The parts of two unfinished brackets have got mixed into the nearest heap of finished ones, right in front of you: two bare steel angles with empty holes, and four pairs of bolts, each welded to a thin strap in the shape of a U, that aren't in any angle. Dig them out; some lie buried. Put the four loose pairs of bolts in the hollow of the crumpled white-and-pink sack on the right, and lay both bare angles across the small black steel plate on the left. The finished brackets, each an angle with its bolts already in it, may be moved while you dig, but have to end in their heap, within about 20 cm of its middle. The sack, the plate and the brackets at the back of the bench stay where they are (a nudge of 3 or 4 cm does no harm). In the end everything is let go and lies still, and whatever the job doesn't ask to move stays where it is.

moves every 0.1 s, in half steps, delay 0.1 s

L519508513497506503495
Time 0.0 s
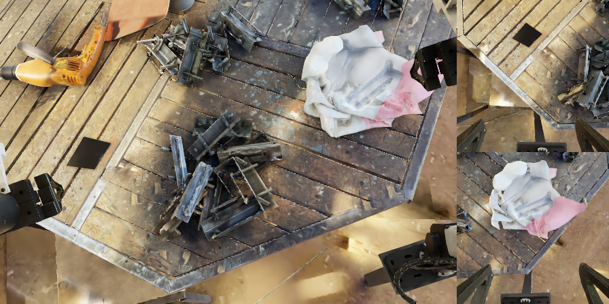C566 R567636346488588546596499528093 L394636293486589544595500531093

L536518523495514509495
L555528536492520512488
L560532542490522516491
L554528544492518518495
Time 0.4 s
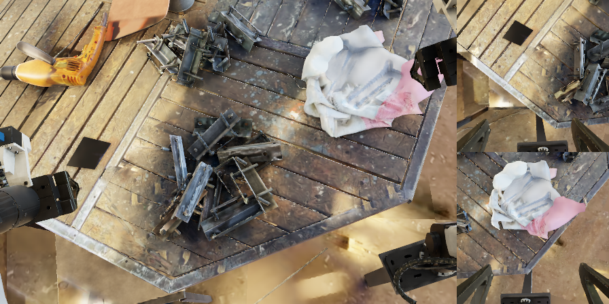C566 R567636346488588546596499528093 L403640298488590541598505518080

L551530547492518518490
L551536549492516518490
L553536548492518518494
L534526535495510515500
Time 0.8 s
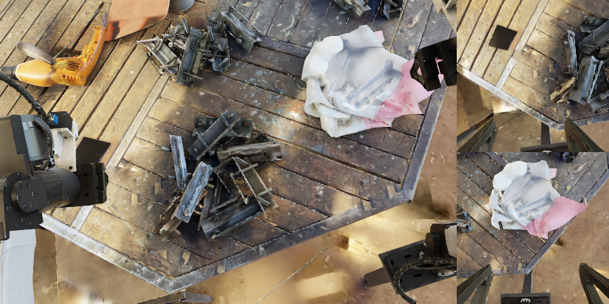C566 R567636346488588546596499528093 L414646305486592538599513503071

L536524536495512515490
L541528540493514514490
L556534545490520516495
L544526538492514512500
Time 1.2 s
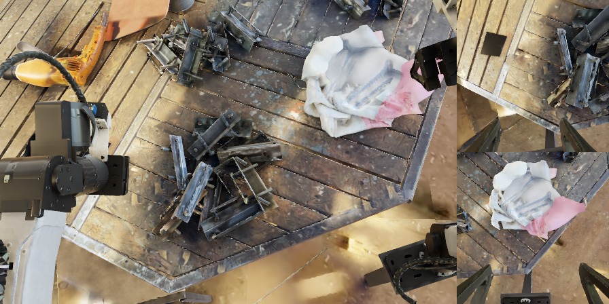C566 R567636346488588546596499528093 L422651310485593534598519492062

L542520538495514513490
L545516541497516514490
L559518550497522514494
L547514542496516511500
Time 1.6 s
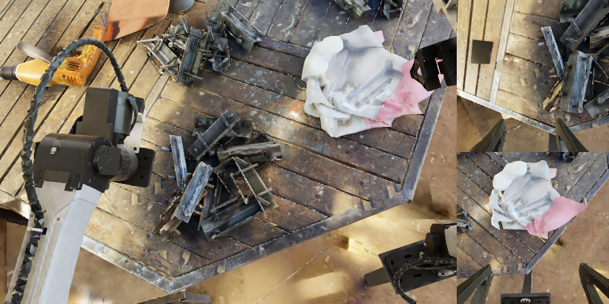C566 R567636346488588546596499528093 L431656316483594531595524480052

L545518541496518511490
L549516542495520513490
L562522547493526514495
L550518539494522513500
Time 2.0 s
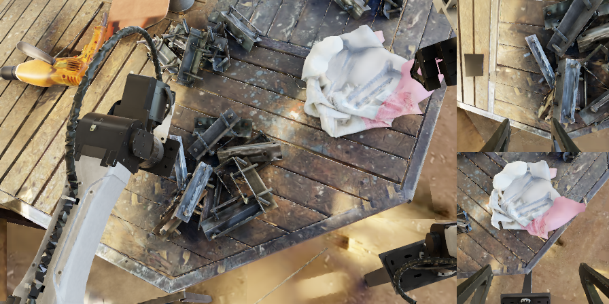C566 R567636346488588546596499528093 L440661322482594529591527470043

L547522535492522512490
L547520535491524514490
L560524542491528514494
L550524528489524513500
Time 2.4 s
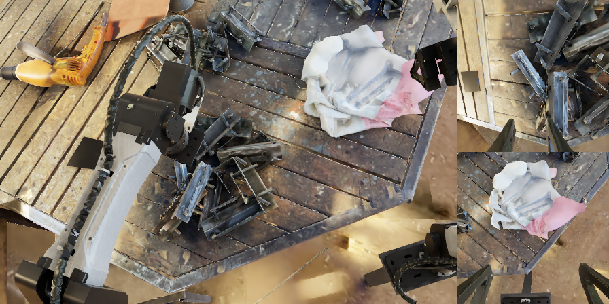C566 R567636346488588546596499528093 L449665330482594528586529459034

L547530525487524514490
L546528526487526514490
L554528534487528514495
L545528522485524514500
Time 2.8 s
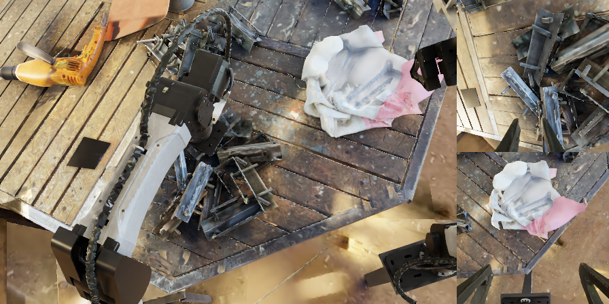C566 R567636346488588546596499528093 L459670336481595526579530447024

L525536513485518514500
L505538504485512512500
L496538501488510511500
L496534505490508509500
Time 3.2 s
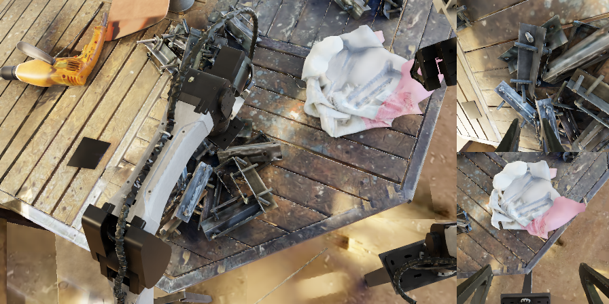C566 R567636346488588546596499528093 L463675339480595522575530440024

L496530505491508507500
L497530508493506508500
L497528508494506506500
L499526508494504506500
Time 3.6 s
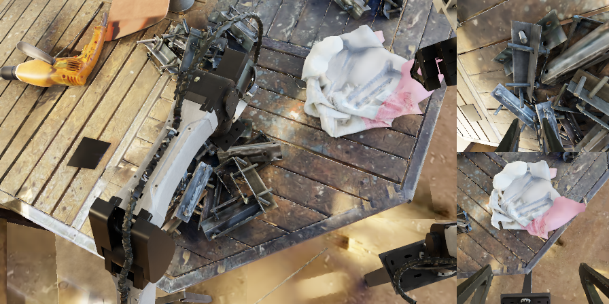C566 R567636346488588546596499528093 L463679339479596520572529438024

L499524510495504507500
L499522508496504505500
L498516506496504505500
L496508505496504505500
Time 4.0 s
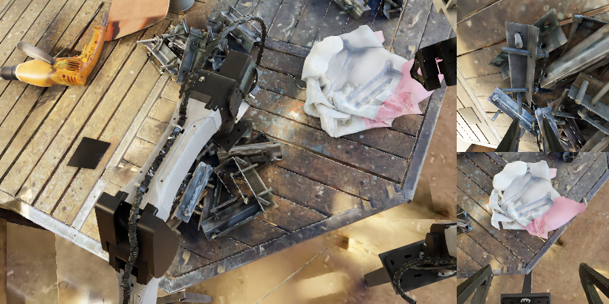C566 R567636346488588546596499528093 L463681340478596519572529437024

L497508503496504505500
L496508501496502505500
L496508499496502505500
L496506499496502505500
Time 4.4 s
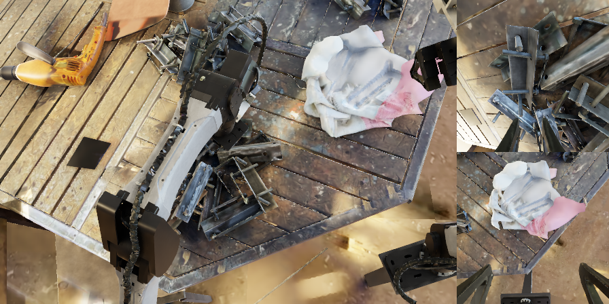C566 R567636346488588546596499528093 L464682341478596519571529436024

L496506499
L494502498
L495500496
L497498497
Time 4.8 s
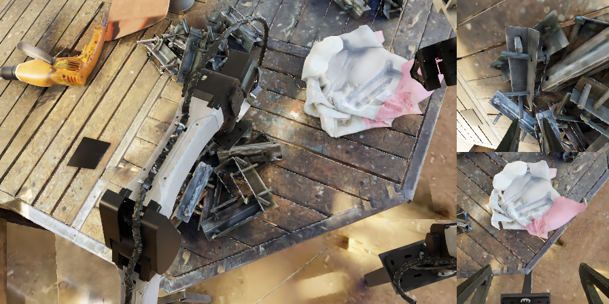C566 R567636346488588546596499528093 L463683341477595519570530435024

hold
hold
hold
hold
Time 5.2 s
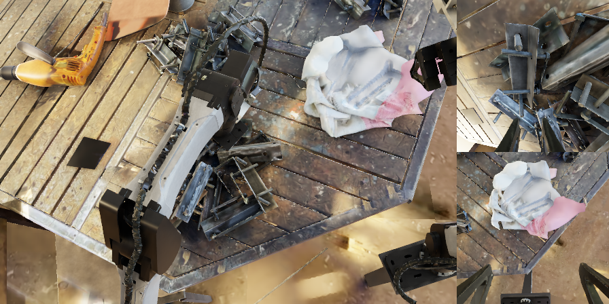C566 R567636346488588546596499528093 L463683341476595518570530435024

L504518508
L505536517
L505556521499500497500
L504568525
L502566520
L496558518
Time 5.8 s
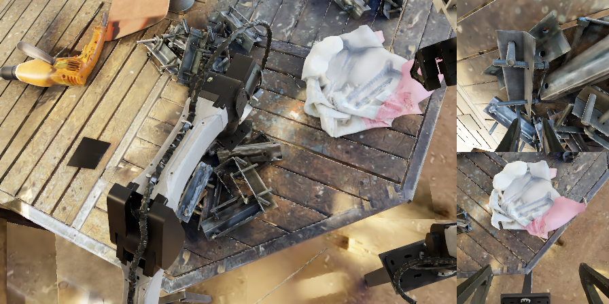C566 R567636346488588546596499528093 L464690343476596517569529434024

L495548515
L494540513
L494536511
L495532507
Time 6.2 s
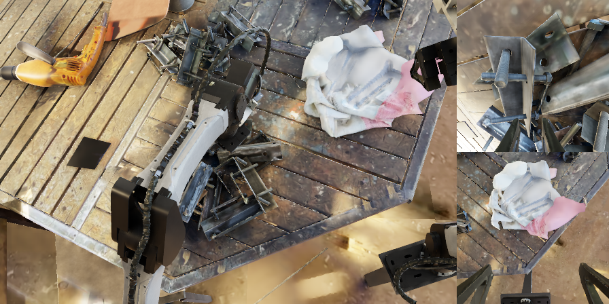C566 R567636346488588546596499528093 L463695344476595518570530435024

L498528506
L497528503
L497524501
L496522499
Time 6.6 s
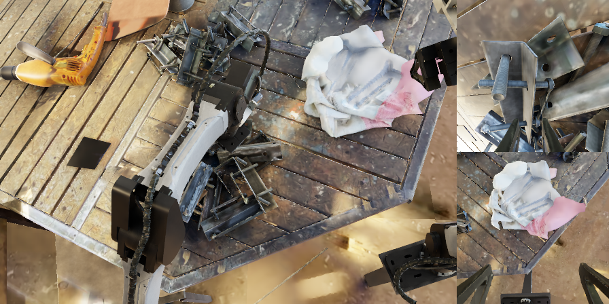C566 R567636346488588546596499528093 L463697345477595519570530435024

L496520499
L496518499
L496518499497500497494
L495518496497500497494
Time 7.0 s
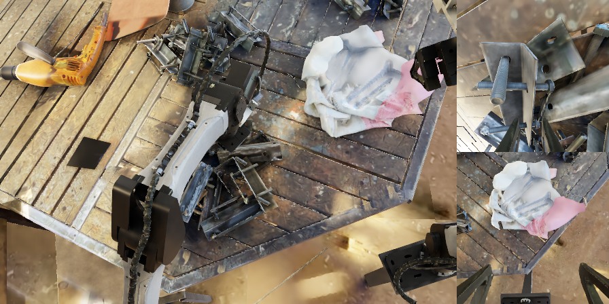C566 R567636346488588546596499528093 L463697346477595519570530435022

L497516497497500497488
L501508498499500497489
L504500501501500498491
L504500501501500498494
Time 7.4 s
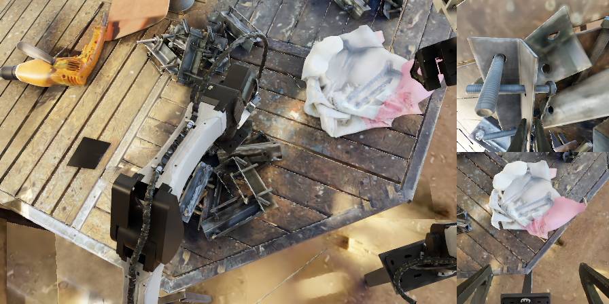C566 R567636346488588546596499528093 L462699345477596518570529435006

L503498499500500500495
L503498499500500500495
hold
hold
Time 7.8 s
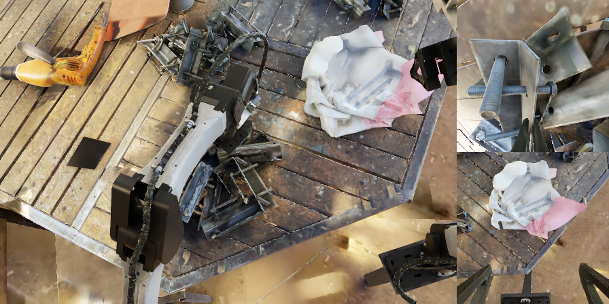C566 R567636346488588546596499528093 L462699345477596518570529434005

L502484501500500500504
L502468501
L502448501
L503432499
L501412498504500499500
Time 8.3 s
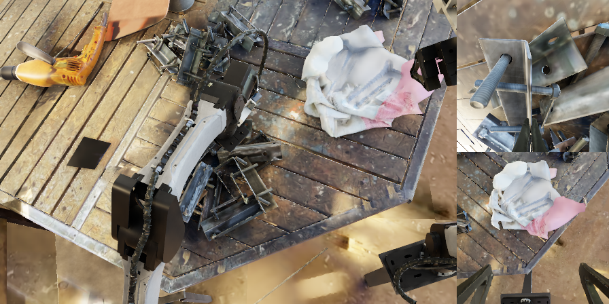C566 R567636346488588546596499528093 L463696346479596517570527434002

L496396499506500500504
L494416498506500500500
L494438498506500502500
L494466494
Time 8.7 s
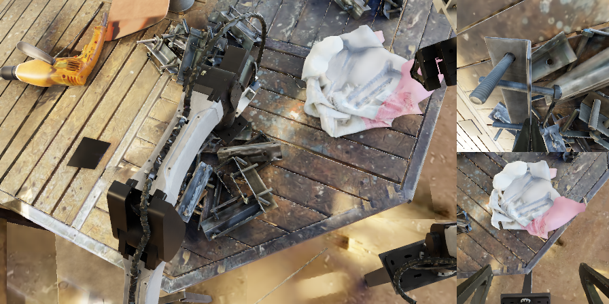C566 R567636346488588546596499528093 L464687346480596518570527434002

L495470496
L496470501506500502500
L498470506508500501500
L497472508508500501500
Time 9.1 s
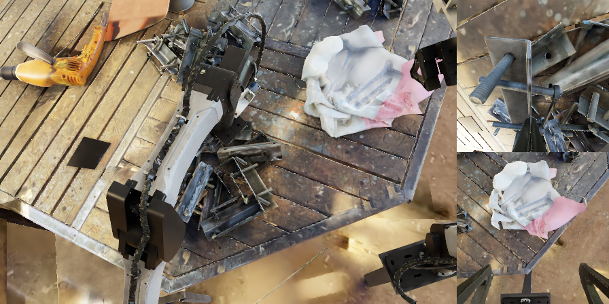C566 R567636346488588546596499528093 L463686345479596516570526434002

L497474508508500501500
L496476505508500501500
L495482502
L496484501
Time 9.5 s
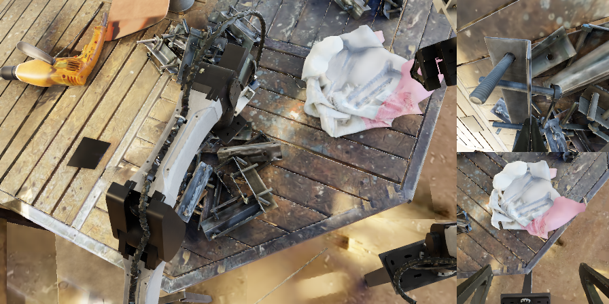C566 R567636346488588546596499528093 L463685345479596517570527434002

L497486501
L497486501
L500490500
L500496500
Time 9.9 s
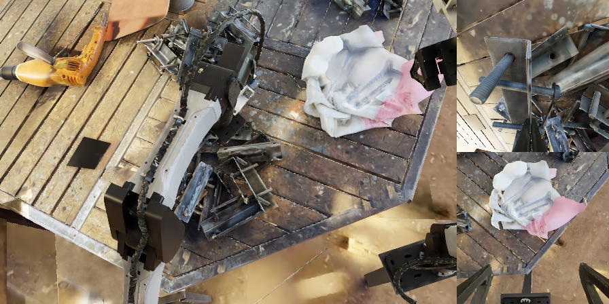C566 R567636346488588546596499528093 L462683345478596519570529435002

hold
L500506500
L502504501
hold
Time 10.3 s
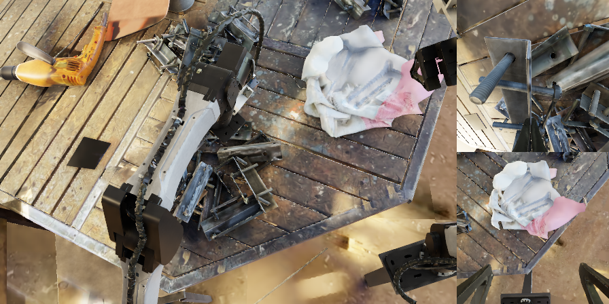C566 R567636346488588546596499528093 L462683345478596520570529435002

hold
L487496495497492501500
L472488488497484501500
L452476475499470504500
L431466466501460504500
L412462455502450507500
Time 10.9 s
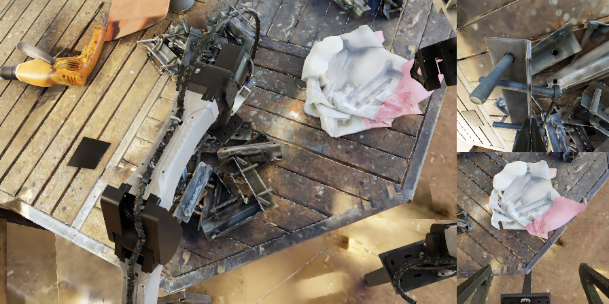C566 R567636346488588546596499528093 L459682344477596518575529441002

L405464450502444507500
L427478460500456506500
L432492459499456510500
L429504454496454511500
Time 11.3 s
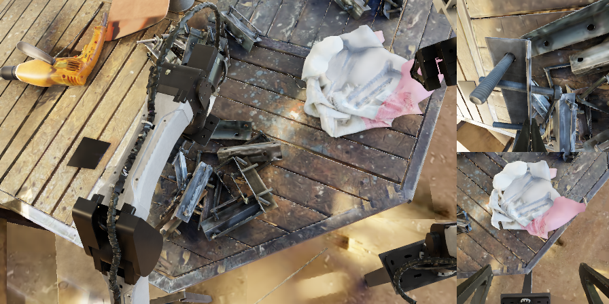C566 R567636346488588546596499528093 L447676338471595514586532460002

L442508459495462509500
L433512460496458511500
L425516459497456514500
L437516461495462513500
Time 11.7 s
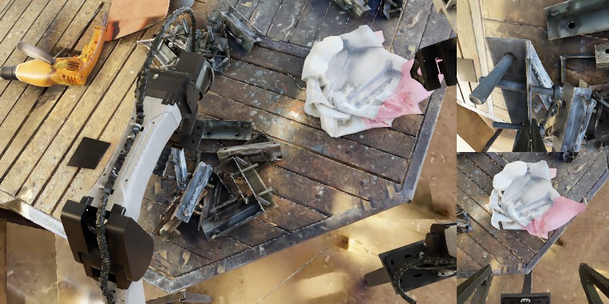C566 R567636346488588546596499528093 L438679332465594506590535476002

L435528463495462513500
L436538465497462514500
L443540463495466513500
L449548470497470514500
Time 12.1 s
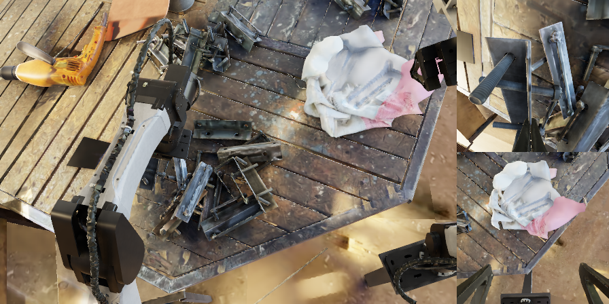C566 R567636346488588546596499528093 L429684327461592497592539491002

L457554479502474513500
L468558483501480511500
L477554488501486509500
L482542496502490507500
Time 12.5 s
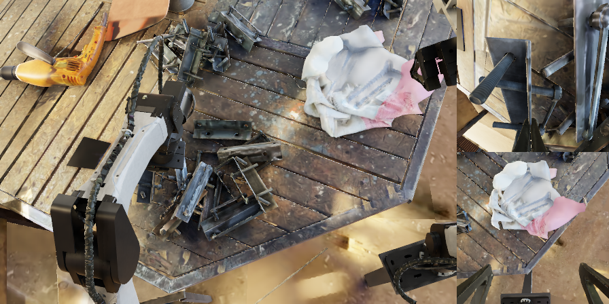C566 R567636346488588546596499528093 L425694324458591494591542500002

L486540497500494506500
L487532494498496506500
L486530491495496507500
L485526488493496508500
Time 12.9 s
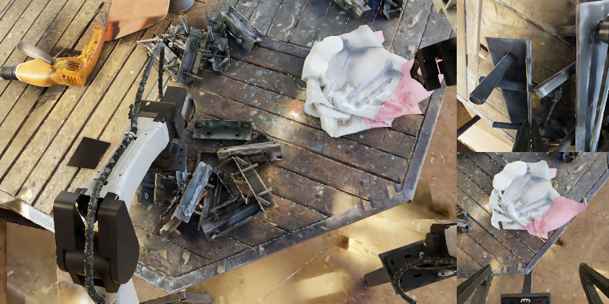C566 R567636346488588546596499528093 L425697325459591497591541502002

L486522487491496507500
L486520487491496507500
L485520482489496507500
L486520480489496507500
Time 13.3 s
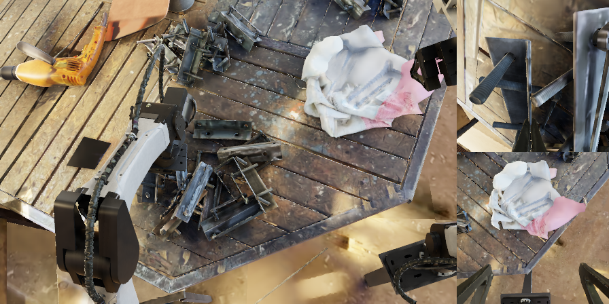C566 R567636346488588546596499528093 L425698326459591498591541502002

L486520480487496506500
L486518480487496506518
L485516482489496507518
L488516481487496506512
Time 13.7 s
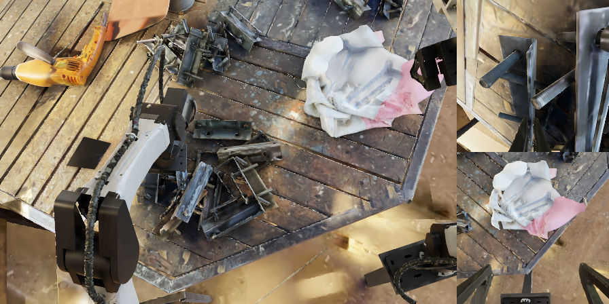C566 R567636346488588546596499528093 L424697326457590498590543503019

L493520483489496502500
L499520485489498501500
L503518491492498499500
L515492494
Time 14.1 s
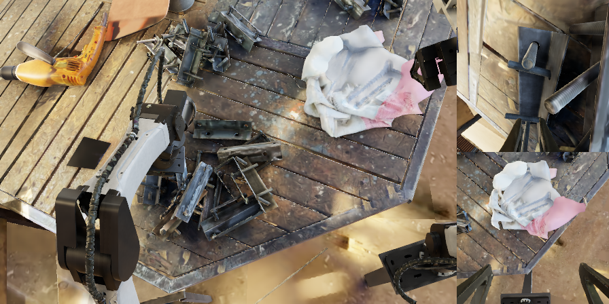C566 R567636346488588546596499528093 L423699324455589494589545502019

L528468499497502497500
L543444511498514493500
L553434518499524489500
L556446515497538484508
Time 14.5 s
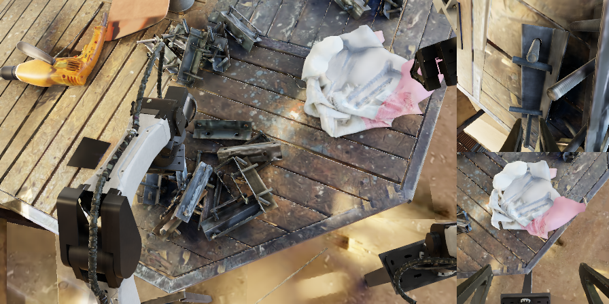C566 R567636346488588546596499528093 L425693326455589494589545501019

L552460514494546481508
L544470513493552478508
L543466521498556476500
L545462528503558473506
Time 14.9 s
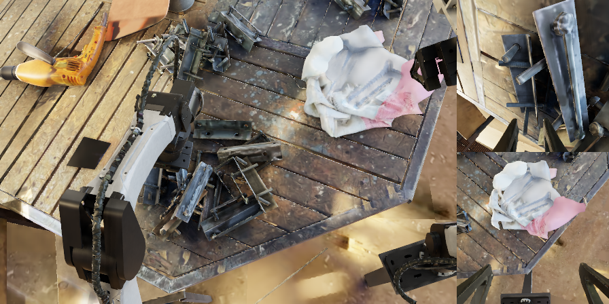C566 R567636346488588546596499528093 L429692326459591495590539479029

L548458533509560474500
L547460535511562474506
L548464533510562476505
L546468533512562479507
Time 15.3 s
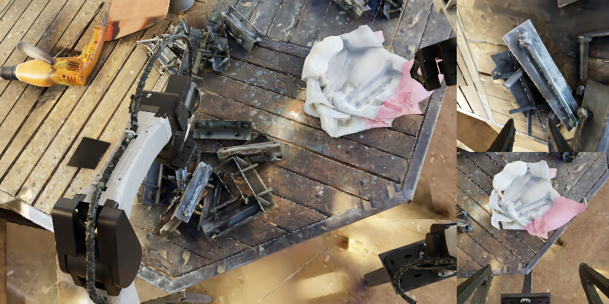C566 R567636346488588546596499528093 L433690330468595504585531457037

L546470533512562479505
L546468533514564479506
L544464537515564480500
L546464537519564481506
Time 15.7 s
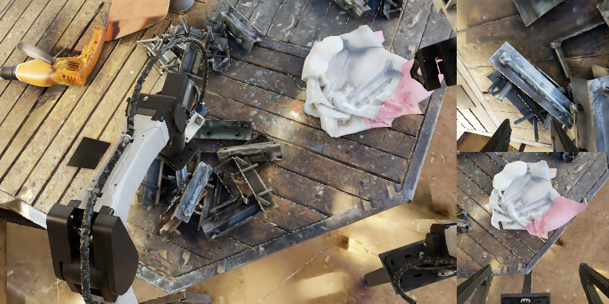C566 R567636346488588546596499528093 L437689332475596510573525436044

L548462538521564482505
L549462536521564482507
L550460539523564483500
L549458540524564485506
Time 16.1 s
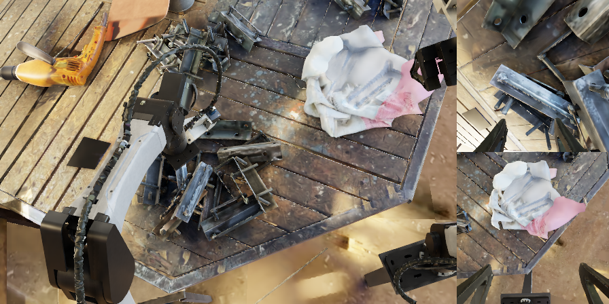C566 R567636346488588546596499528093 L441688335484597518555524420052

L550458539526564486500
L549456540528564486506
L550454539528564486505
L549452540532564488507
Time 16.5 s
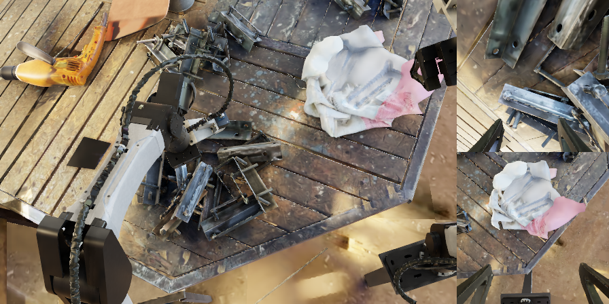C566 R567636346488588546596499528093 L445688338492596525533526409059

L549454540534564488505
L551456543534564488506
L551458547536564489500
L547468548534554488505
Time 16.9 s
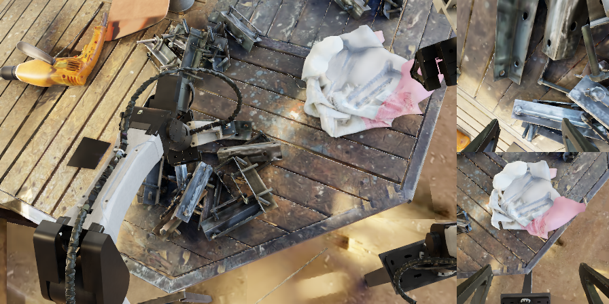C566 R567636346488588546596499528093 L449688341502594533506533406067

L543478542529542489500
L539478539525530490500
L536478538523524489500
L535484533520522490500
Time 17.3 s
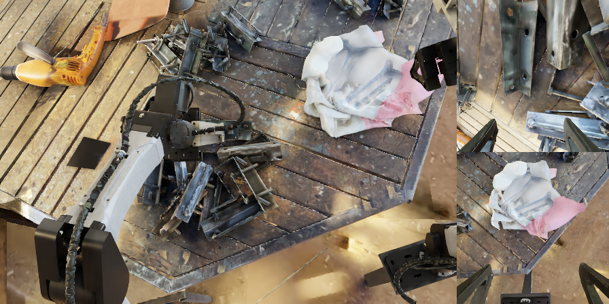C566 R567636346488588546596499528093 L451688344506592538497538408069

L534492529518520489500
L533498526514518490500
L533502526514518490500
L533498526512518489500
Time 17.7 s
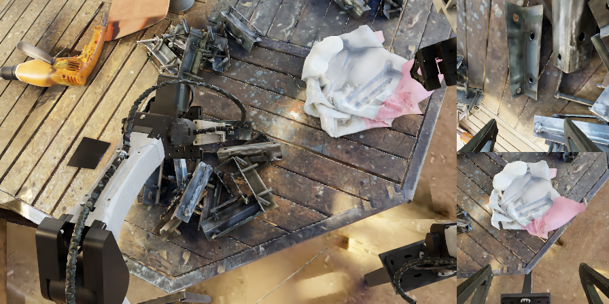C566 R567636346488588546596499528093 L452689346508591540493541409069

L531496521511516491500
L530492519511514491500
L528488516511512491500
L528488516510512491500
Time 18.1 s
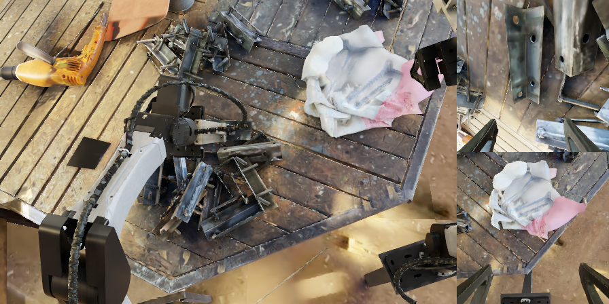C566 R567636346488588546596499528093 L453690347509591541492542409069

L527490514510512491500
L523490512509510493500
L516492510506506494500
L509494505504504495500
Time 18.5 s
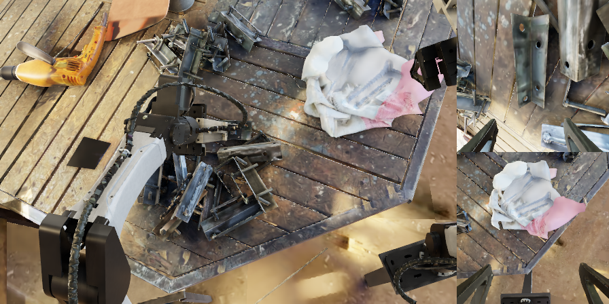C566 R567636346488588546596499528093 L455689349514589544490545411069

L506494502
hold
hold
hold
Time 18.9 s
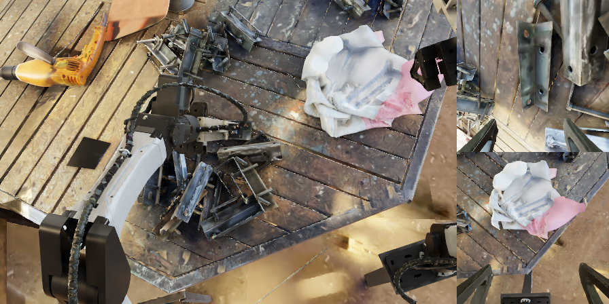C566 R567636346488588546596499528093 L456689349515588544489546412069

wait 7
L497506503493498502500
L497514508489498502500
L501526515478496503500
L502540524471496505500
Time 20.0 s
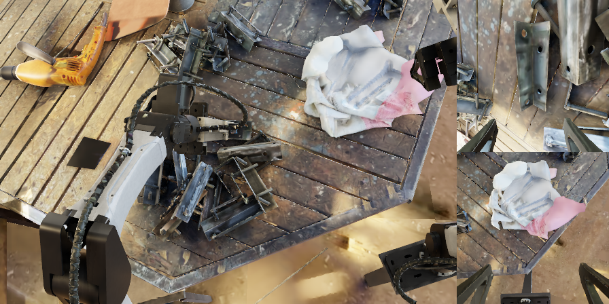C566 R567636346488588546596499528093 L456689350515590541489543410069

L505554521466496505494
L505562510463496504494
L507562498469496504500
L510558495476496502500
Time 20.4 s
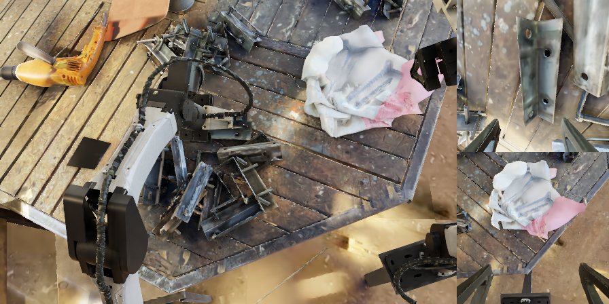C566 R567636346488588546596499528093 L457697355512595528489529405064

L509552493483498500500
L508544501489496501500
L509536505494498498500
L510532508
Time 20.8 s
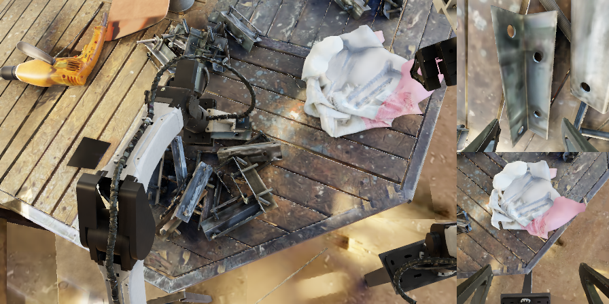C566 R567636346488588546596499528093 L457703354511597523489524404064

L509526510
L509526510
L511528506
L509528505
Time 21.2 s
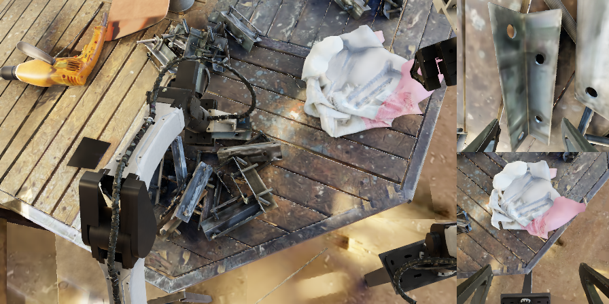C566 R567636346488588546596499528093 L457704355511596524489525404064

L509526505
L509522503
L508520503
L508520501
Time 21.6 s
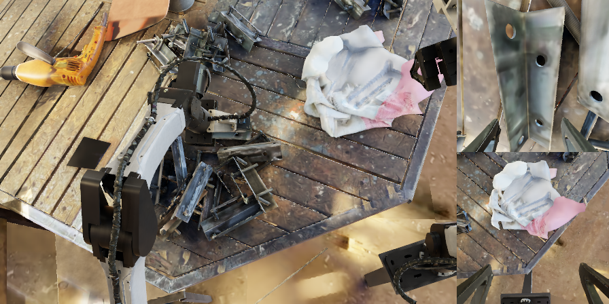C566 R567636346488588546596499528093 L457705355511596524489525404064

L508518501496498499491
L508516501496498499491
L508508503498498499482
L505498504500500500482
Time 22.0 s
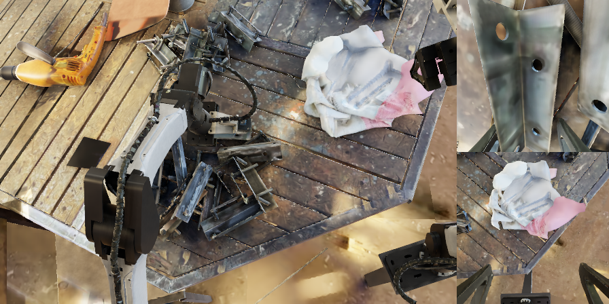C566 R567636346488588546596499528093 L458707355511597522490523403050

L503496503500500500482
L501498498500500500482
L501498498500500500491
L501498498500500500491
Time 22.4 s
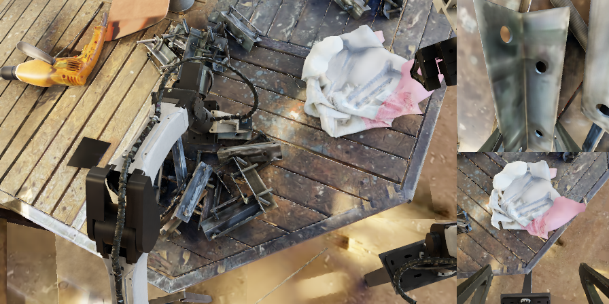C566 R567636346488588546596499528093 L458707356511597523490524403045

L501482498500500500491
L501466498
L500446500
L501430503
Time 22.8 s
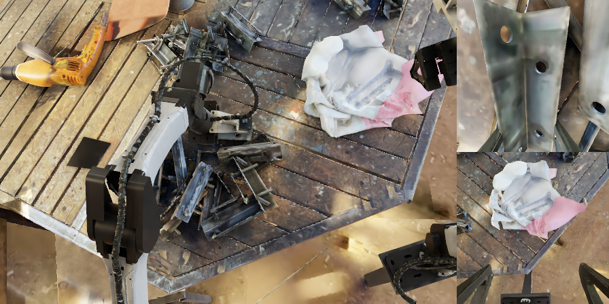C566 R567636346488588546596499528093 L459706355511597521490522403045

L499412504
L498402499
L497420497
L496444494
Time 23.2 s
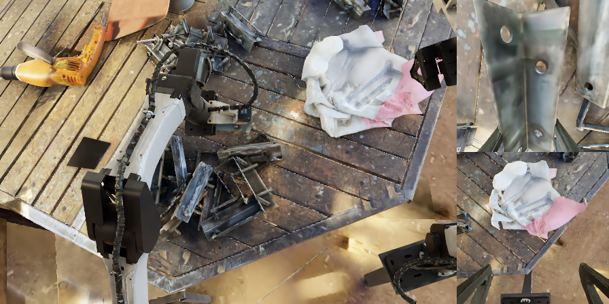C566 R567636346488588546596499528093 L459695357511597523490524403045

L495472490
L495478490
L496476499
L497474501
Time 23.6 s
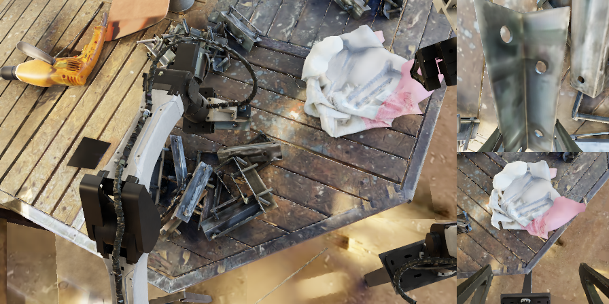C566 R567636346488588546596499528093 L459694355511597520490521403045

L497474501
L499476504
L499476504507500498490
L499476504
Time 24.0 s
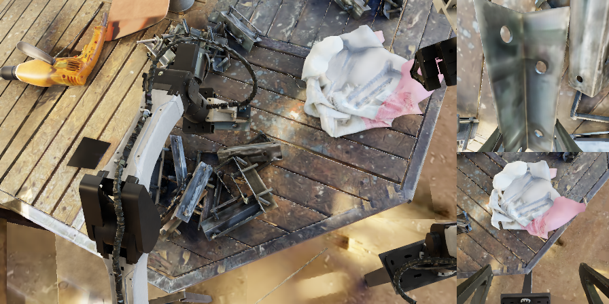C566 R567636346488588546596499528093 L459693355511597520490521403045

L499482504
L499492502
L497506501
L497510501
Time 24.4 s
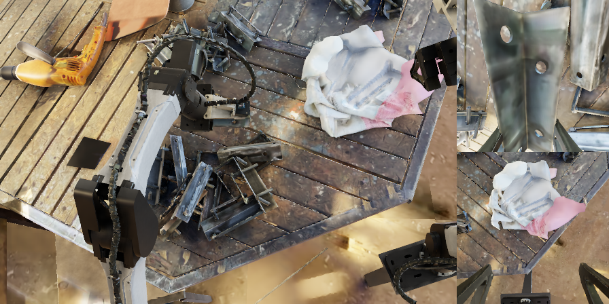C566 R567636346488588546596499528093 L459690355511597523490524404045

L499510502
L500508500
L500508500
L500508500
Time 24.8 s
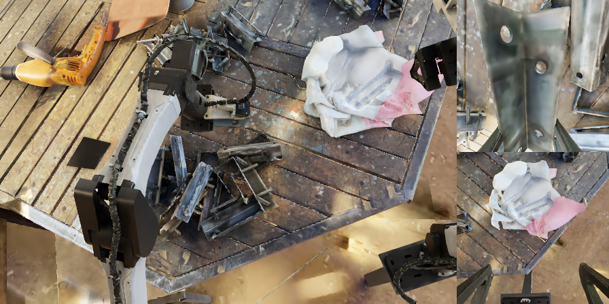C566 R567636346488588546596499528093 L459690355511597523490524403045

L500504500
hold
L500504500
hold
L490500499496492501490
L480494497494486500490
L468488495490472499490
L456480493489462496490
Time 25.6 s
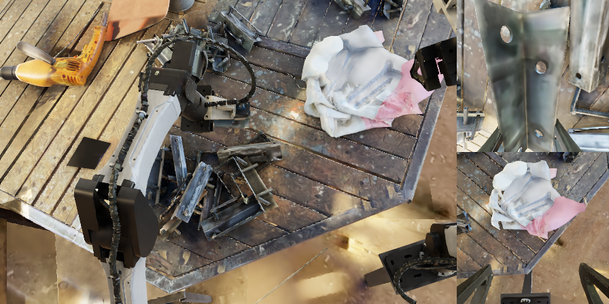C566 R567636346488588546596499528093 L458690355511597522493523403045

L444480491486452497490
L439484485484446497490
L441486482482442498490
L441488480482442498490
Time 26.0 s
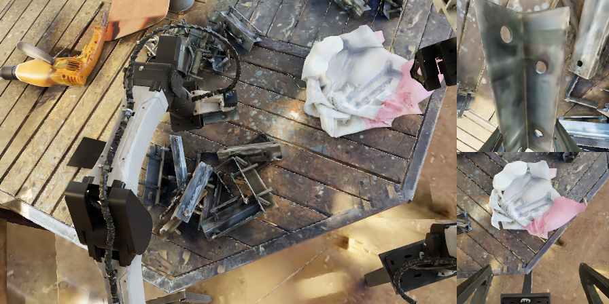C566 R567636346488588546596499528093 L450687354509598519516518403045

L441492480483440500490
L440500479482440502490
L438502478482438504490
L436502482483438505490
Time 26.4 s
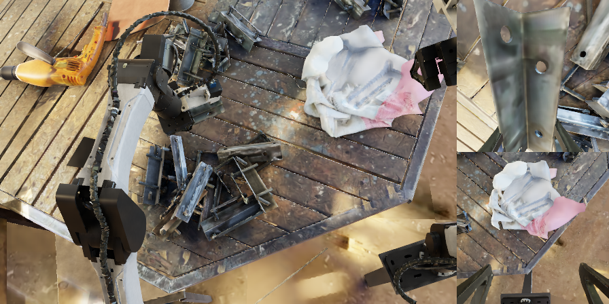C566 R567636346488588546596499528093 L443685352507599515542511410045

L436502484483438505490
L434508482483438507490
L435514480483438507490
L436520478482438509490
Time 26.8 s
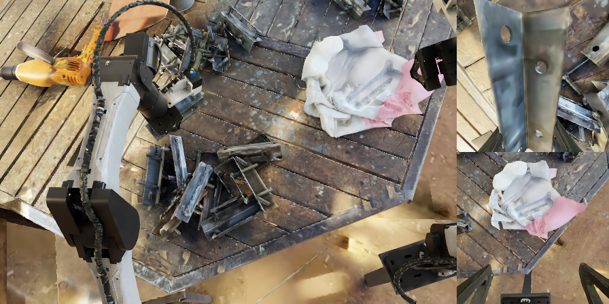C566 R567636346488588546596499528093 L434683350503599512568507427045

L436522478482438509490
L434520477482438509490
L433520479484438509490
L433518479485438512490
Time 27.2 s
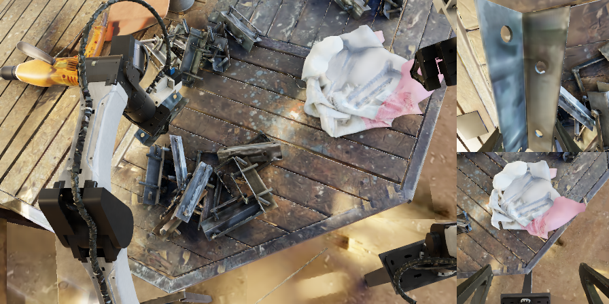C566 R567636346488588546596499528093 L427683348500600508584504446045

L433518479488440511490
L435516480492440512490
L433516479492440512490
L435516475489438513490
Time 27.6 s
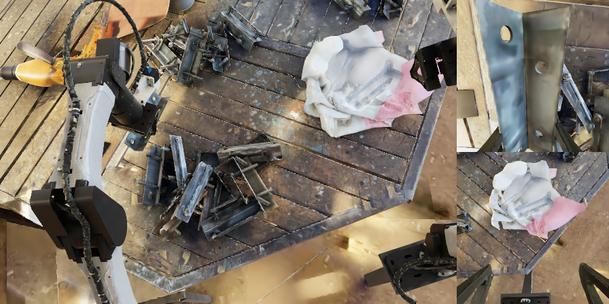C566 R567636346488588546596499528093 L419684346497600505596504471045

L434510477493438514490
L432508476493438514490
L433508475495438515490
L431508472494438517490
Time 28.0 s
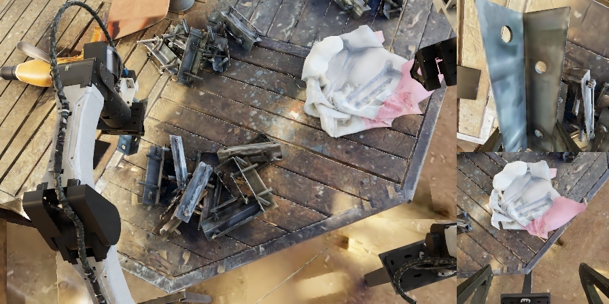C566 R567636346488588546596499528093 L411685345494600504600506499045

L432508470492438516490
L431500472494440517490
L431500474496440518490
L429500473497440520490
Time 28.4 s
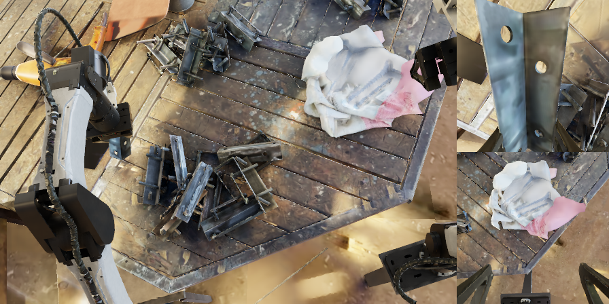C566 R567636346488588546596499528093 L403685342490599502596509526045

L429500473499440521490
L429500473499438521490
L430500471497438520490
L428498471497438522490
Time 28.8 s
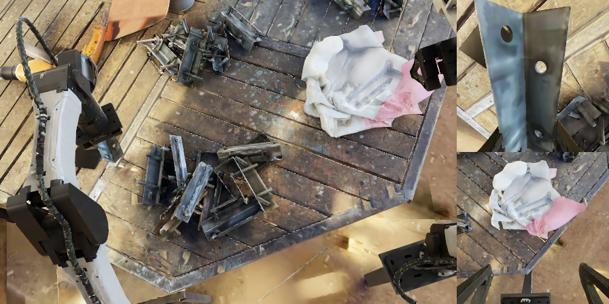C566 R567636346488588546596499528093 L396686340485599500584513552045

L427502473497440522490
L427506473496440524490
L427518473494440523490
L428530471492438523490
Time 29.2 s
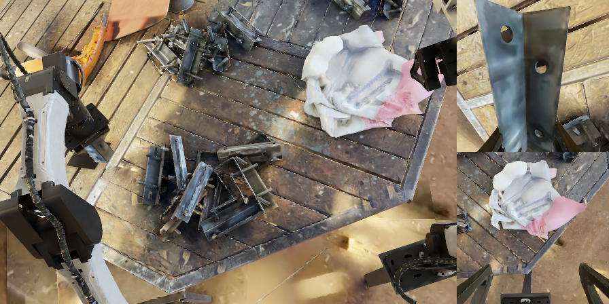C566 R567636346488588546596499528093 L388684338481598499566514574045

L430544471490440522490
L430554469490444524490
L439562475488454521490
L449566476485464518490
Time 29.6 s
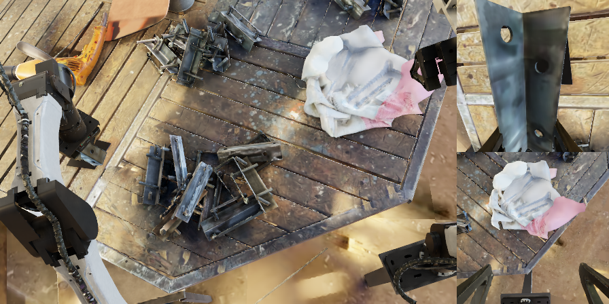C566 R567636346488588546596499528093 L381690335477597493544516588045

L461562478484474516490
L470560477481482512490
L474554476481490512490
L474546476482492511490
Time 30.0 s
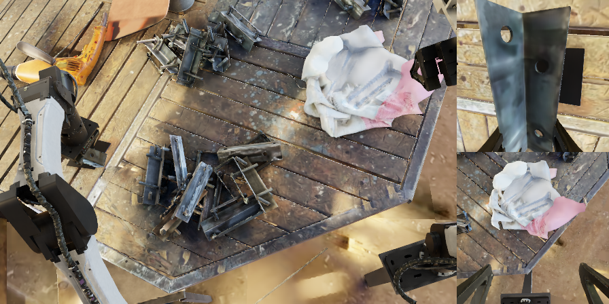C566 R567636346488588546596499528093 L379696336477597490536518592045

L477544475482494511490
L477542475482496511490
L477542475482496511490
L478538473482496511490
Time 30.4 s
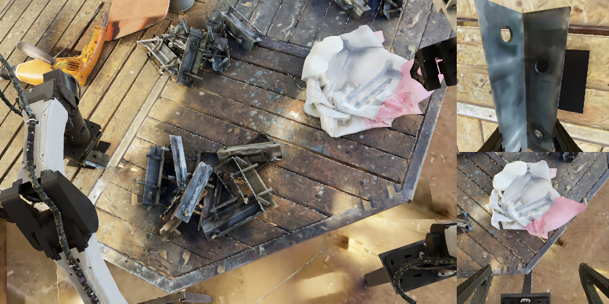C566 R567636346488588546596499528093 L379699336477597489535519592045

L478536473480496510490
L478536471478496509490
L478532471478496509490
L478526473478496509490
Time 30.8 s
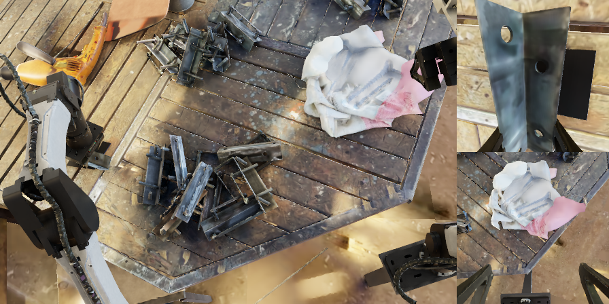C566 R567636346488588546596499528093 L379703336478597487535520591045

L478516473480498510490
L478512473480498508490
L479512469480498508490
L479512469480498510490
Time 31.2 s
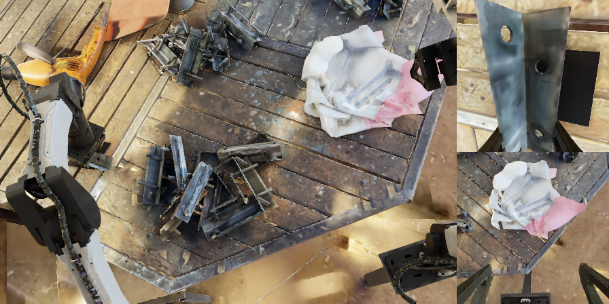C566 R567636346488588546596499528093 L378703336478597486535521591045

L479514469480498510490
L481514470480498508490
L480512472482498509490
L482510473482498509490
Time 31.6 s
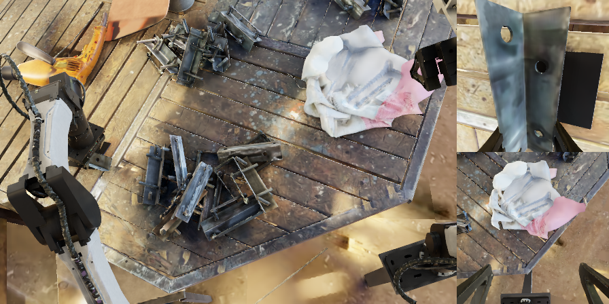C566 R567636346488588546596499528093 L378705335478596483535524591045

L484504478487498508490
L489498488494498506490
L496496494
hold
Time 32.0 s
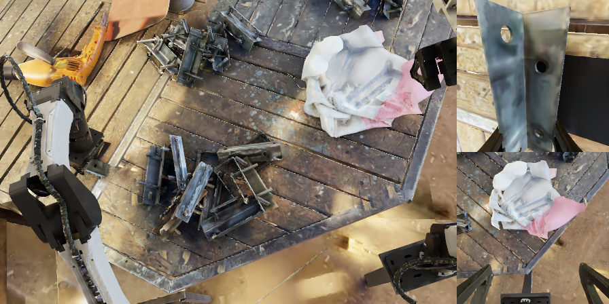C566 R567636346488588546596499528093 L376705332475594477533530589045

hold
hold
hold
L502498501501500498516
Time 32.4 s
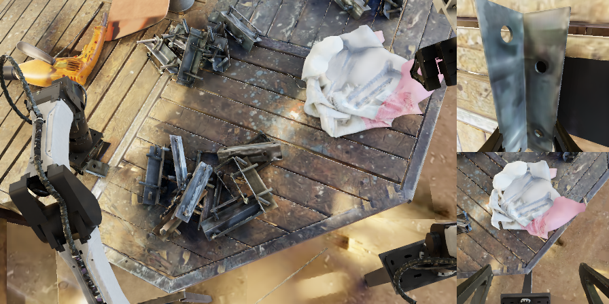C566 R567636346488588546596499528093 L376705332475594477533531589045

R500502500 L502498501501502498516
R480510495498498499495 L511482506508502503512
R460518488496498499495 L517468512513502505500
R439524481494496498489 L523438519518502502500
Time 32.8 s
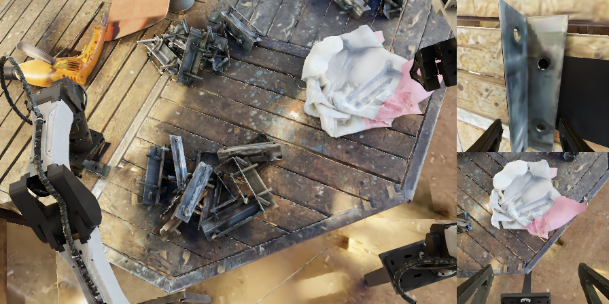C566 R564638345487589544595499530089 L376705331474594476532531589059

R433524479495500496491 L526412528522502499500
R439522481497504497495 L533400533522502497500
R439522481497506497490 L535402521527502490510
R437524480495508496490 L539410505530502481510
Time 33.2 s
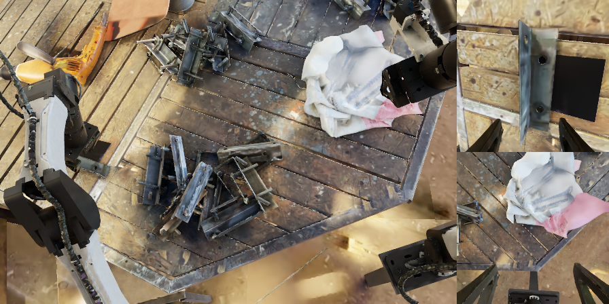C566 R551643341486591538593499536077 L377694335472595485532524592064

R433526479496508494494 L537418492532502475506
R430530482494508494490 L537424498533504471509
R432536483492510493490 L531432502534504469509
R431534485493510495495 L530438506535506468505
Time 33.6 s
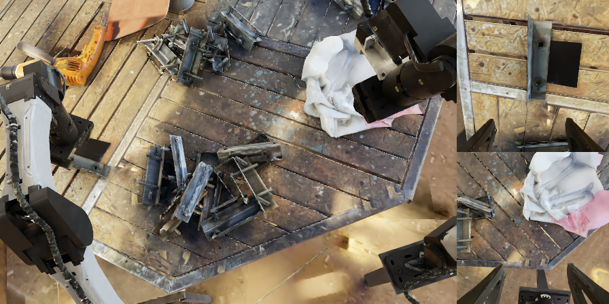C566 R537647336487593534592499540063 L381681331482598497532509594077

R431532485493510495490 L534440505533506465508
R429532484493508495490 L536436506535508466508
R427532483494506494494 L538430507535508466505
R425526485495506496490 L539430503535510466508
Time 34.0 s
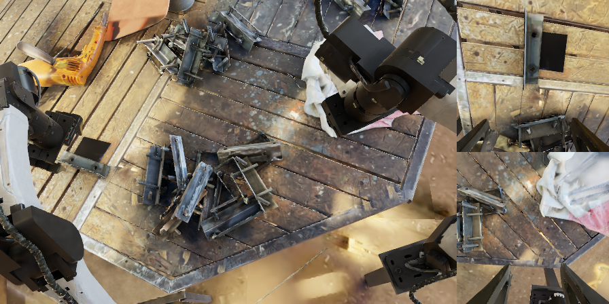C566 R525653331489596527591498541054 L383673329495599510530492595084

R423520484497506497490 L539430503536510468508
R422516486498506499495 L540432501536510468505
R423518484496504499490 L534450505529508476500
R423520484496504499490 L528468512522510484500
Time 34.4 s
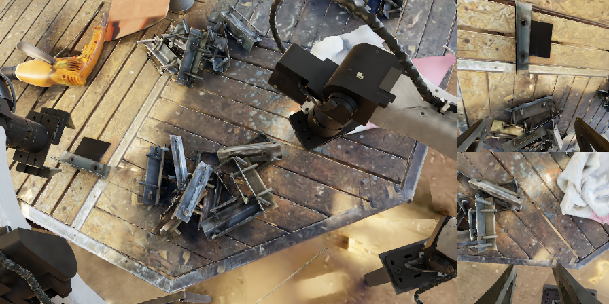C566 R510659327491597523590498543038 L386664327507597523528476593092

R421522483496504499495 L522484516515510488500
R420522481494502498491 L518492517511510491500
R419522478494502498490 L515490518511508493500
R419524476492502497494 L513490517510508495500
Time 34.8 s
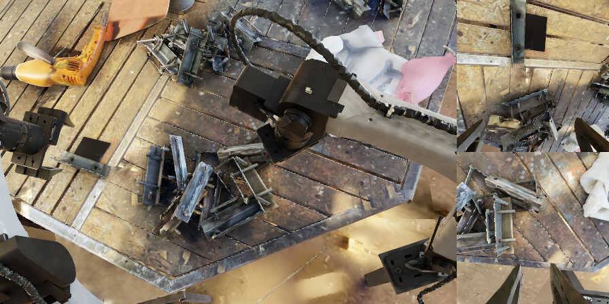C566 R498662324491598520589499545027 L388663327510597524528474592092

R423526473491500497490 L509492516510506497500
R425528472489500496490 L506492513509506499500
R435528473489500494494 L503494510506504500500
R457522477492502493500 L502496505
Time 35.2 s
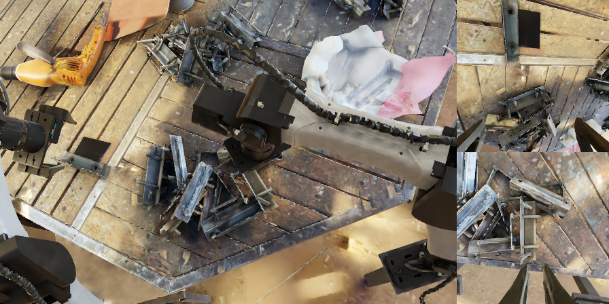C566 R484667321490598516588501547017 L389663329512595527530470591092

R479530482491502489500
R494534485492502487500
R499538491492502487500
R499536491492502487500
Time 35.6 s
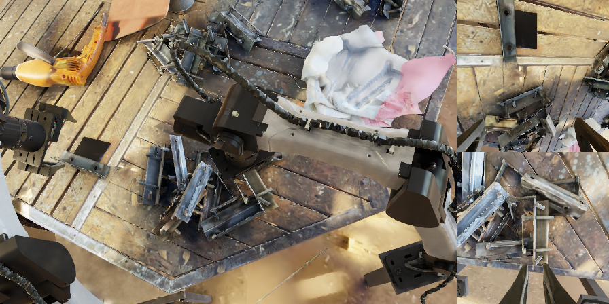C566 R480672319493599513588500547017 L389662329512595528530469590092

R499530491494502487500
R499526491495502490500
R501522490495500490500
R501520490495500490500
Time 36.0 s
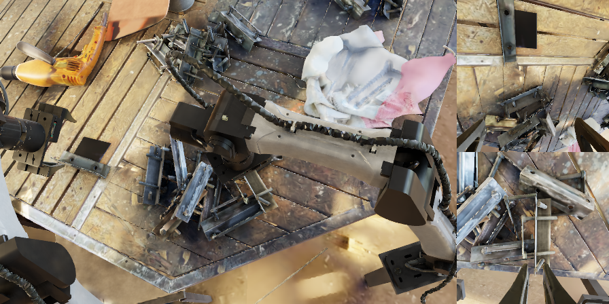C566 R479675319496599511588498547017 L389662329512595528530469590092

R501522492495500490500
R503522492495500490500
R505516493497500490500
R505510493498500493500
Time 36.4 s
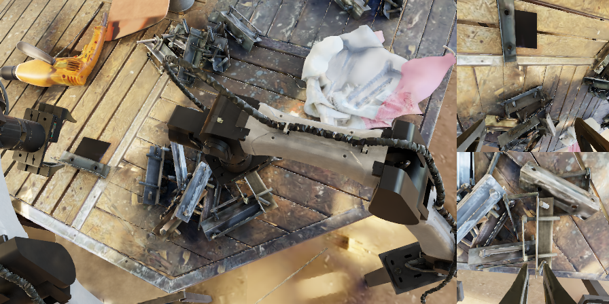C566 R478678318498600510588497547017 L389662329512595528530469590092

R506506494498502493500
R506506494498502493500
R506506494498502493500
R506506494498500493500
R506506496498500493500
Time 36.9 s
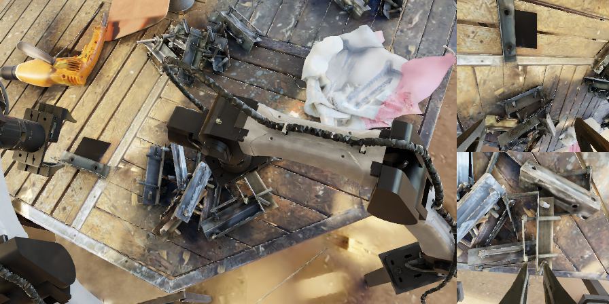C566 R478679318500600509588496547017 L389662329512595528530469590092

R506504496
R504500499
R504498499
hold
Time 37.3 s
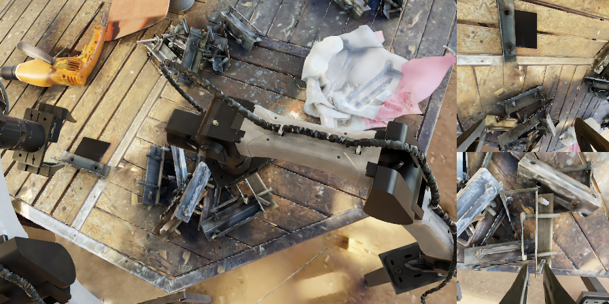C566 R479679317502600508588495547017 L389662329512595528530469590092

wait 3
R501520504499502496500
R504540508494502492500
R503560510493502489500
R504572508493502489500
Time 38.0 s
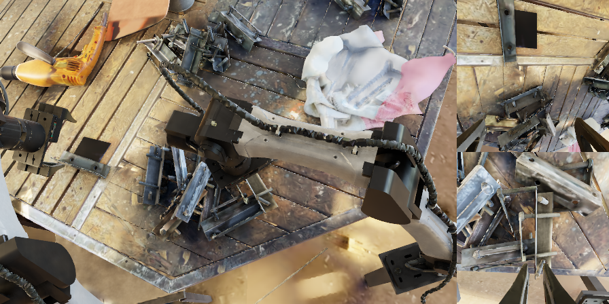C566 R479682317505600507588492547017 L389662329512595528530469590092

R504568508494500494500
R503560510
R499548510
R497540509
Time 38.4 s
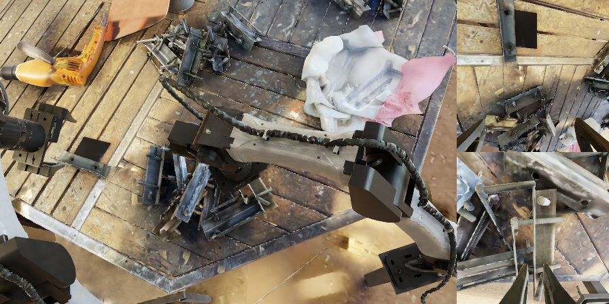C566 R480691317510599505588489546017 L389662329512595528530469590092

R495532507
R495528507
R498524506
R500522506
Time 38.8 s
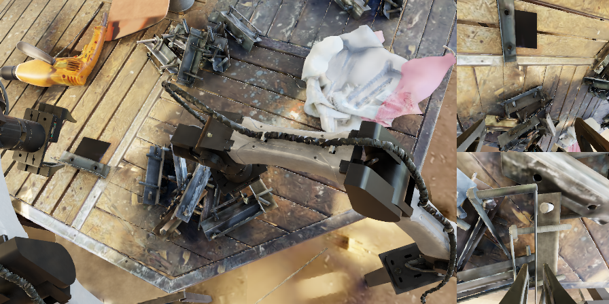C566 R480694318508599506588490546017 L389662329512595528530469590092

R502518505
R502514505
R502512505497500501494
R503512503497500501494
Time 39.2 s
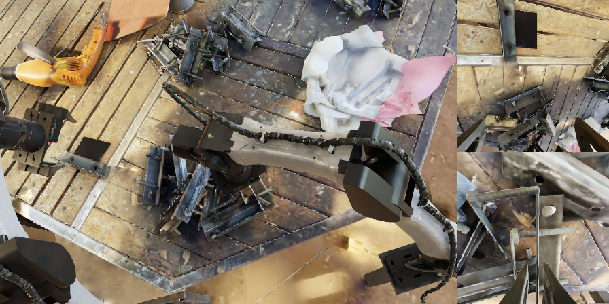C566 R479695318508600506588490546014 L389662329512595528530469590092

R505512504496500501491
R503508503497500501493
R499502502497498501495
hold
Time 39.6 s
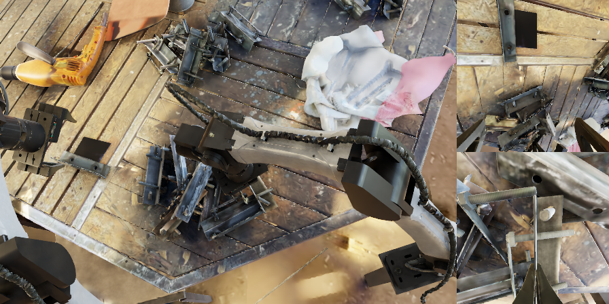C566 R480696318508600504588491546002 L389662329512595528530469590092

hold
hold
R498486499500500500504
R498470499
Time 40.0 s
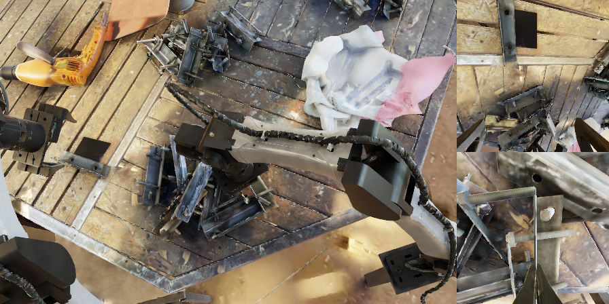C566 R480696318508600504588491546002 L389662329512595528530469590092

R498450499501500503500
R498430499
R500406500504500508500
R504392499505500510500
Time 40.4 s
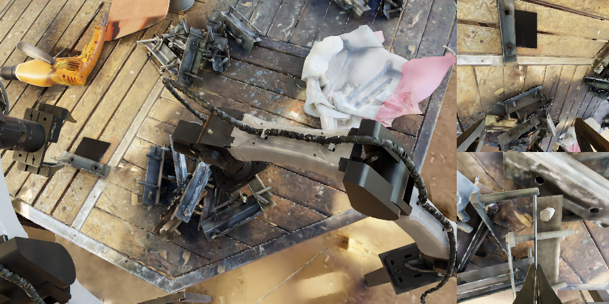C566 R478691319506600504588493547002 L389662329512595528530469590092

R510412497506500506500
R514428496505500504500
R514440496505502504500
R510444497504502506500
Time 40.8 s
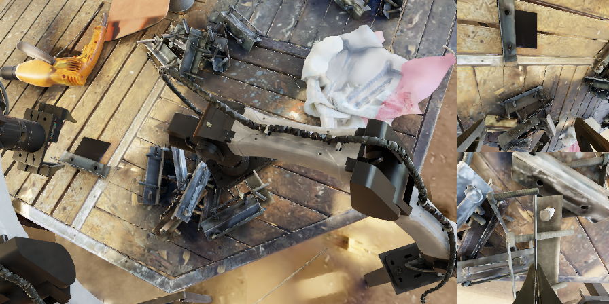C566 R479688318507600504588492547002 L389662329512595528530469590092

R507444498506502508500
R504444499506502508500
R504448499506502508500
R502460501506502506500
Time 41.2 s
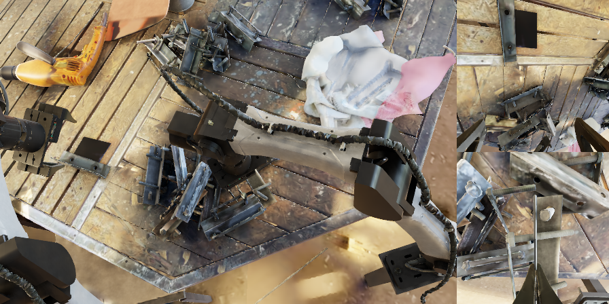C566 R479683318504600505588494547002 L389662329512595528530469590092

R502482501
hold
R501512504
R499512504
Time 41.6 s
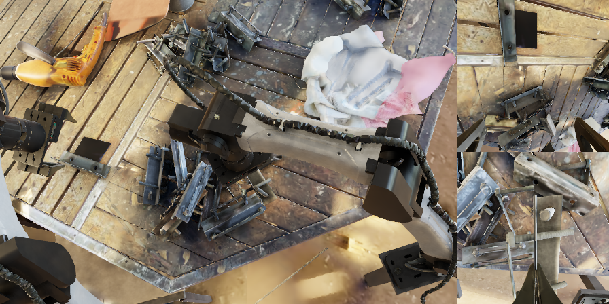C566 R480679318502600506588495547002 L389662329512595528530469590092

R497512503
R497512501
R497512501
R497512501
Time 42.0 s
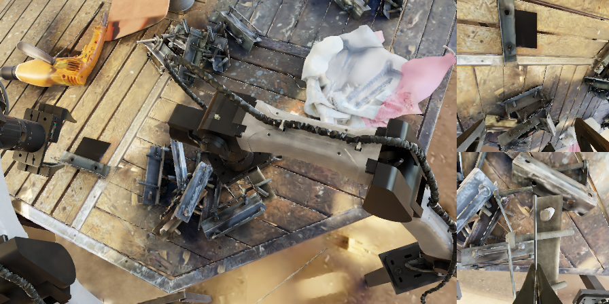C566 R480679319502600507589495546002 L389662329512595528530469590092

R497512501
R497512501
R497512501
R500510500
R500510500
R501506498
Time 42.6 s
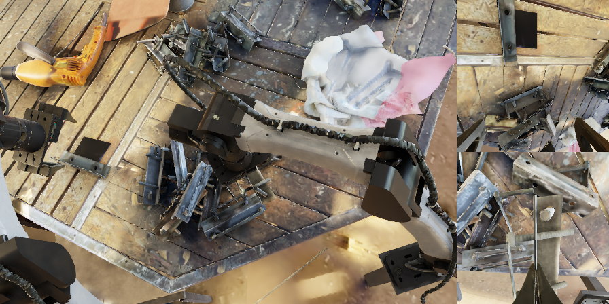C566 R479680319503600507589494546002 L389662329512595528530469590092

hold
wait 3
R498500506502492501500
R495502513503486503500
R490506524507474505500
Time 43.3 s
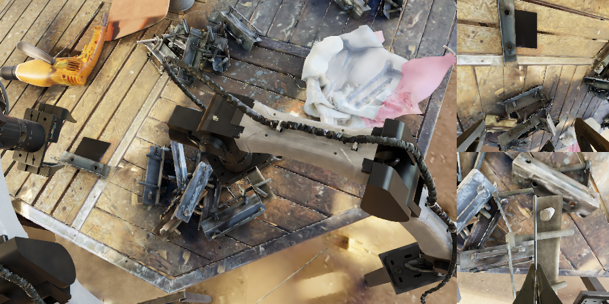C566 R479681319503600507588494547002 L389662329512595528530469590092

R483506532510464508500
R479504541513454511500
R474502550517450512500
R473500554519446513500
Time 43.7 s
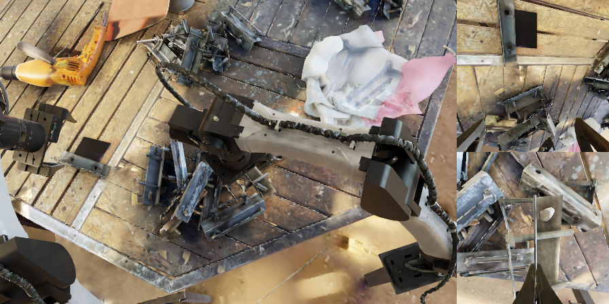C566 R477684323500599510578494562002 L389662329512595528530469590092

R468492557523444514500
R465490558524442515500
R463486557526442515500
R463484559527442514500
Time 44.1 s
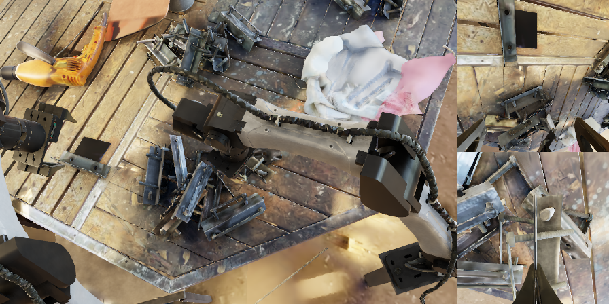C566 R474687330494598516561491579002 L389662329512595528530469590092

R460480560529442514500
R458476561531444515500
R459478562531444515500
R458478560533444514500
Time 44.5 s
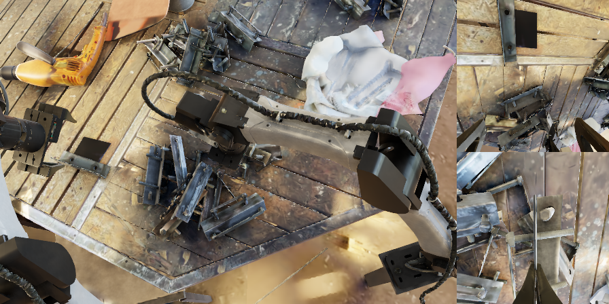C566 R470689336487596523539484591002 L389662329512595528530469590092

R458474561533444514500
R454470565536444512500
R450466565537446515500
R449470567540446514500
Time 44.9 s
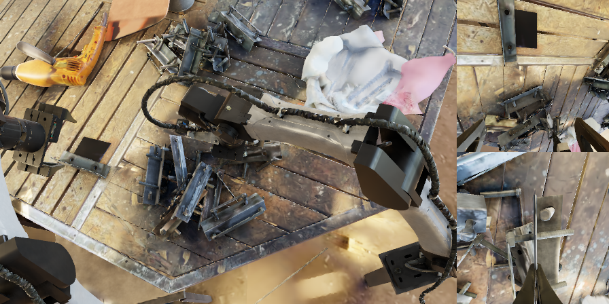C566 R467690343479593529515474595002 L389662329512595528530469590092

R452474566540446512500
R450474565541448510500
R449472567543448511500
R447476568543450511500
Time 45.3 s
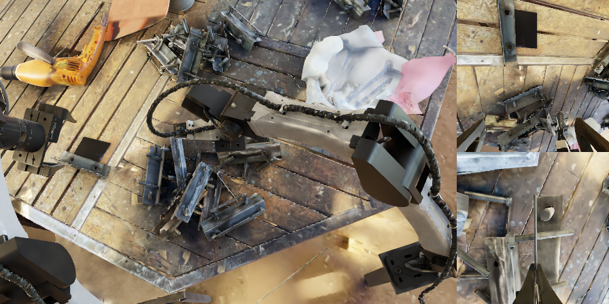C566 R464691349472589535492461592002 L389662329512595528530469590092

R447486568544450509500
R450494565542454508500
R451500561542458508500
R455508550535468510500
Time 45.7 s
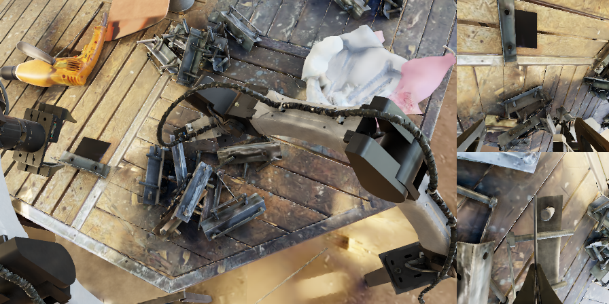C566 R461695355466585540472450582002 L389662329512595528530469590092

R456516542529476514500
R458512534522484516500
R462508531518490517500
R464494530515494518500
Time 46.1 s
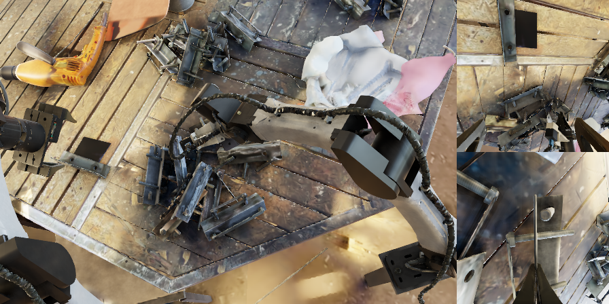C566 R459703357464583542464446576002 L389662329512595528530469590092

R468496525513496517500
R474498521512496515500
R477500517508496513500
R478502516506496513500
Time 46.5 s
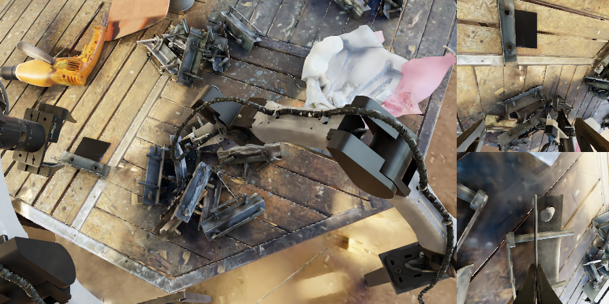C566 R458703358461580545465442574002 L389662329512595528530469590092

R479504512504496512500
R482504511503496510500
R484504509503498510500
R484504509501498509500
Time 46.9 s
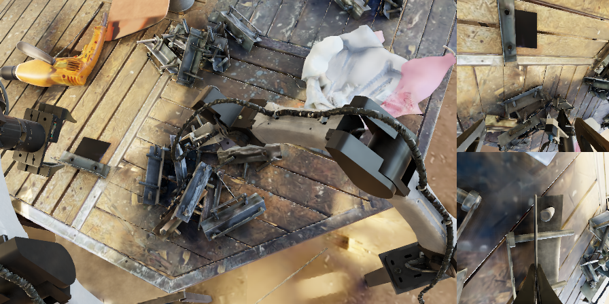C566 R457703359460579546466440573002 L389662329512595528530469590092

R485504507501498509500
R483504507501496509518
R485504507501496509518
R487502506499498508513
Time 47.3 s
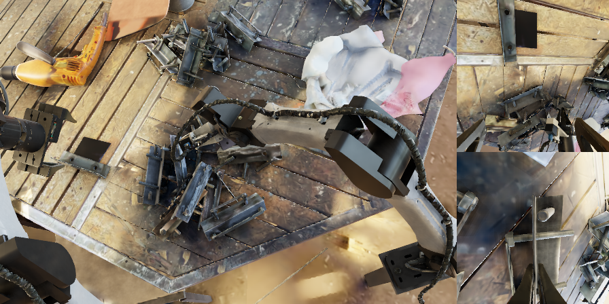C566 R456703360459578547467439572019 L389662329512595528530469590092

R493504502
R499506497
R501506496
R510486482499498497500
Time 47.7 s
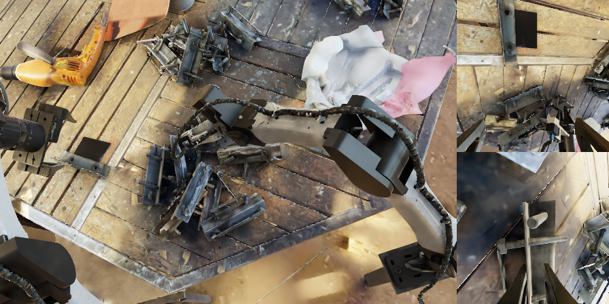C566 R455703360456577547468438572019 L389662329512595528530469590092

R519466470
R534434446495494496500
R543388430494492498500
R548368404484484492500
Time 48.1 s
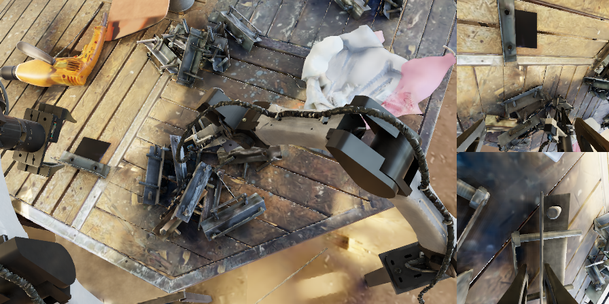C566 R460702356459580544465442573019 L389662329512595528530469590092

R546366387477478488500
R550384373467472480507
R557398367462470476507
R547434394467474478506
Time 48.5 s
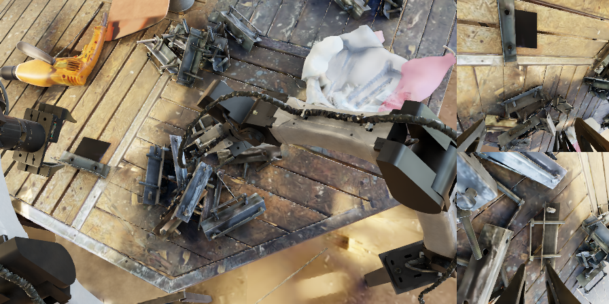C566 R464684341458586530455452576025 L389662329512595528530469590092

R538464420476480483500
R528488444483486488500
R519494458488490492500
R511492463491490495500
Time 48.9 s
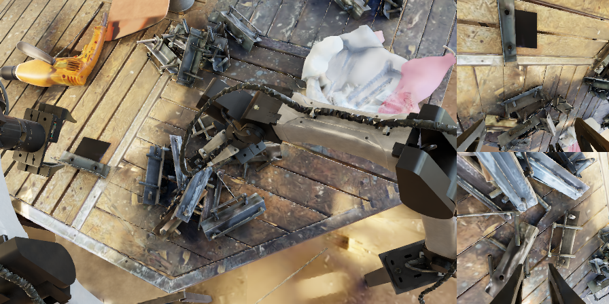C566 R468683333462591517448463577027 L389662329512595528530469590092

R508494465493490495500
R507498467494490494500
R508498471494492494500
R509498474496494494500
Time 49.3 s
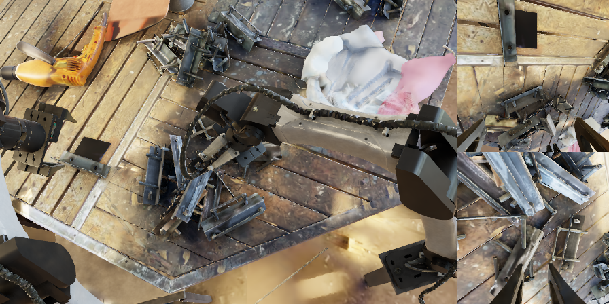C566 R467683331462591515446465576027 L389662329512595528530469590092

R510496478496494494500
R509496480498494495500
R508496482498496495500
R508496482498496495500
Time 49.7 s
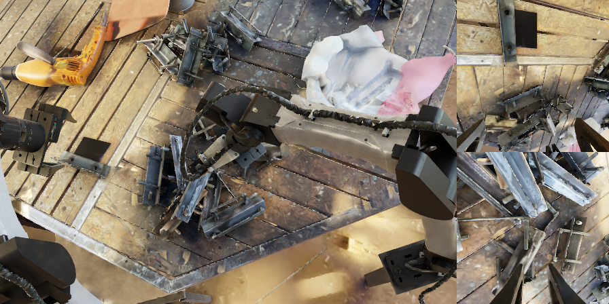C566 R468683330463592514445466576027 L389662329512595528530469590092

R508496484498496495500
R506494489
R503492497
R500490500
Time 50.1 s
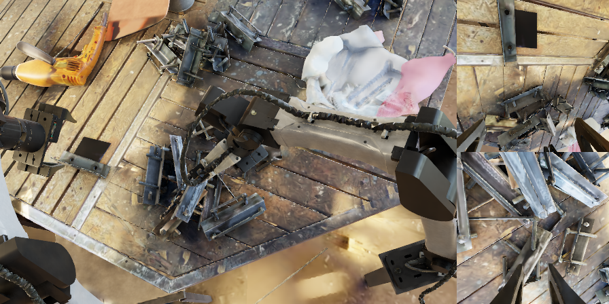C566 R469684328465593512443469576027 L389662329512595528530469590092

R497488503
R497488503
R495488502
R497488503
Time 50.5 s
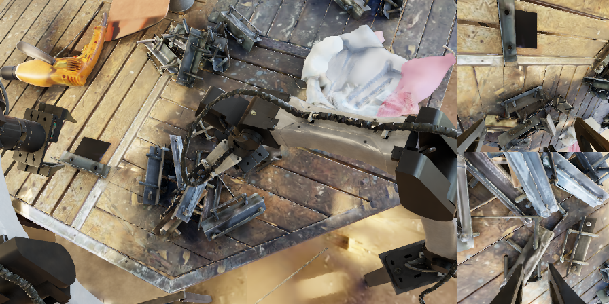C566 R469684328465593512442469576027 L389662329512595528530469590092

R497490503
R497492503
R499492502
R499494502
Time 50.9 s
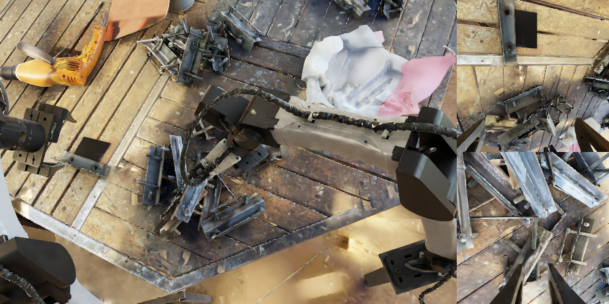C566 R469683328465593512443468576027 L389662329512595528530469590092

R499496502
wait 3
R493518502
R488536504
R481556506
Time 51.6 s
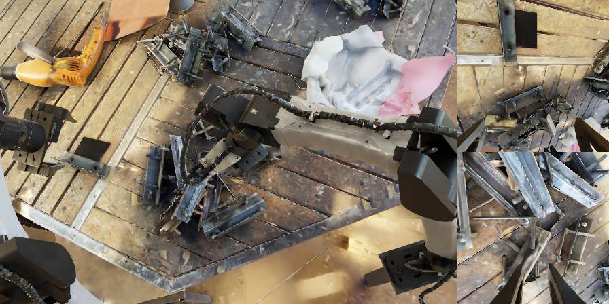C566 R468683328463592513443467575027 L389662329512595528530469590092

R479578505
R480590502496502494500
R481596500494502492500
R486586497494502492500
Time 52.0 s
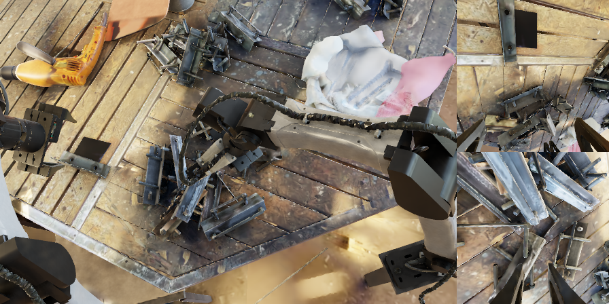C566 R464688330461591514444465575027 L389662329512595528530469590092

R490576499496502492500
R494566498496502492500
R497564497496502492500
R502564494494502492500
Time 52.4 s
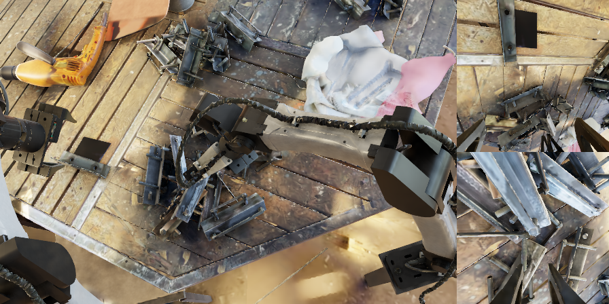C566 R462691331461591514444464574027 L389662329512595528530469590092

R502562494494504492500
R505560493495504490500
R506558494495504490500
R507556492495504490500
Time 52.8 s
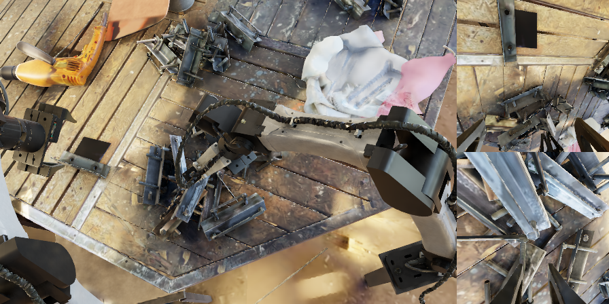C566 R461692331460591514444464574027 L389662329512595528530469590092

R509554493495504490500
R509554493495504490494
R511554493495504490494
R511548493495502490488
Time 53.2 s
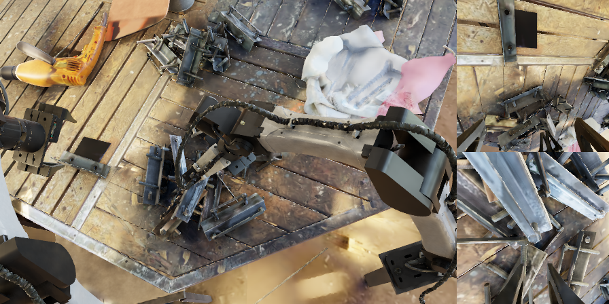C566 R462697330463592513443466575021 L389662329512595528530469590092

R507528498498502493488
R501506503501502498489
R499496504502502501492
R499494502502500501494
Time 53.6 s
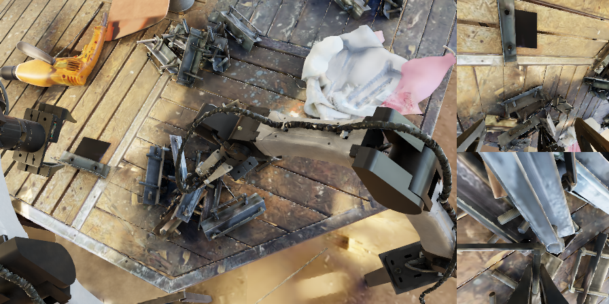C566 R463700330465593512443468576007 L389662329512595528530469590092

R499494502500500500495
R499496502500500500495
R499496502500500500495
R502492501501504504504
R502490501501510509500
R506484500502520518500
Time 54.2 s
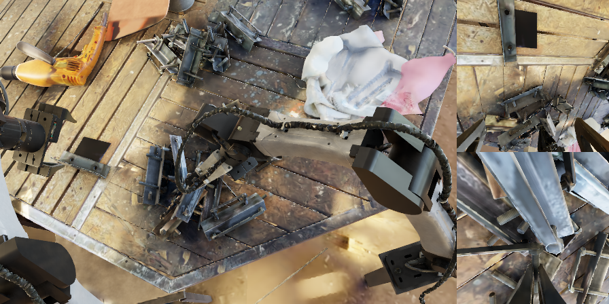C566 R463700330463592513445467577006 L389662329512595528530469590092

R508480501505526523500
R508472501505532529500
R504468501505534534500
R497464501505532535500
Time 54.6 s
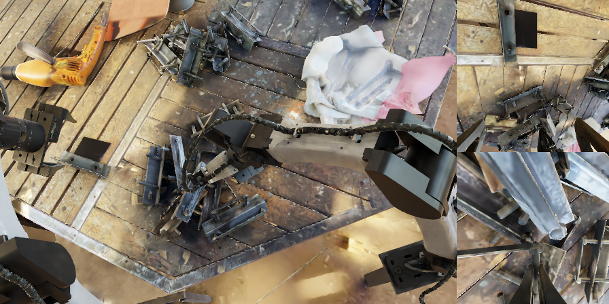C566 R466700329459589520458462583007 L389662329512595528530469590092

R490460503505528535500
R483460505504522531500
R483460505503516527500
R481462506503510522500
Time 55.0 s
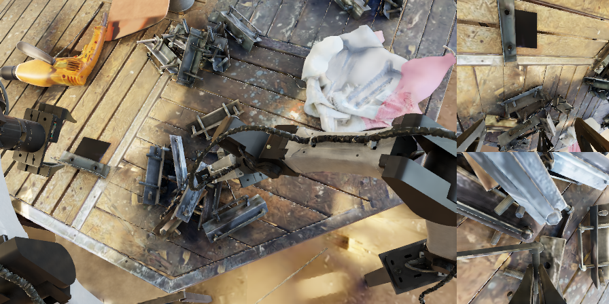C566 R468699329453585525472459587007 L389662329512595528530469590092

R483464505504506518500
R482458521503504516500
R484456535502504518500
R480452546500502517500
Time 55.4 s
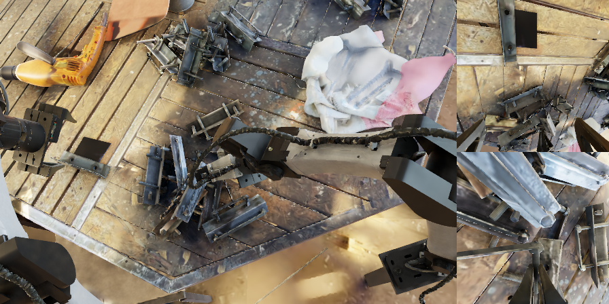C566 R467698330452583526475458587007 L389662329512595528530469590092

R473446554500500519500
R468446555500498519500
R469458546499496516500
R478456528496494511500
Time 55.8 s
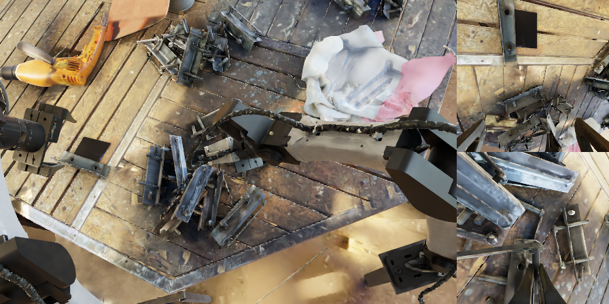C566 R464692338446580528482457588007 L389662329512595528530469590092

R483448518497494508500
R487424506498494506500
R490408503499494504500
R496426501501494504500
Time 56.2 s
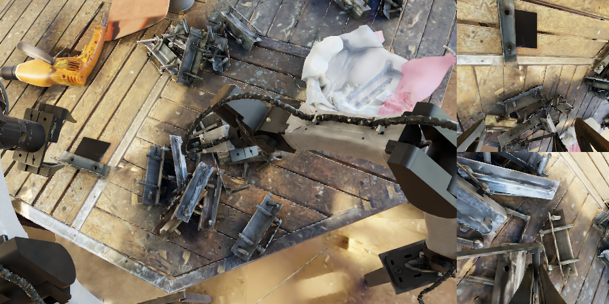C566 R462685341445580527482458589007 L389662329512595528530469590092

R500446500501494504500
R505466498501494504500
R503468499500496506500
R497462501501496509500
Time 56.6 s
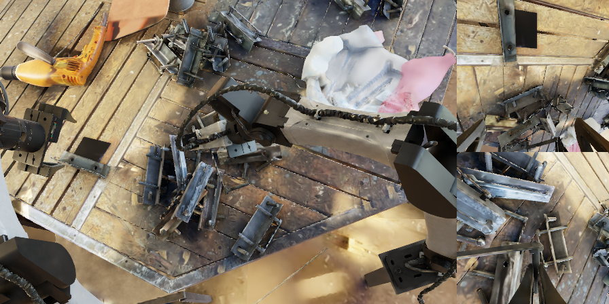C566 R463683340447581525480459589007 L389662329512595528530469590092

R497462503503496510500
R494462504503496510500
R494466504504498508500
R493478502502498505500
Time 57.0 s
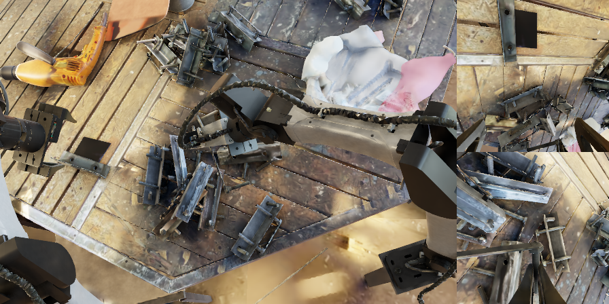C566 R463679340444579525480458589007 L389662329512595528530469590092

R496492501
hold
hold
hold
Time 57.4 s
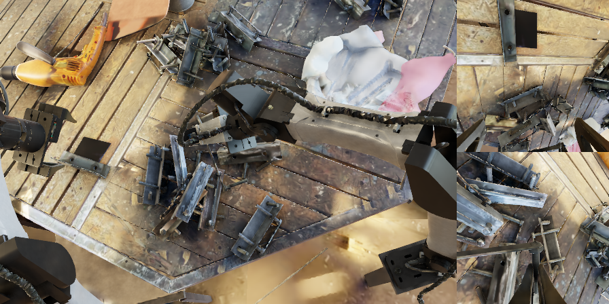C566 R462678341443578525480458588007 L389662329512595528530469590092

hold
R518504510496506499500
R538506519494510498500 L499500502
R563508532491516497500
R581510536487522494500
R579516528486520493500
R581522524482522492500
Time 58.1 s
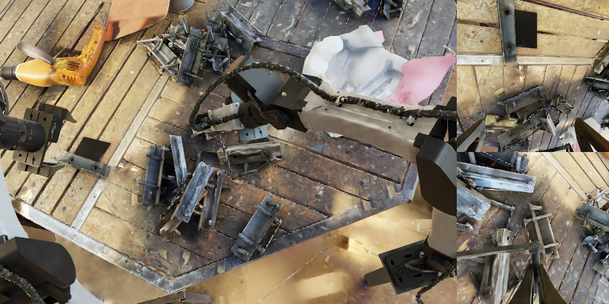C566 R472676349446579528488460591007 L389662329512595528530469590092

R582526520480522491500 L497500501502500501500
R590528523478524490500
R568524513481520493500
R568524511483520494500
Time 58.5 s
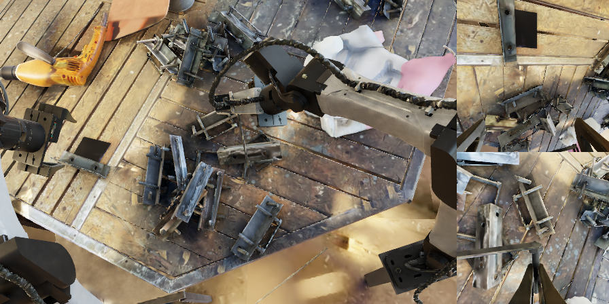C566 R484677355452583529498466594007 L389662329512595528530469590092

R572526512481520493500
R583528516479524493500
R568524513483520494500
R570524512483520494500
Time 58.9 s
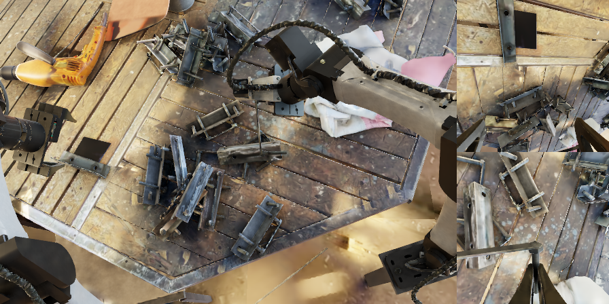C566 R495678361456585530508470595007 L389662329512595528530469590092

R571526510483520494500
R582526514481524493500
R569526509483520494500
R569526509483520494500
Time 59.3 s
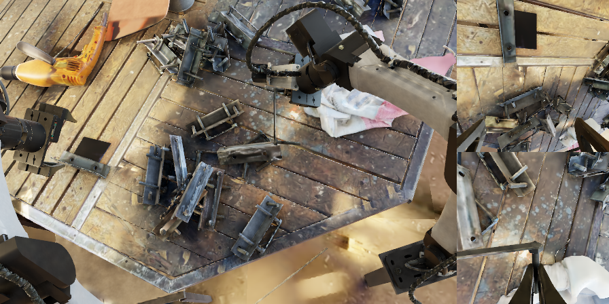C566 R506679367461587530517474595007 L389663329512595528530469590092

R571524510483522494500
R580524515481524493500
R566522512485520495500
R564522516485522495500
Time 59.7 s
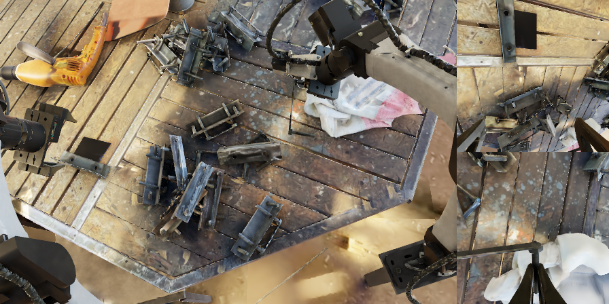C566 R518681371466589530527478594007 L389663329512595528530469590092

R563520520485522495500
R574522526485524495500
R560526521485522495500
R564536518483522494500
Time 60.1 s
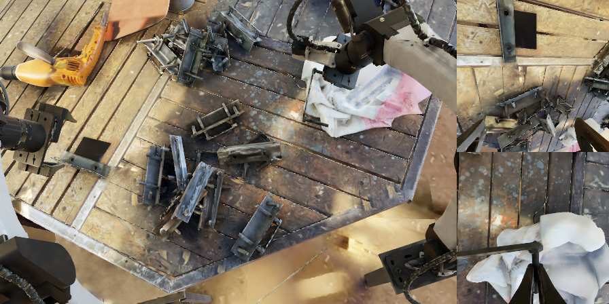C566 R530679377471590533538480590007 L389662329512595529530469590092

R566542518481522493500
R576540524482526492500
R563538520484522492500
R565536520484522492500
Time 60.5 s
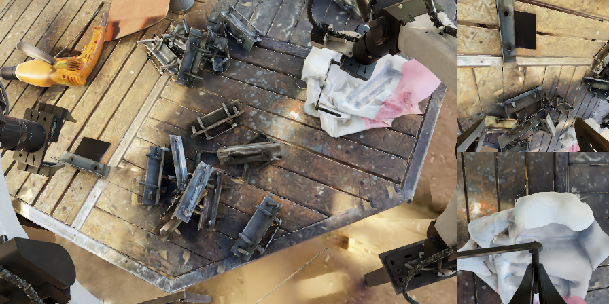C566 R539681382475591533547482587007 L389662329512595529530469590092

R567538521482524492500
R577538527482528492500
R568540517484524492500
R569542515482524492500
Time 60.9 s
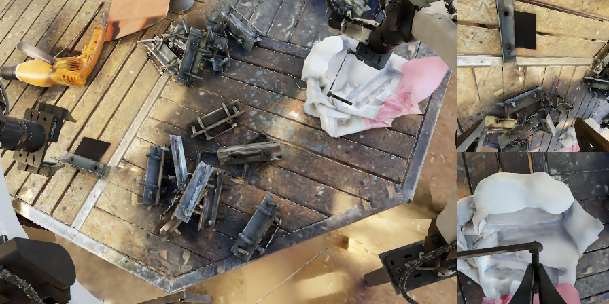C566 R550681387480592533556483581007 L389662329512595529530469590092

R571542516482524492500
R565540520484524492500
R563558513484524492500
R555572506483522494500
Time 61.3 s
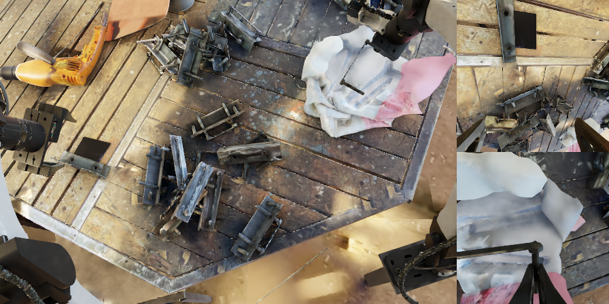C566 R559683392485593533563484576007 L389662329512595529530469590092

R534582501485514495500
R520586498487510495500
R510582495491506497500
R508578490491506497500
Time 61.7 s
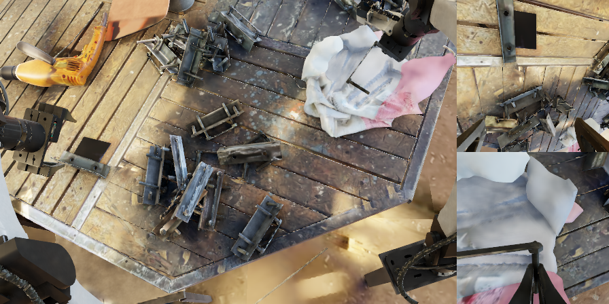C566 R563689393487594531566485573007 L389662329512595529530469590092

R507570492491506497500
R507564492491506497500
R507560492489506496500
R506560487489506496500
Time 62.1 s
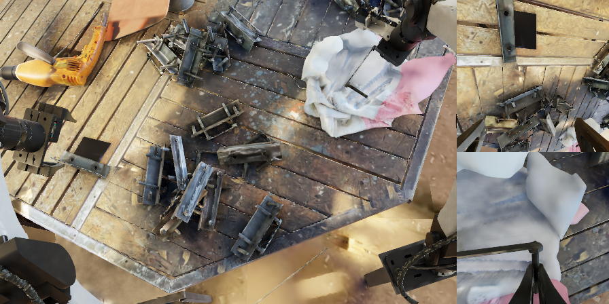C566 R563692394487594532566484573007 L389662329512595529530469590092

R507556486486504497500
R506552483486504497500
R506550483486504497500
R506546483488504498500
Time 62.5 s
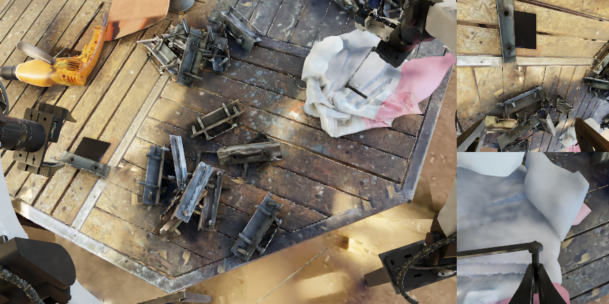C566 R563694394487594532567484573007 L389662329512595529530469590092

R506546483488504498519
R505542485489504496519
R506528489492504497514
R504514495
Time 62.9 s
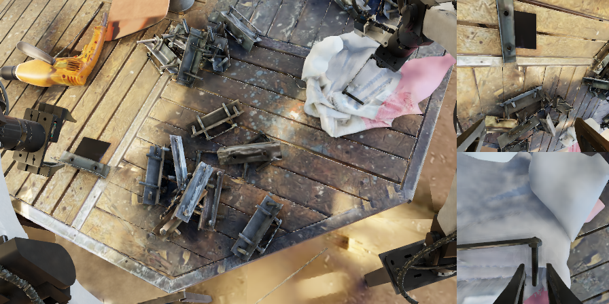C566 R563699392488595528567487573024 L389662329512595529530469590092

R501504496
hold
R505478493 L524506504
R506458487 L546510508498498499500
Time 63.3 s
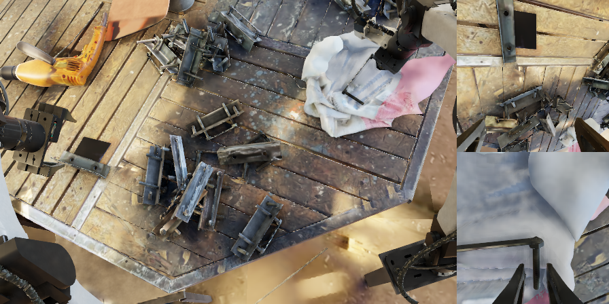C566 R564699392489595528568487572025 L389663329512595528530469590092

R493434472497502501509 L567514508496492501495
R480412459496504505509 L581510517499490504495
R471394460497506508505 L574508517501486504500
R456390457498508512515 L568508517501482504495
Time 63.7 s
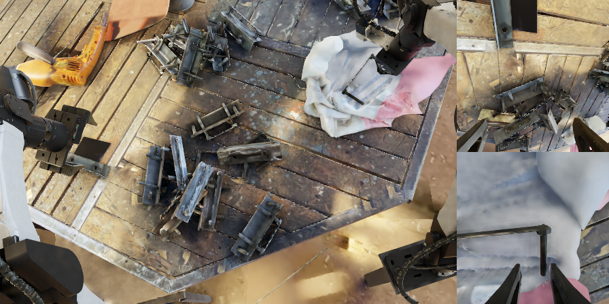C566 R564695388489597524570490571033 L402666329513596524531473591088

R439400449495510515515 L564510518500478506495
R431414438490512518508 L568514517498478506500
R446434449490510516500 L548510514499480504500
R447432450490512516516 L548510514499480504495
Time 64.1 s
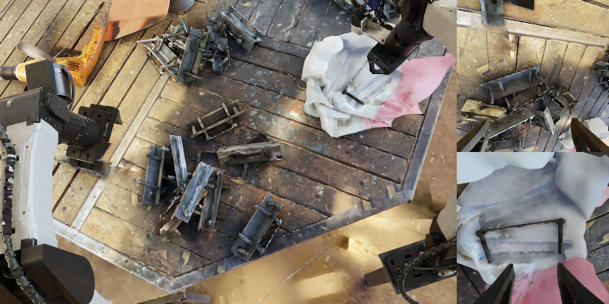C566 R556685381486597520574497567047 L415669331510597522527476593084

R444426447490514518516 L552512514501480504495
R436416440490516518509 L566518512498480506500
R442422453494512517500 L556514511499484504500
R444422449492512516516 L555510513499482504495
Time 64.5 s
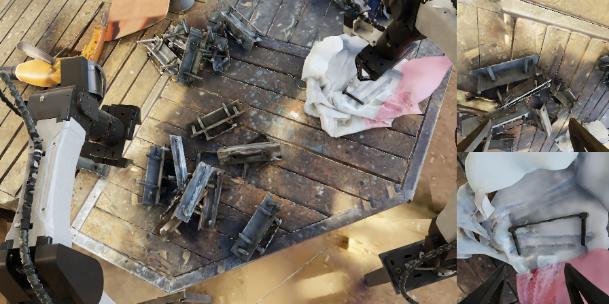C566 R548680375483597515578504562062 L425671332508598520523478595079

R445424445490514518515 L554516515498480506495
R438420436486516516508 L565522514495478507500
R447428446490512516500 L554522515496482505500
R448426444490512516516 L555528517494482504495
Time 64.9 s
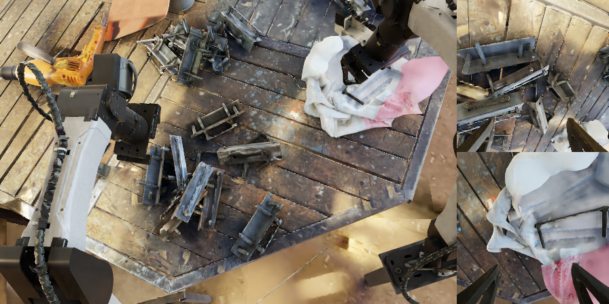C566 R540673368478597510582512556080 L437672332505598520518480596074

R447426439488514517516 L554532521494480504495
R439420432486516516509 L566534523494480506500
R448428444490512516500 L555530517494484504500
R468442457494508513500 L561528515494482504495
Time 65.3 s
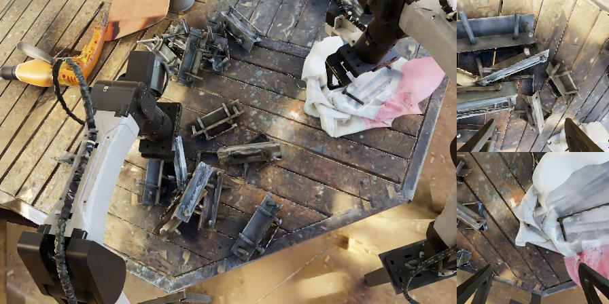C566 R533668362475597506585519550092 L446674334503598518514481597071

R488456473497506509500 L561528515494480506495
R496464482500502506500 L572532519493478508500
R496464486502500507500 L582540514491480507495
R496464488504500508500 L580544507487480508495
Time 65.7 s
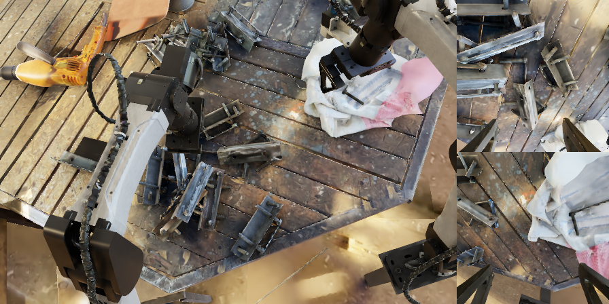C566 R532667360474597504586521547092 L458676336502598519509481598065

R496464488504498508500 L567542502487478508500
R495468490504498506500 L544534501489480509500
R496478492505498504500 L523544495486484510500
R498490495 L506550494485486512500
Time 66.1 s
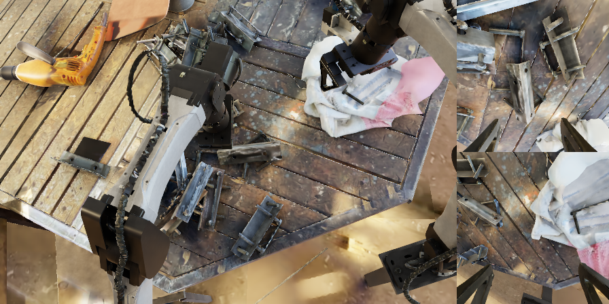C566 R532662359471596506585522548092 L469680338499599515503485599063

L502556494483488511500
R500506500 L502556494483492511500
R500508500 L506548496486494510500
R500508500 L506542496488496511500
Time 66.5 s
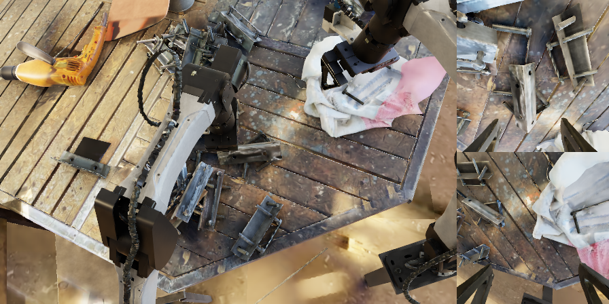C566 R532661359471596507585522548092 L469685338497599511500489599063

R500508500 L505538493489496509500
R502508501 L505538493489496509500
R502508501 L503540492489496509500
R499506502 L502538494489496509500
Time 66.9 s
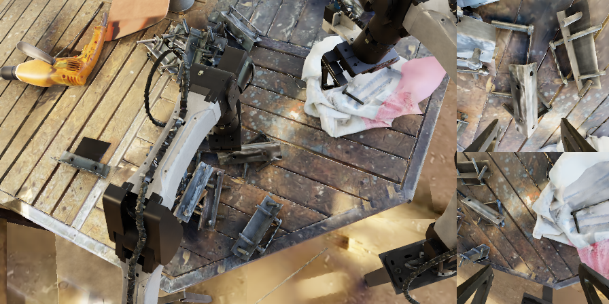C566 R532662358471596506585523547092 L470688338496600508500491600063

R499504502 L501534492490496509500
L500528494491496507500
L499524491491496507500
L498524493491496507500
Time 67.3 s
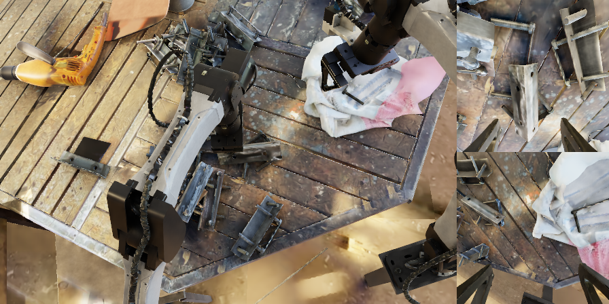C566 R532662358471596505585523547092 L471689338495600508500492600063

L498524493491496507500
L498526493491498507500
L497524490494498506500
L496514492496498505500
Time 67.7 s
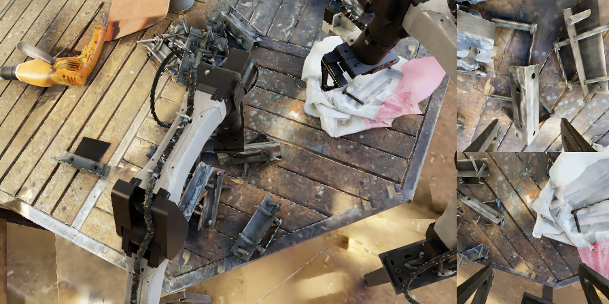C566 R532662358471596506585523547092 L471691337493600505499495600063

L498504495
L497502497
hold
hold
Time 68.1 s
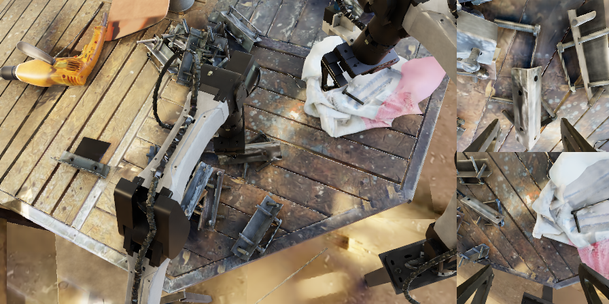C566 R532662358471596506585523547092 L471691337492600505498495600063

hold
hold
hold
hold
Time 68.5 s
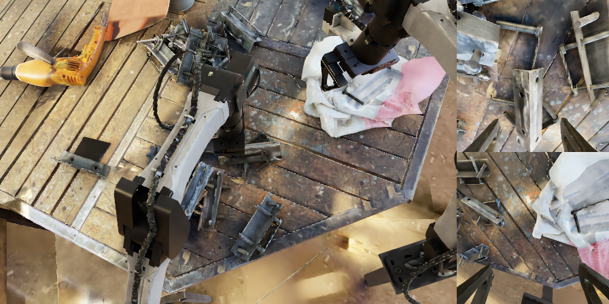C566 R532662358471596506585523547092 L470692337491600504498496600062

hold
L497518503496500501500
L490538503491498501500
L489560502489498501500
L489574502489498502500
L490572503494500500500
L492562510
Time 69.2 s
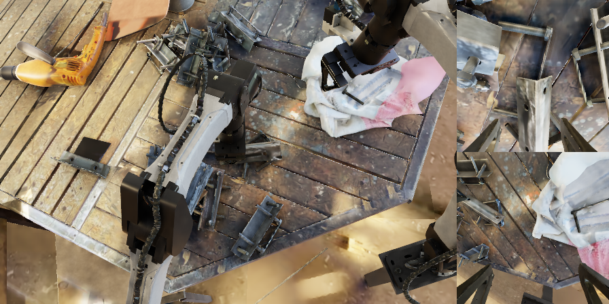C566 R532662358472596506585523547092 L469701335489599498498502600062

L494548513
L495536520505498493500
L497526520505498493500
L498520518504500495500
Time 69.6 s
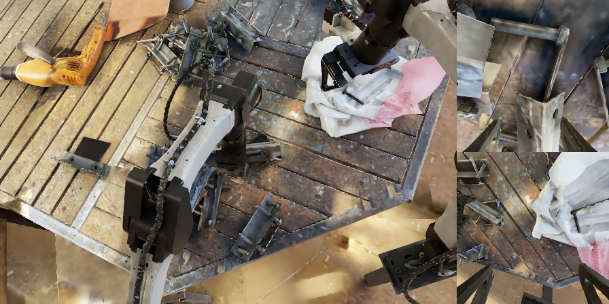C566 R532662358472596506585522547092 L469707335488599497497502600062

L497518514
L497520509
L495518507
L497514509
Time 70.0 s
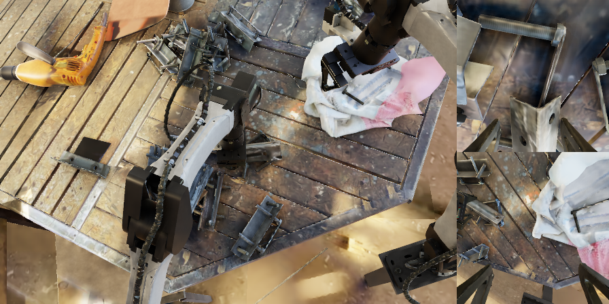C566 R532662358472596506585522547092 L469708335489599498497502600062

L497510509
L497508509
L497508509499500496491
L497510509499500496491
L497510508499500496482
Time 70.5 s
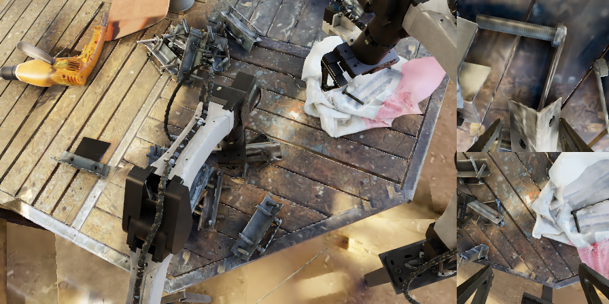C566 R532662358472596506585522547092 L468709336489599498497501600054

L500506506499500497482
L503502503501502498482
L504502501501500498482
L504502501501500498491
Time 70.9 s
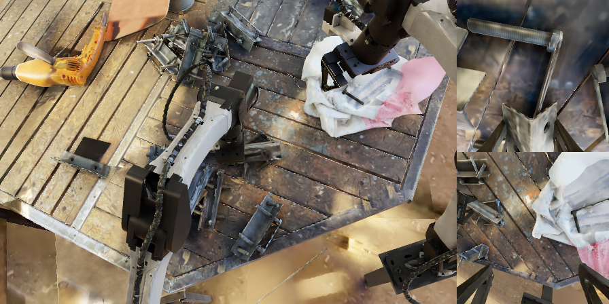C566 R532662358472596506585522547092 L468709336490599498497501600046

L504502501501500498491
L502486501500500500491
L502470501
L502450501
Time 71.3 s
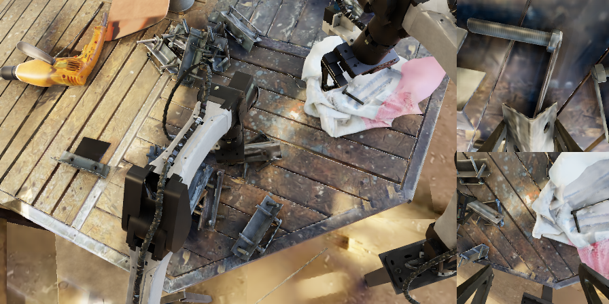C566 R532662358472596506585522547092 L468709336490600498497502600046

L501432498503500499490
L500408494505500498490
L497394490505500498490
L497406490
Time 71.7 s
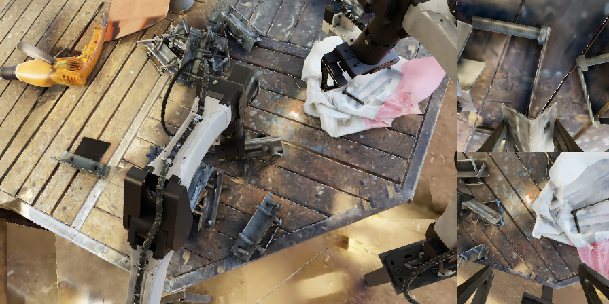C566 R532662358472596506585522547092 L469704337491600498497501600046

L496420492507500498490
L496440488
L496444488
L497444490507500498490
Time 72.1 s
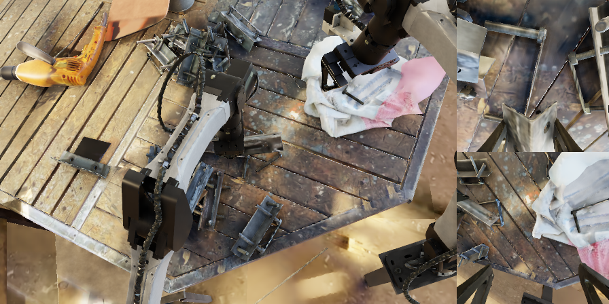C566 R532662358472596506585522547092 L469701337491600498497501600046

L496444492507500498490
L498448495507500498490
L499462496
L499480497
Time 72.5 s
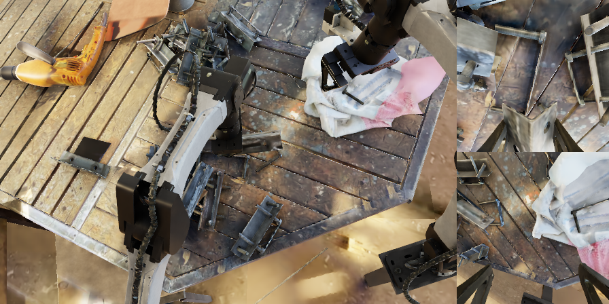C566 R532662358472596506585522547092 L468694336492600501497499600046

hold
L499506502
L501506503
L501506503
L501506503
L499506504
L499506504
L499506502
L501506503
L499504502
L479500505499502502490
R502500501 L459496509501504503490
L435488511501508503490
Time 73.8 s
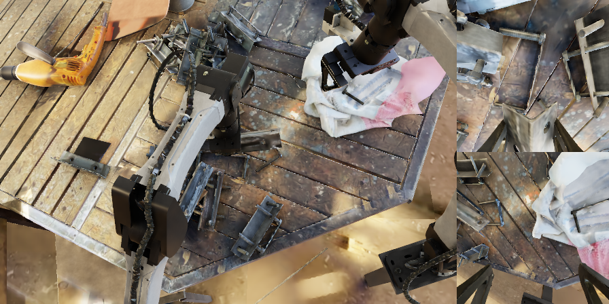C566 R532662358472596506585522548092 L466694336491600500498499600046

R502500501497500501500 L413480514503510503490
L418466516506510502490
L420456517510514501490
R502494501 L423458516510516501490
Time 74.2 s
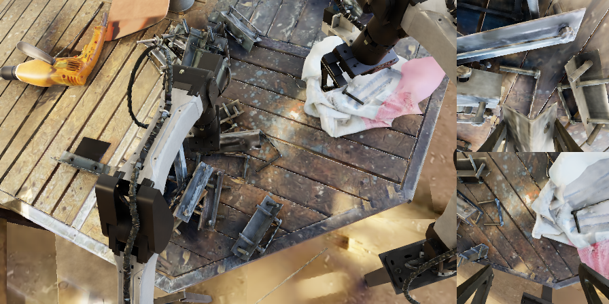C566 R532663358472596505585522548092 L454693339490599500499500600046

R502492501 L417464514508518503490
R500492500 L438472513506514502490
R500492500 L434476513507514505490
R498492499 L431476510507516505490
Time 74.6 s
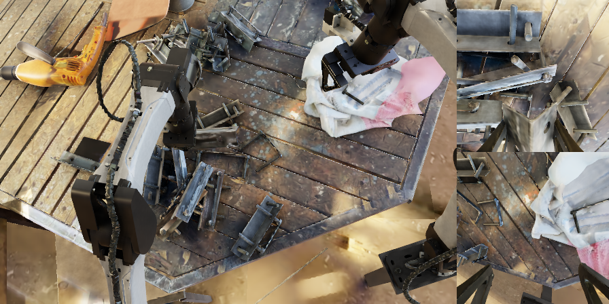C566 R532663359472596505585523548092 L442690340489599502504499600046

R498494499 L420472512507516505490
L437470512508514503490
L429472516508512503490
L427474515507516505490
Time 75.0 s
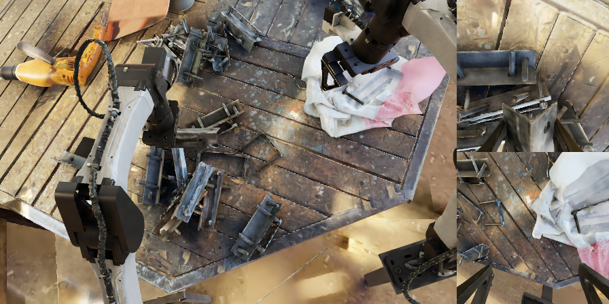C566 R532662358471596505585523548092 L431690341487599502508499600046

L418474516509516505490
L435474516509514503490
L431474516511514504490
L428474517509516505490
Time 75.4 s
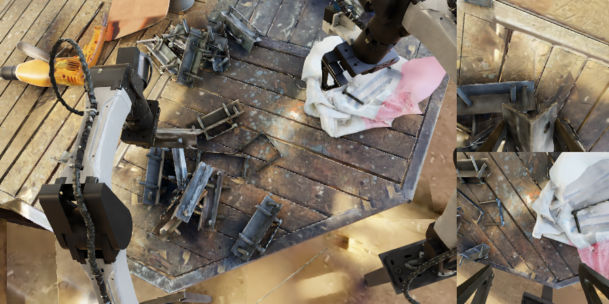C566 R532662358471596505585523548092 L419689343486599504513498599046

L418474518509516505490
L433474515509512505490
L428478519511512506490
L426484523509516505490
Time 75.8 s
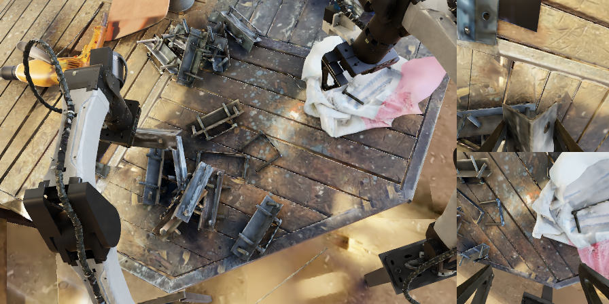C566 R532662358471596505585523548092 L408688343485599505517498599046

L417486526510516508490
L434490526509514505490
L429506522504514506490
L426518523502516505490
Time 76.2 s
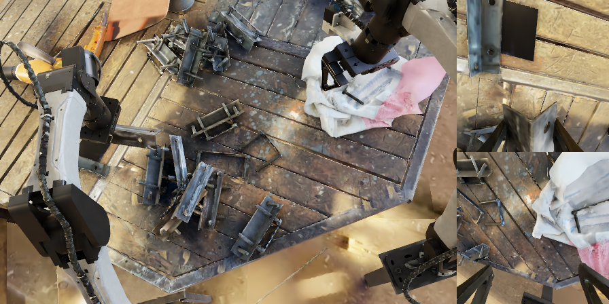C566 R532662358471596505585523548092 L397685345484598510522494597046

L415524526502516507490
L432524519501512504490
L430524520504512506490
L428522524506514506490
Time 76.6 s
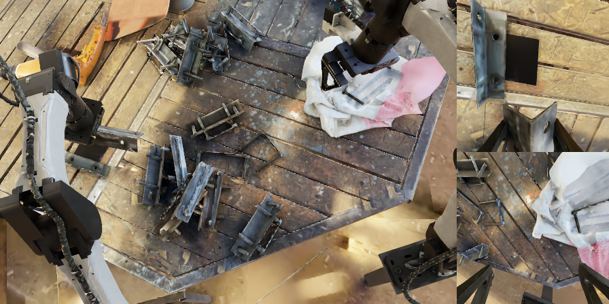C566 R532662358471596505585523548092 L385688346482598510525495597046

L416524530509516510490
L433524528508514507490
L428528526508512507490
L424528529508514507490
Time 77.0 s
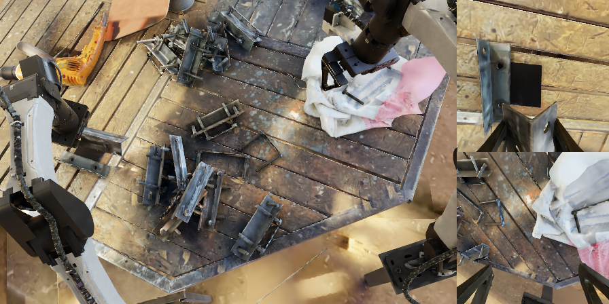C566 R532662358471596505585523548092 L375690347480597512530494595046

L432526531508514507490
L439542530506512506490
L452554523505510504490
L471558524504510501490
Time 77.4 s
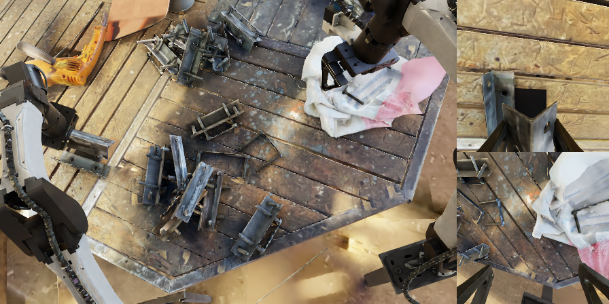C566 R532662358471596505585523548092 L366694348478596514534494594046

L482562521504508501490
L490560516501506498490
L495558515
L495548515
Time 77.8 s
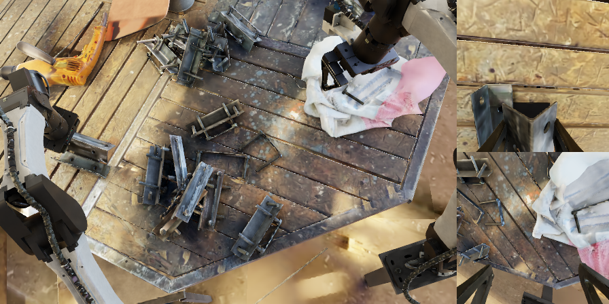C566 R532662358471596505585523548092 L364700349478596514536495593046

L495542513501502498490
L496538511
L496534511
L496528511
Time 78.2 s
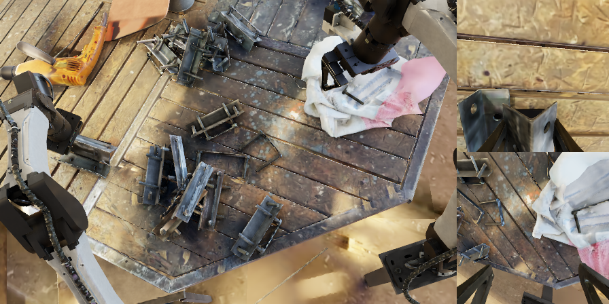C566 R532662358471596505585523548092 L364703349478597513536495593046

L495522513
L496522511
L497522509
L497522509
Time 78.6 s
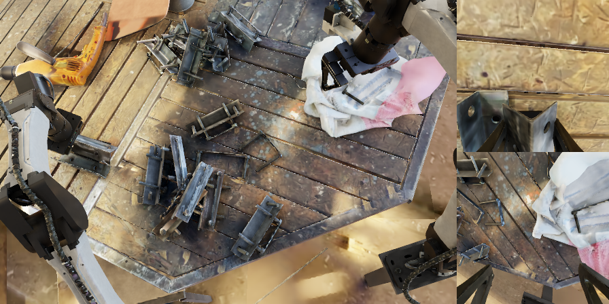C566 R532662358471596505585523548092 L364704350478597514536495593046

L497520508
L499516504
L499508502
hold
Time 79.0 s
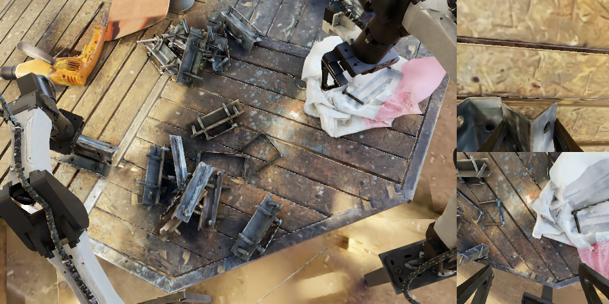C566 R532662358471596505585523548092 L364706351479597515537494593046

hold
L499500497499500497516
L499500497498500499516
L501500498498500499512
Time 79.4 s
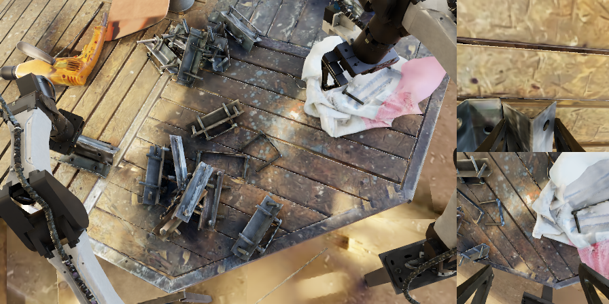C566 R532662358471596505585523548092 L364706351479597515537493593060

hold
hold
hold
R485508495501500496494 L510482497
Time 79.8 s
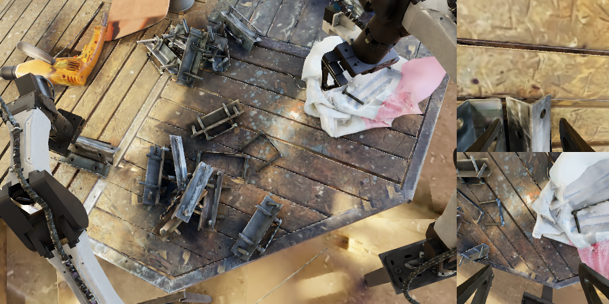C566 R532662358471596505585523548092 L363706351479597515537493593060

R470516490501498492494 L517466495
R452530481501498485488 L524438491501502498500
R436542476500496483488 L527418484
R448546480498500482491 L527414484
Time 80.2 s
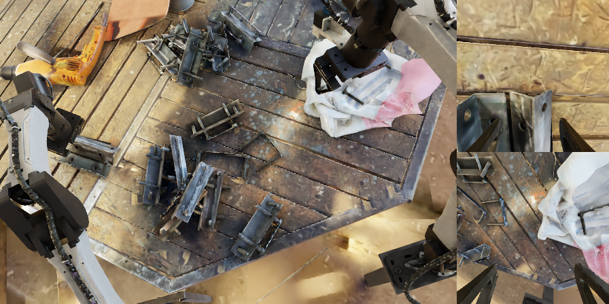C566 R524663355474596506584520551078 L364704349481597512537496593060

R450554485496502480488 L535392478508504494509
R448562486498504476488 L543376475515504488509
R446564485498504476489 L548376470517506487506
R438560483498502476488 L554386460517508482509
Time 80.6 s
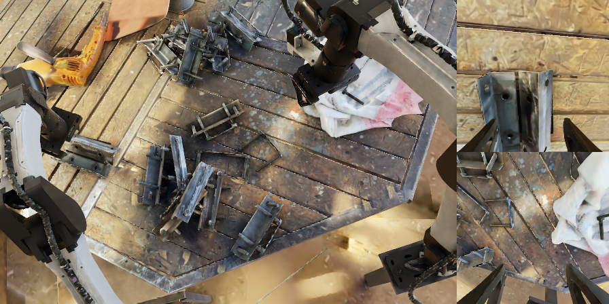C566 R514669351482598504583513554063 L369692346485598515538492592069

R438556485500504477488 L559402453513510481508
R442550490502504477488 L558416455511510481500
R441552488502504477488 L558416455512510479509
R443552487502504477488 L556414454512510479509
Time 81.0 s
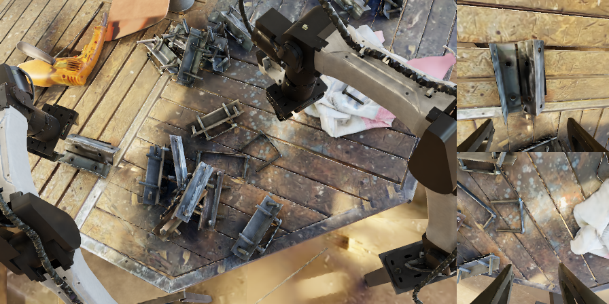C566 R502675348489599504583506556044 L377681340495598520541484590080

R452552486500504475488 L552416453512508479505
R473544486499504478493 L541432461510506484500
R494546492498504480493 L538442464509506486508
R508548494498504482495 L535450468508506488508
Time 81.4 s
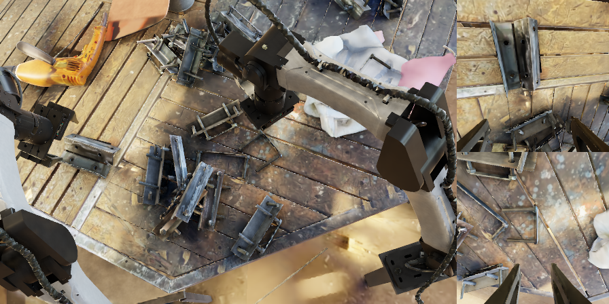C566 R493680345495600505582501557032 L382672336503597524542477588088

R510552497497504484500 L534454469508506490505
R509556499497504484500 L529450472508504490500
R509558499496502486500 L526452475509504493500
R507554498496502486500 L523456476508502494500
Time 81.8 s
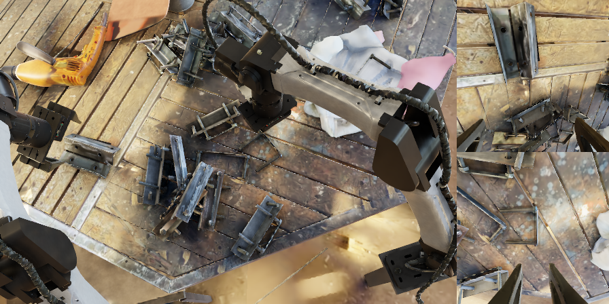C566 R493683346498600505583499555030 L385669333509597524542474587092

R506550496498500489500 L521456477508502494500
R504550495498500489500 L521456477508502494500
R505550493498500489500 L520458479508502494500
R506546496498500489500 L517460481508502496500
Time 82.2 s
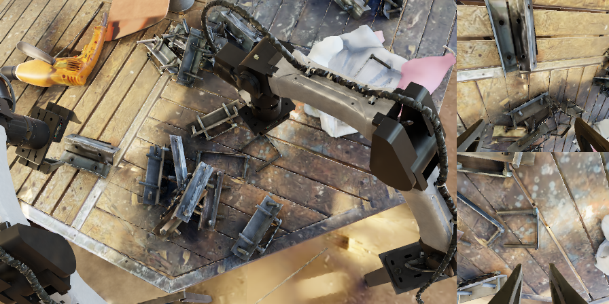C566 R492686345498600505583499555030 L387667332511596525542472586092

R508542496498502489500 L515464482507502498500
R510538497498502489500 L512466485507502498500
R512534496498502489500 L511468487506502500500
R512534496498500487500 L508470488506500500500
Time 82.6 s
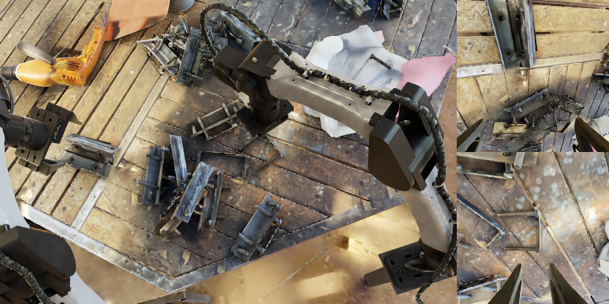C566 R492687346498600505583499555030 L388666331513596525542472586092

R513534494496500486500 L508470490508500501500
R513534494496500488500 L508470490508500501500
R513530494498500489500 L507472492508500501500
R510516497498500493500 L504484495
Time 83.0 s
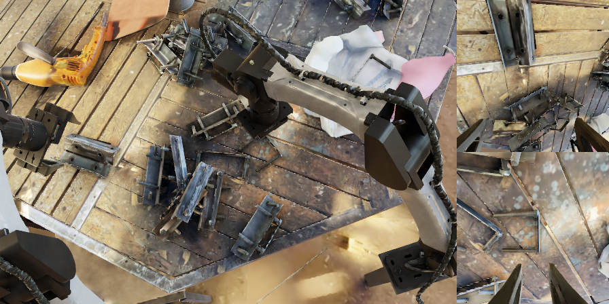C566 R493691345503600503583496555030 L388663330512595528543469585092

R504504501
R499498502 L499510502
L496508505
L496506505
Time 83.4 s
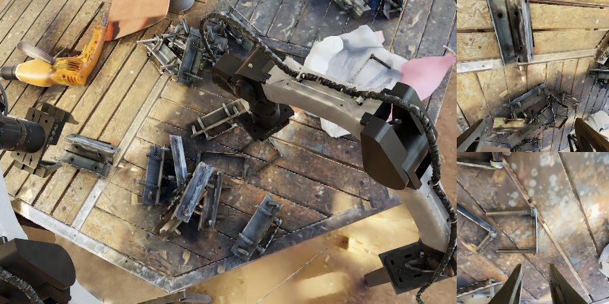C566 R493692345504600504583495555030 L389662329513595529542469585092

L496506505
L498506506
L499506504
L499506502
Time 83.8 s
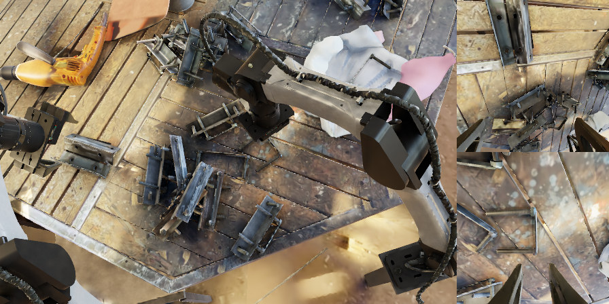C566 R493692345504600504583495555030 L389662329512595530542468585092

L499506502
L499506502
R499518502501500498500 L499506502
R501538503501498496500 L499506502
R503556503 L500504500
R506572502502496494500
R507568505
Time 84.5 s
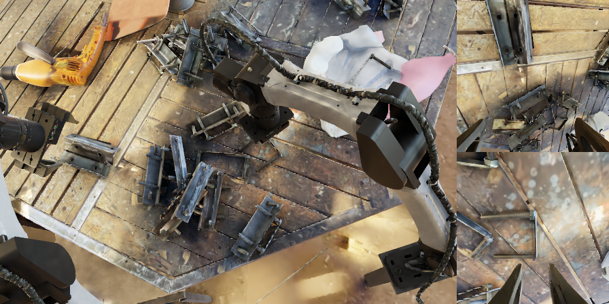C566 R494699345506600503583493555030 L388662329513595529542468585092

R503558510504498499500
R501544511
R501536511
R501530509
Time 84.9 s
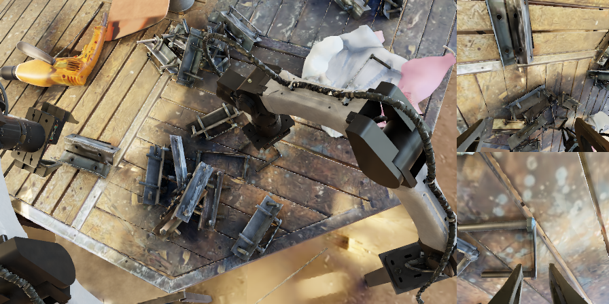C566 R494705345506600504583492555030 L388662329513595529542468585092

R502528505
R504524501
R506522500
R506518500
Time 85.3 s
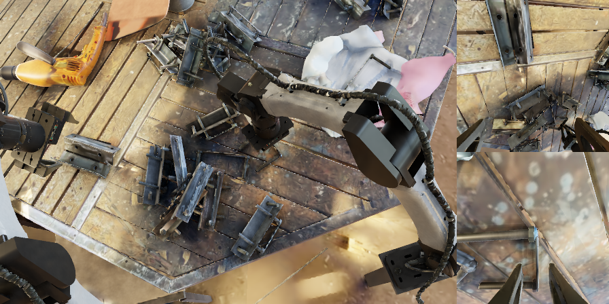C566 R494707346505600505583493555030 L388662329513595529542468585092

R508514501
R508512501499498497495
R509512499499498497495
R509512499499498497491
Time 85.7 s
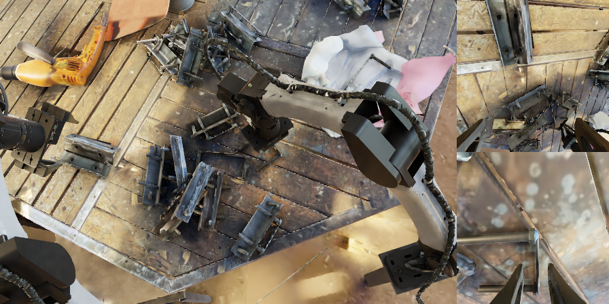C566 R494708346505600505583493555025 L388662329513595529542468585092

R509510499499498497491
R507508498499498497491
R506506500499498497491
R504504501501500498492
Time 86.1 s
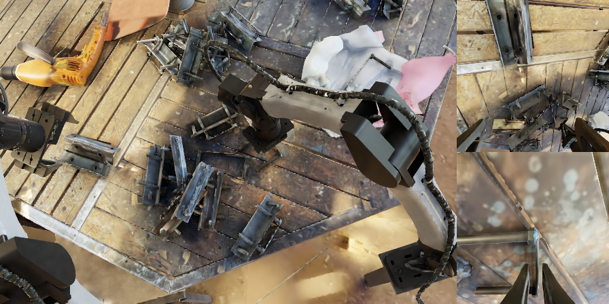C566 R494709346506600505582492556012 L388662329513595529542468585092

R504502501501500498494
R502500501500500500495
R500500500500500500495
hold
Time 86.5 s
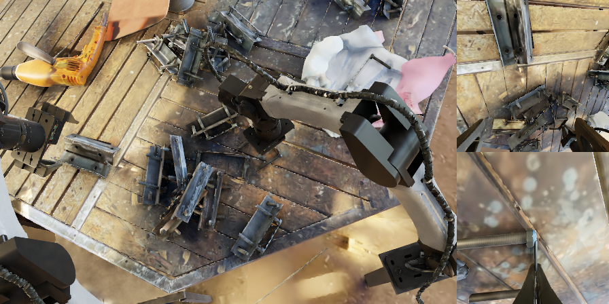C566 R495709346507600505582492556002 L388662329513595529542468585092

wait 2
R500484500500500500506
R500468500
R500448500
R499428502
R497406503
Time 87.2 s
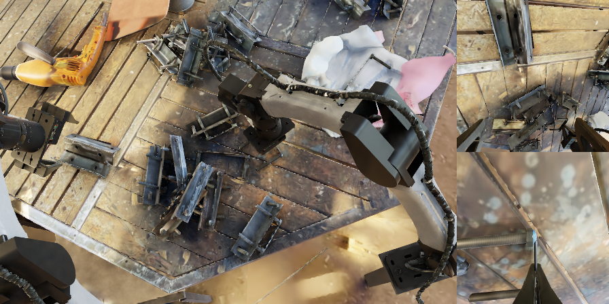C566 R495706346508600504582491556002 L388662329513595529542468585092

R500392500
R503412497
R507436492
R510458491
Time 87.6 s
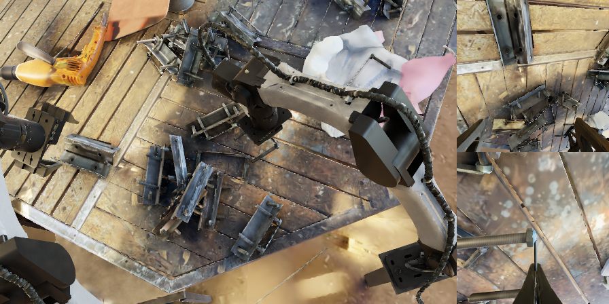C566 R494698346508600504582491556002 L388662329513595529542469585092

R506462494
R503462497
R501462498502500505500
R497464501504500506500
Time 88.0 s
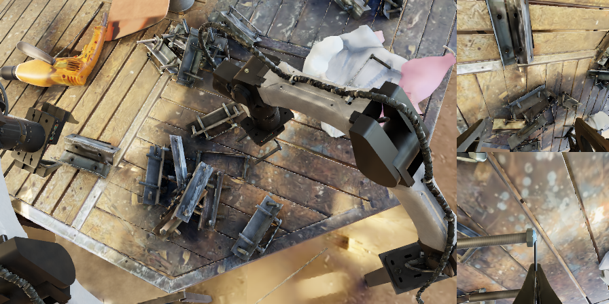C566 R495697346510599503582490556002 L388662329513595529542469585092

R495466502504500506500
R495476502504500506500
R497492501
R501504498
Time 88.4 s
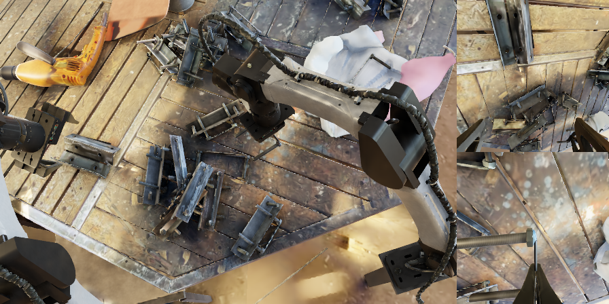C566 R494692346506600506582492556002 L388662329513595529542469585092

R501510498
R501510498
R501510498
R501510498
R501510498
R500508500
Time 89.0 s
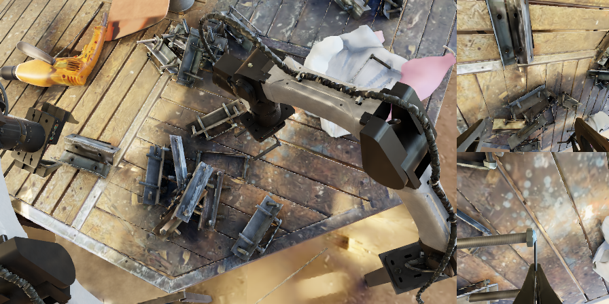C566 R495692346507600505582492556002 L388662329513595529542469585092

R497506501
R497504501
hold
hold
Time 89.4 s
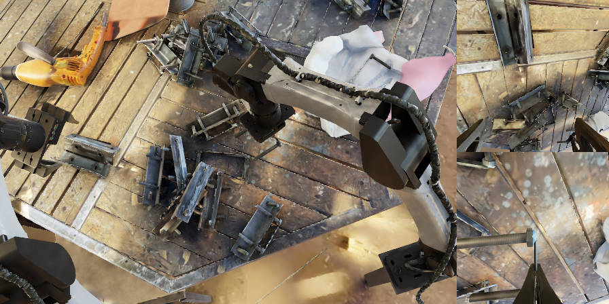C566 R495692346506600505582492556002 L388662329513595529542469585092

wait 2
R516492508498506499500
R534482518498512499500
R555470530499520497500 L500500500
R572458536499524497500
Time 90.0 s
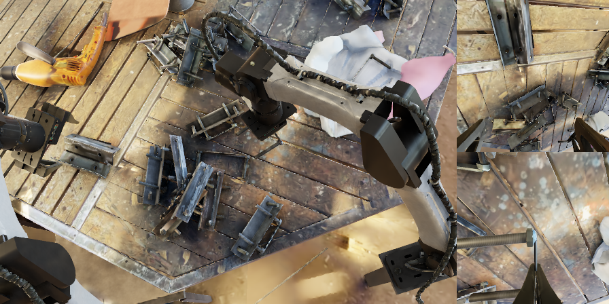C566 R498693349507600505584492553002 L388662329513595529542469585092

R572450531501524498500
R572444529502524501500
R574446530503526499500 L500502500499502502500
R580452532501528498500
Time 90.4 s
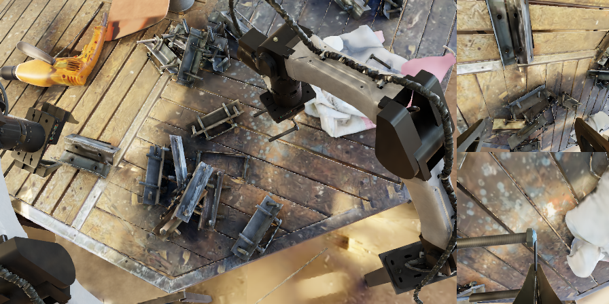C566 R509687356507600504590492542002 L388662329513595529542469585092

R564462522499522497500
R564466524501524498500
R566466529503524499500
R574464536504528499500
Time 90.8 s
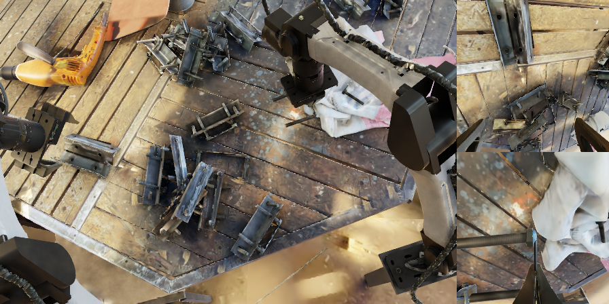C566 R519686360510600501594491531002 L388662329513595529543469585092

R562464530504524499500
R563468532507524498500
R565470533507524498500
R574472538507528498500
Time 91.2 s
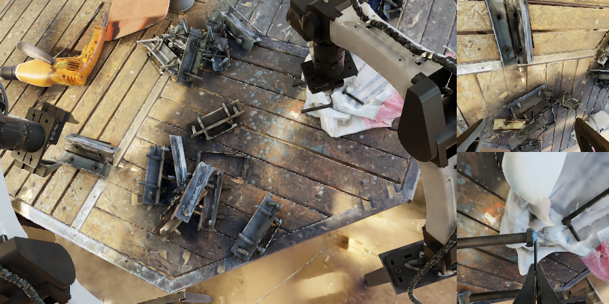C566 R530685366511599500598490520002 L388662329513595529543469585092

R561472532507524498500
R566474536507524498500
R563480537505524498500
R571484539505528498500
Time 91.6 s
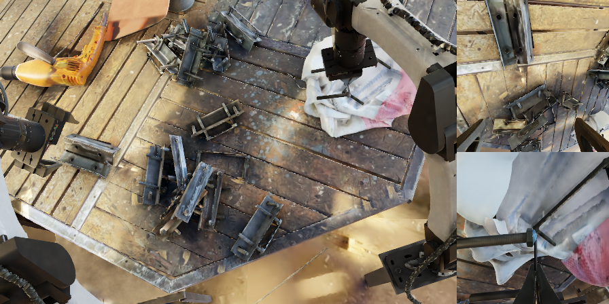C566 R541684371511599501599489507002 L388662329513595529543469585092

R558490533503524497500
R563504532500524494500
R565512533498526493500
R566518536498526495500
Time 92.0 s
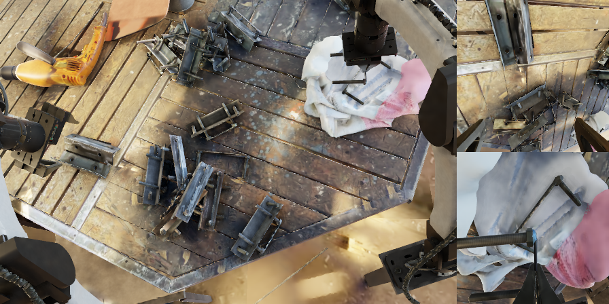C566 R551682377511599502599489495002 L388662329513595529543469585092

R563532532498524495500
R560542529498522495500
R535550521498514495500
R516558514499510496500
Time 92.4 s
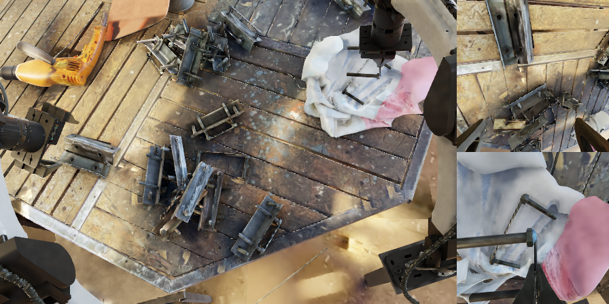C566 R561687381512599500598488484002 L388662329513595529543469585092

R506558506499506496500
R504552506
R502538511
R501530511
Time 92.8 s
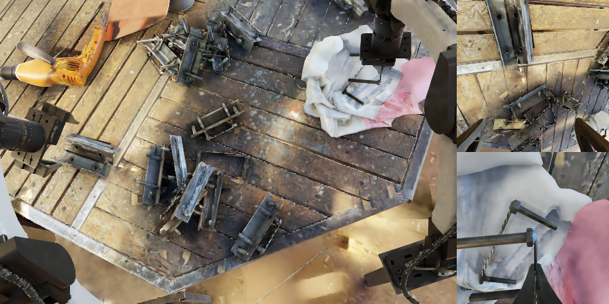C566 R562693381513599499598487483002 L388662329513595529543469585092

R501526509
R502526505
R503520503
R503518503
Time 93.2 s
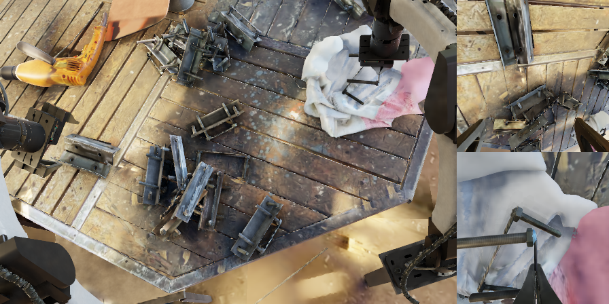C566 R561695382512599501598488483002 L388662329513595529543469585092

R504516501
R504516499
R503516499497504497519
R503516499497504497518
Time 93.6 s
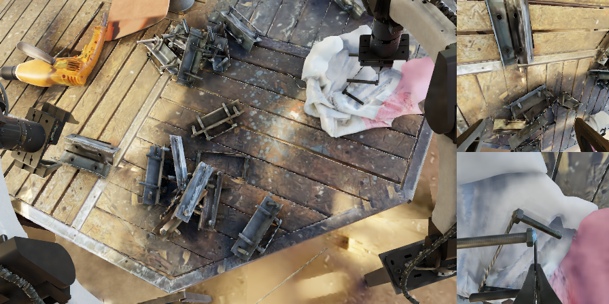C566 R561695382513599501598488482008 L388662329513595529543469585092

R503514499497502497512
R503512499
R503506499
hold
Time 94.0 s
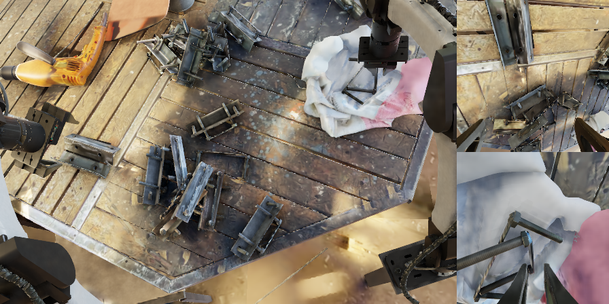C566 R562697382514599500597486482019 L388662329513595529543469585092

R496480499 L516500497501506504500
R490462499 L529502495501514509500
R483434494499498504505 L547500487503524516493
R474412489500496506505 L560484487509532524493
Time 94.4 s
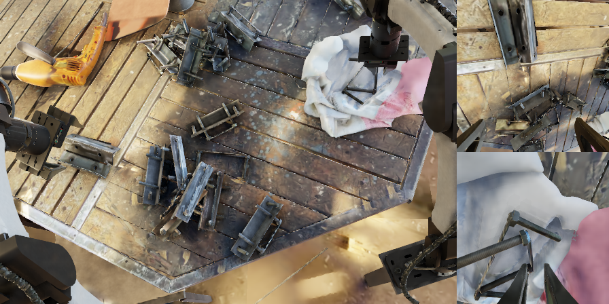C566 R562694383514599501597487481021 L391667328513596525547472584090

R477426481498494506500 L548474491513528524495
R463436460495490513518 L541472493515528524494
R452438443495486521518 L536482493512528525494
R444428441497484527509 L539490490509528524500
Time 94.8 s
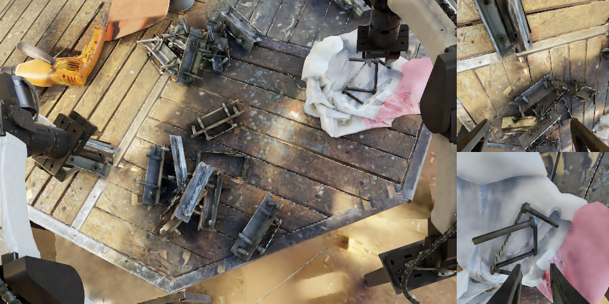C566 R558688381511599500598489484041 L400665325507596526562475574081

R438416436502480530518 L548490491508532526494
R434414435505478534518 L547486493508532526494
R438424434504478531510 L541486491508530526500
R436426435505478534518 L541486491508530526493
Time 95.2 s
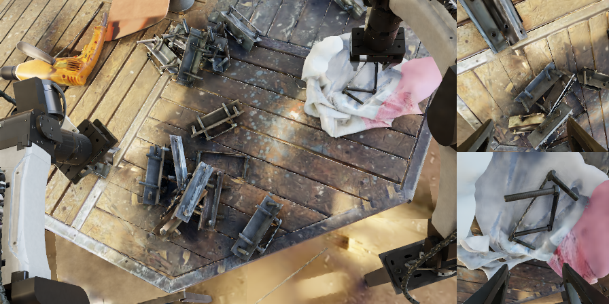C566 R550678373499600501600501491058 L409666323501597526576482562075

R433426437505476534518 L542488489507530528493
R436430440505476534509 L542486489506528525500
R432426438509476535518 L542486489506528525494
R432426434509476535518 L542488489506528525494
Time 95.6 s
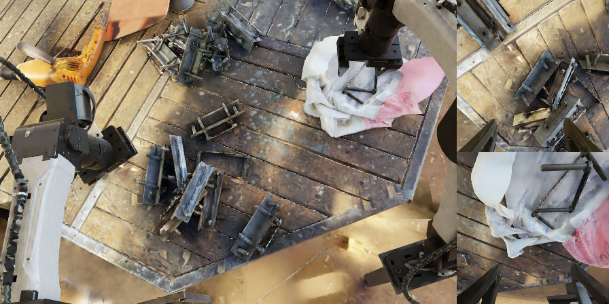C566 R541671366487599502599513499083 L417666321494596527587491549066

R435428437509478535510 L538490488504528525500
R451442460509482529500 L548490485503532528494
R470460477508488520500 L555488483502536532494
R483474488506490515500 L564490480501540534491
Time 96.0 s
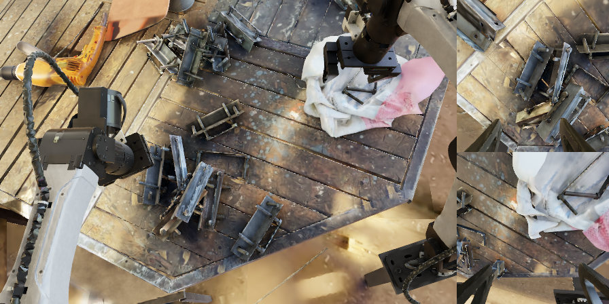C566 R535665359477597503597523506092 L428667318487595528596505529057

R486478491505492510500 L565490478498540535494
R487474494507492511500 L560492474496538537491
R487474494507492511500 L559494472493538538494
R489476494507494509500 L557496469491538539491
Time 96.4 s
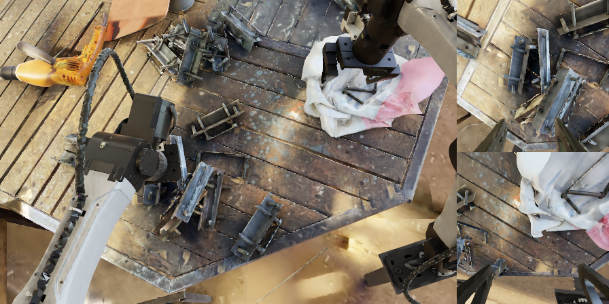C566 R534665359475597502597525507092 L439667315480593530598519509048

R493480495506496506500 L555500468488538540494
R494488498 L556504473486536540491
L557502475486536540494
R498504499 L556498479484534539491
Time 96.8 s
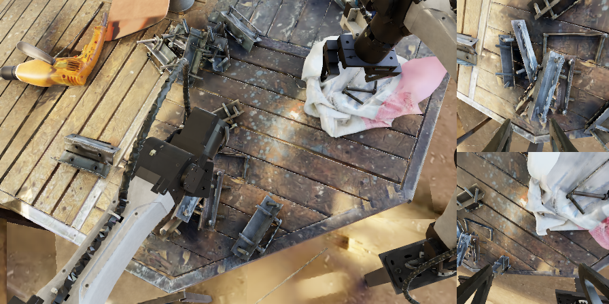C566 R533662358472596505596528510092 L452668310471591530593535485037

R500504500 L547496480486532535494
R501504503 L531496485487524531500
R502504501 L506508489487516525500
R502504501 L492514497488510521500
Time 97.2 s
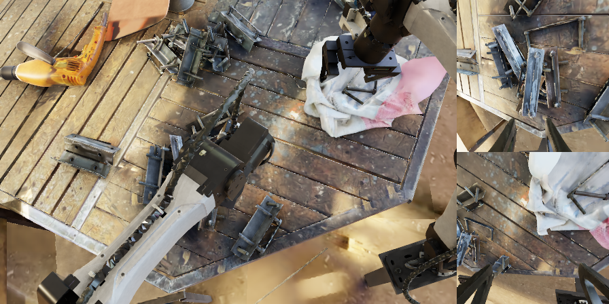C566 R533662358472596505596528510092 L460670308464588529584545469032

R502504501 L487518500490506518500
R501504503 L487518502490504516500
R502504501 L487518500488504515500
L487520500489504513500
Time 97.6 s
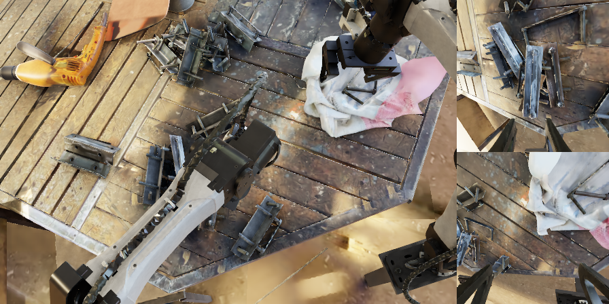C566 R533662358472596505596528510092 L460673309460588527580547464032

L489520501489504513500
L488520498489504513500
L487518500492502512500
L488512498494502511500
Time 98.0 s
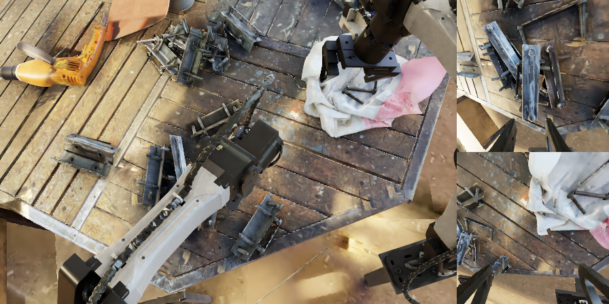C566 R533662358472596505596528510092 L460675309459588525578548461032

L488508498495500509500
L487506500497500509500
L489504501497498508500
L489504501497498508500
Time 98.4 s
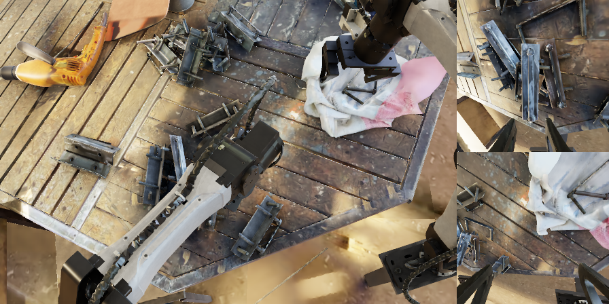C566 R533662358472596504596528510092 L460675309458587524578549460032

L490504499497498508500
L492500497
L492498497
L496496499
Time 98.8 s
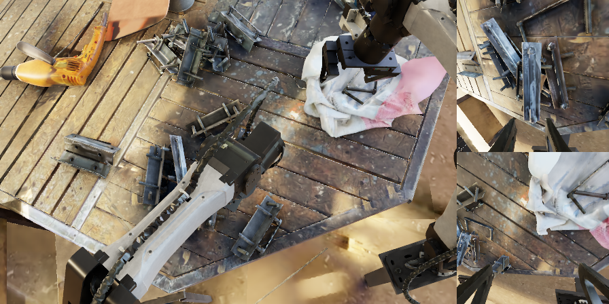C566 R533662358472596504596528510092 L458676309455586523576551459032

hold
hold
hold
hold
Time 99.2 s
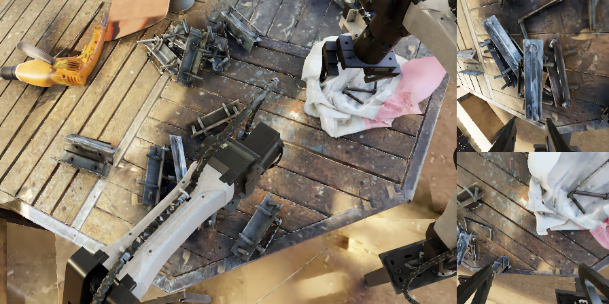C566 R533662358472596504596528510092 L458676308454586523576551459032

L503498503
hold
hold
hold
hold
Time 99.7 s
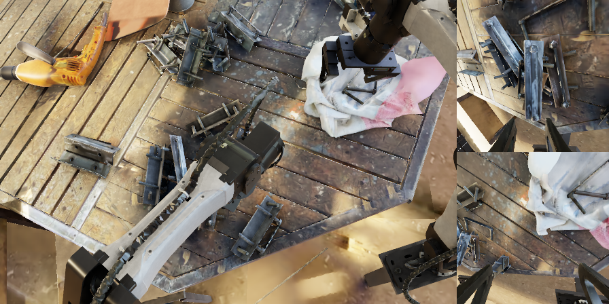C566 R533662358472596504596528510092 L458676309455586523576551460032

hold
L494520504
L487540506
L480558510498502499507
L477566511498502499507
L484558516499504497505
L490550518
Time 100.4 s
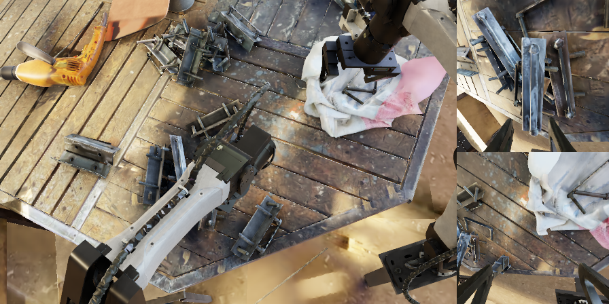C566 R533662358472596504596528510092 L454684310453586521577551462038

L493544514501506498500
L492538510501506498500
L493532508499506497500
L495526507
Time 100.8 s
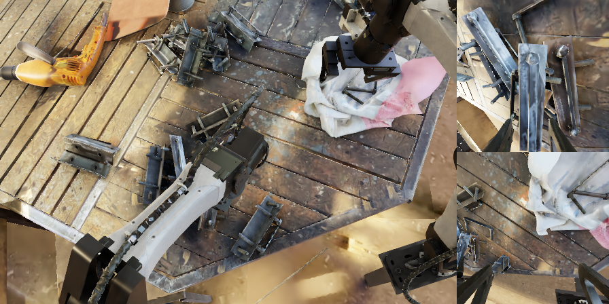C566 R533662358472596504596528510092 L452689312454586521577550462038

L496522505
L498522499498506499500
L499520497497506501500
L499516496497504501500
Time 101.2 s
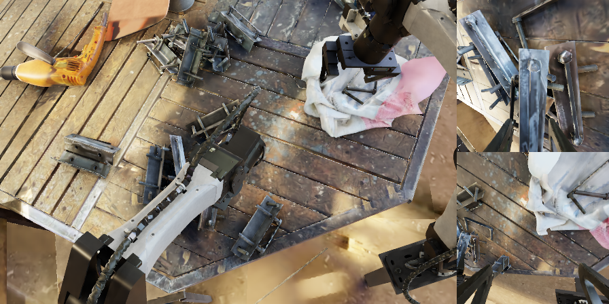C566 R533662358472596504596528510092 L452690313455586522578550462038

L499512497
L499512496
L499512496497504501491
L499510496497504501491
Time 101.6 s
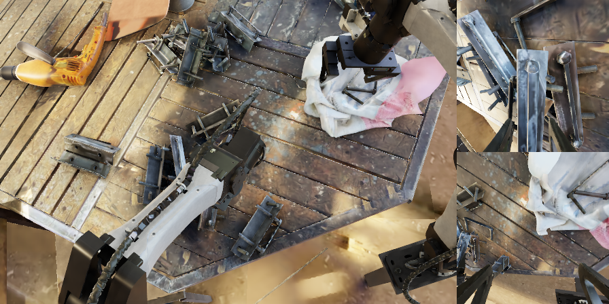C566 R533662358472596504596528510092 L452691313455586522577550461035

L499506497497504501482
L500502500498502499482
L502500501498502499484
L501500498500500500488
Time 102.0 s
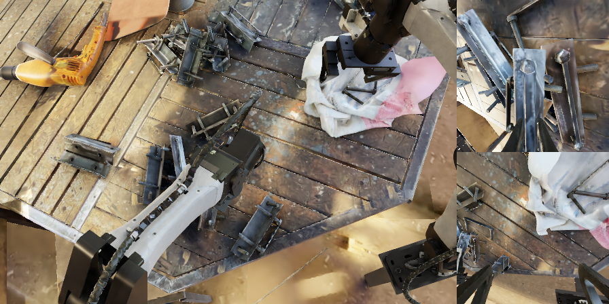C566 R533662358472596504596528510092 L451692312455586522576550460011

L501500498500500500490
L501500498500500500491
L501500498500500500495
L501500498500500500495
L501484498500500500495
L501470498
L501448498
L500430500
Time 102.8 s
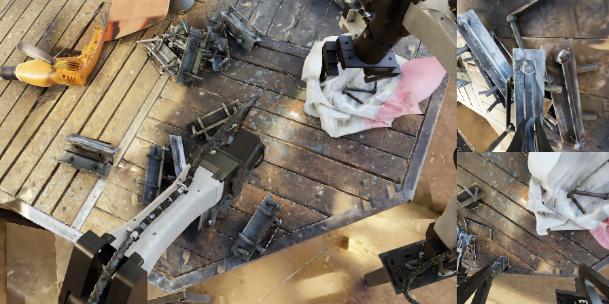C566 R533662358472596504596528510092 L452690312455587521576550459010

L501404503
L499390502
L494410498
L492436493
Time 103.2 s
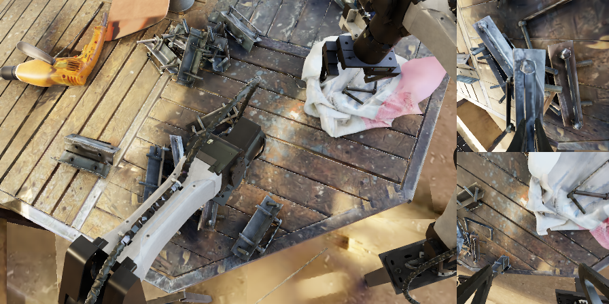C566 R533662358472596504596528510092 L453681314456587522577549459010

L489458488
L491462490
L495462496
L496462499507500498490
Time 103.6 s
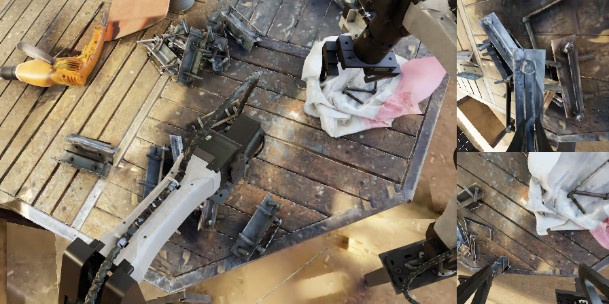C566 R533662358472596504596528510092 L452680312454587519576549458010

L497462501507500498490
L499468504508500496490
L499478504507500498490
L497492501
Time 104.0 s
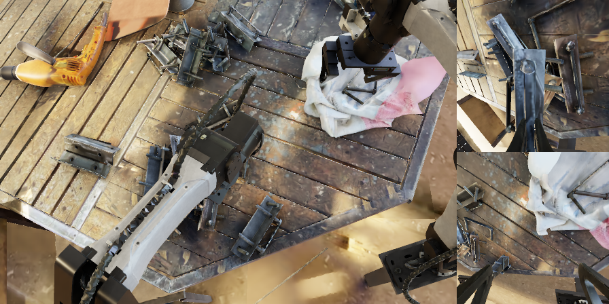C566 R533662358472596504596528510092 L452676312456587522577549459010

hold
L499504504
L499504504
L499504504
L499504504
L499504504
L499504502
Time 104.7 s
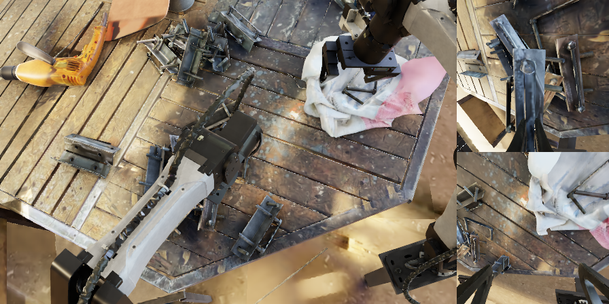C566 R533662358472596504596528510092 L452675312456587522577549459010

L501504503
L501506503
L501506503
L499506502
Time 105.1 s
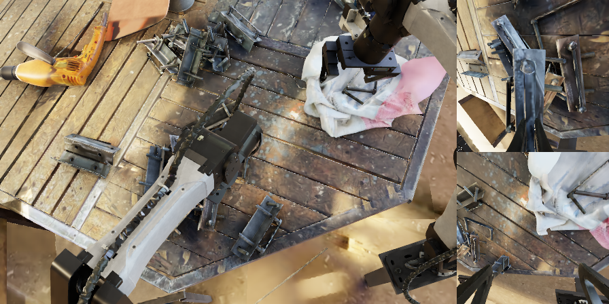C566 R533662358472596504596528510092 L452675312455587522577550460010

L500506500
L501506498
L499506497
L499504497
L506508500493502495490
L515510501491506490490
L531512502484510480490
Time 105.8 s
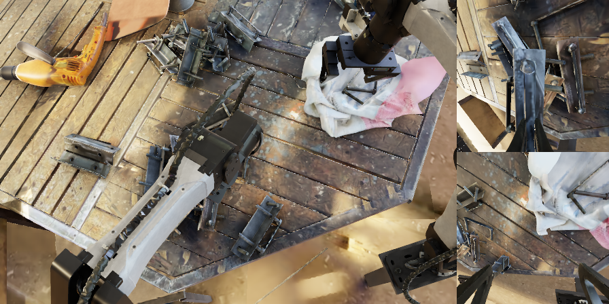C566 R533662358472596504596528510092 L452676313456587522576550459010

L545514505479514469490
R502500501 L559514508476518460490
L567512508474522453490
L574512507473524448490
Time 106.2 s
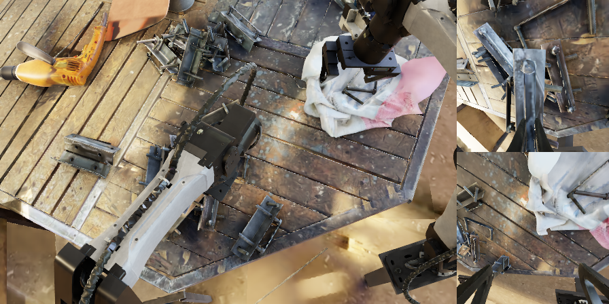C566 R533662358472596504596528510092 L457678314468593516578536449010

L578512506473524444490
L581512505473526442490
L583512505474526440490
L587508505477528439490
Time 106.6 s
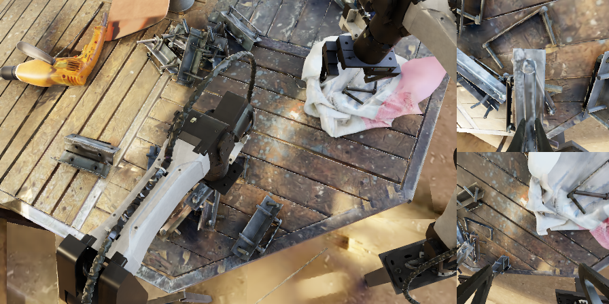C566 R533662358472596504596528510092 L464681315488599506578513438010

L589506505480528436490
L591502506481528434490
L593498507481526432490
L594500509483526433490
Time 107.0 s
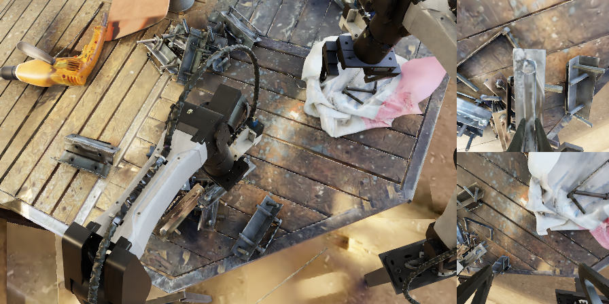C566 R533662358472596504596528510092 L472685315509599495571490430010

L595500507486526432490
L589508505489522435490
L581514505491518440490
L565520501494514451490
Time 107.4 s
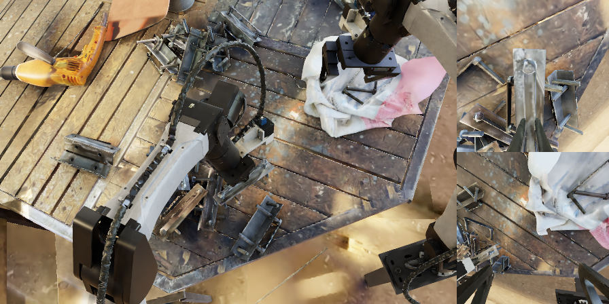C566 R533662358472596504596528510092 L480689317528595489560473425010

L552528497492510461490
L543526498494506468490
L539520499493504470490
L536510500495502473490
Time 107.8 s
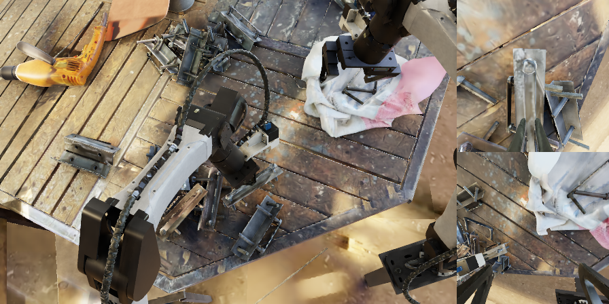C566 R533662358472596504596528510092 L482696316533593486556469423010

L532508498494502475490
L530508493493502477490
L527510490491502478490
L525508490490502480490
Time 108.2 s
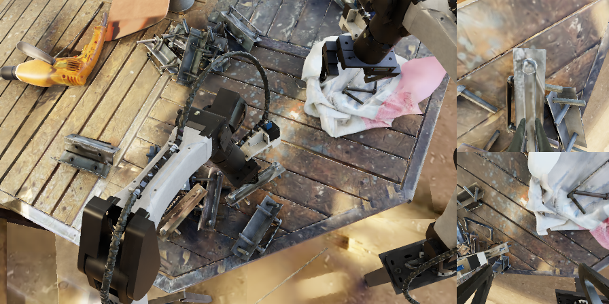C566 R533662358472596504596528510092 L483697318537592488555468422010

L523506489489502482490
L522506486489502483490
L522506486489502483490
L522506486489502483519
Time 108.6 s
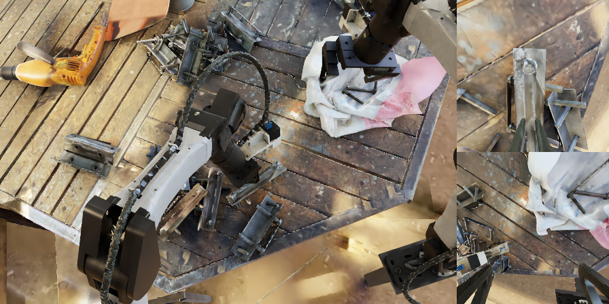C566 R533662358472596504596528510092 L484697318537592489554468422010

L522506486489502483519
L520504486489502483515
L517500489492500487500
L513494494495500490500
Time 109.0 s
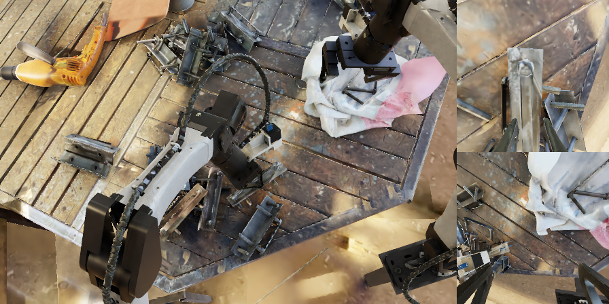C566 R533662358472596504596528510092 L485698316540590485553463423027

L509494499498500493500
R489504496503492499500 L497476503
R475508491505486498500 L482458509
R460512488509478499495 L461440514502494501500
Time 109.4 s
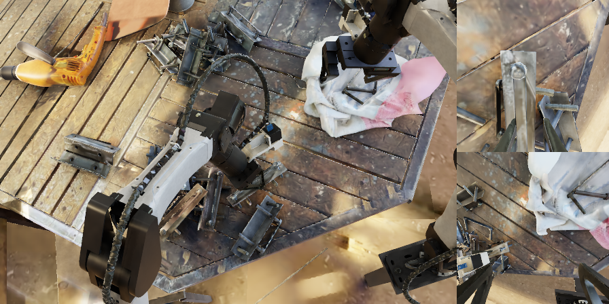C566 R532663357473596504596527512092 L485697316543589483552460424027

R448512486511472498495 L444428516501488504500
R450510491513472498493 L439428511500486506500
R448508492515470499491 L428430505501480511511
R445512494516470497491 L420432504504476514511
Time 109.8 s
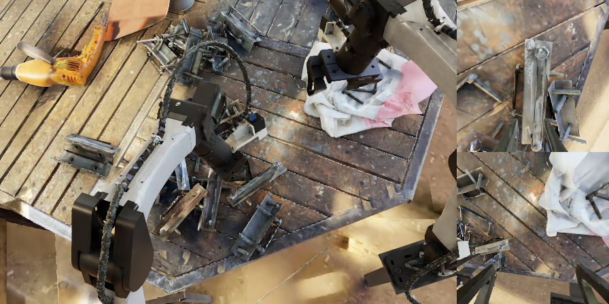C566 R524666354473596503593525527083 L477692320544588484558459430032

R448512492514470496495 L420438504505474517506
R445514494514470496492 L411442505504468518508
R445518494514468496493 L408450504502466520508
R447518494514470496500 L413454501502466520500
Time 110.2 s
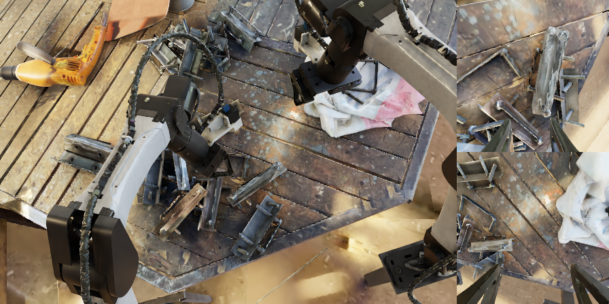C566 R515668352475597505588521543072 L465686322542590491569462438044

R443518493514468496492 L408454502502464520507
R441518492514468496495 L409454500502462520507
R444518496512470496500 L413456500502464518500
R443514495513470498492 L409454500502464518508
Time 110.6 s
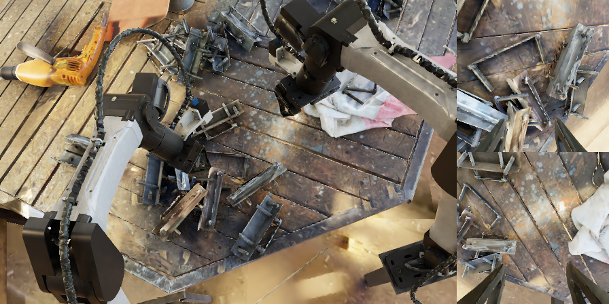C566 R506672349477597505579516559066 L451683324538592497580465452051

R439510498515468499495 L407454500502462518508
R439502500517470500494 L413454500502464518500
R434500500517468500491 L410448503504464518507
R433502498517468500495 L411444507507462517507
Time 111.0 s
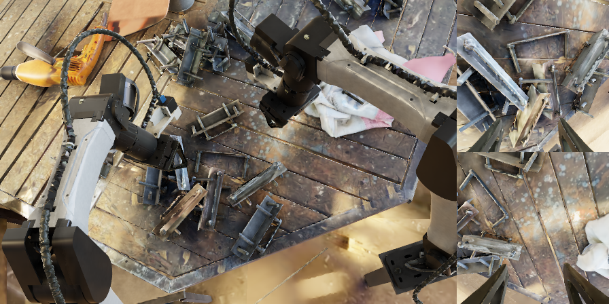C566 R497675346478597506569511572055 L438681325534594501589468467061

R439504500515468501500 L413442506509464518500
R437504497515468499492 L409442505509462518508
R436504497515466499495 L409442505507462517508
R436502497515468501494 L413442506507464515500
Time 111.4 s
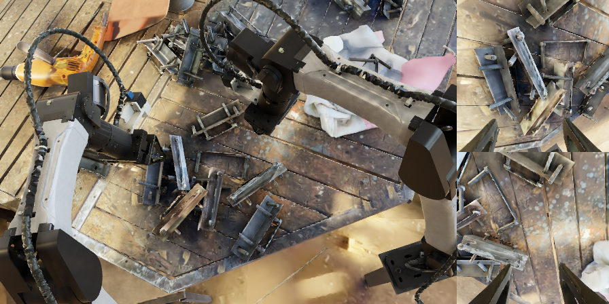C566 R487678344480598507554505584047 L423676327529595510595473485071

R434504494513468498491 L411444505507462515508
R434506494513468498495 L410448503506460515507
R439504494513470498500 L415454502504462514500
R441508488512468496491 L412454503504462512508
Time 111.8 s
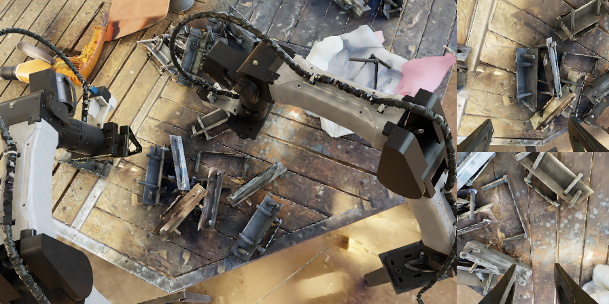C566 R477680343479597509541500591041 L412671329524595517597475500078

R443508489510468495495 L414460504504462512508
R444508491510468495494 L416470503501464509500
R465508492506478496500 L441482501499472508500
R479518495504484495495 L449486501497476508507
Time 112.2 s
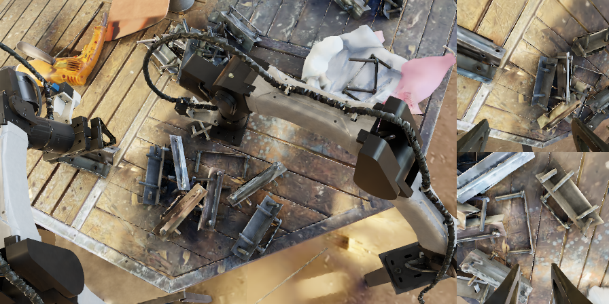C566 R468682341479597511526495596033 L400666330520595524596476515085

R484522497503490497500 L458484500497478508507
R481526500503492499500 L457480502499480508500
R479526499503494499500 L456482499499480508500
R479526499502494501500 L461484497499482508500
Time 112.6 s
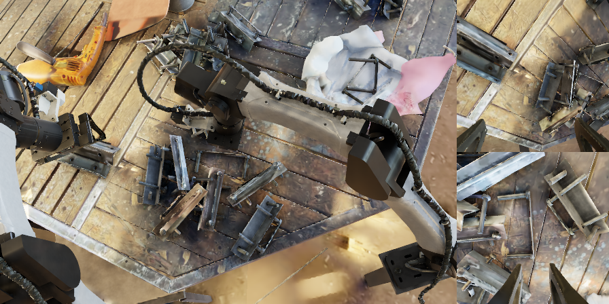C566 R467686340481598510521494598030 L395665330518595526595476522092

R481524500 L467486497497484508500
R483520500504496501500 L469486498497486508500
R483520500 L471486498499486508500
R484524499502496501500 L471488498499486510500
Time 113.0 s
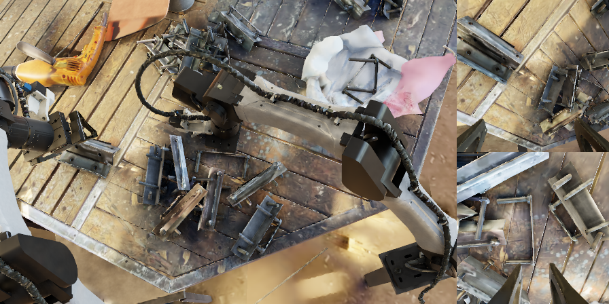C566 R465688340481597511520493598030 L392664331517595527593476526092

R485524499 L473488497499486510500
R490518499 L477488498499488508500
R490512499 L480488497499490508500
R492508499 L484490499499492508500
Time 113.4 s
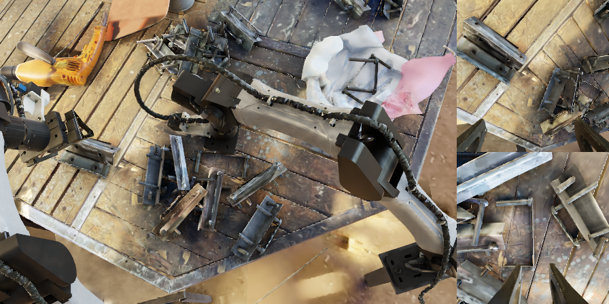C566 R464690340480597511518493598030 L390664331516595528593476529092

R492508497 L485490499497492508500
R492508497 L485490499497494508500
R492508497 L485490499497494508500
R494508498 L489492496497494508500
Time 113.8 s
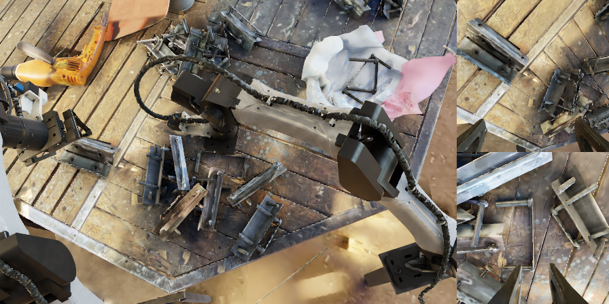C566 R464691340481597511518493598030 L389663331514595528593477530092

R496502499 L494496494498496506500
L497498497
R497496501
hold
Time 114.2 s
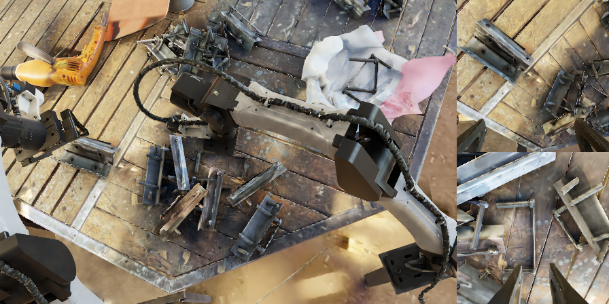C566 R463692340481598511518493598030 L388663331512596527592480532092

R497496501 L503498499
L504496499
L504496499
L503496499
L503498499
hold
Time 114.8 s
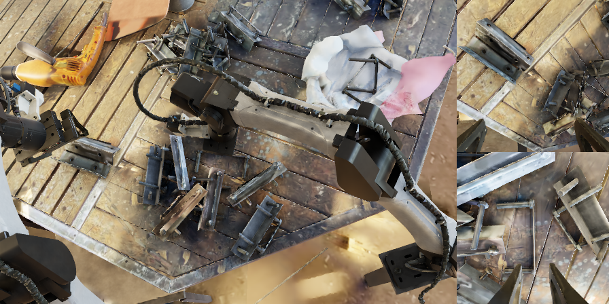C566 R463691340480597511518492598030 L388663330512596527592480532092

hold
L500494500
L499492502
L499492502
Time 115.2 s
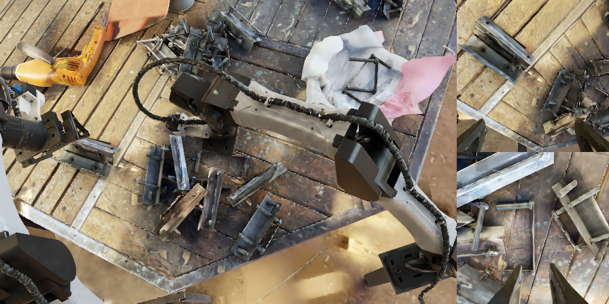C566 R463691340480597511518492598030 L388663330512596526592480533092

R500520500 L501492503
R499538504 L501494503
R496560505 L501494503
R496574505
R494570506
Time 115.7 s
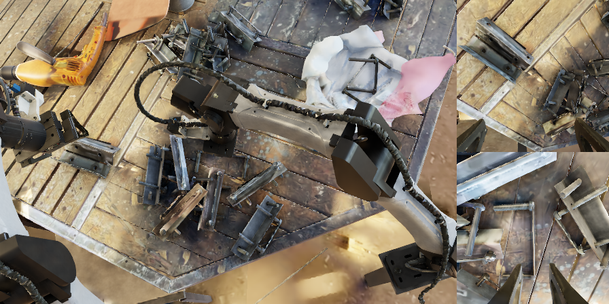C566 R463697341481598511518493598030 L388663330511596527592480532092

R491558507
R489542509
R491534507
R496530505
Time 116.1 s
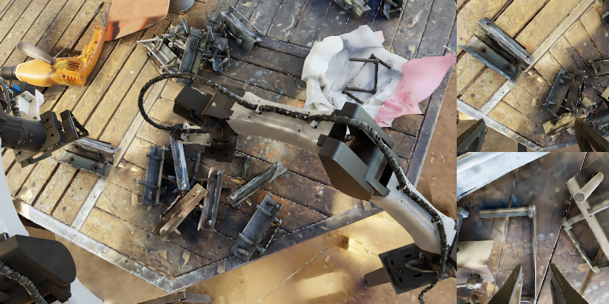C566 R461704342480597511518492598030 L388663330511596527592480532092

R499528502
R502526501
R502524501
R504520499
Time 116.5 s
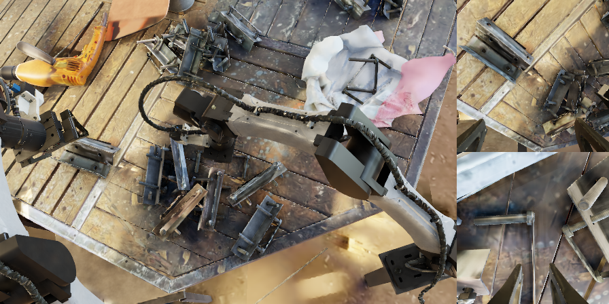C566 R460706342480597511518492598030 L388662330512596527592480532092

R504518499
R507516498
R507514498
R507514498499500497495
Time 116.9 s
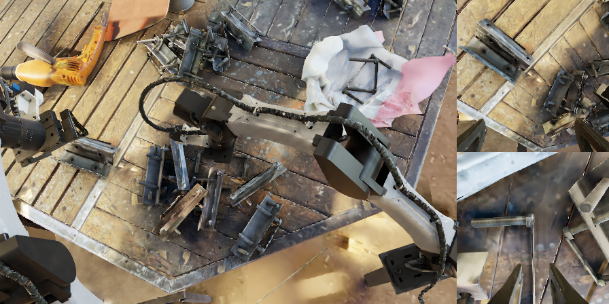C566 R460707342480597512518492598029 L388662330512596527592480532092

R507514498499500497495
R505510498499500497491
R504508499501500498491
R502504501501500498491
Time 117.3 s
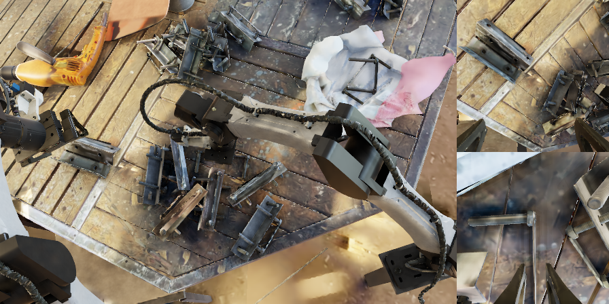C566 R460708342480597511518492598019 L388662330512596527592480532092

R502502501501500498491
R500498500500500500492
R500498500500500500494
R500498500500500500495
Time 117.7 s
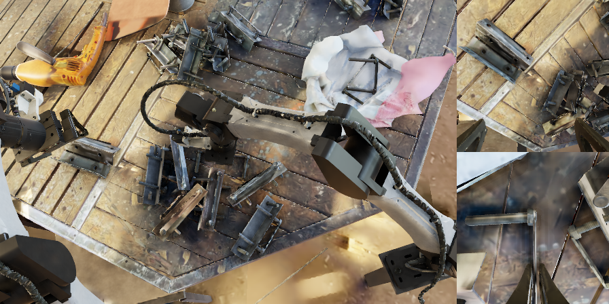C566 R461709342481598511518493598007 L388662330512596527592480532092

R500498500500500500495
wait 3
R499498502500500500506
R500482500
R499466502
R497446501
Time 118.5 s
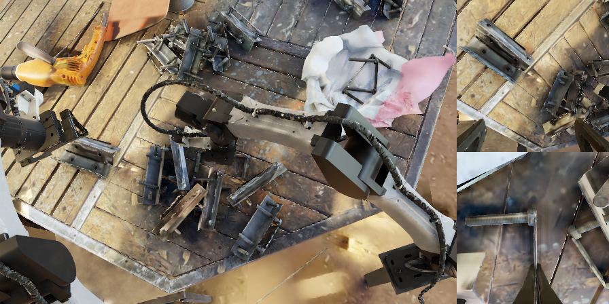C566 R461707342481598511518493598002 L388662330511596527592480532092

R495430502
R499418502
R503408499
R508432496
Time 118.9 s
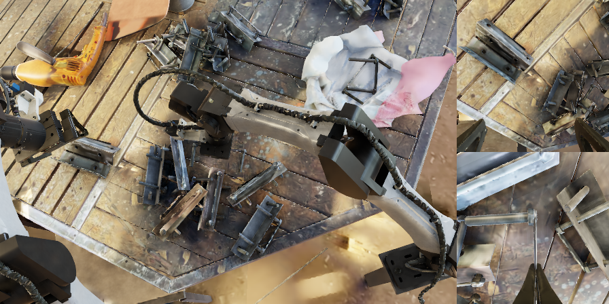C566 R459695343479597512518492598002 L388662330511596527592480532092

R511464493
R516494491496500494500
R513498494
R506496496
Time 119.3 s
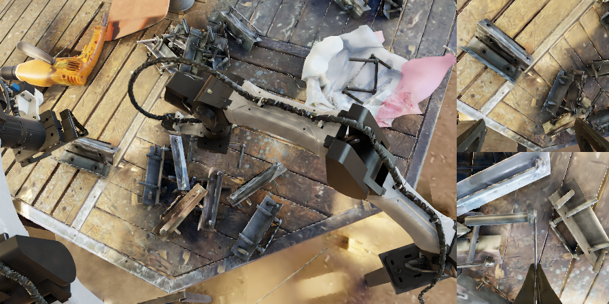C566 R460693342480597511518492598002 L388662330511596527592480532092

R503496499
R500496500
R500496500
R499496502
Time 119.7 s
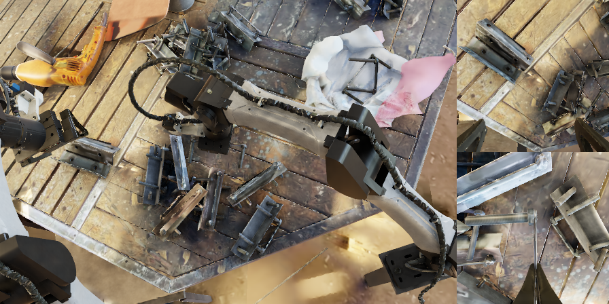C566 R460693342481598511518493598002 L388662330511596527592480532092

R499496502
R499496502
R499496502
R499496502
R499496502
R498496499
R513492506500508500500
R526486515498516499500
R548478521496528499500
R566466529494540498500
R579450534494550498500 L501500498
R582438537496554501500 L501500498500502500500
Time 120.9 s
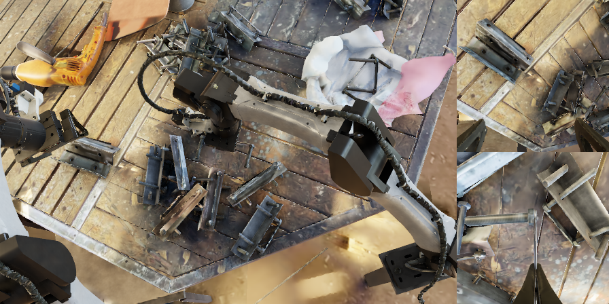C566 R468693346486599510532495595002 L388662330511596527592480532092

R586440534496556499500
R589448529495558496500
R590458527495558496500
R593464526494558494500
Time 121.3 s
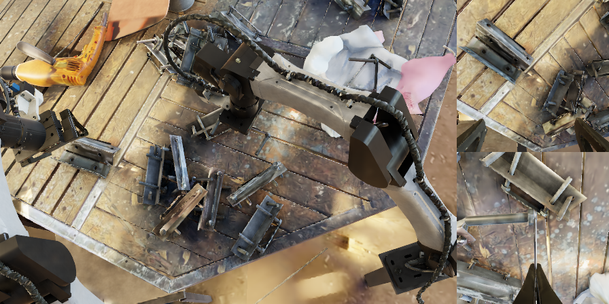C566 R481687352489599511556497583002 L388662330512596527592480532092

R593466526496558494500
R592466528498560495500
R593470526498560495500
R593472526498560493500
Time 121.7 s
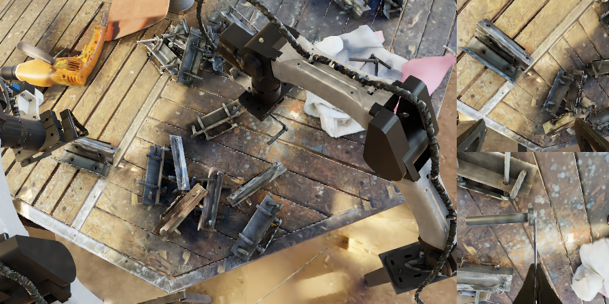C566 R495684357495599510577498564002 L388662330512595527593480532092

R591476525500558494500
R593480524500558494500
R593484524501558492500
R593482526503558492500
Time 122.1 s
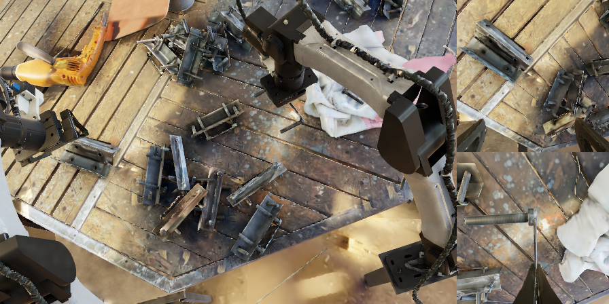C566 R509683362501600508592496540002 L388662330512595527593480531092

R593484526505558493500
R593484524505558493500
R593482524505558491500
R592482528507558492500
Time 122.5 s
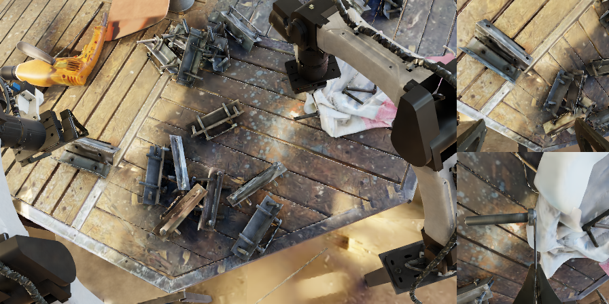C566 R522684368506600508599493512002 L388662330512595527593480531092

R593486524508558490500
R594488522508558490500
R591486523508558490500
R591486525510558491500
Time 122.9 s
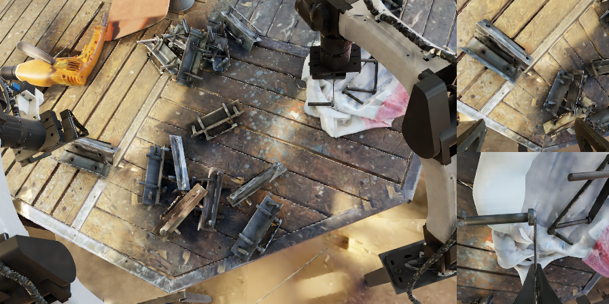C566 R536684372511599507598490484002 L388662330512595527593480531092

R591488525510558489500
R593490526510558489500
R589494524510556489500
R586498526510556489500
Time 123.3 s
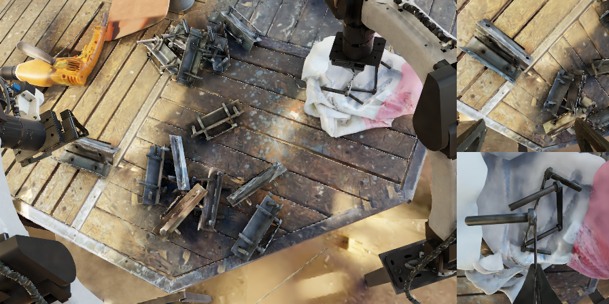C566 R549684376516598507590488457002 L388662330512596527593480531092

R572514523510548489500
R560530521508540490500
R539546516505526491500
R525558507503516492500
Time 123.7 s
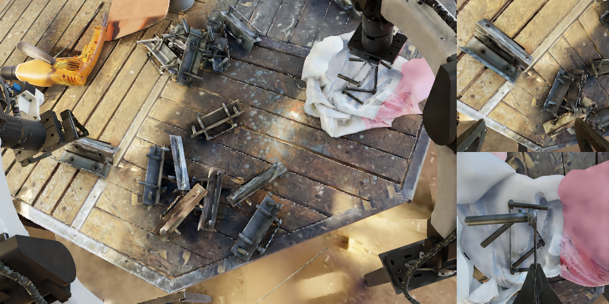C566 R558685379520598507579489439002 L388662330512596527593480531092

R516558503501510492500
R513552506501506492500
R512538508503506492500
R513534506502504494500
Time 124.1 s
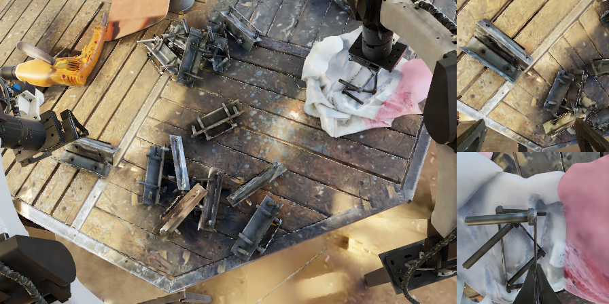C566 R559692379520598507577488437002 L388662330512596527593480531092

R512528502500504494500
R512526502500504494500
R512520502500504494500
R513520498498504493500
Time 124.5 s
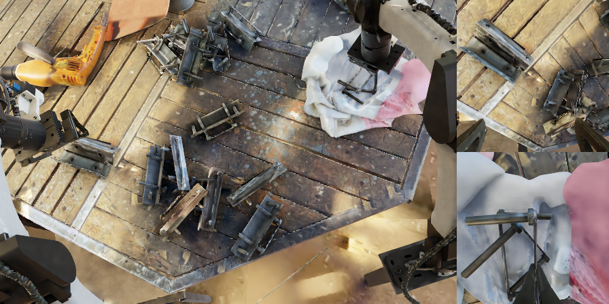C566 R558694380520598508577489437002 L388662330512596527593480531092

R514518496498504493500
R512516496496504492500
R514516496496504492519
R514514496496504492518
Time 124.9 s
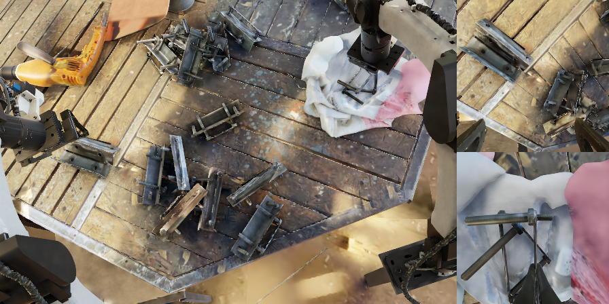C566 R559694380520598508577489437008 L388662330512596527593480531092

R512512496498502493512
R508510496
R506506496
hold
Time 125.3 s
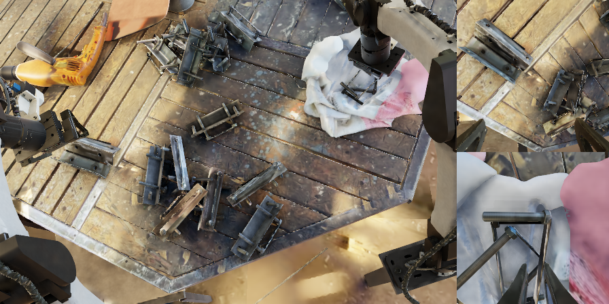C566 R560695379523597507576486436019 L388662330512596527593480531092

R494482498 L514502496499508502500
R487464495 L527506490498514506500
R475438487498496506507 L538510481497524509500
R468414483499496510507 L546508482499532515500
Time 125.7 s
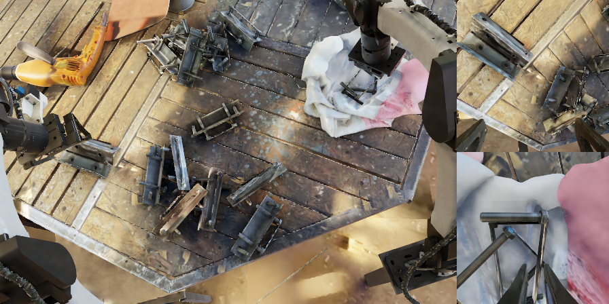C566 R560693379524597507575486435022 L391664328514596524594480528092

R465420477499494510500 L536504489501530515500
R454422456495490521517 L534506488500532517495
R444422441494486530517 L534510486500534519495
R446422443497486533510 L532512486499532516500
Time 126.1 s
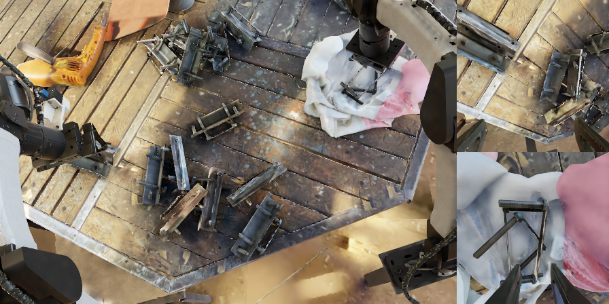C566 R556686377519598505577488437042 L399666324513597520598484513088

R438416440500482538518 L535512485499534516500
R434422433497480539518 L535512485500536517500
R439436437496480537509 L531512485499532516500
R436436435495478539517 L535512485499534516493
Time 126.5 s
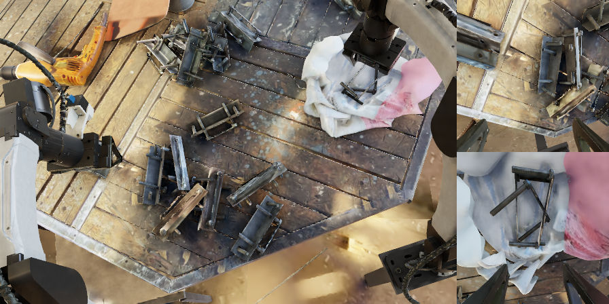C566 R549677370504600506581501441059 L407669320512598515599489497088

R433432432496476541517 L537512485499536516494
R439436439498478537510 L533512484497532514500
R434430433501478540518 L536512483497534514500
R433426432502476543517 L536514481497536514500
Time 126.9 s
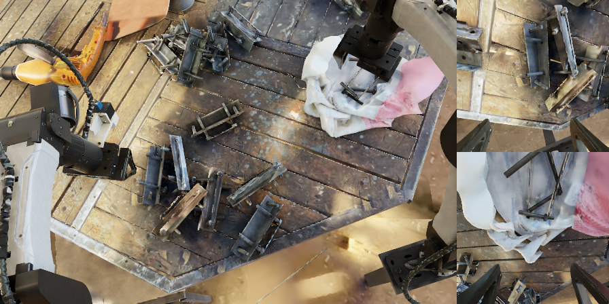C566 R542671364489599505584512447083 L414670317510599511598493481082

R438434436501478539509 L532514481497534514500
R452446454503482528500 L541514480495538513494
R468464470502486520500 L546516478495542513494
R478476478500490513500 L554522472494546513494
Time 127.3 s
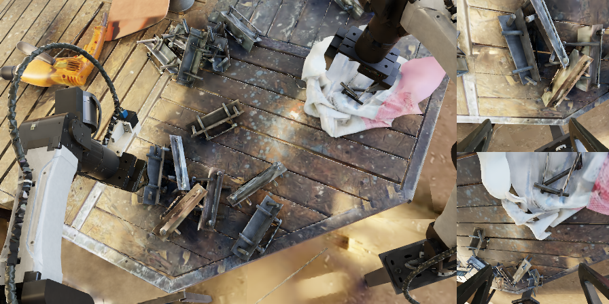C566 R536665359477597505584522451092 L422673313507600506593495463077

R484478480501490511500 L558524467494548513500
R486478480501492511500 L557524469494548513495
R485478482501492509500 L552524472494546511500
R489480483501492509500 L536518483497536509500
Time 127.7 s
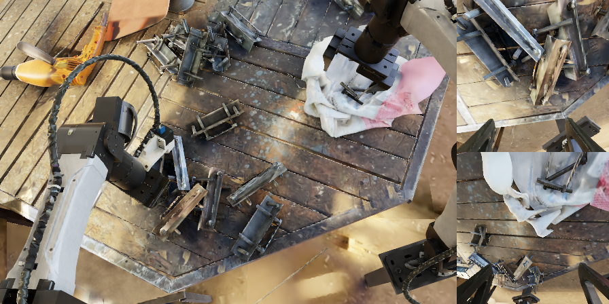C566 R535665358475597503585524453092 L434678306505600499579495439071

R491482489502494505500 L518524491497524508500
R496488494 L507530498500514506500
R499496497 L504534499500512506500
L504532501502510505500
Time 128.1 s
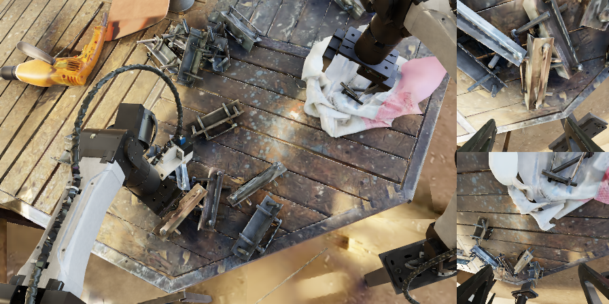C566 R534663356473596503585526455092 L436682304503600496575495434071

L504524506502508505500
L504520508502508505500
L504518506503508503500
L503520503502508505500
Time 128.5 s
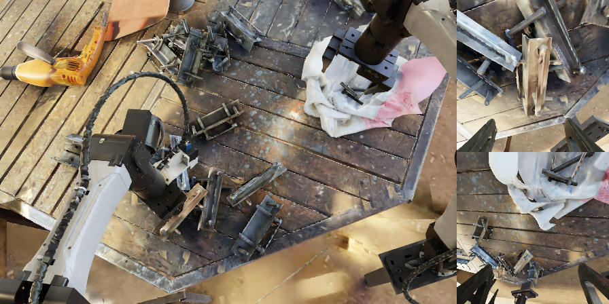C566 R534663356473596503585526455092 L438685305503600497573496432071

L502522501501506504500
L502516505501506504500
L500510506502504505500
L498506506501504504500
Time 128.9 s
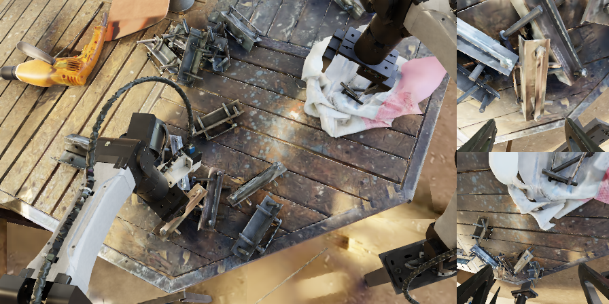C566 R534663356473596503585526455092 L438687304503600497572496431071

L499506504
L497506501
L497506501
L499506502
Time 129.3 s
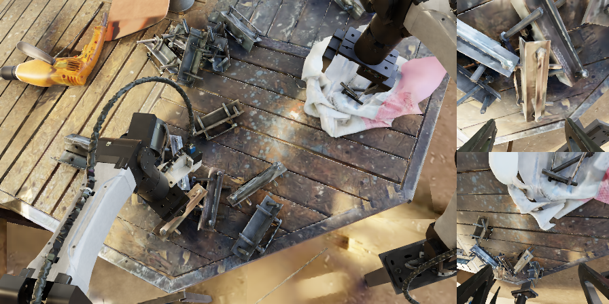C566 R534663356473596503585526455092 L438687304502600497572497430071

L499506502
L499506502
L499504502
L500504500
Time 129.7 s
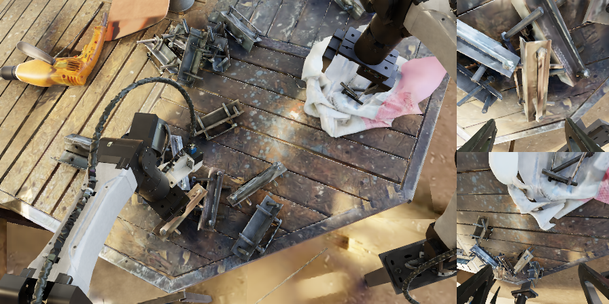C566 R534663356473596503585526455092 L438687304501600498571498430071

hold
hold
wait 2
L502520501504500501500
L503540499505500504500
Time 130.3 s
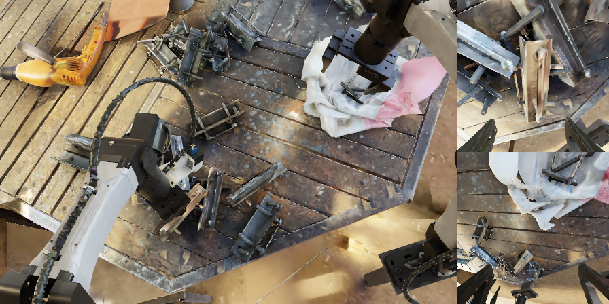C566 R534663356473596503585526455092 L438689304501600497571498429071

L503560497504498506500
L503564499506496506500
L501556509508494503500
L502550511508494501500
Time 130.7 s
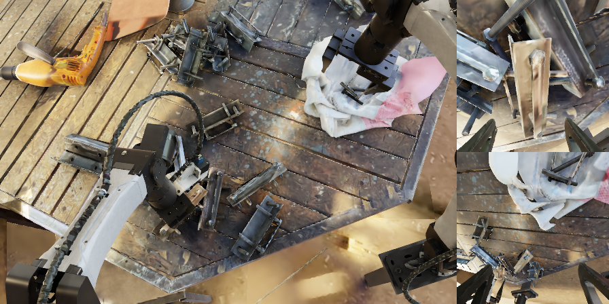C566 R534663356473596503585526455092 L439698302498600497570499428071

L499540515506494500500
L500534513506494500500
L499526508504494499500
L499520504504494501500
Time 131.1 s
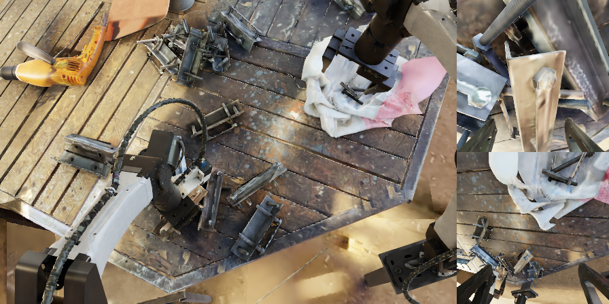C566 R534663356473596503585526455092 L439703304498600499570501429071

L497516501
L497514501
L498512499
L499510497
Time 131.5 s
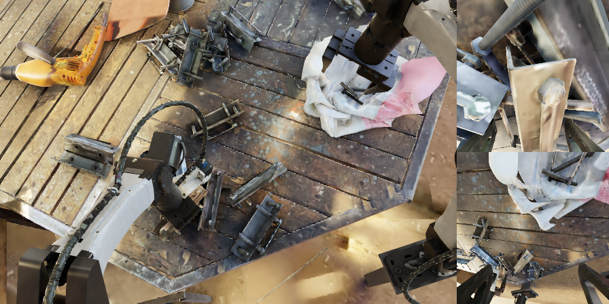C566 R534663356473596503585526455092 L439705305498600500570502429071

L499506497500496500491
L498506495498496499491
L498506495498496499482
L498506495498496499482
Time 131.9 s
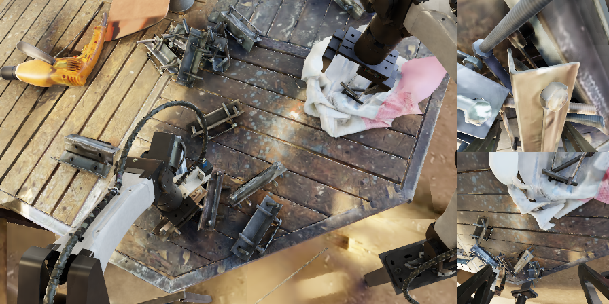C566 R534663356473596503585526455092 L439705305498600500570502429057

L498504495498496499482
L499504496498496499482
L499504496498496499491
L499504496498496499491
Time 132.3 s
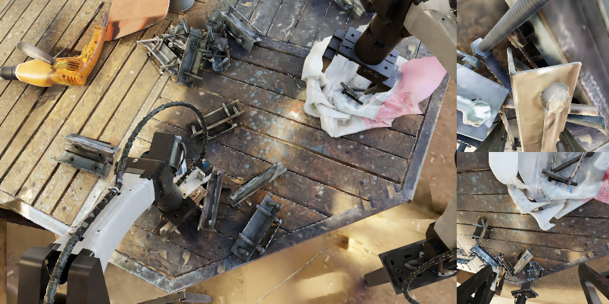C566 R534663356473596503585526455092 L439705305498600500571502429049

L499502496495490496491
L499502496490486492490
L503496491484482490490
L506490487481480487490
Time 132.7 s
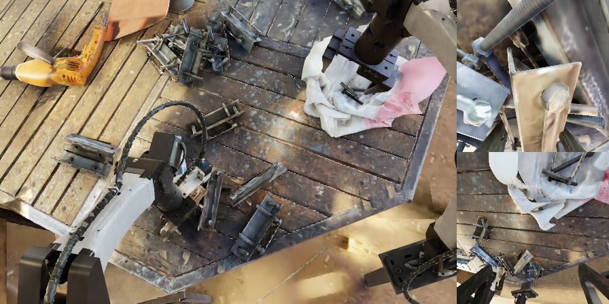C566 R534663356473596503585526455092 L439705305499600499573500432049

L512476472479484486490
L516462459481488487490
L519448452481490489490
L519434452483492488490
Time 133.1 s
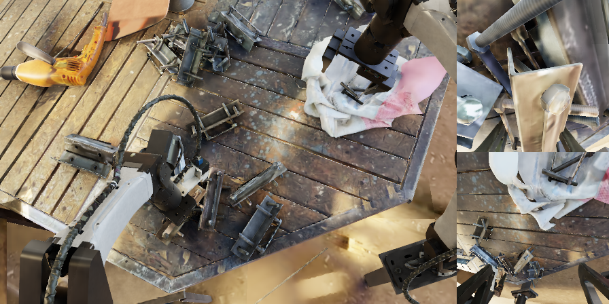C566 R534663356473596503585526455092 L440705301503599490578491438049

L514408467491496490490
L512386485499498491490
L510400497505498493490
L508426496505500493490
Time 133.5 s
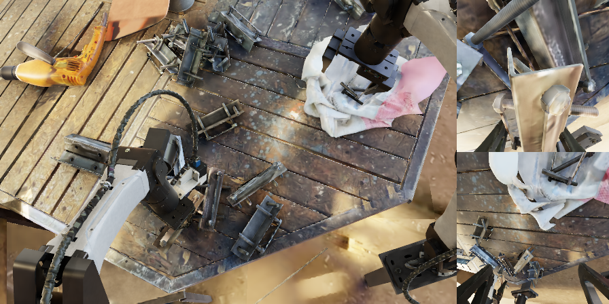C566 R534663356473596503585526455092 L441695298506599486579487441049

L506454487
L505464487
L506466496
L507466498504500495490
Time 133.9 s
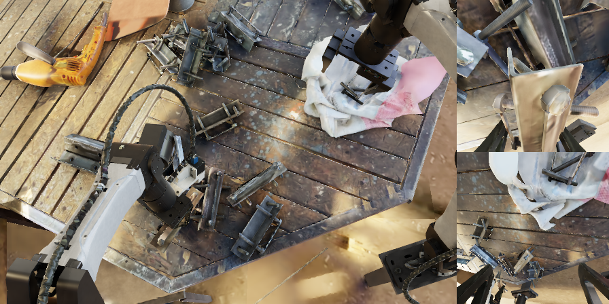C566 R534663356473596503585526455092 L441694297506598483579485441049

L506468502506500496490
L505474504506500496490
L503486503
hold
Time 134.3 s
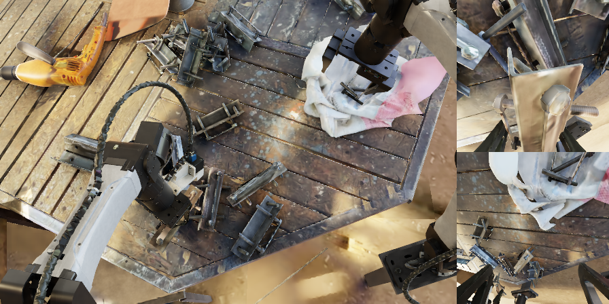C566 R534663356473596503585526455092 L441689297508599486579485441049

hold
L499504502
L499504502
L499504502
L499504502
L499504502
L499504502
L499504502
L501504503
L513504517505506504490
L525506532509510505490
L540506554514516509490
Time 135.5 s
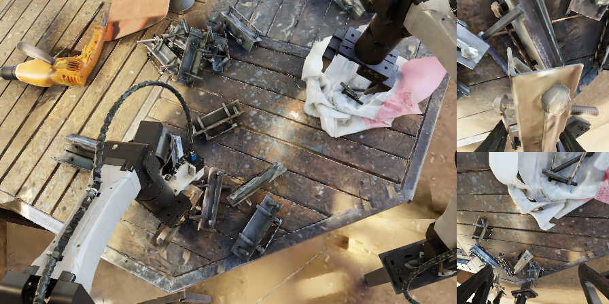C566 R534663356473596503585526455092 L443689298508599487578486439049

L551508573517520512490
L542508569517518512490
L541508571518516515490
L539508571519516517490
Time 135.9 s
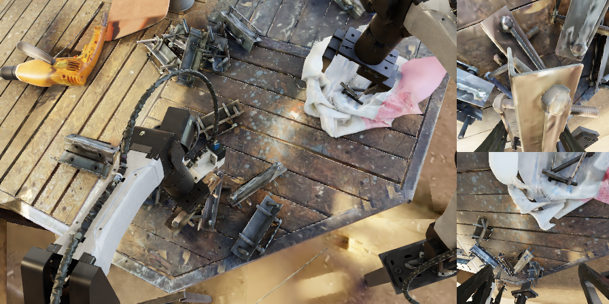C566 R534663356473596503585526455092 L451690307504600493571492430049

L547508578521520518490
L551508583521522518490
L550508583521522520490
L547506584523522521490
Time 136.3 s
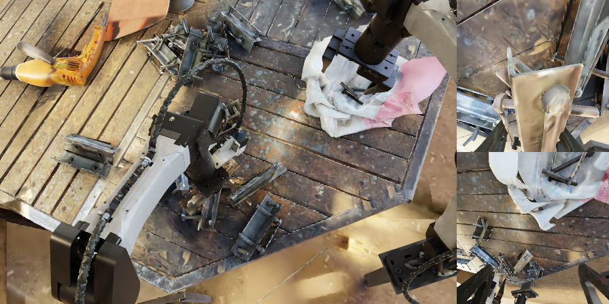C566 R534663356473596503585526455092 L461691318498600501563502422049

L528504559518516517490
L528504559517518519490
L530502566516520520490
L543502578519522524490
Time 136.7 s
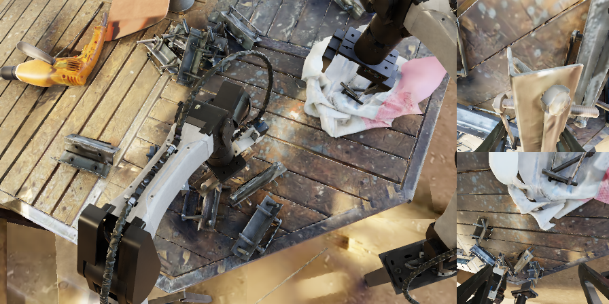C566 R534663356473596503585526455092 L469691329491599509554512417049

L548508580519524524490
L547510573519524526490
L529508557513520524490
L515522543511514523490
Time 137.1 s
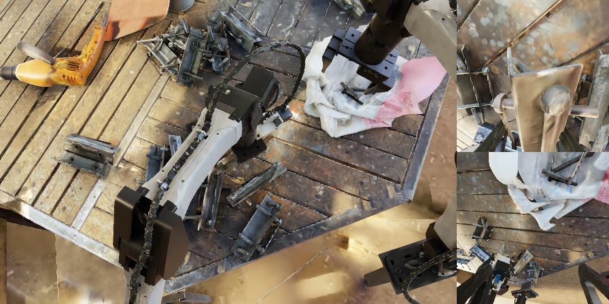C566 R534663356473596503585526455092 L479693339487598517544521413049

L502532530508510520490
L496530524509508518490
L497532520508506513490
L498528518509504510490
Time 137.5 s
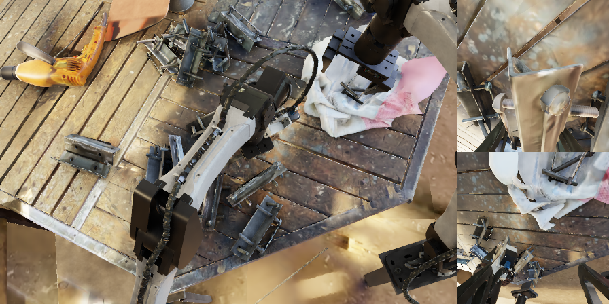C566 R534663356473596503585526455092 L479697341483597517540523411049

L498528518510502508490
L497532514507502509490
L495530513507502509490
L495530513507502509490
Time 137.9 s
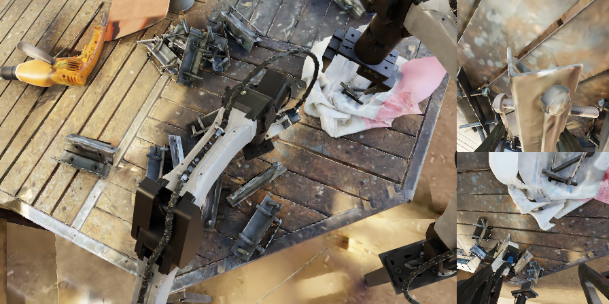C566 R534663356473596503585526455092 L479700341483597518540524411049

L496530511507502509490
L496528511507502509490
L495526513507502509490
L496524511507502509490
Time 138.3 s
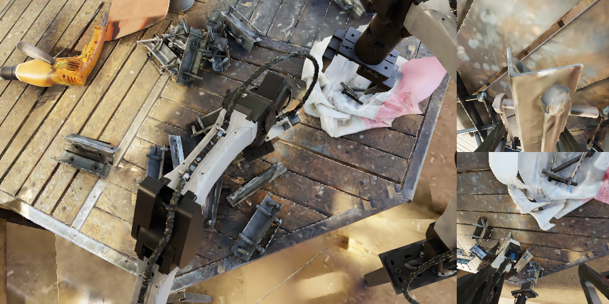C566 R534663356473596503585526455092 L479702342483597518539524411049

L496522511507502509490
L494520511506502508490
L495516509506502508490
L495514509506502508490
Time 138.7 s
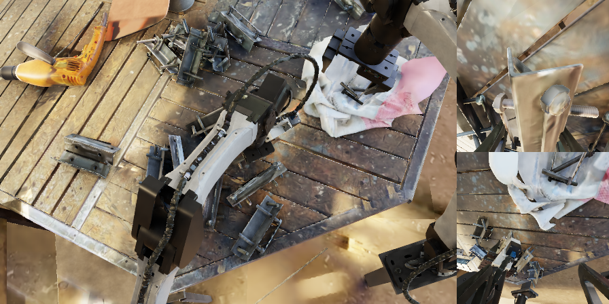C566 R534663356473596503585526455092 L479703342483597519539524411049

L495514509506502508490
L495514509505502510490
L495514507506502508490
L496510505504500506490
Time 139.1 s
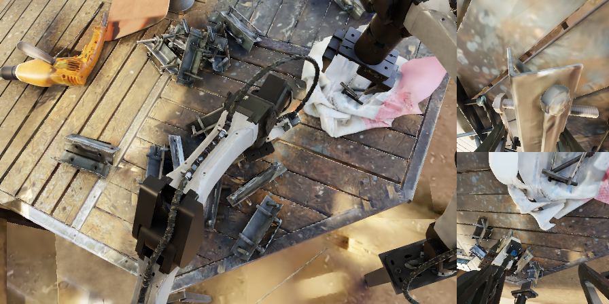C566 R534663356473596503585526455092 L479704342481596520538526411049

L497504503
L499498504
hold
hold
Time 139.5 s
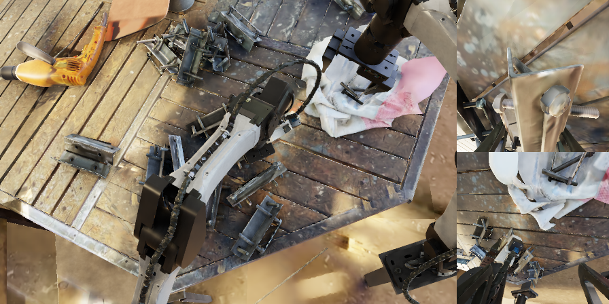C566 R534663356473596503585526455092 L479705343480595522537528412049

hold
L500498500500500500516
L500498500500500500516
L504476495500500500512
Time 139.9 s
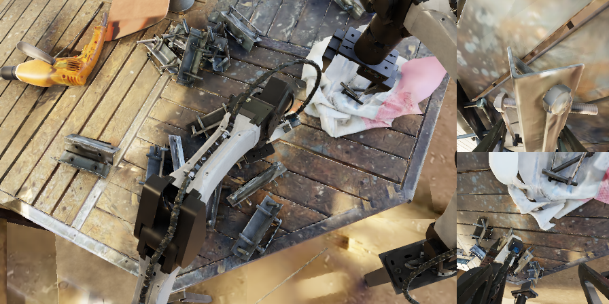C566 R534663356473596503585526455092 L479705343479595522537529412063

R500498500 L511456487
R500498500501500503500 L507428481499496496500
L501408473500492494500
L496406469500490494500
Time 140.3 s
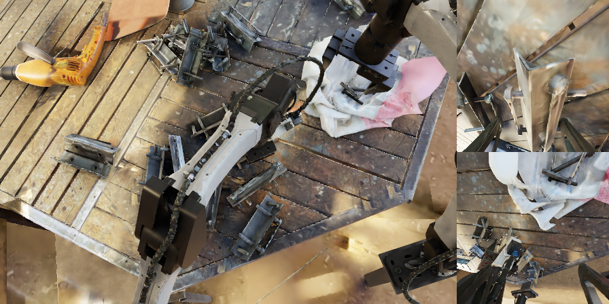C566 R534663356473596503585526455092 L480700343478595523537529412063

L467412474502478488500
R501496498 L442426478506470483500
R501496498 L435448480504468482500
R501496498 L420460485503462478506
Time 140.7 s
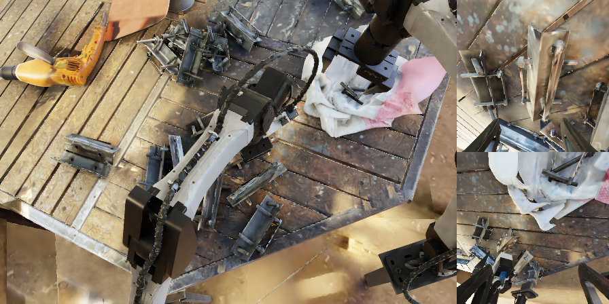C566 R534663356472596504585526455092 L473690338479595522546530416063

R498496499 L422466494507460475506
L441472492507466475500
L443466493509466474500
L443462493512464472500
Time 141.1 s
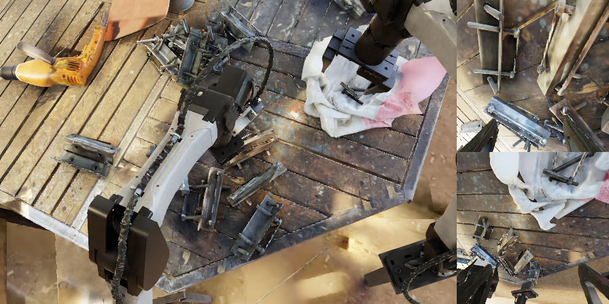C566 R534663356472596504585527455092 L460687338481596521562529427069

L452468492509468475500
L441466494509464474506
L438466495509464474506
L448472491507468475500
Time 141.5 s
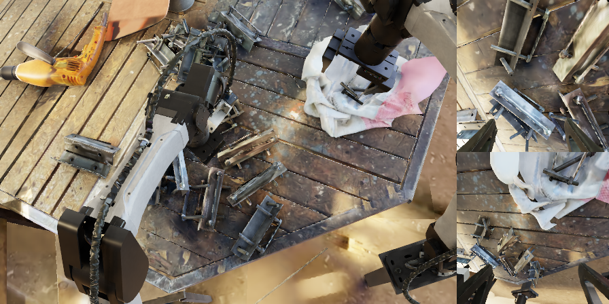C566 R534663356472596504585527455092 L450683337485596522575526440074

L442466490507466475500
L440464490507464473500
L451470489507470475500
L443468489507466475506
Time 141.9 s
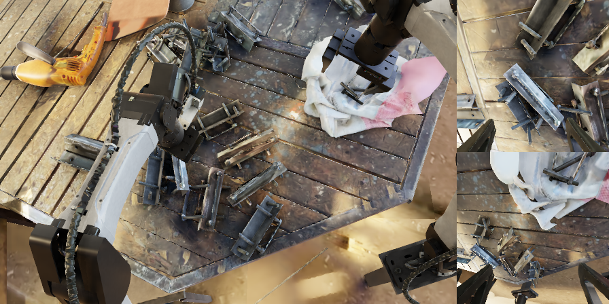C566 R534663356472596504585527455092 L438679336489597523587521455074

L441468488505466472506
L451472487505470474500
L444470485505468474500
L443468482504466472500
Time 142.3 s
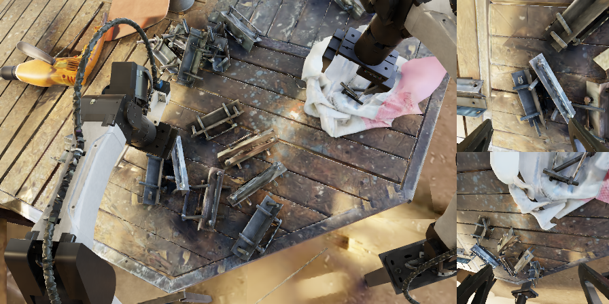C566 R534663356472596504585527455092 L427676336493597524594515470079

L453472482503472473500
L445468481501468473506
L445462483503466473506
L456458487505472474500
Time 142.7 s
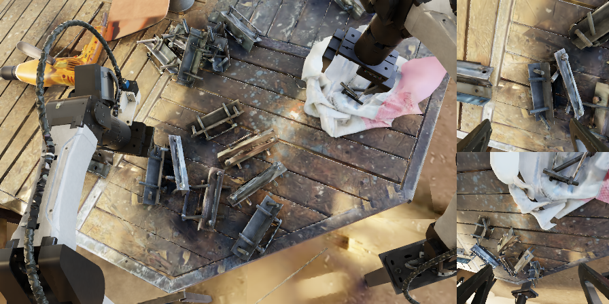C566 R534663356472596504585527455092 L416674334497597523599506486084

L447456488505468474500
L445458487504468472500
L455462489503472473500
L449468489501468473506
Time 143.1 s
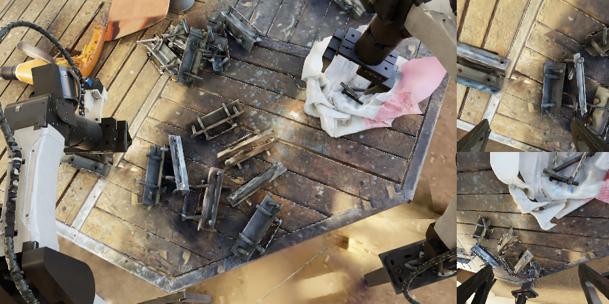C566 R534663356472596504585527455092 L404668333500596527600499504084

L447478488497468472506
L457488489495472473500
L447488488495468471500
L448488486494468468500
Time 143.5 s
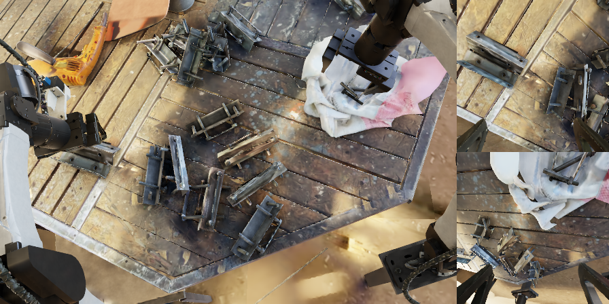C566 R534663356472596504585527455092 L394664331503596528598491519090

L457486489495472471500
R490502492503492499500 L478494490496480475500
R480504485507486498500 L506504489494492481500
R466508471511474498495 L520506492495496483500
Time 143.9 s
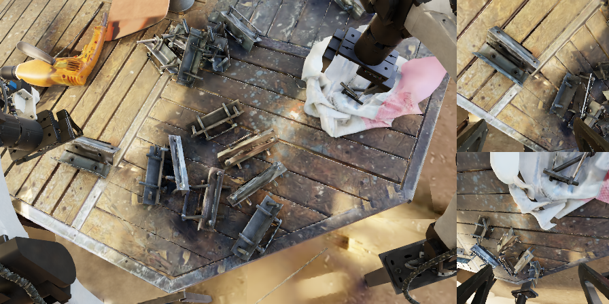C566 R533663356472596504586527457092 L385662330506596527594485532090

R452512460517464495495 L517504500498498487500
R445512458519458494491 L516504501500498487500
R442514461523454493494 L516504503500500487500
R442516465523454493492 L512504502499500489500
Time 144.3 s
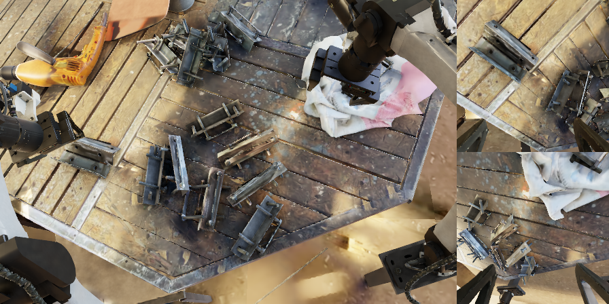C566 R523664347472596504593529478083 L387662330509596527593482532090

R442518465525454494495 L508504503500500494500
R443516468526454492492
R442516465526454492494
R442514467526454492492
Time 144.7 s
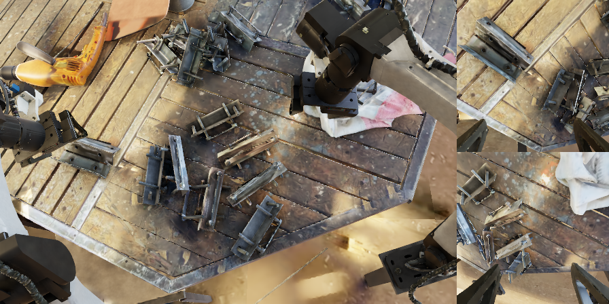C566 R513667340472596507596527505073 L388662330512596527592479532090

R442516467526456492495
R443516470526456492492
R441516469526456492494
R441518469527454490492
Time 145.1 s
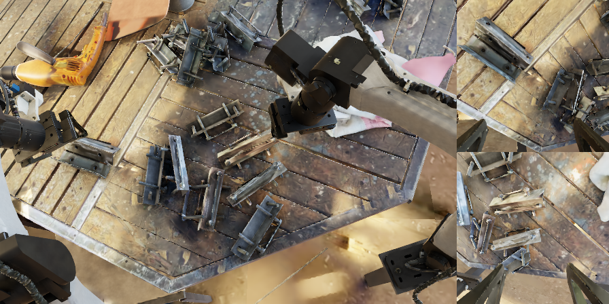C566 R502668333472596510592523531064 L388662330512596527592479532090

R439522468525454490495
R436528470524454487492
R436534471524456487494
R433532473524456485492
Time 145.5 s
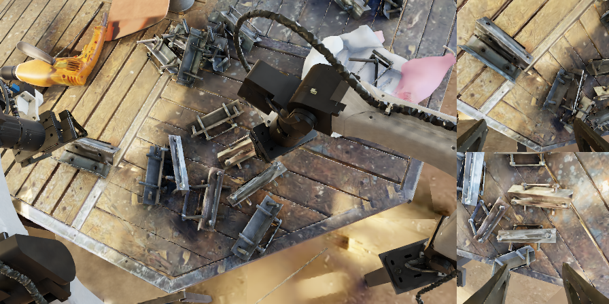C566 R492670325473595513582515556055 L388662330512596527592479532090

R429524473525454488495
R426518474527454490492
R426518474527454490494
R429520473525454488492
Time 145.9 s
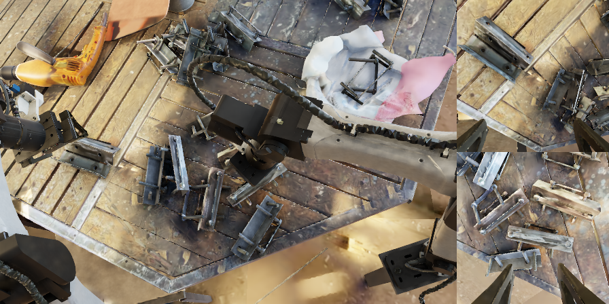C566 R481672317474595516565505576045 L388663330512596526592479532090

R428522471525454488495
R430524469524454487492
R433524468524454485494
R433524468524454485492
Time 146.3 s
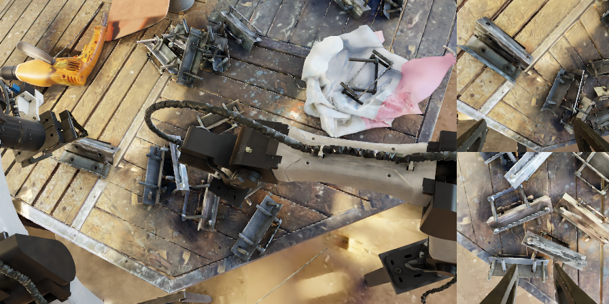C566 R469674310473594519545495589036 L388663330512596527592479532090

R436526465525454483495
R441528463524454481492
R443530463524454479494
R442532465524454479492
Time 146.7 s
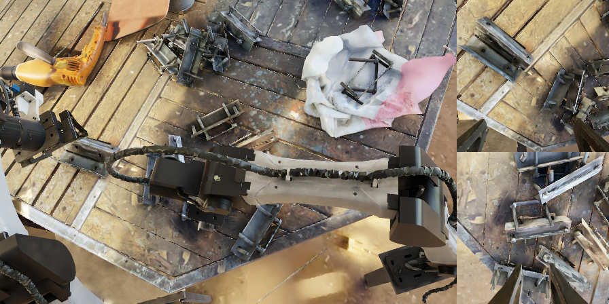C566 R457675302472593522521484596027 L388663330512596526592479532090

R450536468522456478495
R467534478517468481500
R481544493515478482500
R490548505512486485500
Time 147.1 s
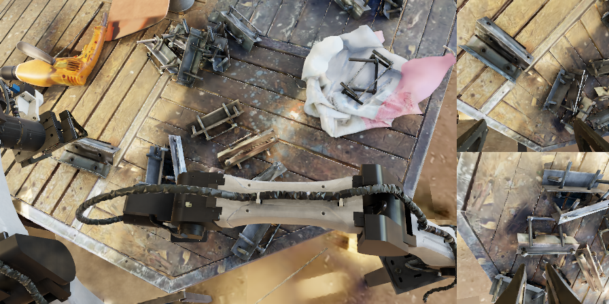C566 R448678296473593524501476597023 L388663330512596526592479532090

R489552509510490489500
R487550508508492490500
R485546506507494492500
R485546506506496494500
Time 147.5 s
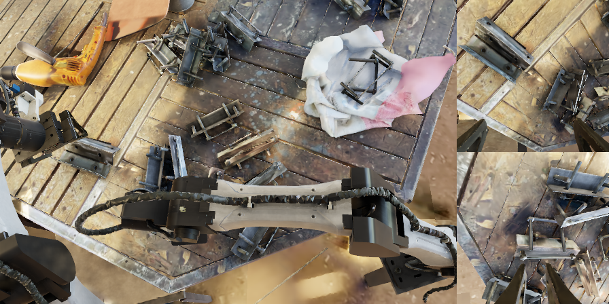C566 R447682297475594525495473596023 L388663330512596526592479532090

R483542505506496496500
R482540504506496496500
R484542503506496496500
R486542504506498496500
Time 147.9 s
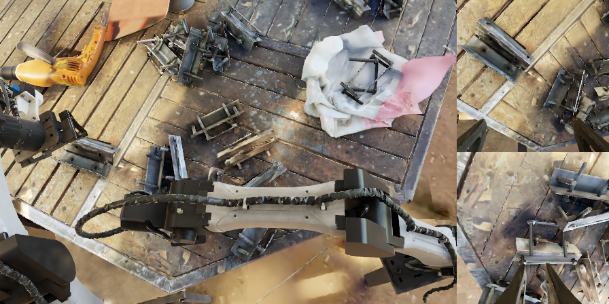C566 R446684297475594525494473596023 L388662330512596527592479532090

R489534502506498496500
R491530501504500495500
R496530501504500495500
R495528502504500495500
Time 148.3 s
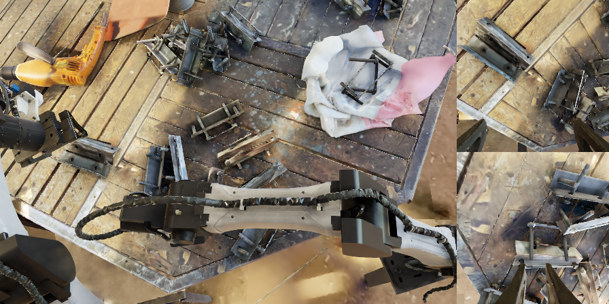C566 R445685297475593525493472596023 L388662330512596527592479532090

R495526502
R496526501
R496522501
R496514501
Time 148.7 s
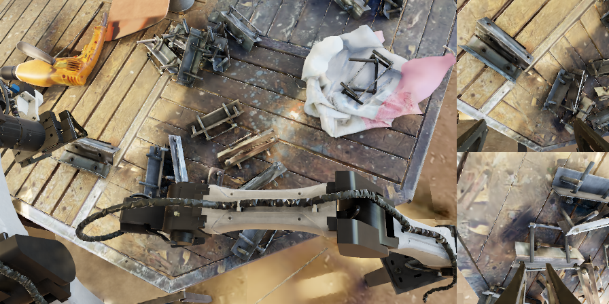C566 R445688297477594526492471595022 L388662330512596527592479532090

R497502501
R497496503
R497494501
R497494501
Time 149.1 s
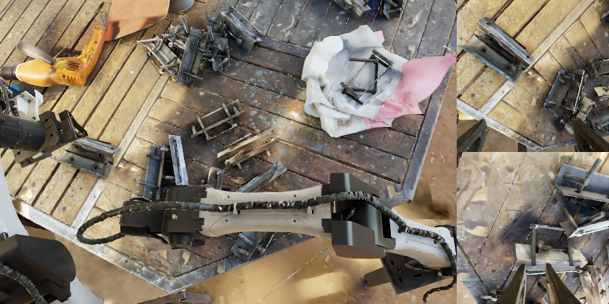C566 R445689297477593527492470595022 L388662330512596527592479532090

R500496500
hold
hold
hold
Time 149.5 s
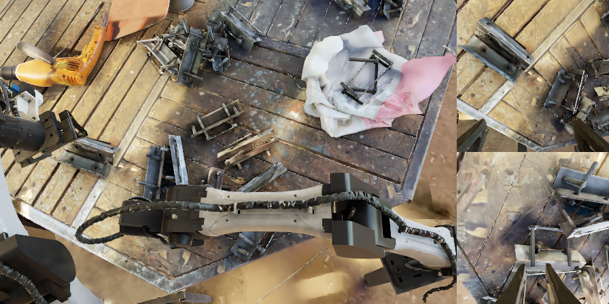C566 R444689297476593527492470595022 L388662330512596527592479532090

R499516508496504499500
R497532514492508497500
R492550516491512497506
R489566519489514494506
R488564517489512496500
R489556513490510499500
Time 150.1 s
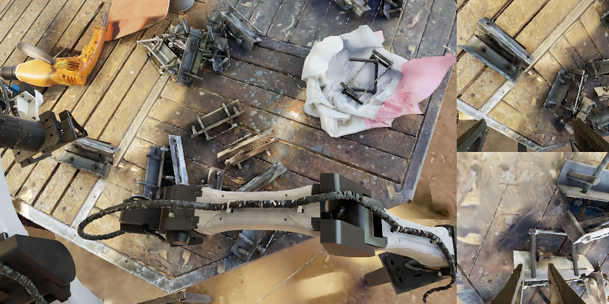C566 R443697299481595526495472596027 L388662330512596527592479532090

R489540509493508502500
R489534507494506504500
R492534506495504502500
R498538506494504500500
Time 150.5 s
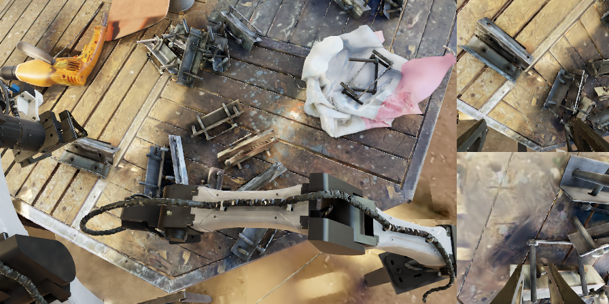C566 R441700301479594526496473596027 L388662330512596527592479532090

R502538505494504498500
R505538504493504495500
R507536505493504495500
R505532504493504495500
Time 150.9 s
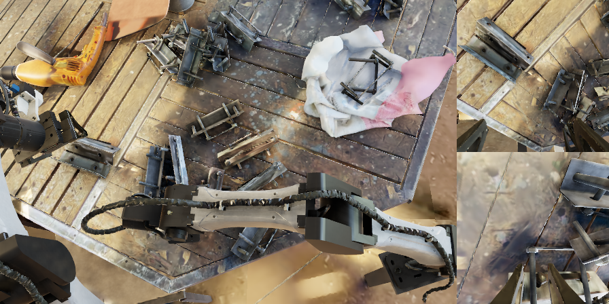C566 R441703301479594525497473596027 L388662330512596527592479532090

R505526504495504496500
R506522502495504496500
R506520502495504496494
R506516502494504498494
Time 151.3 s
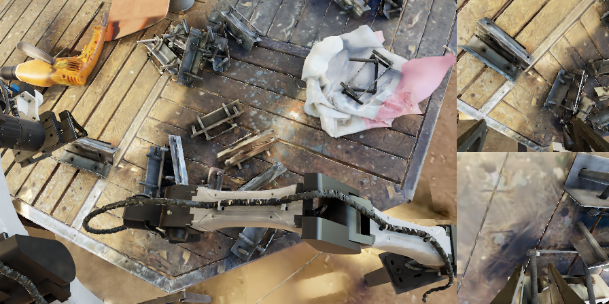C566 R441704301479595525497474596026 L388662330512596527592479532090

R506516502494504498488
R504514501496502499488
R504512499497502497489
R505512498499502497492
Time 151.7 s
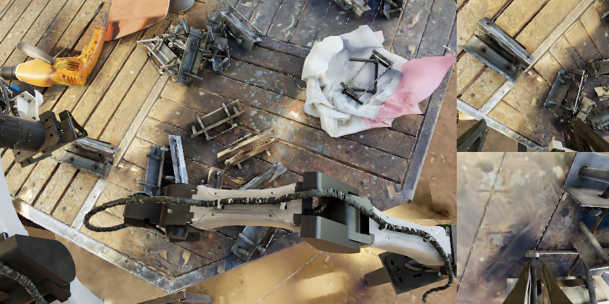C566 R441705302480595524498475597008 L388662330512596527592479532090

R504508499499500497494
R504504499501500498495
R504504499501500498495
R504504499501500498495
R514494490501500498504
R521482482
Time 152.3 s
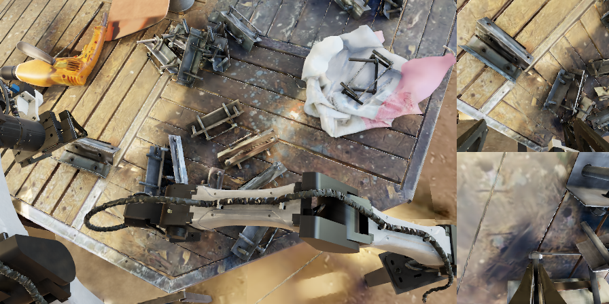C566 R441706302479595524499475597007 L388662330512596527592479532090

R532470475
R539460473
R537442473
R530426474
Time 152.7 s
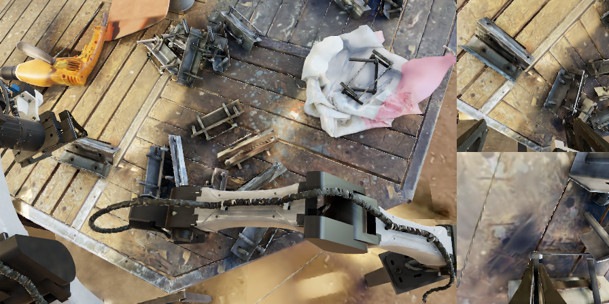C566 R445705300481595524499475597007 L388662330512596527592479532090

R517402481
R511380487
R501386492501498509500
R494402494500496513500
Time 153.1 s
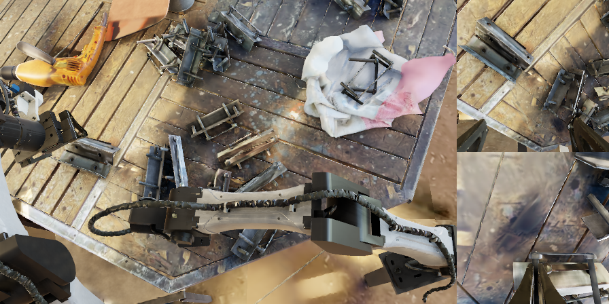C566 R447700299485596523498476597007 L388662330512596527592479532090

R496424492501496511500
R498436493501496509500
R493436495502498511500
R489434494502498513500
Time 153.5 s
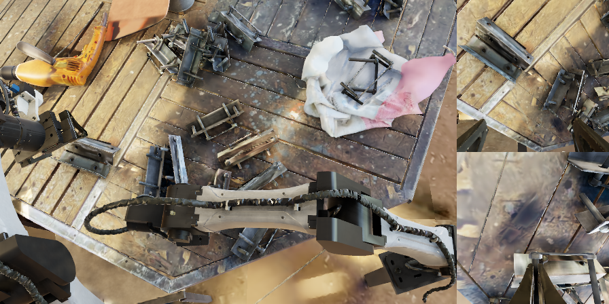C566 R448698298486596523498477597007 L388662330512596527592479532090

R487438495502498513500
R491452497502498511500
R495476496502498507500
hold
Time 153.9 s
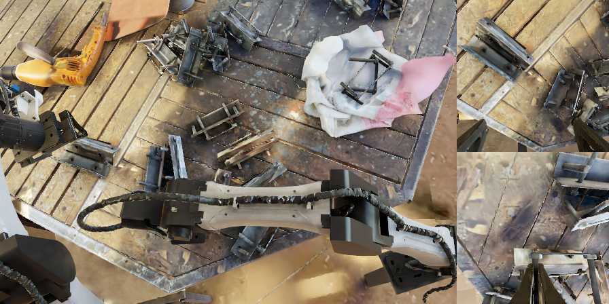C566 R447688298479595523499476597007 L388662330512596527592479532090

R503518499
R504522501
R504520501
R501518503
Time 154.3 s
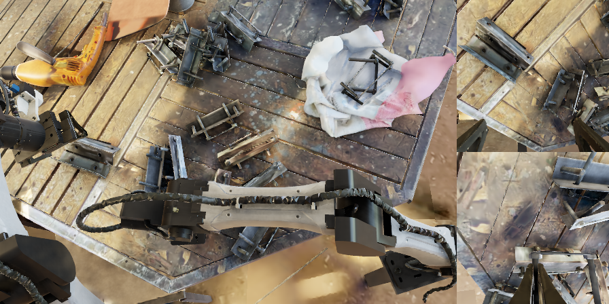C566 R447688297479595523499476597007 L388662330512596527592479532090

R499514502
R497510501
R497510501
R499510502
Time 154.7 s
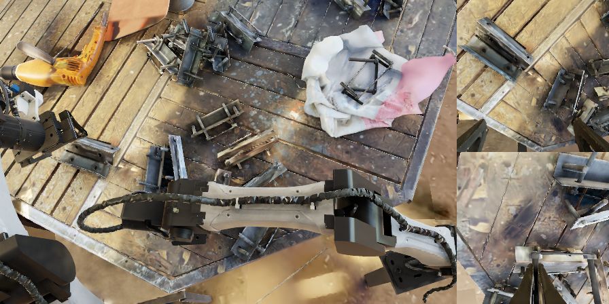C566 R447689297480595523499476597007 L388662330512596527592479532090

R499510502
R499508502
R499506502
R499506502
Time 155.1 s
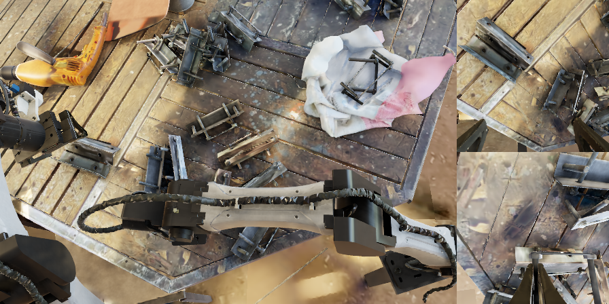C566 R447689297480595523499476597007 L388662330512596527592479532090

hold
hold
hold
hold
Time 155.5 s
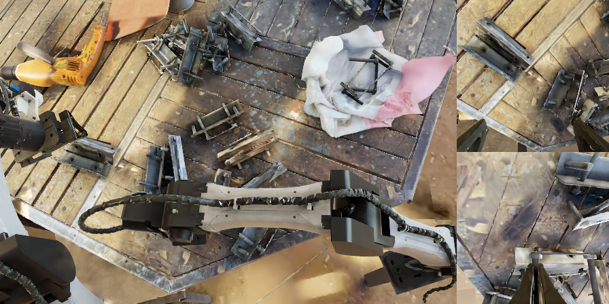C566 R447690297481595523498476597007 L388662330512596527592479532090

hold
R513494517500508500500
R528490535501516498500
R547486552501526498500
R565474569503534499500
R562460566503534503500
R558440565506536508500
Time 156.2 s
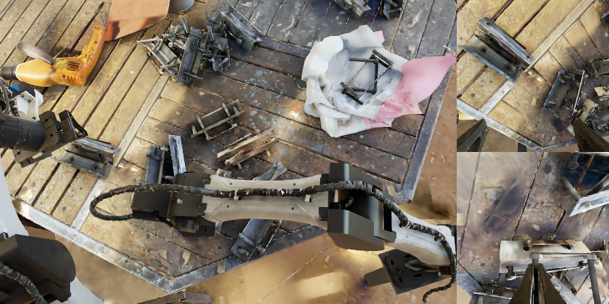C566 R456693307490596526509475596007 L388662330512596527592479532090

R557436562507538511500
R563444562507540509500
R570454567508542507500
R573458570509542505500
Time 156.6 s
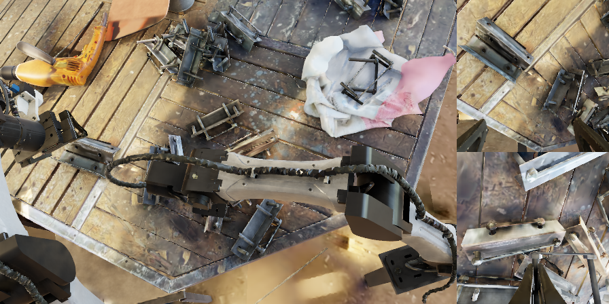C566 R464689315493595530524472593007 L388662330512596527592479532090

R571458569509542505500
R571458569510542508500
R574458568512542508500
R574460566512542508500
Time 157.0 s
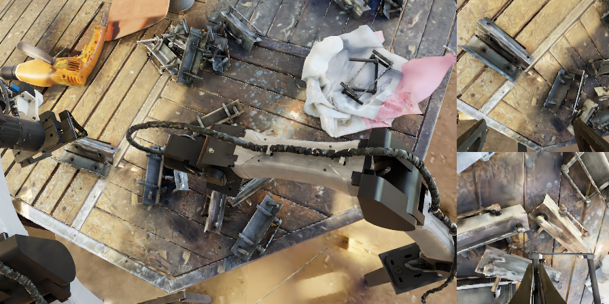C566 R475688326500594534541469586007 L388662330512596527592479532090

R572462567512540508500
R574464568514540509500
R574468566514540507500
R574468566516540508500
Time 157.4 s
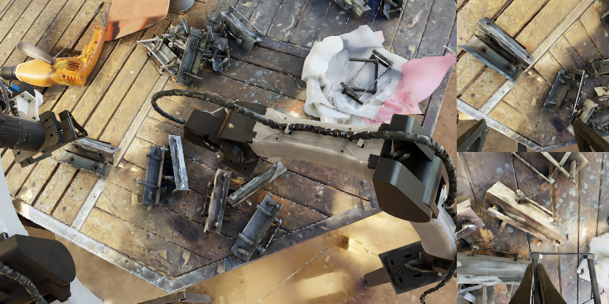C566 R486686337506593537556466576007 L388662330512596527592479532090

R572470567516540510500
R573470565516540510500
R574470568518540510500
R574470568520540509500
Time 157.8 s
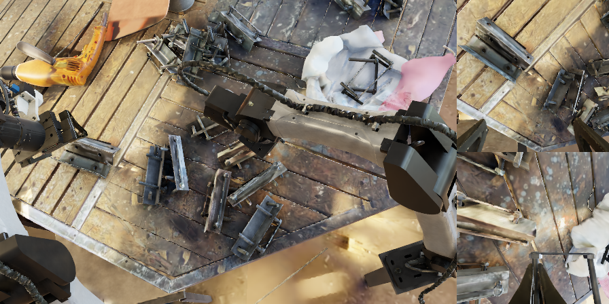C566 R497686347512591540569463562007 L388662330512596527592479532090

R573470565520538509500
R573470565522538510500
R572470567522538510500
R571470565524538510500
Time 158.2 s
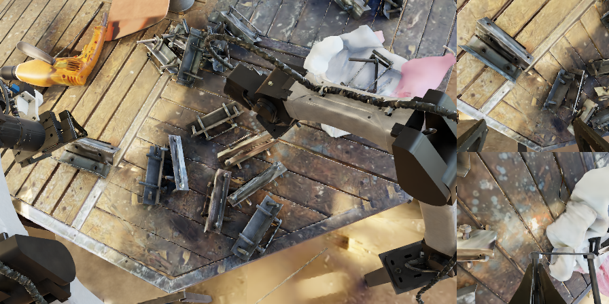C566 R508686357519588543579460547007 L388662330512596527592479532090

R570470567524538510500
R573470565526538511500
R571468565526538511500
R573468565526538509500
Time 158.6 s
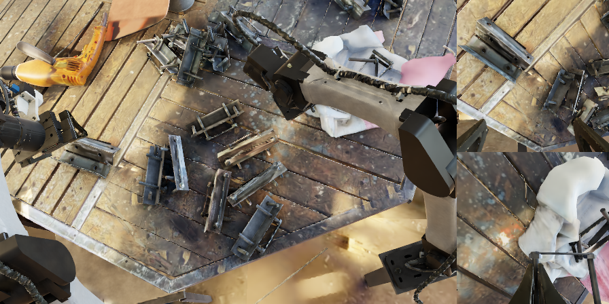C566 R519686367524585546587459529007 L388662330512596527592479532090

R572468567528538510500
R571470565526536509500
R573476565526536509500
R572480567526536509500
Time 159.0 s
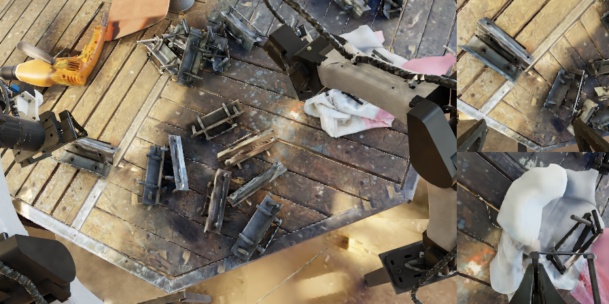C566 R529684377530582550591461510007 L388662330512596527592479532090

R559484554525530507500
R548508544521524505500
R537530534518520504500
R526544522512514502500
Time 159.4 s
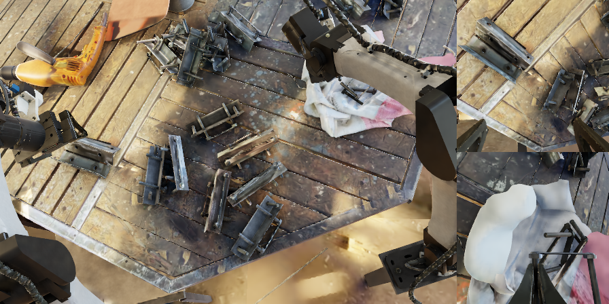C566 R537685384533578553593463496007 L388662330512596527592479532090

R518544517510512501500
R511534512508510503500
R507524511509508503500
R507516509508508503500
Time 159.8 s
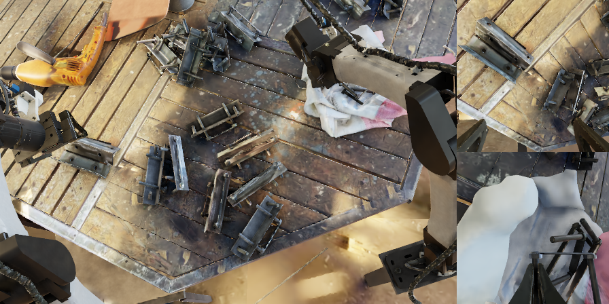C566 R538692385534577553593463494007 L388662330512596527592479532090

R509516505506506502500
R508518501504506501500
R509522499502506501500
R508522496
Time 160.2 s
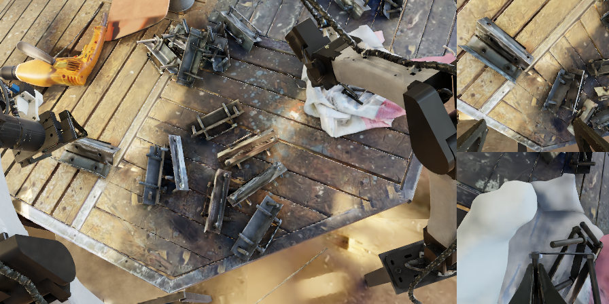C566 R539692387535575556593463491007 L388662330512596527592479532090

R506522496
R506520494
R506522494
R505522493497504503519
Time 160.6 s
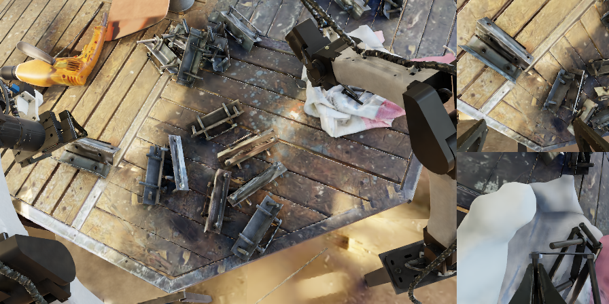C566 R539692387535575556593463491007 L388662330512596527592479532090

R505520493497504503519
R492506480496502505514
R473492463494498506500
R463462443490496509507
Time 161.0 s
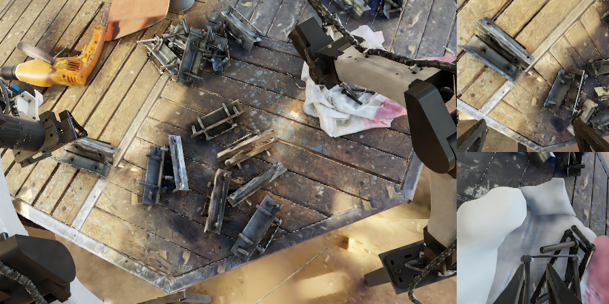C566 R541691387538573557592462486025 L388662330512596527592479532090

R454432425485492514506
R464418422476490526515
R479412431473492535512
R493414440470494543517
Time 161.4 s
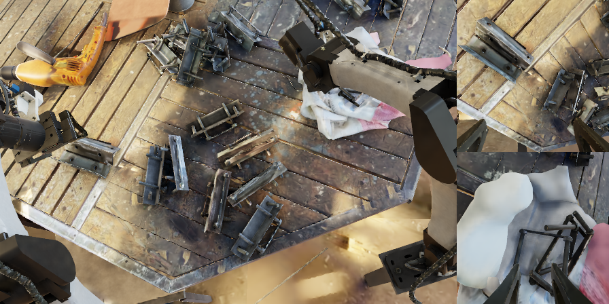C566 R535685378530581551595468495041 L388662330512596527592479532090

R501422443468494544511
R499428441465492545517
R493428436463490544511
R489426433463488544516
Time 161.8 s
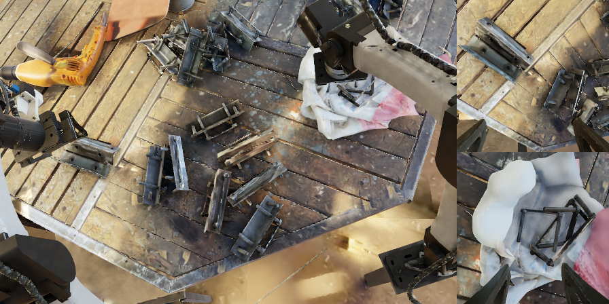C566 R536679373512592537599488498061 L388662330512596527592479532090

R488424432465486545511
R489424428465484545517
R489422427465484545511
R489418427465484545516
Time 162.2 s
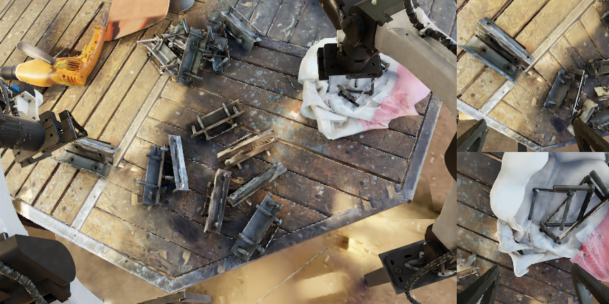C566 R535673367492598520600508501082 L388662330512596527592479532090

R488416426467484548511
R490430437477486536506
R490450450485488524500
R490462461493490514500
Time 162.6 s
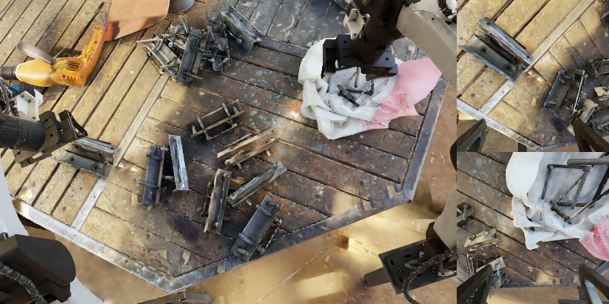C566 R535667361476597506597524501092 L388662330512596527592479532090

R493462472499490510500
R495462479501492509500
R496462482504494508500
R496466486504494506500
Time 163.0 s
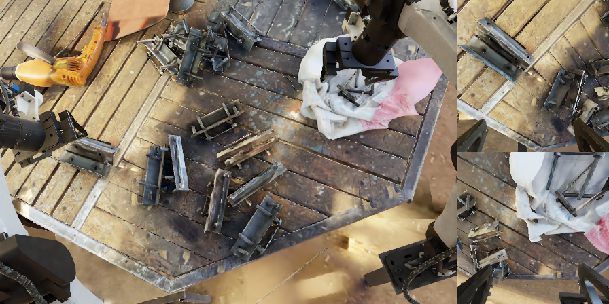C566 R534666359474596504596526503092 L388662330512596527592479532090

R498474489503496503500
R499486496
hold
R500506500
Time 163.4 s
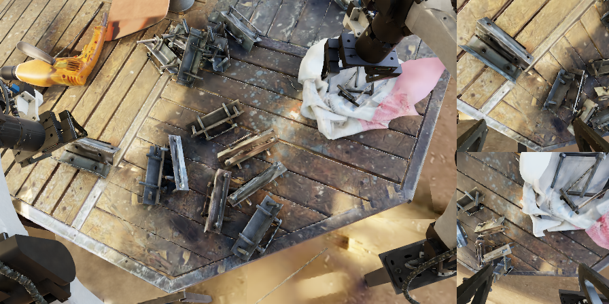C566 R534662358472596505596528505092 L388662330512596527592479532090

R500506500
R499506502
R501506503
R501506503
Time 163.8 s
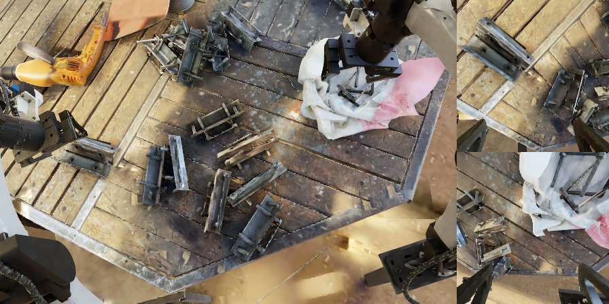C566 R534662358472596505596528505092 L388662330512596527592479532090

R501506503
R499504502
R499504502
R499504502
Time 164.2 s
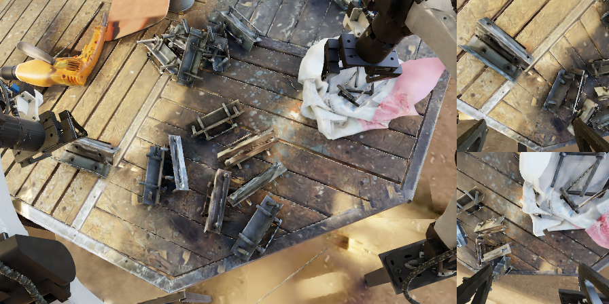C566 R534662358472596505596528505092 L388662330512596527592479532090

R501504503
R501504503
R501504503
R499504502
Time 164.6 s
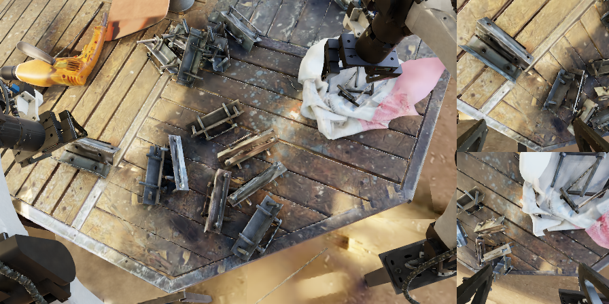C566 R534662358472596505596528505092 L388662330512596527592479532090

R500504500
R500504500
R502504501
R502504501
R502504501
R500504500
done
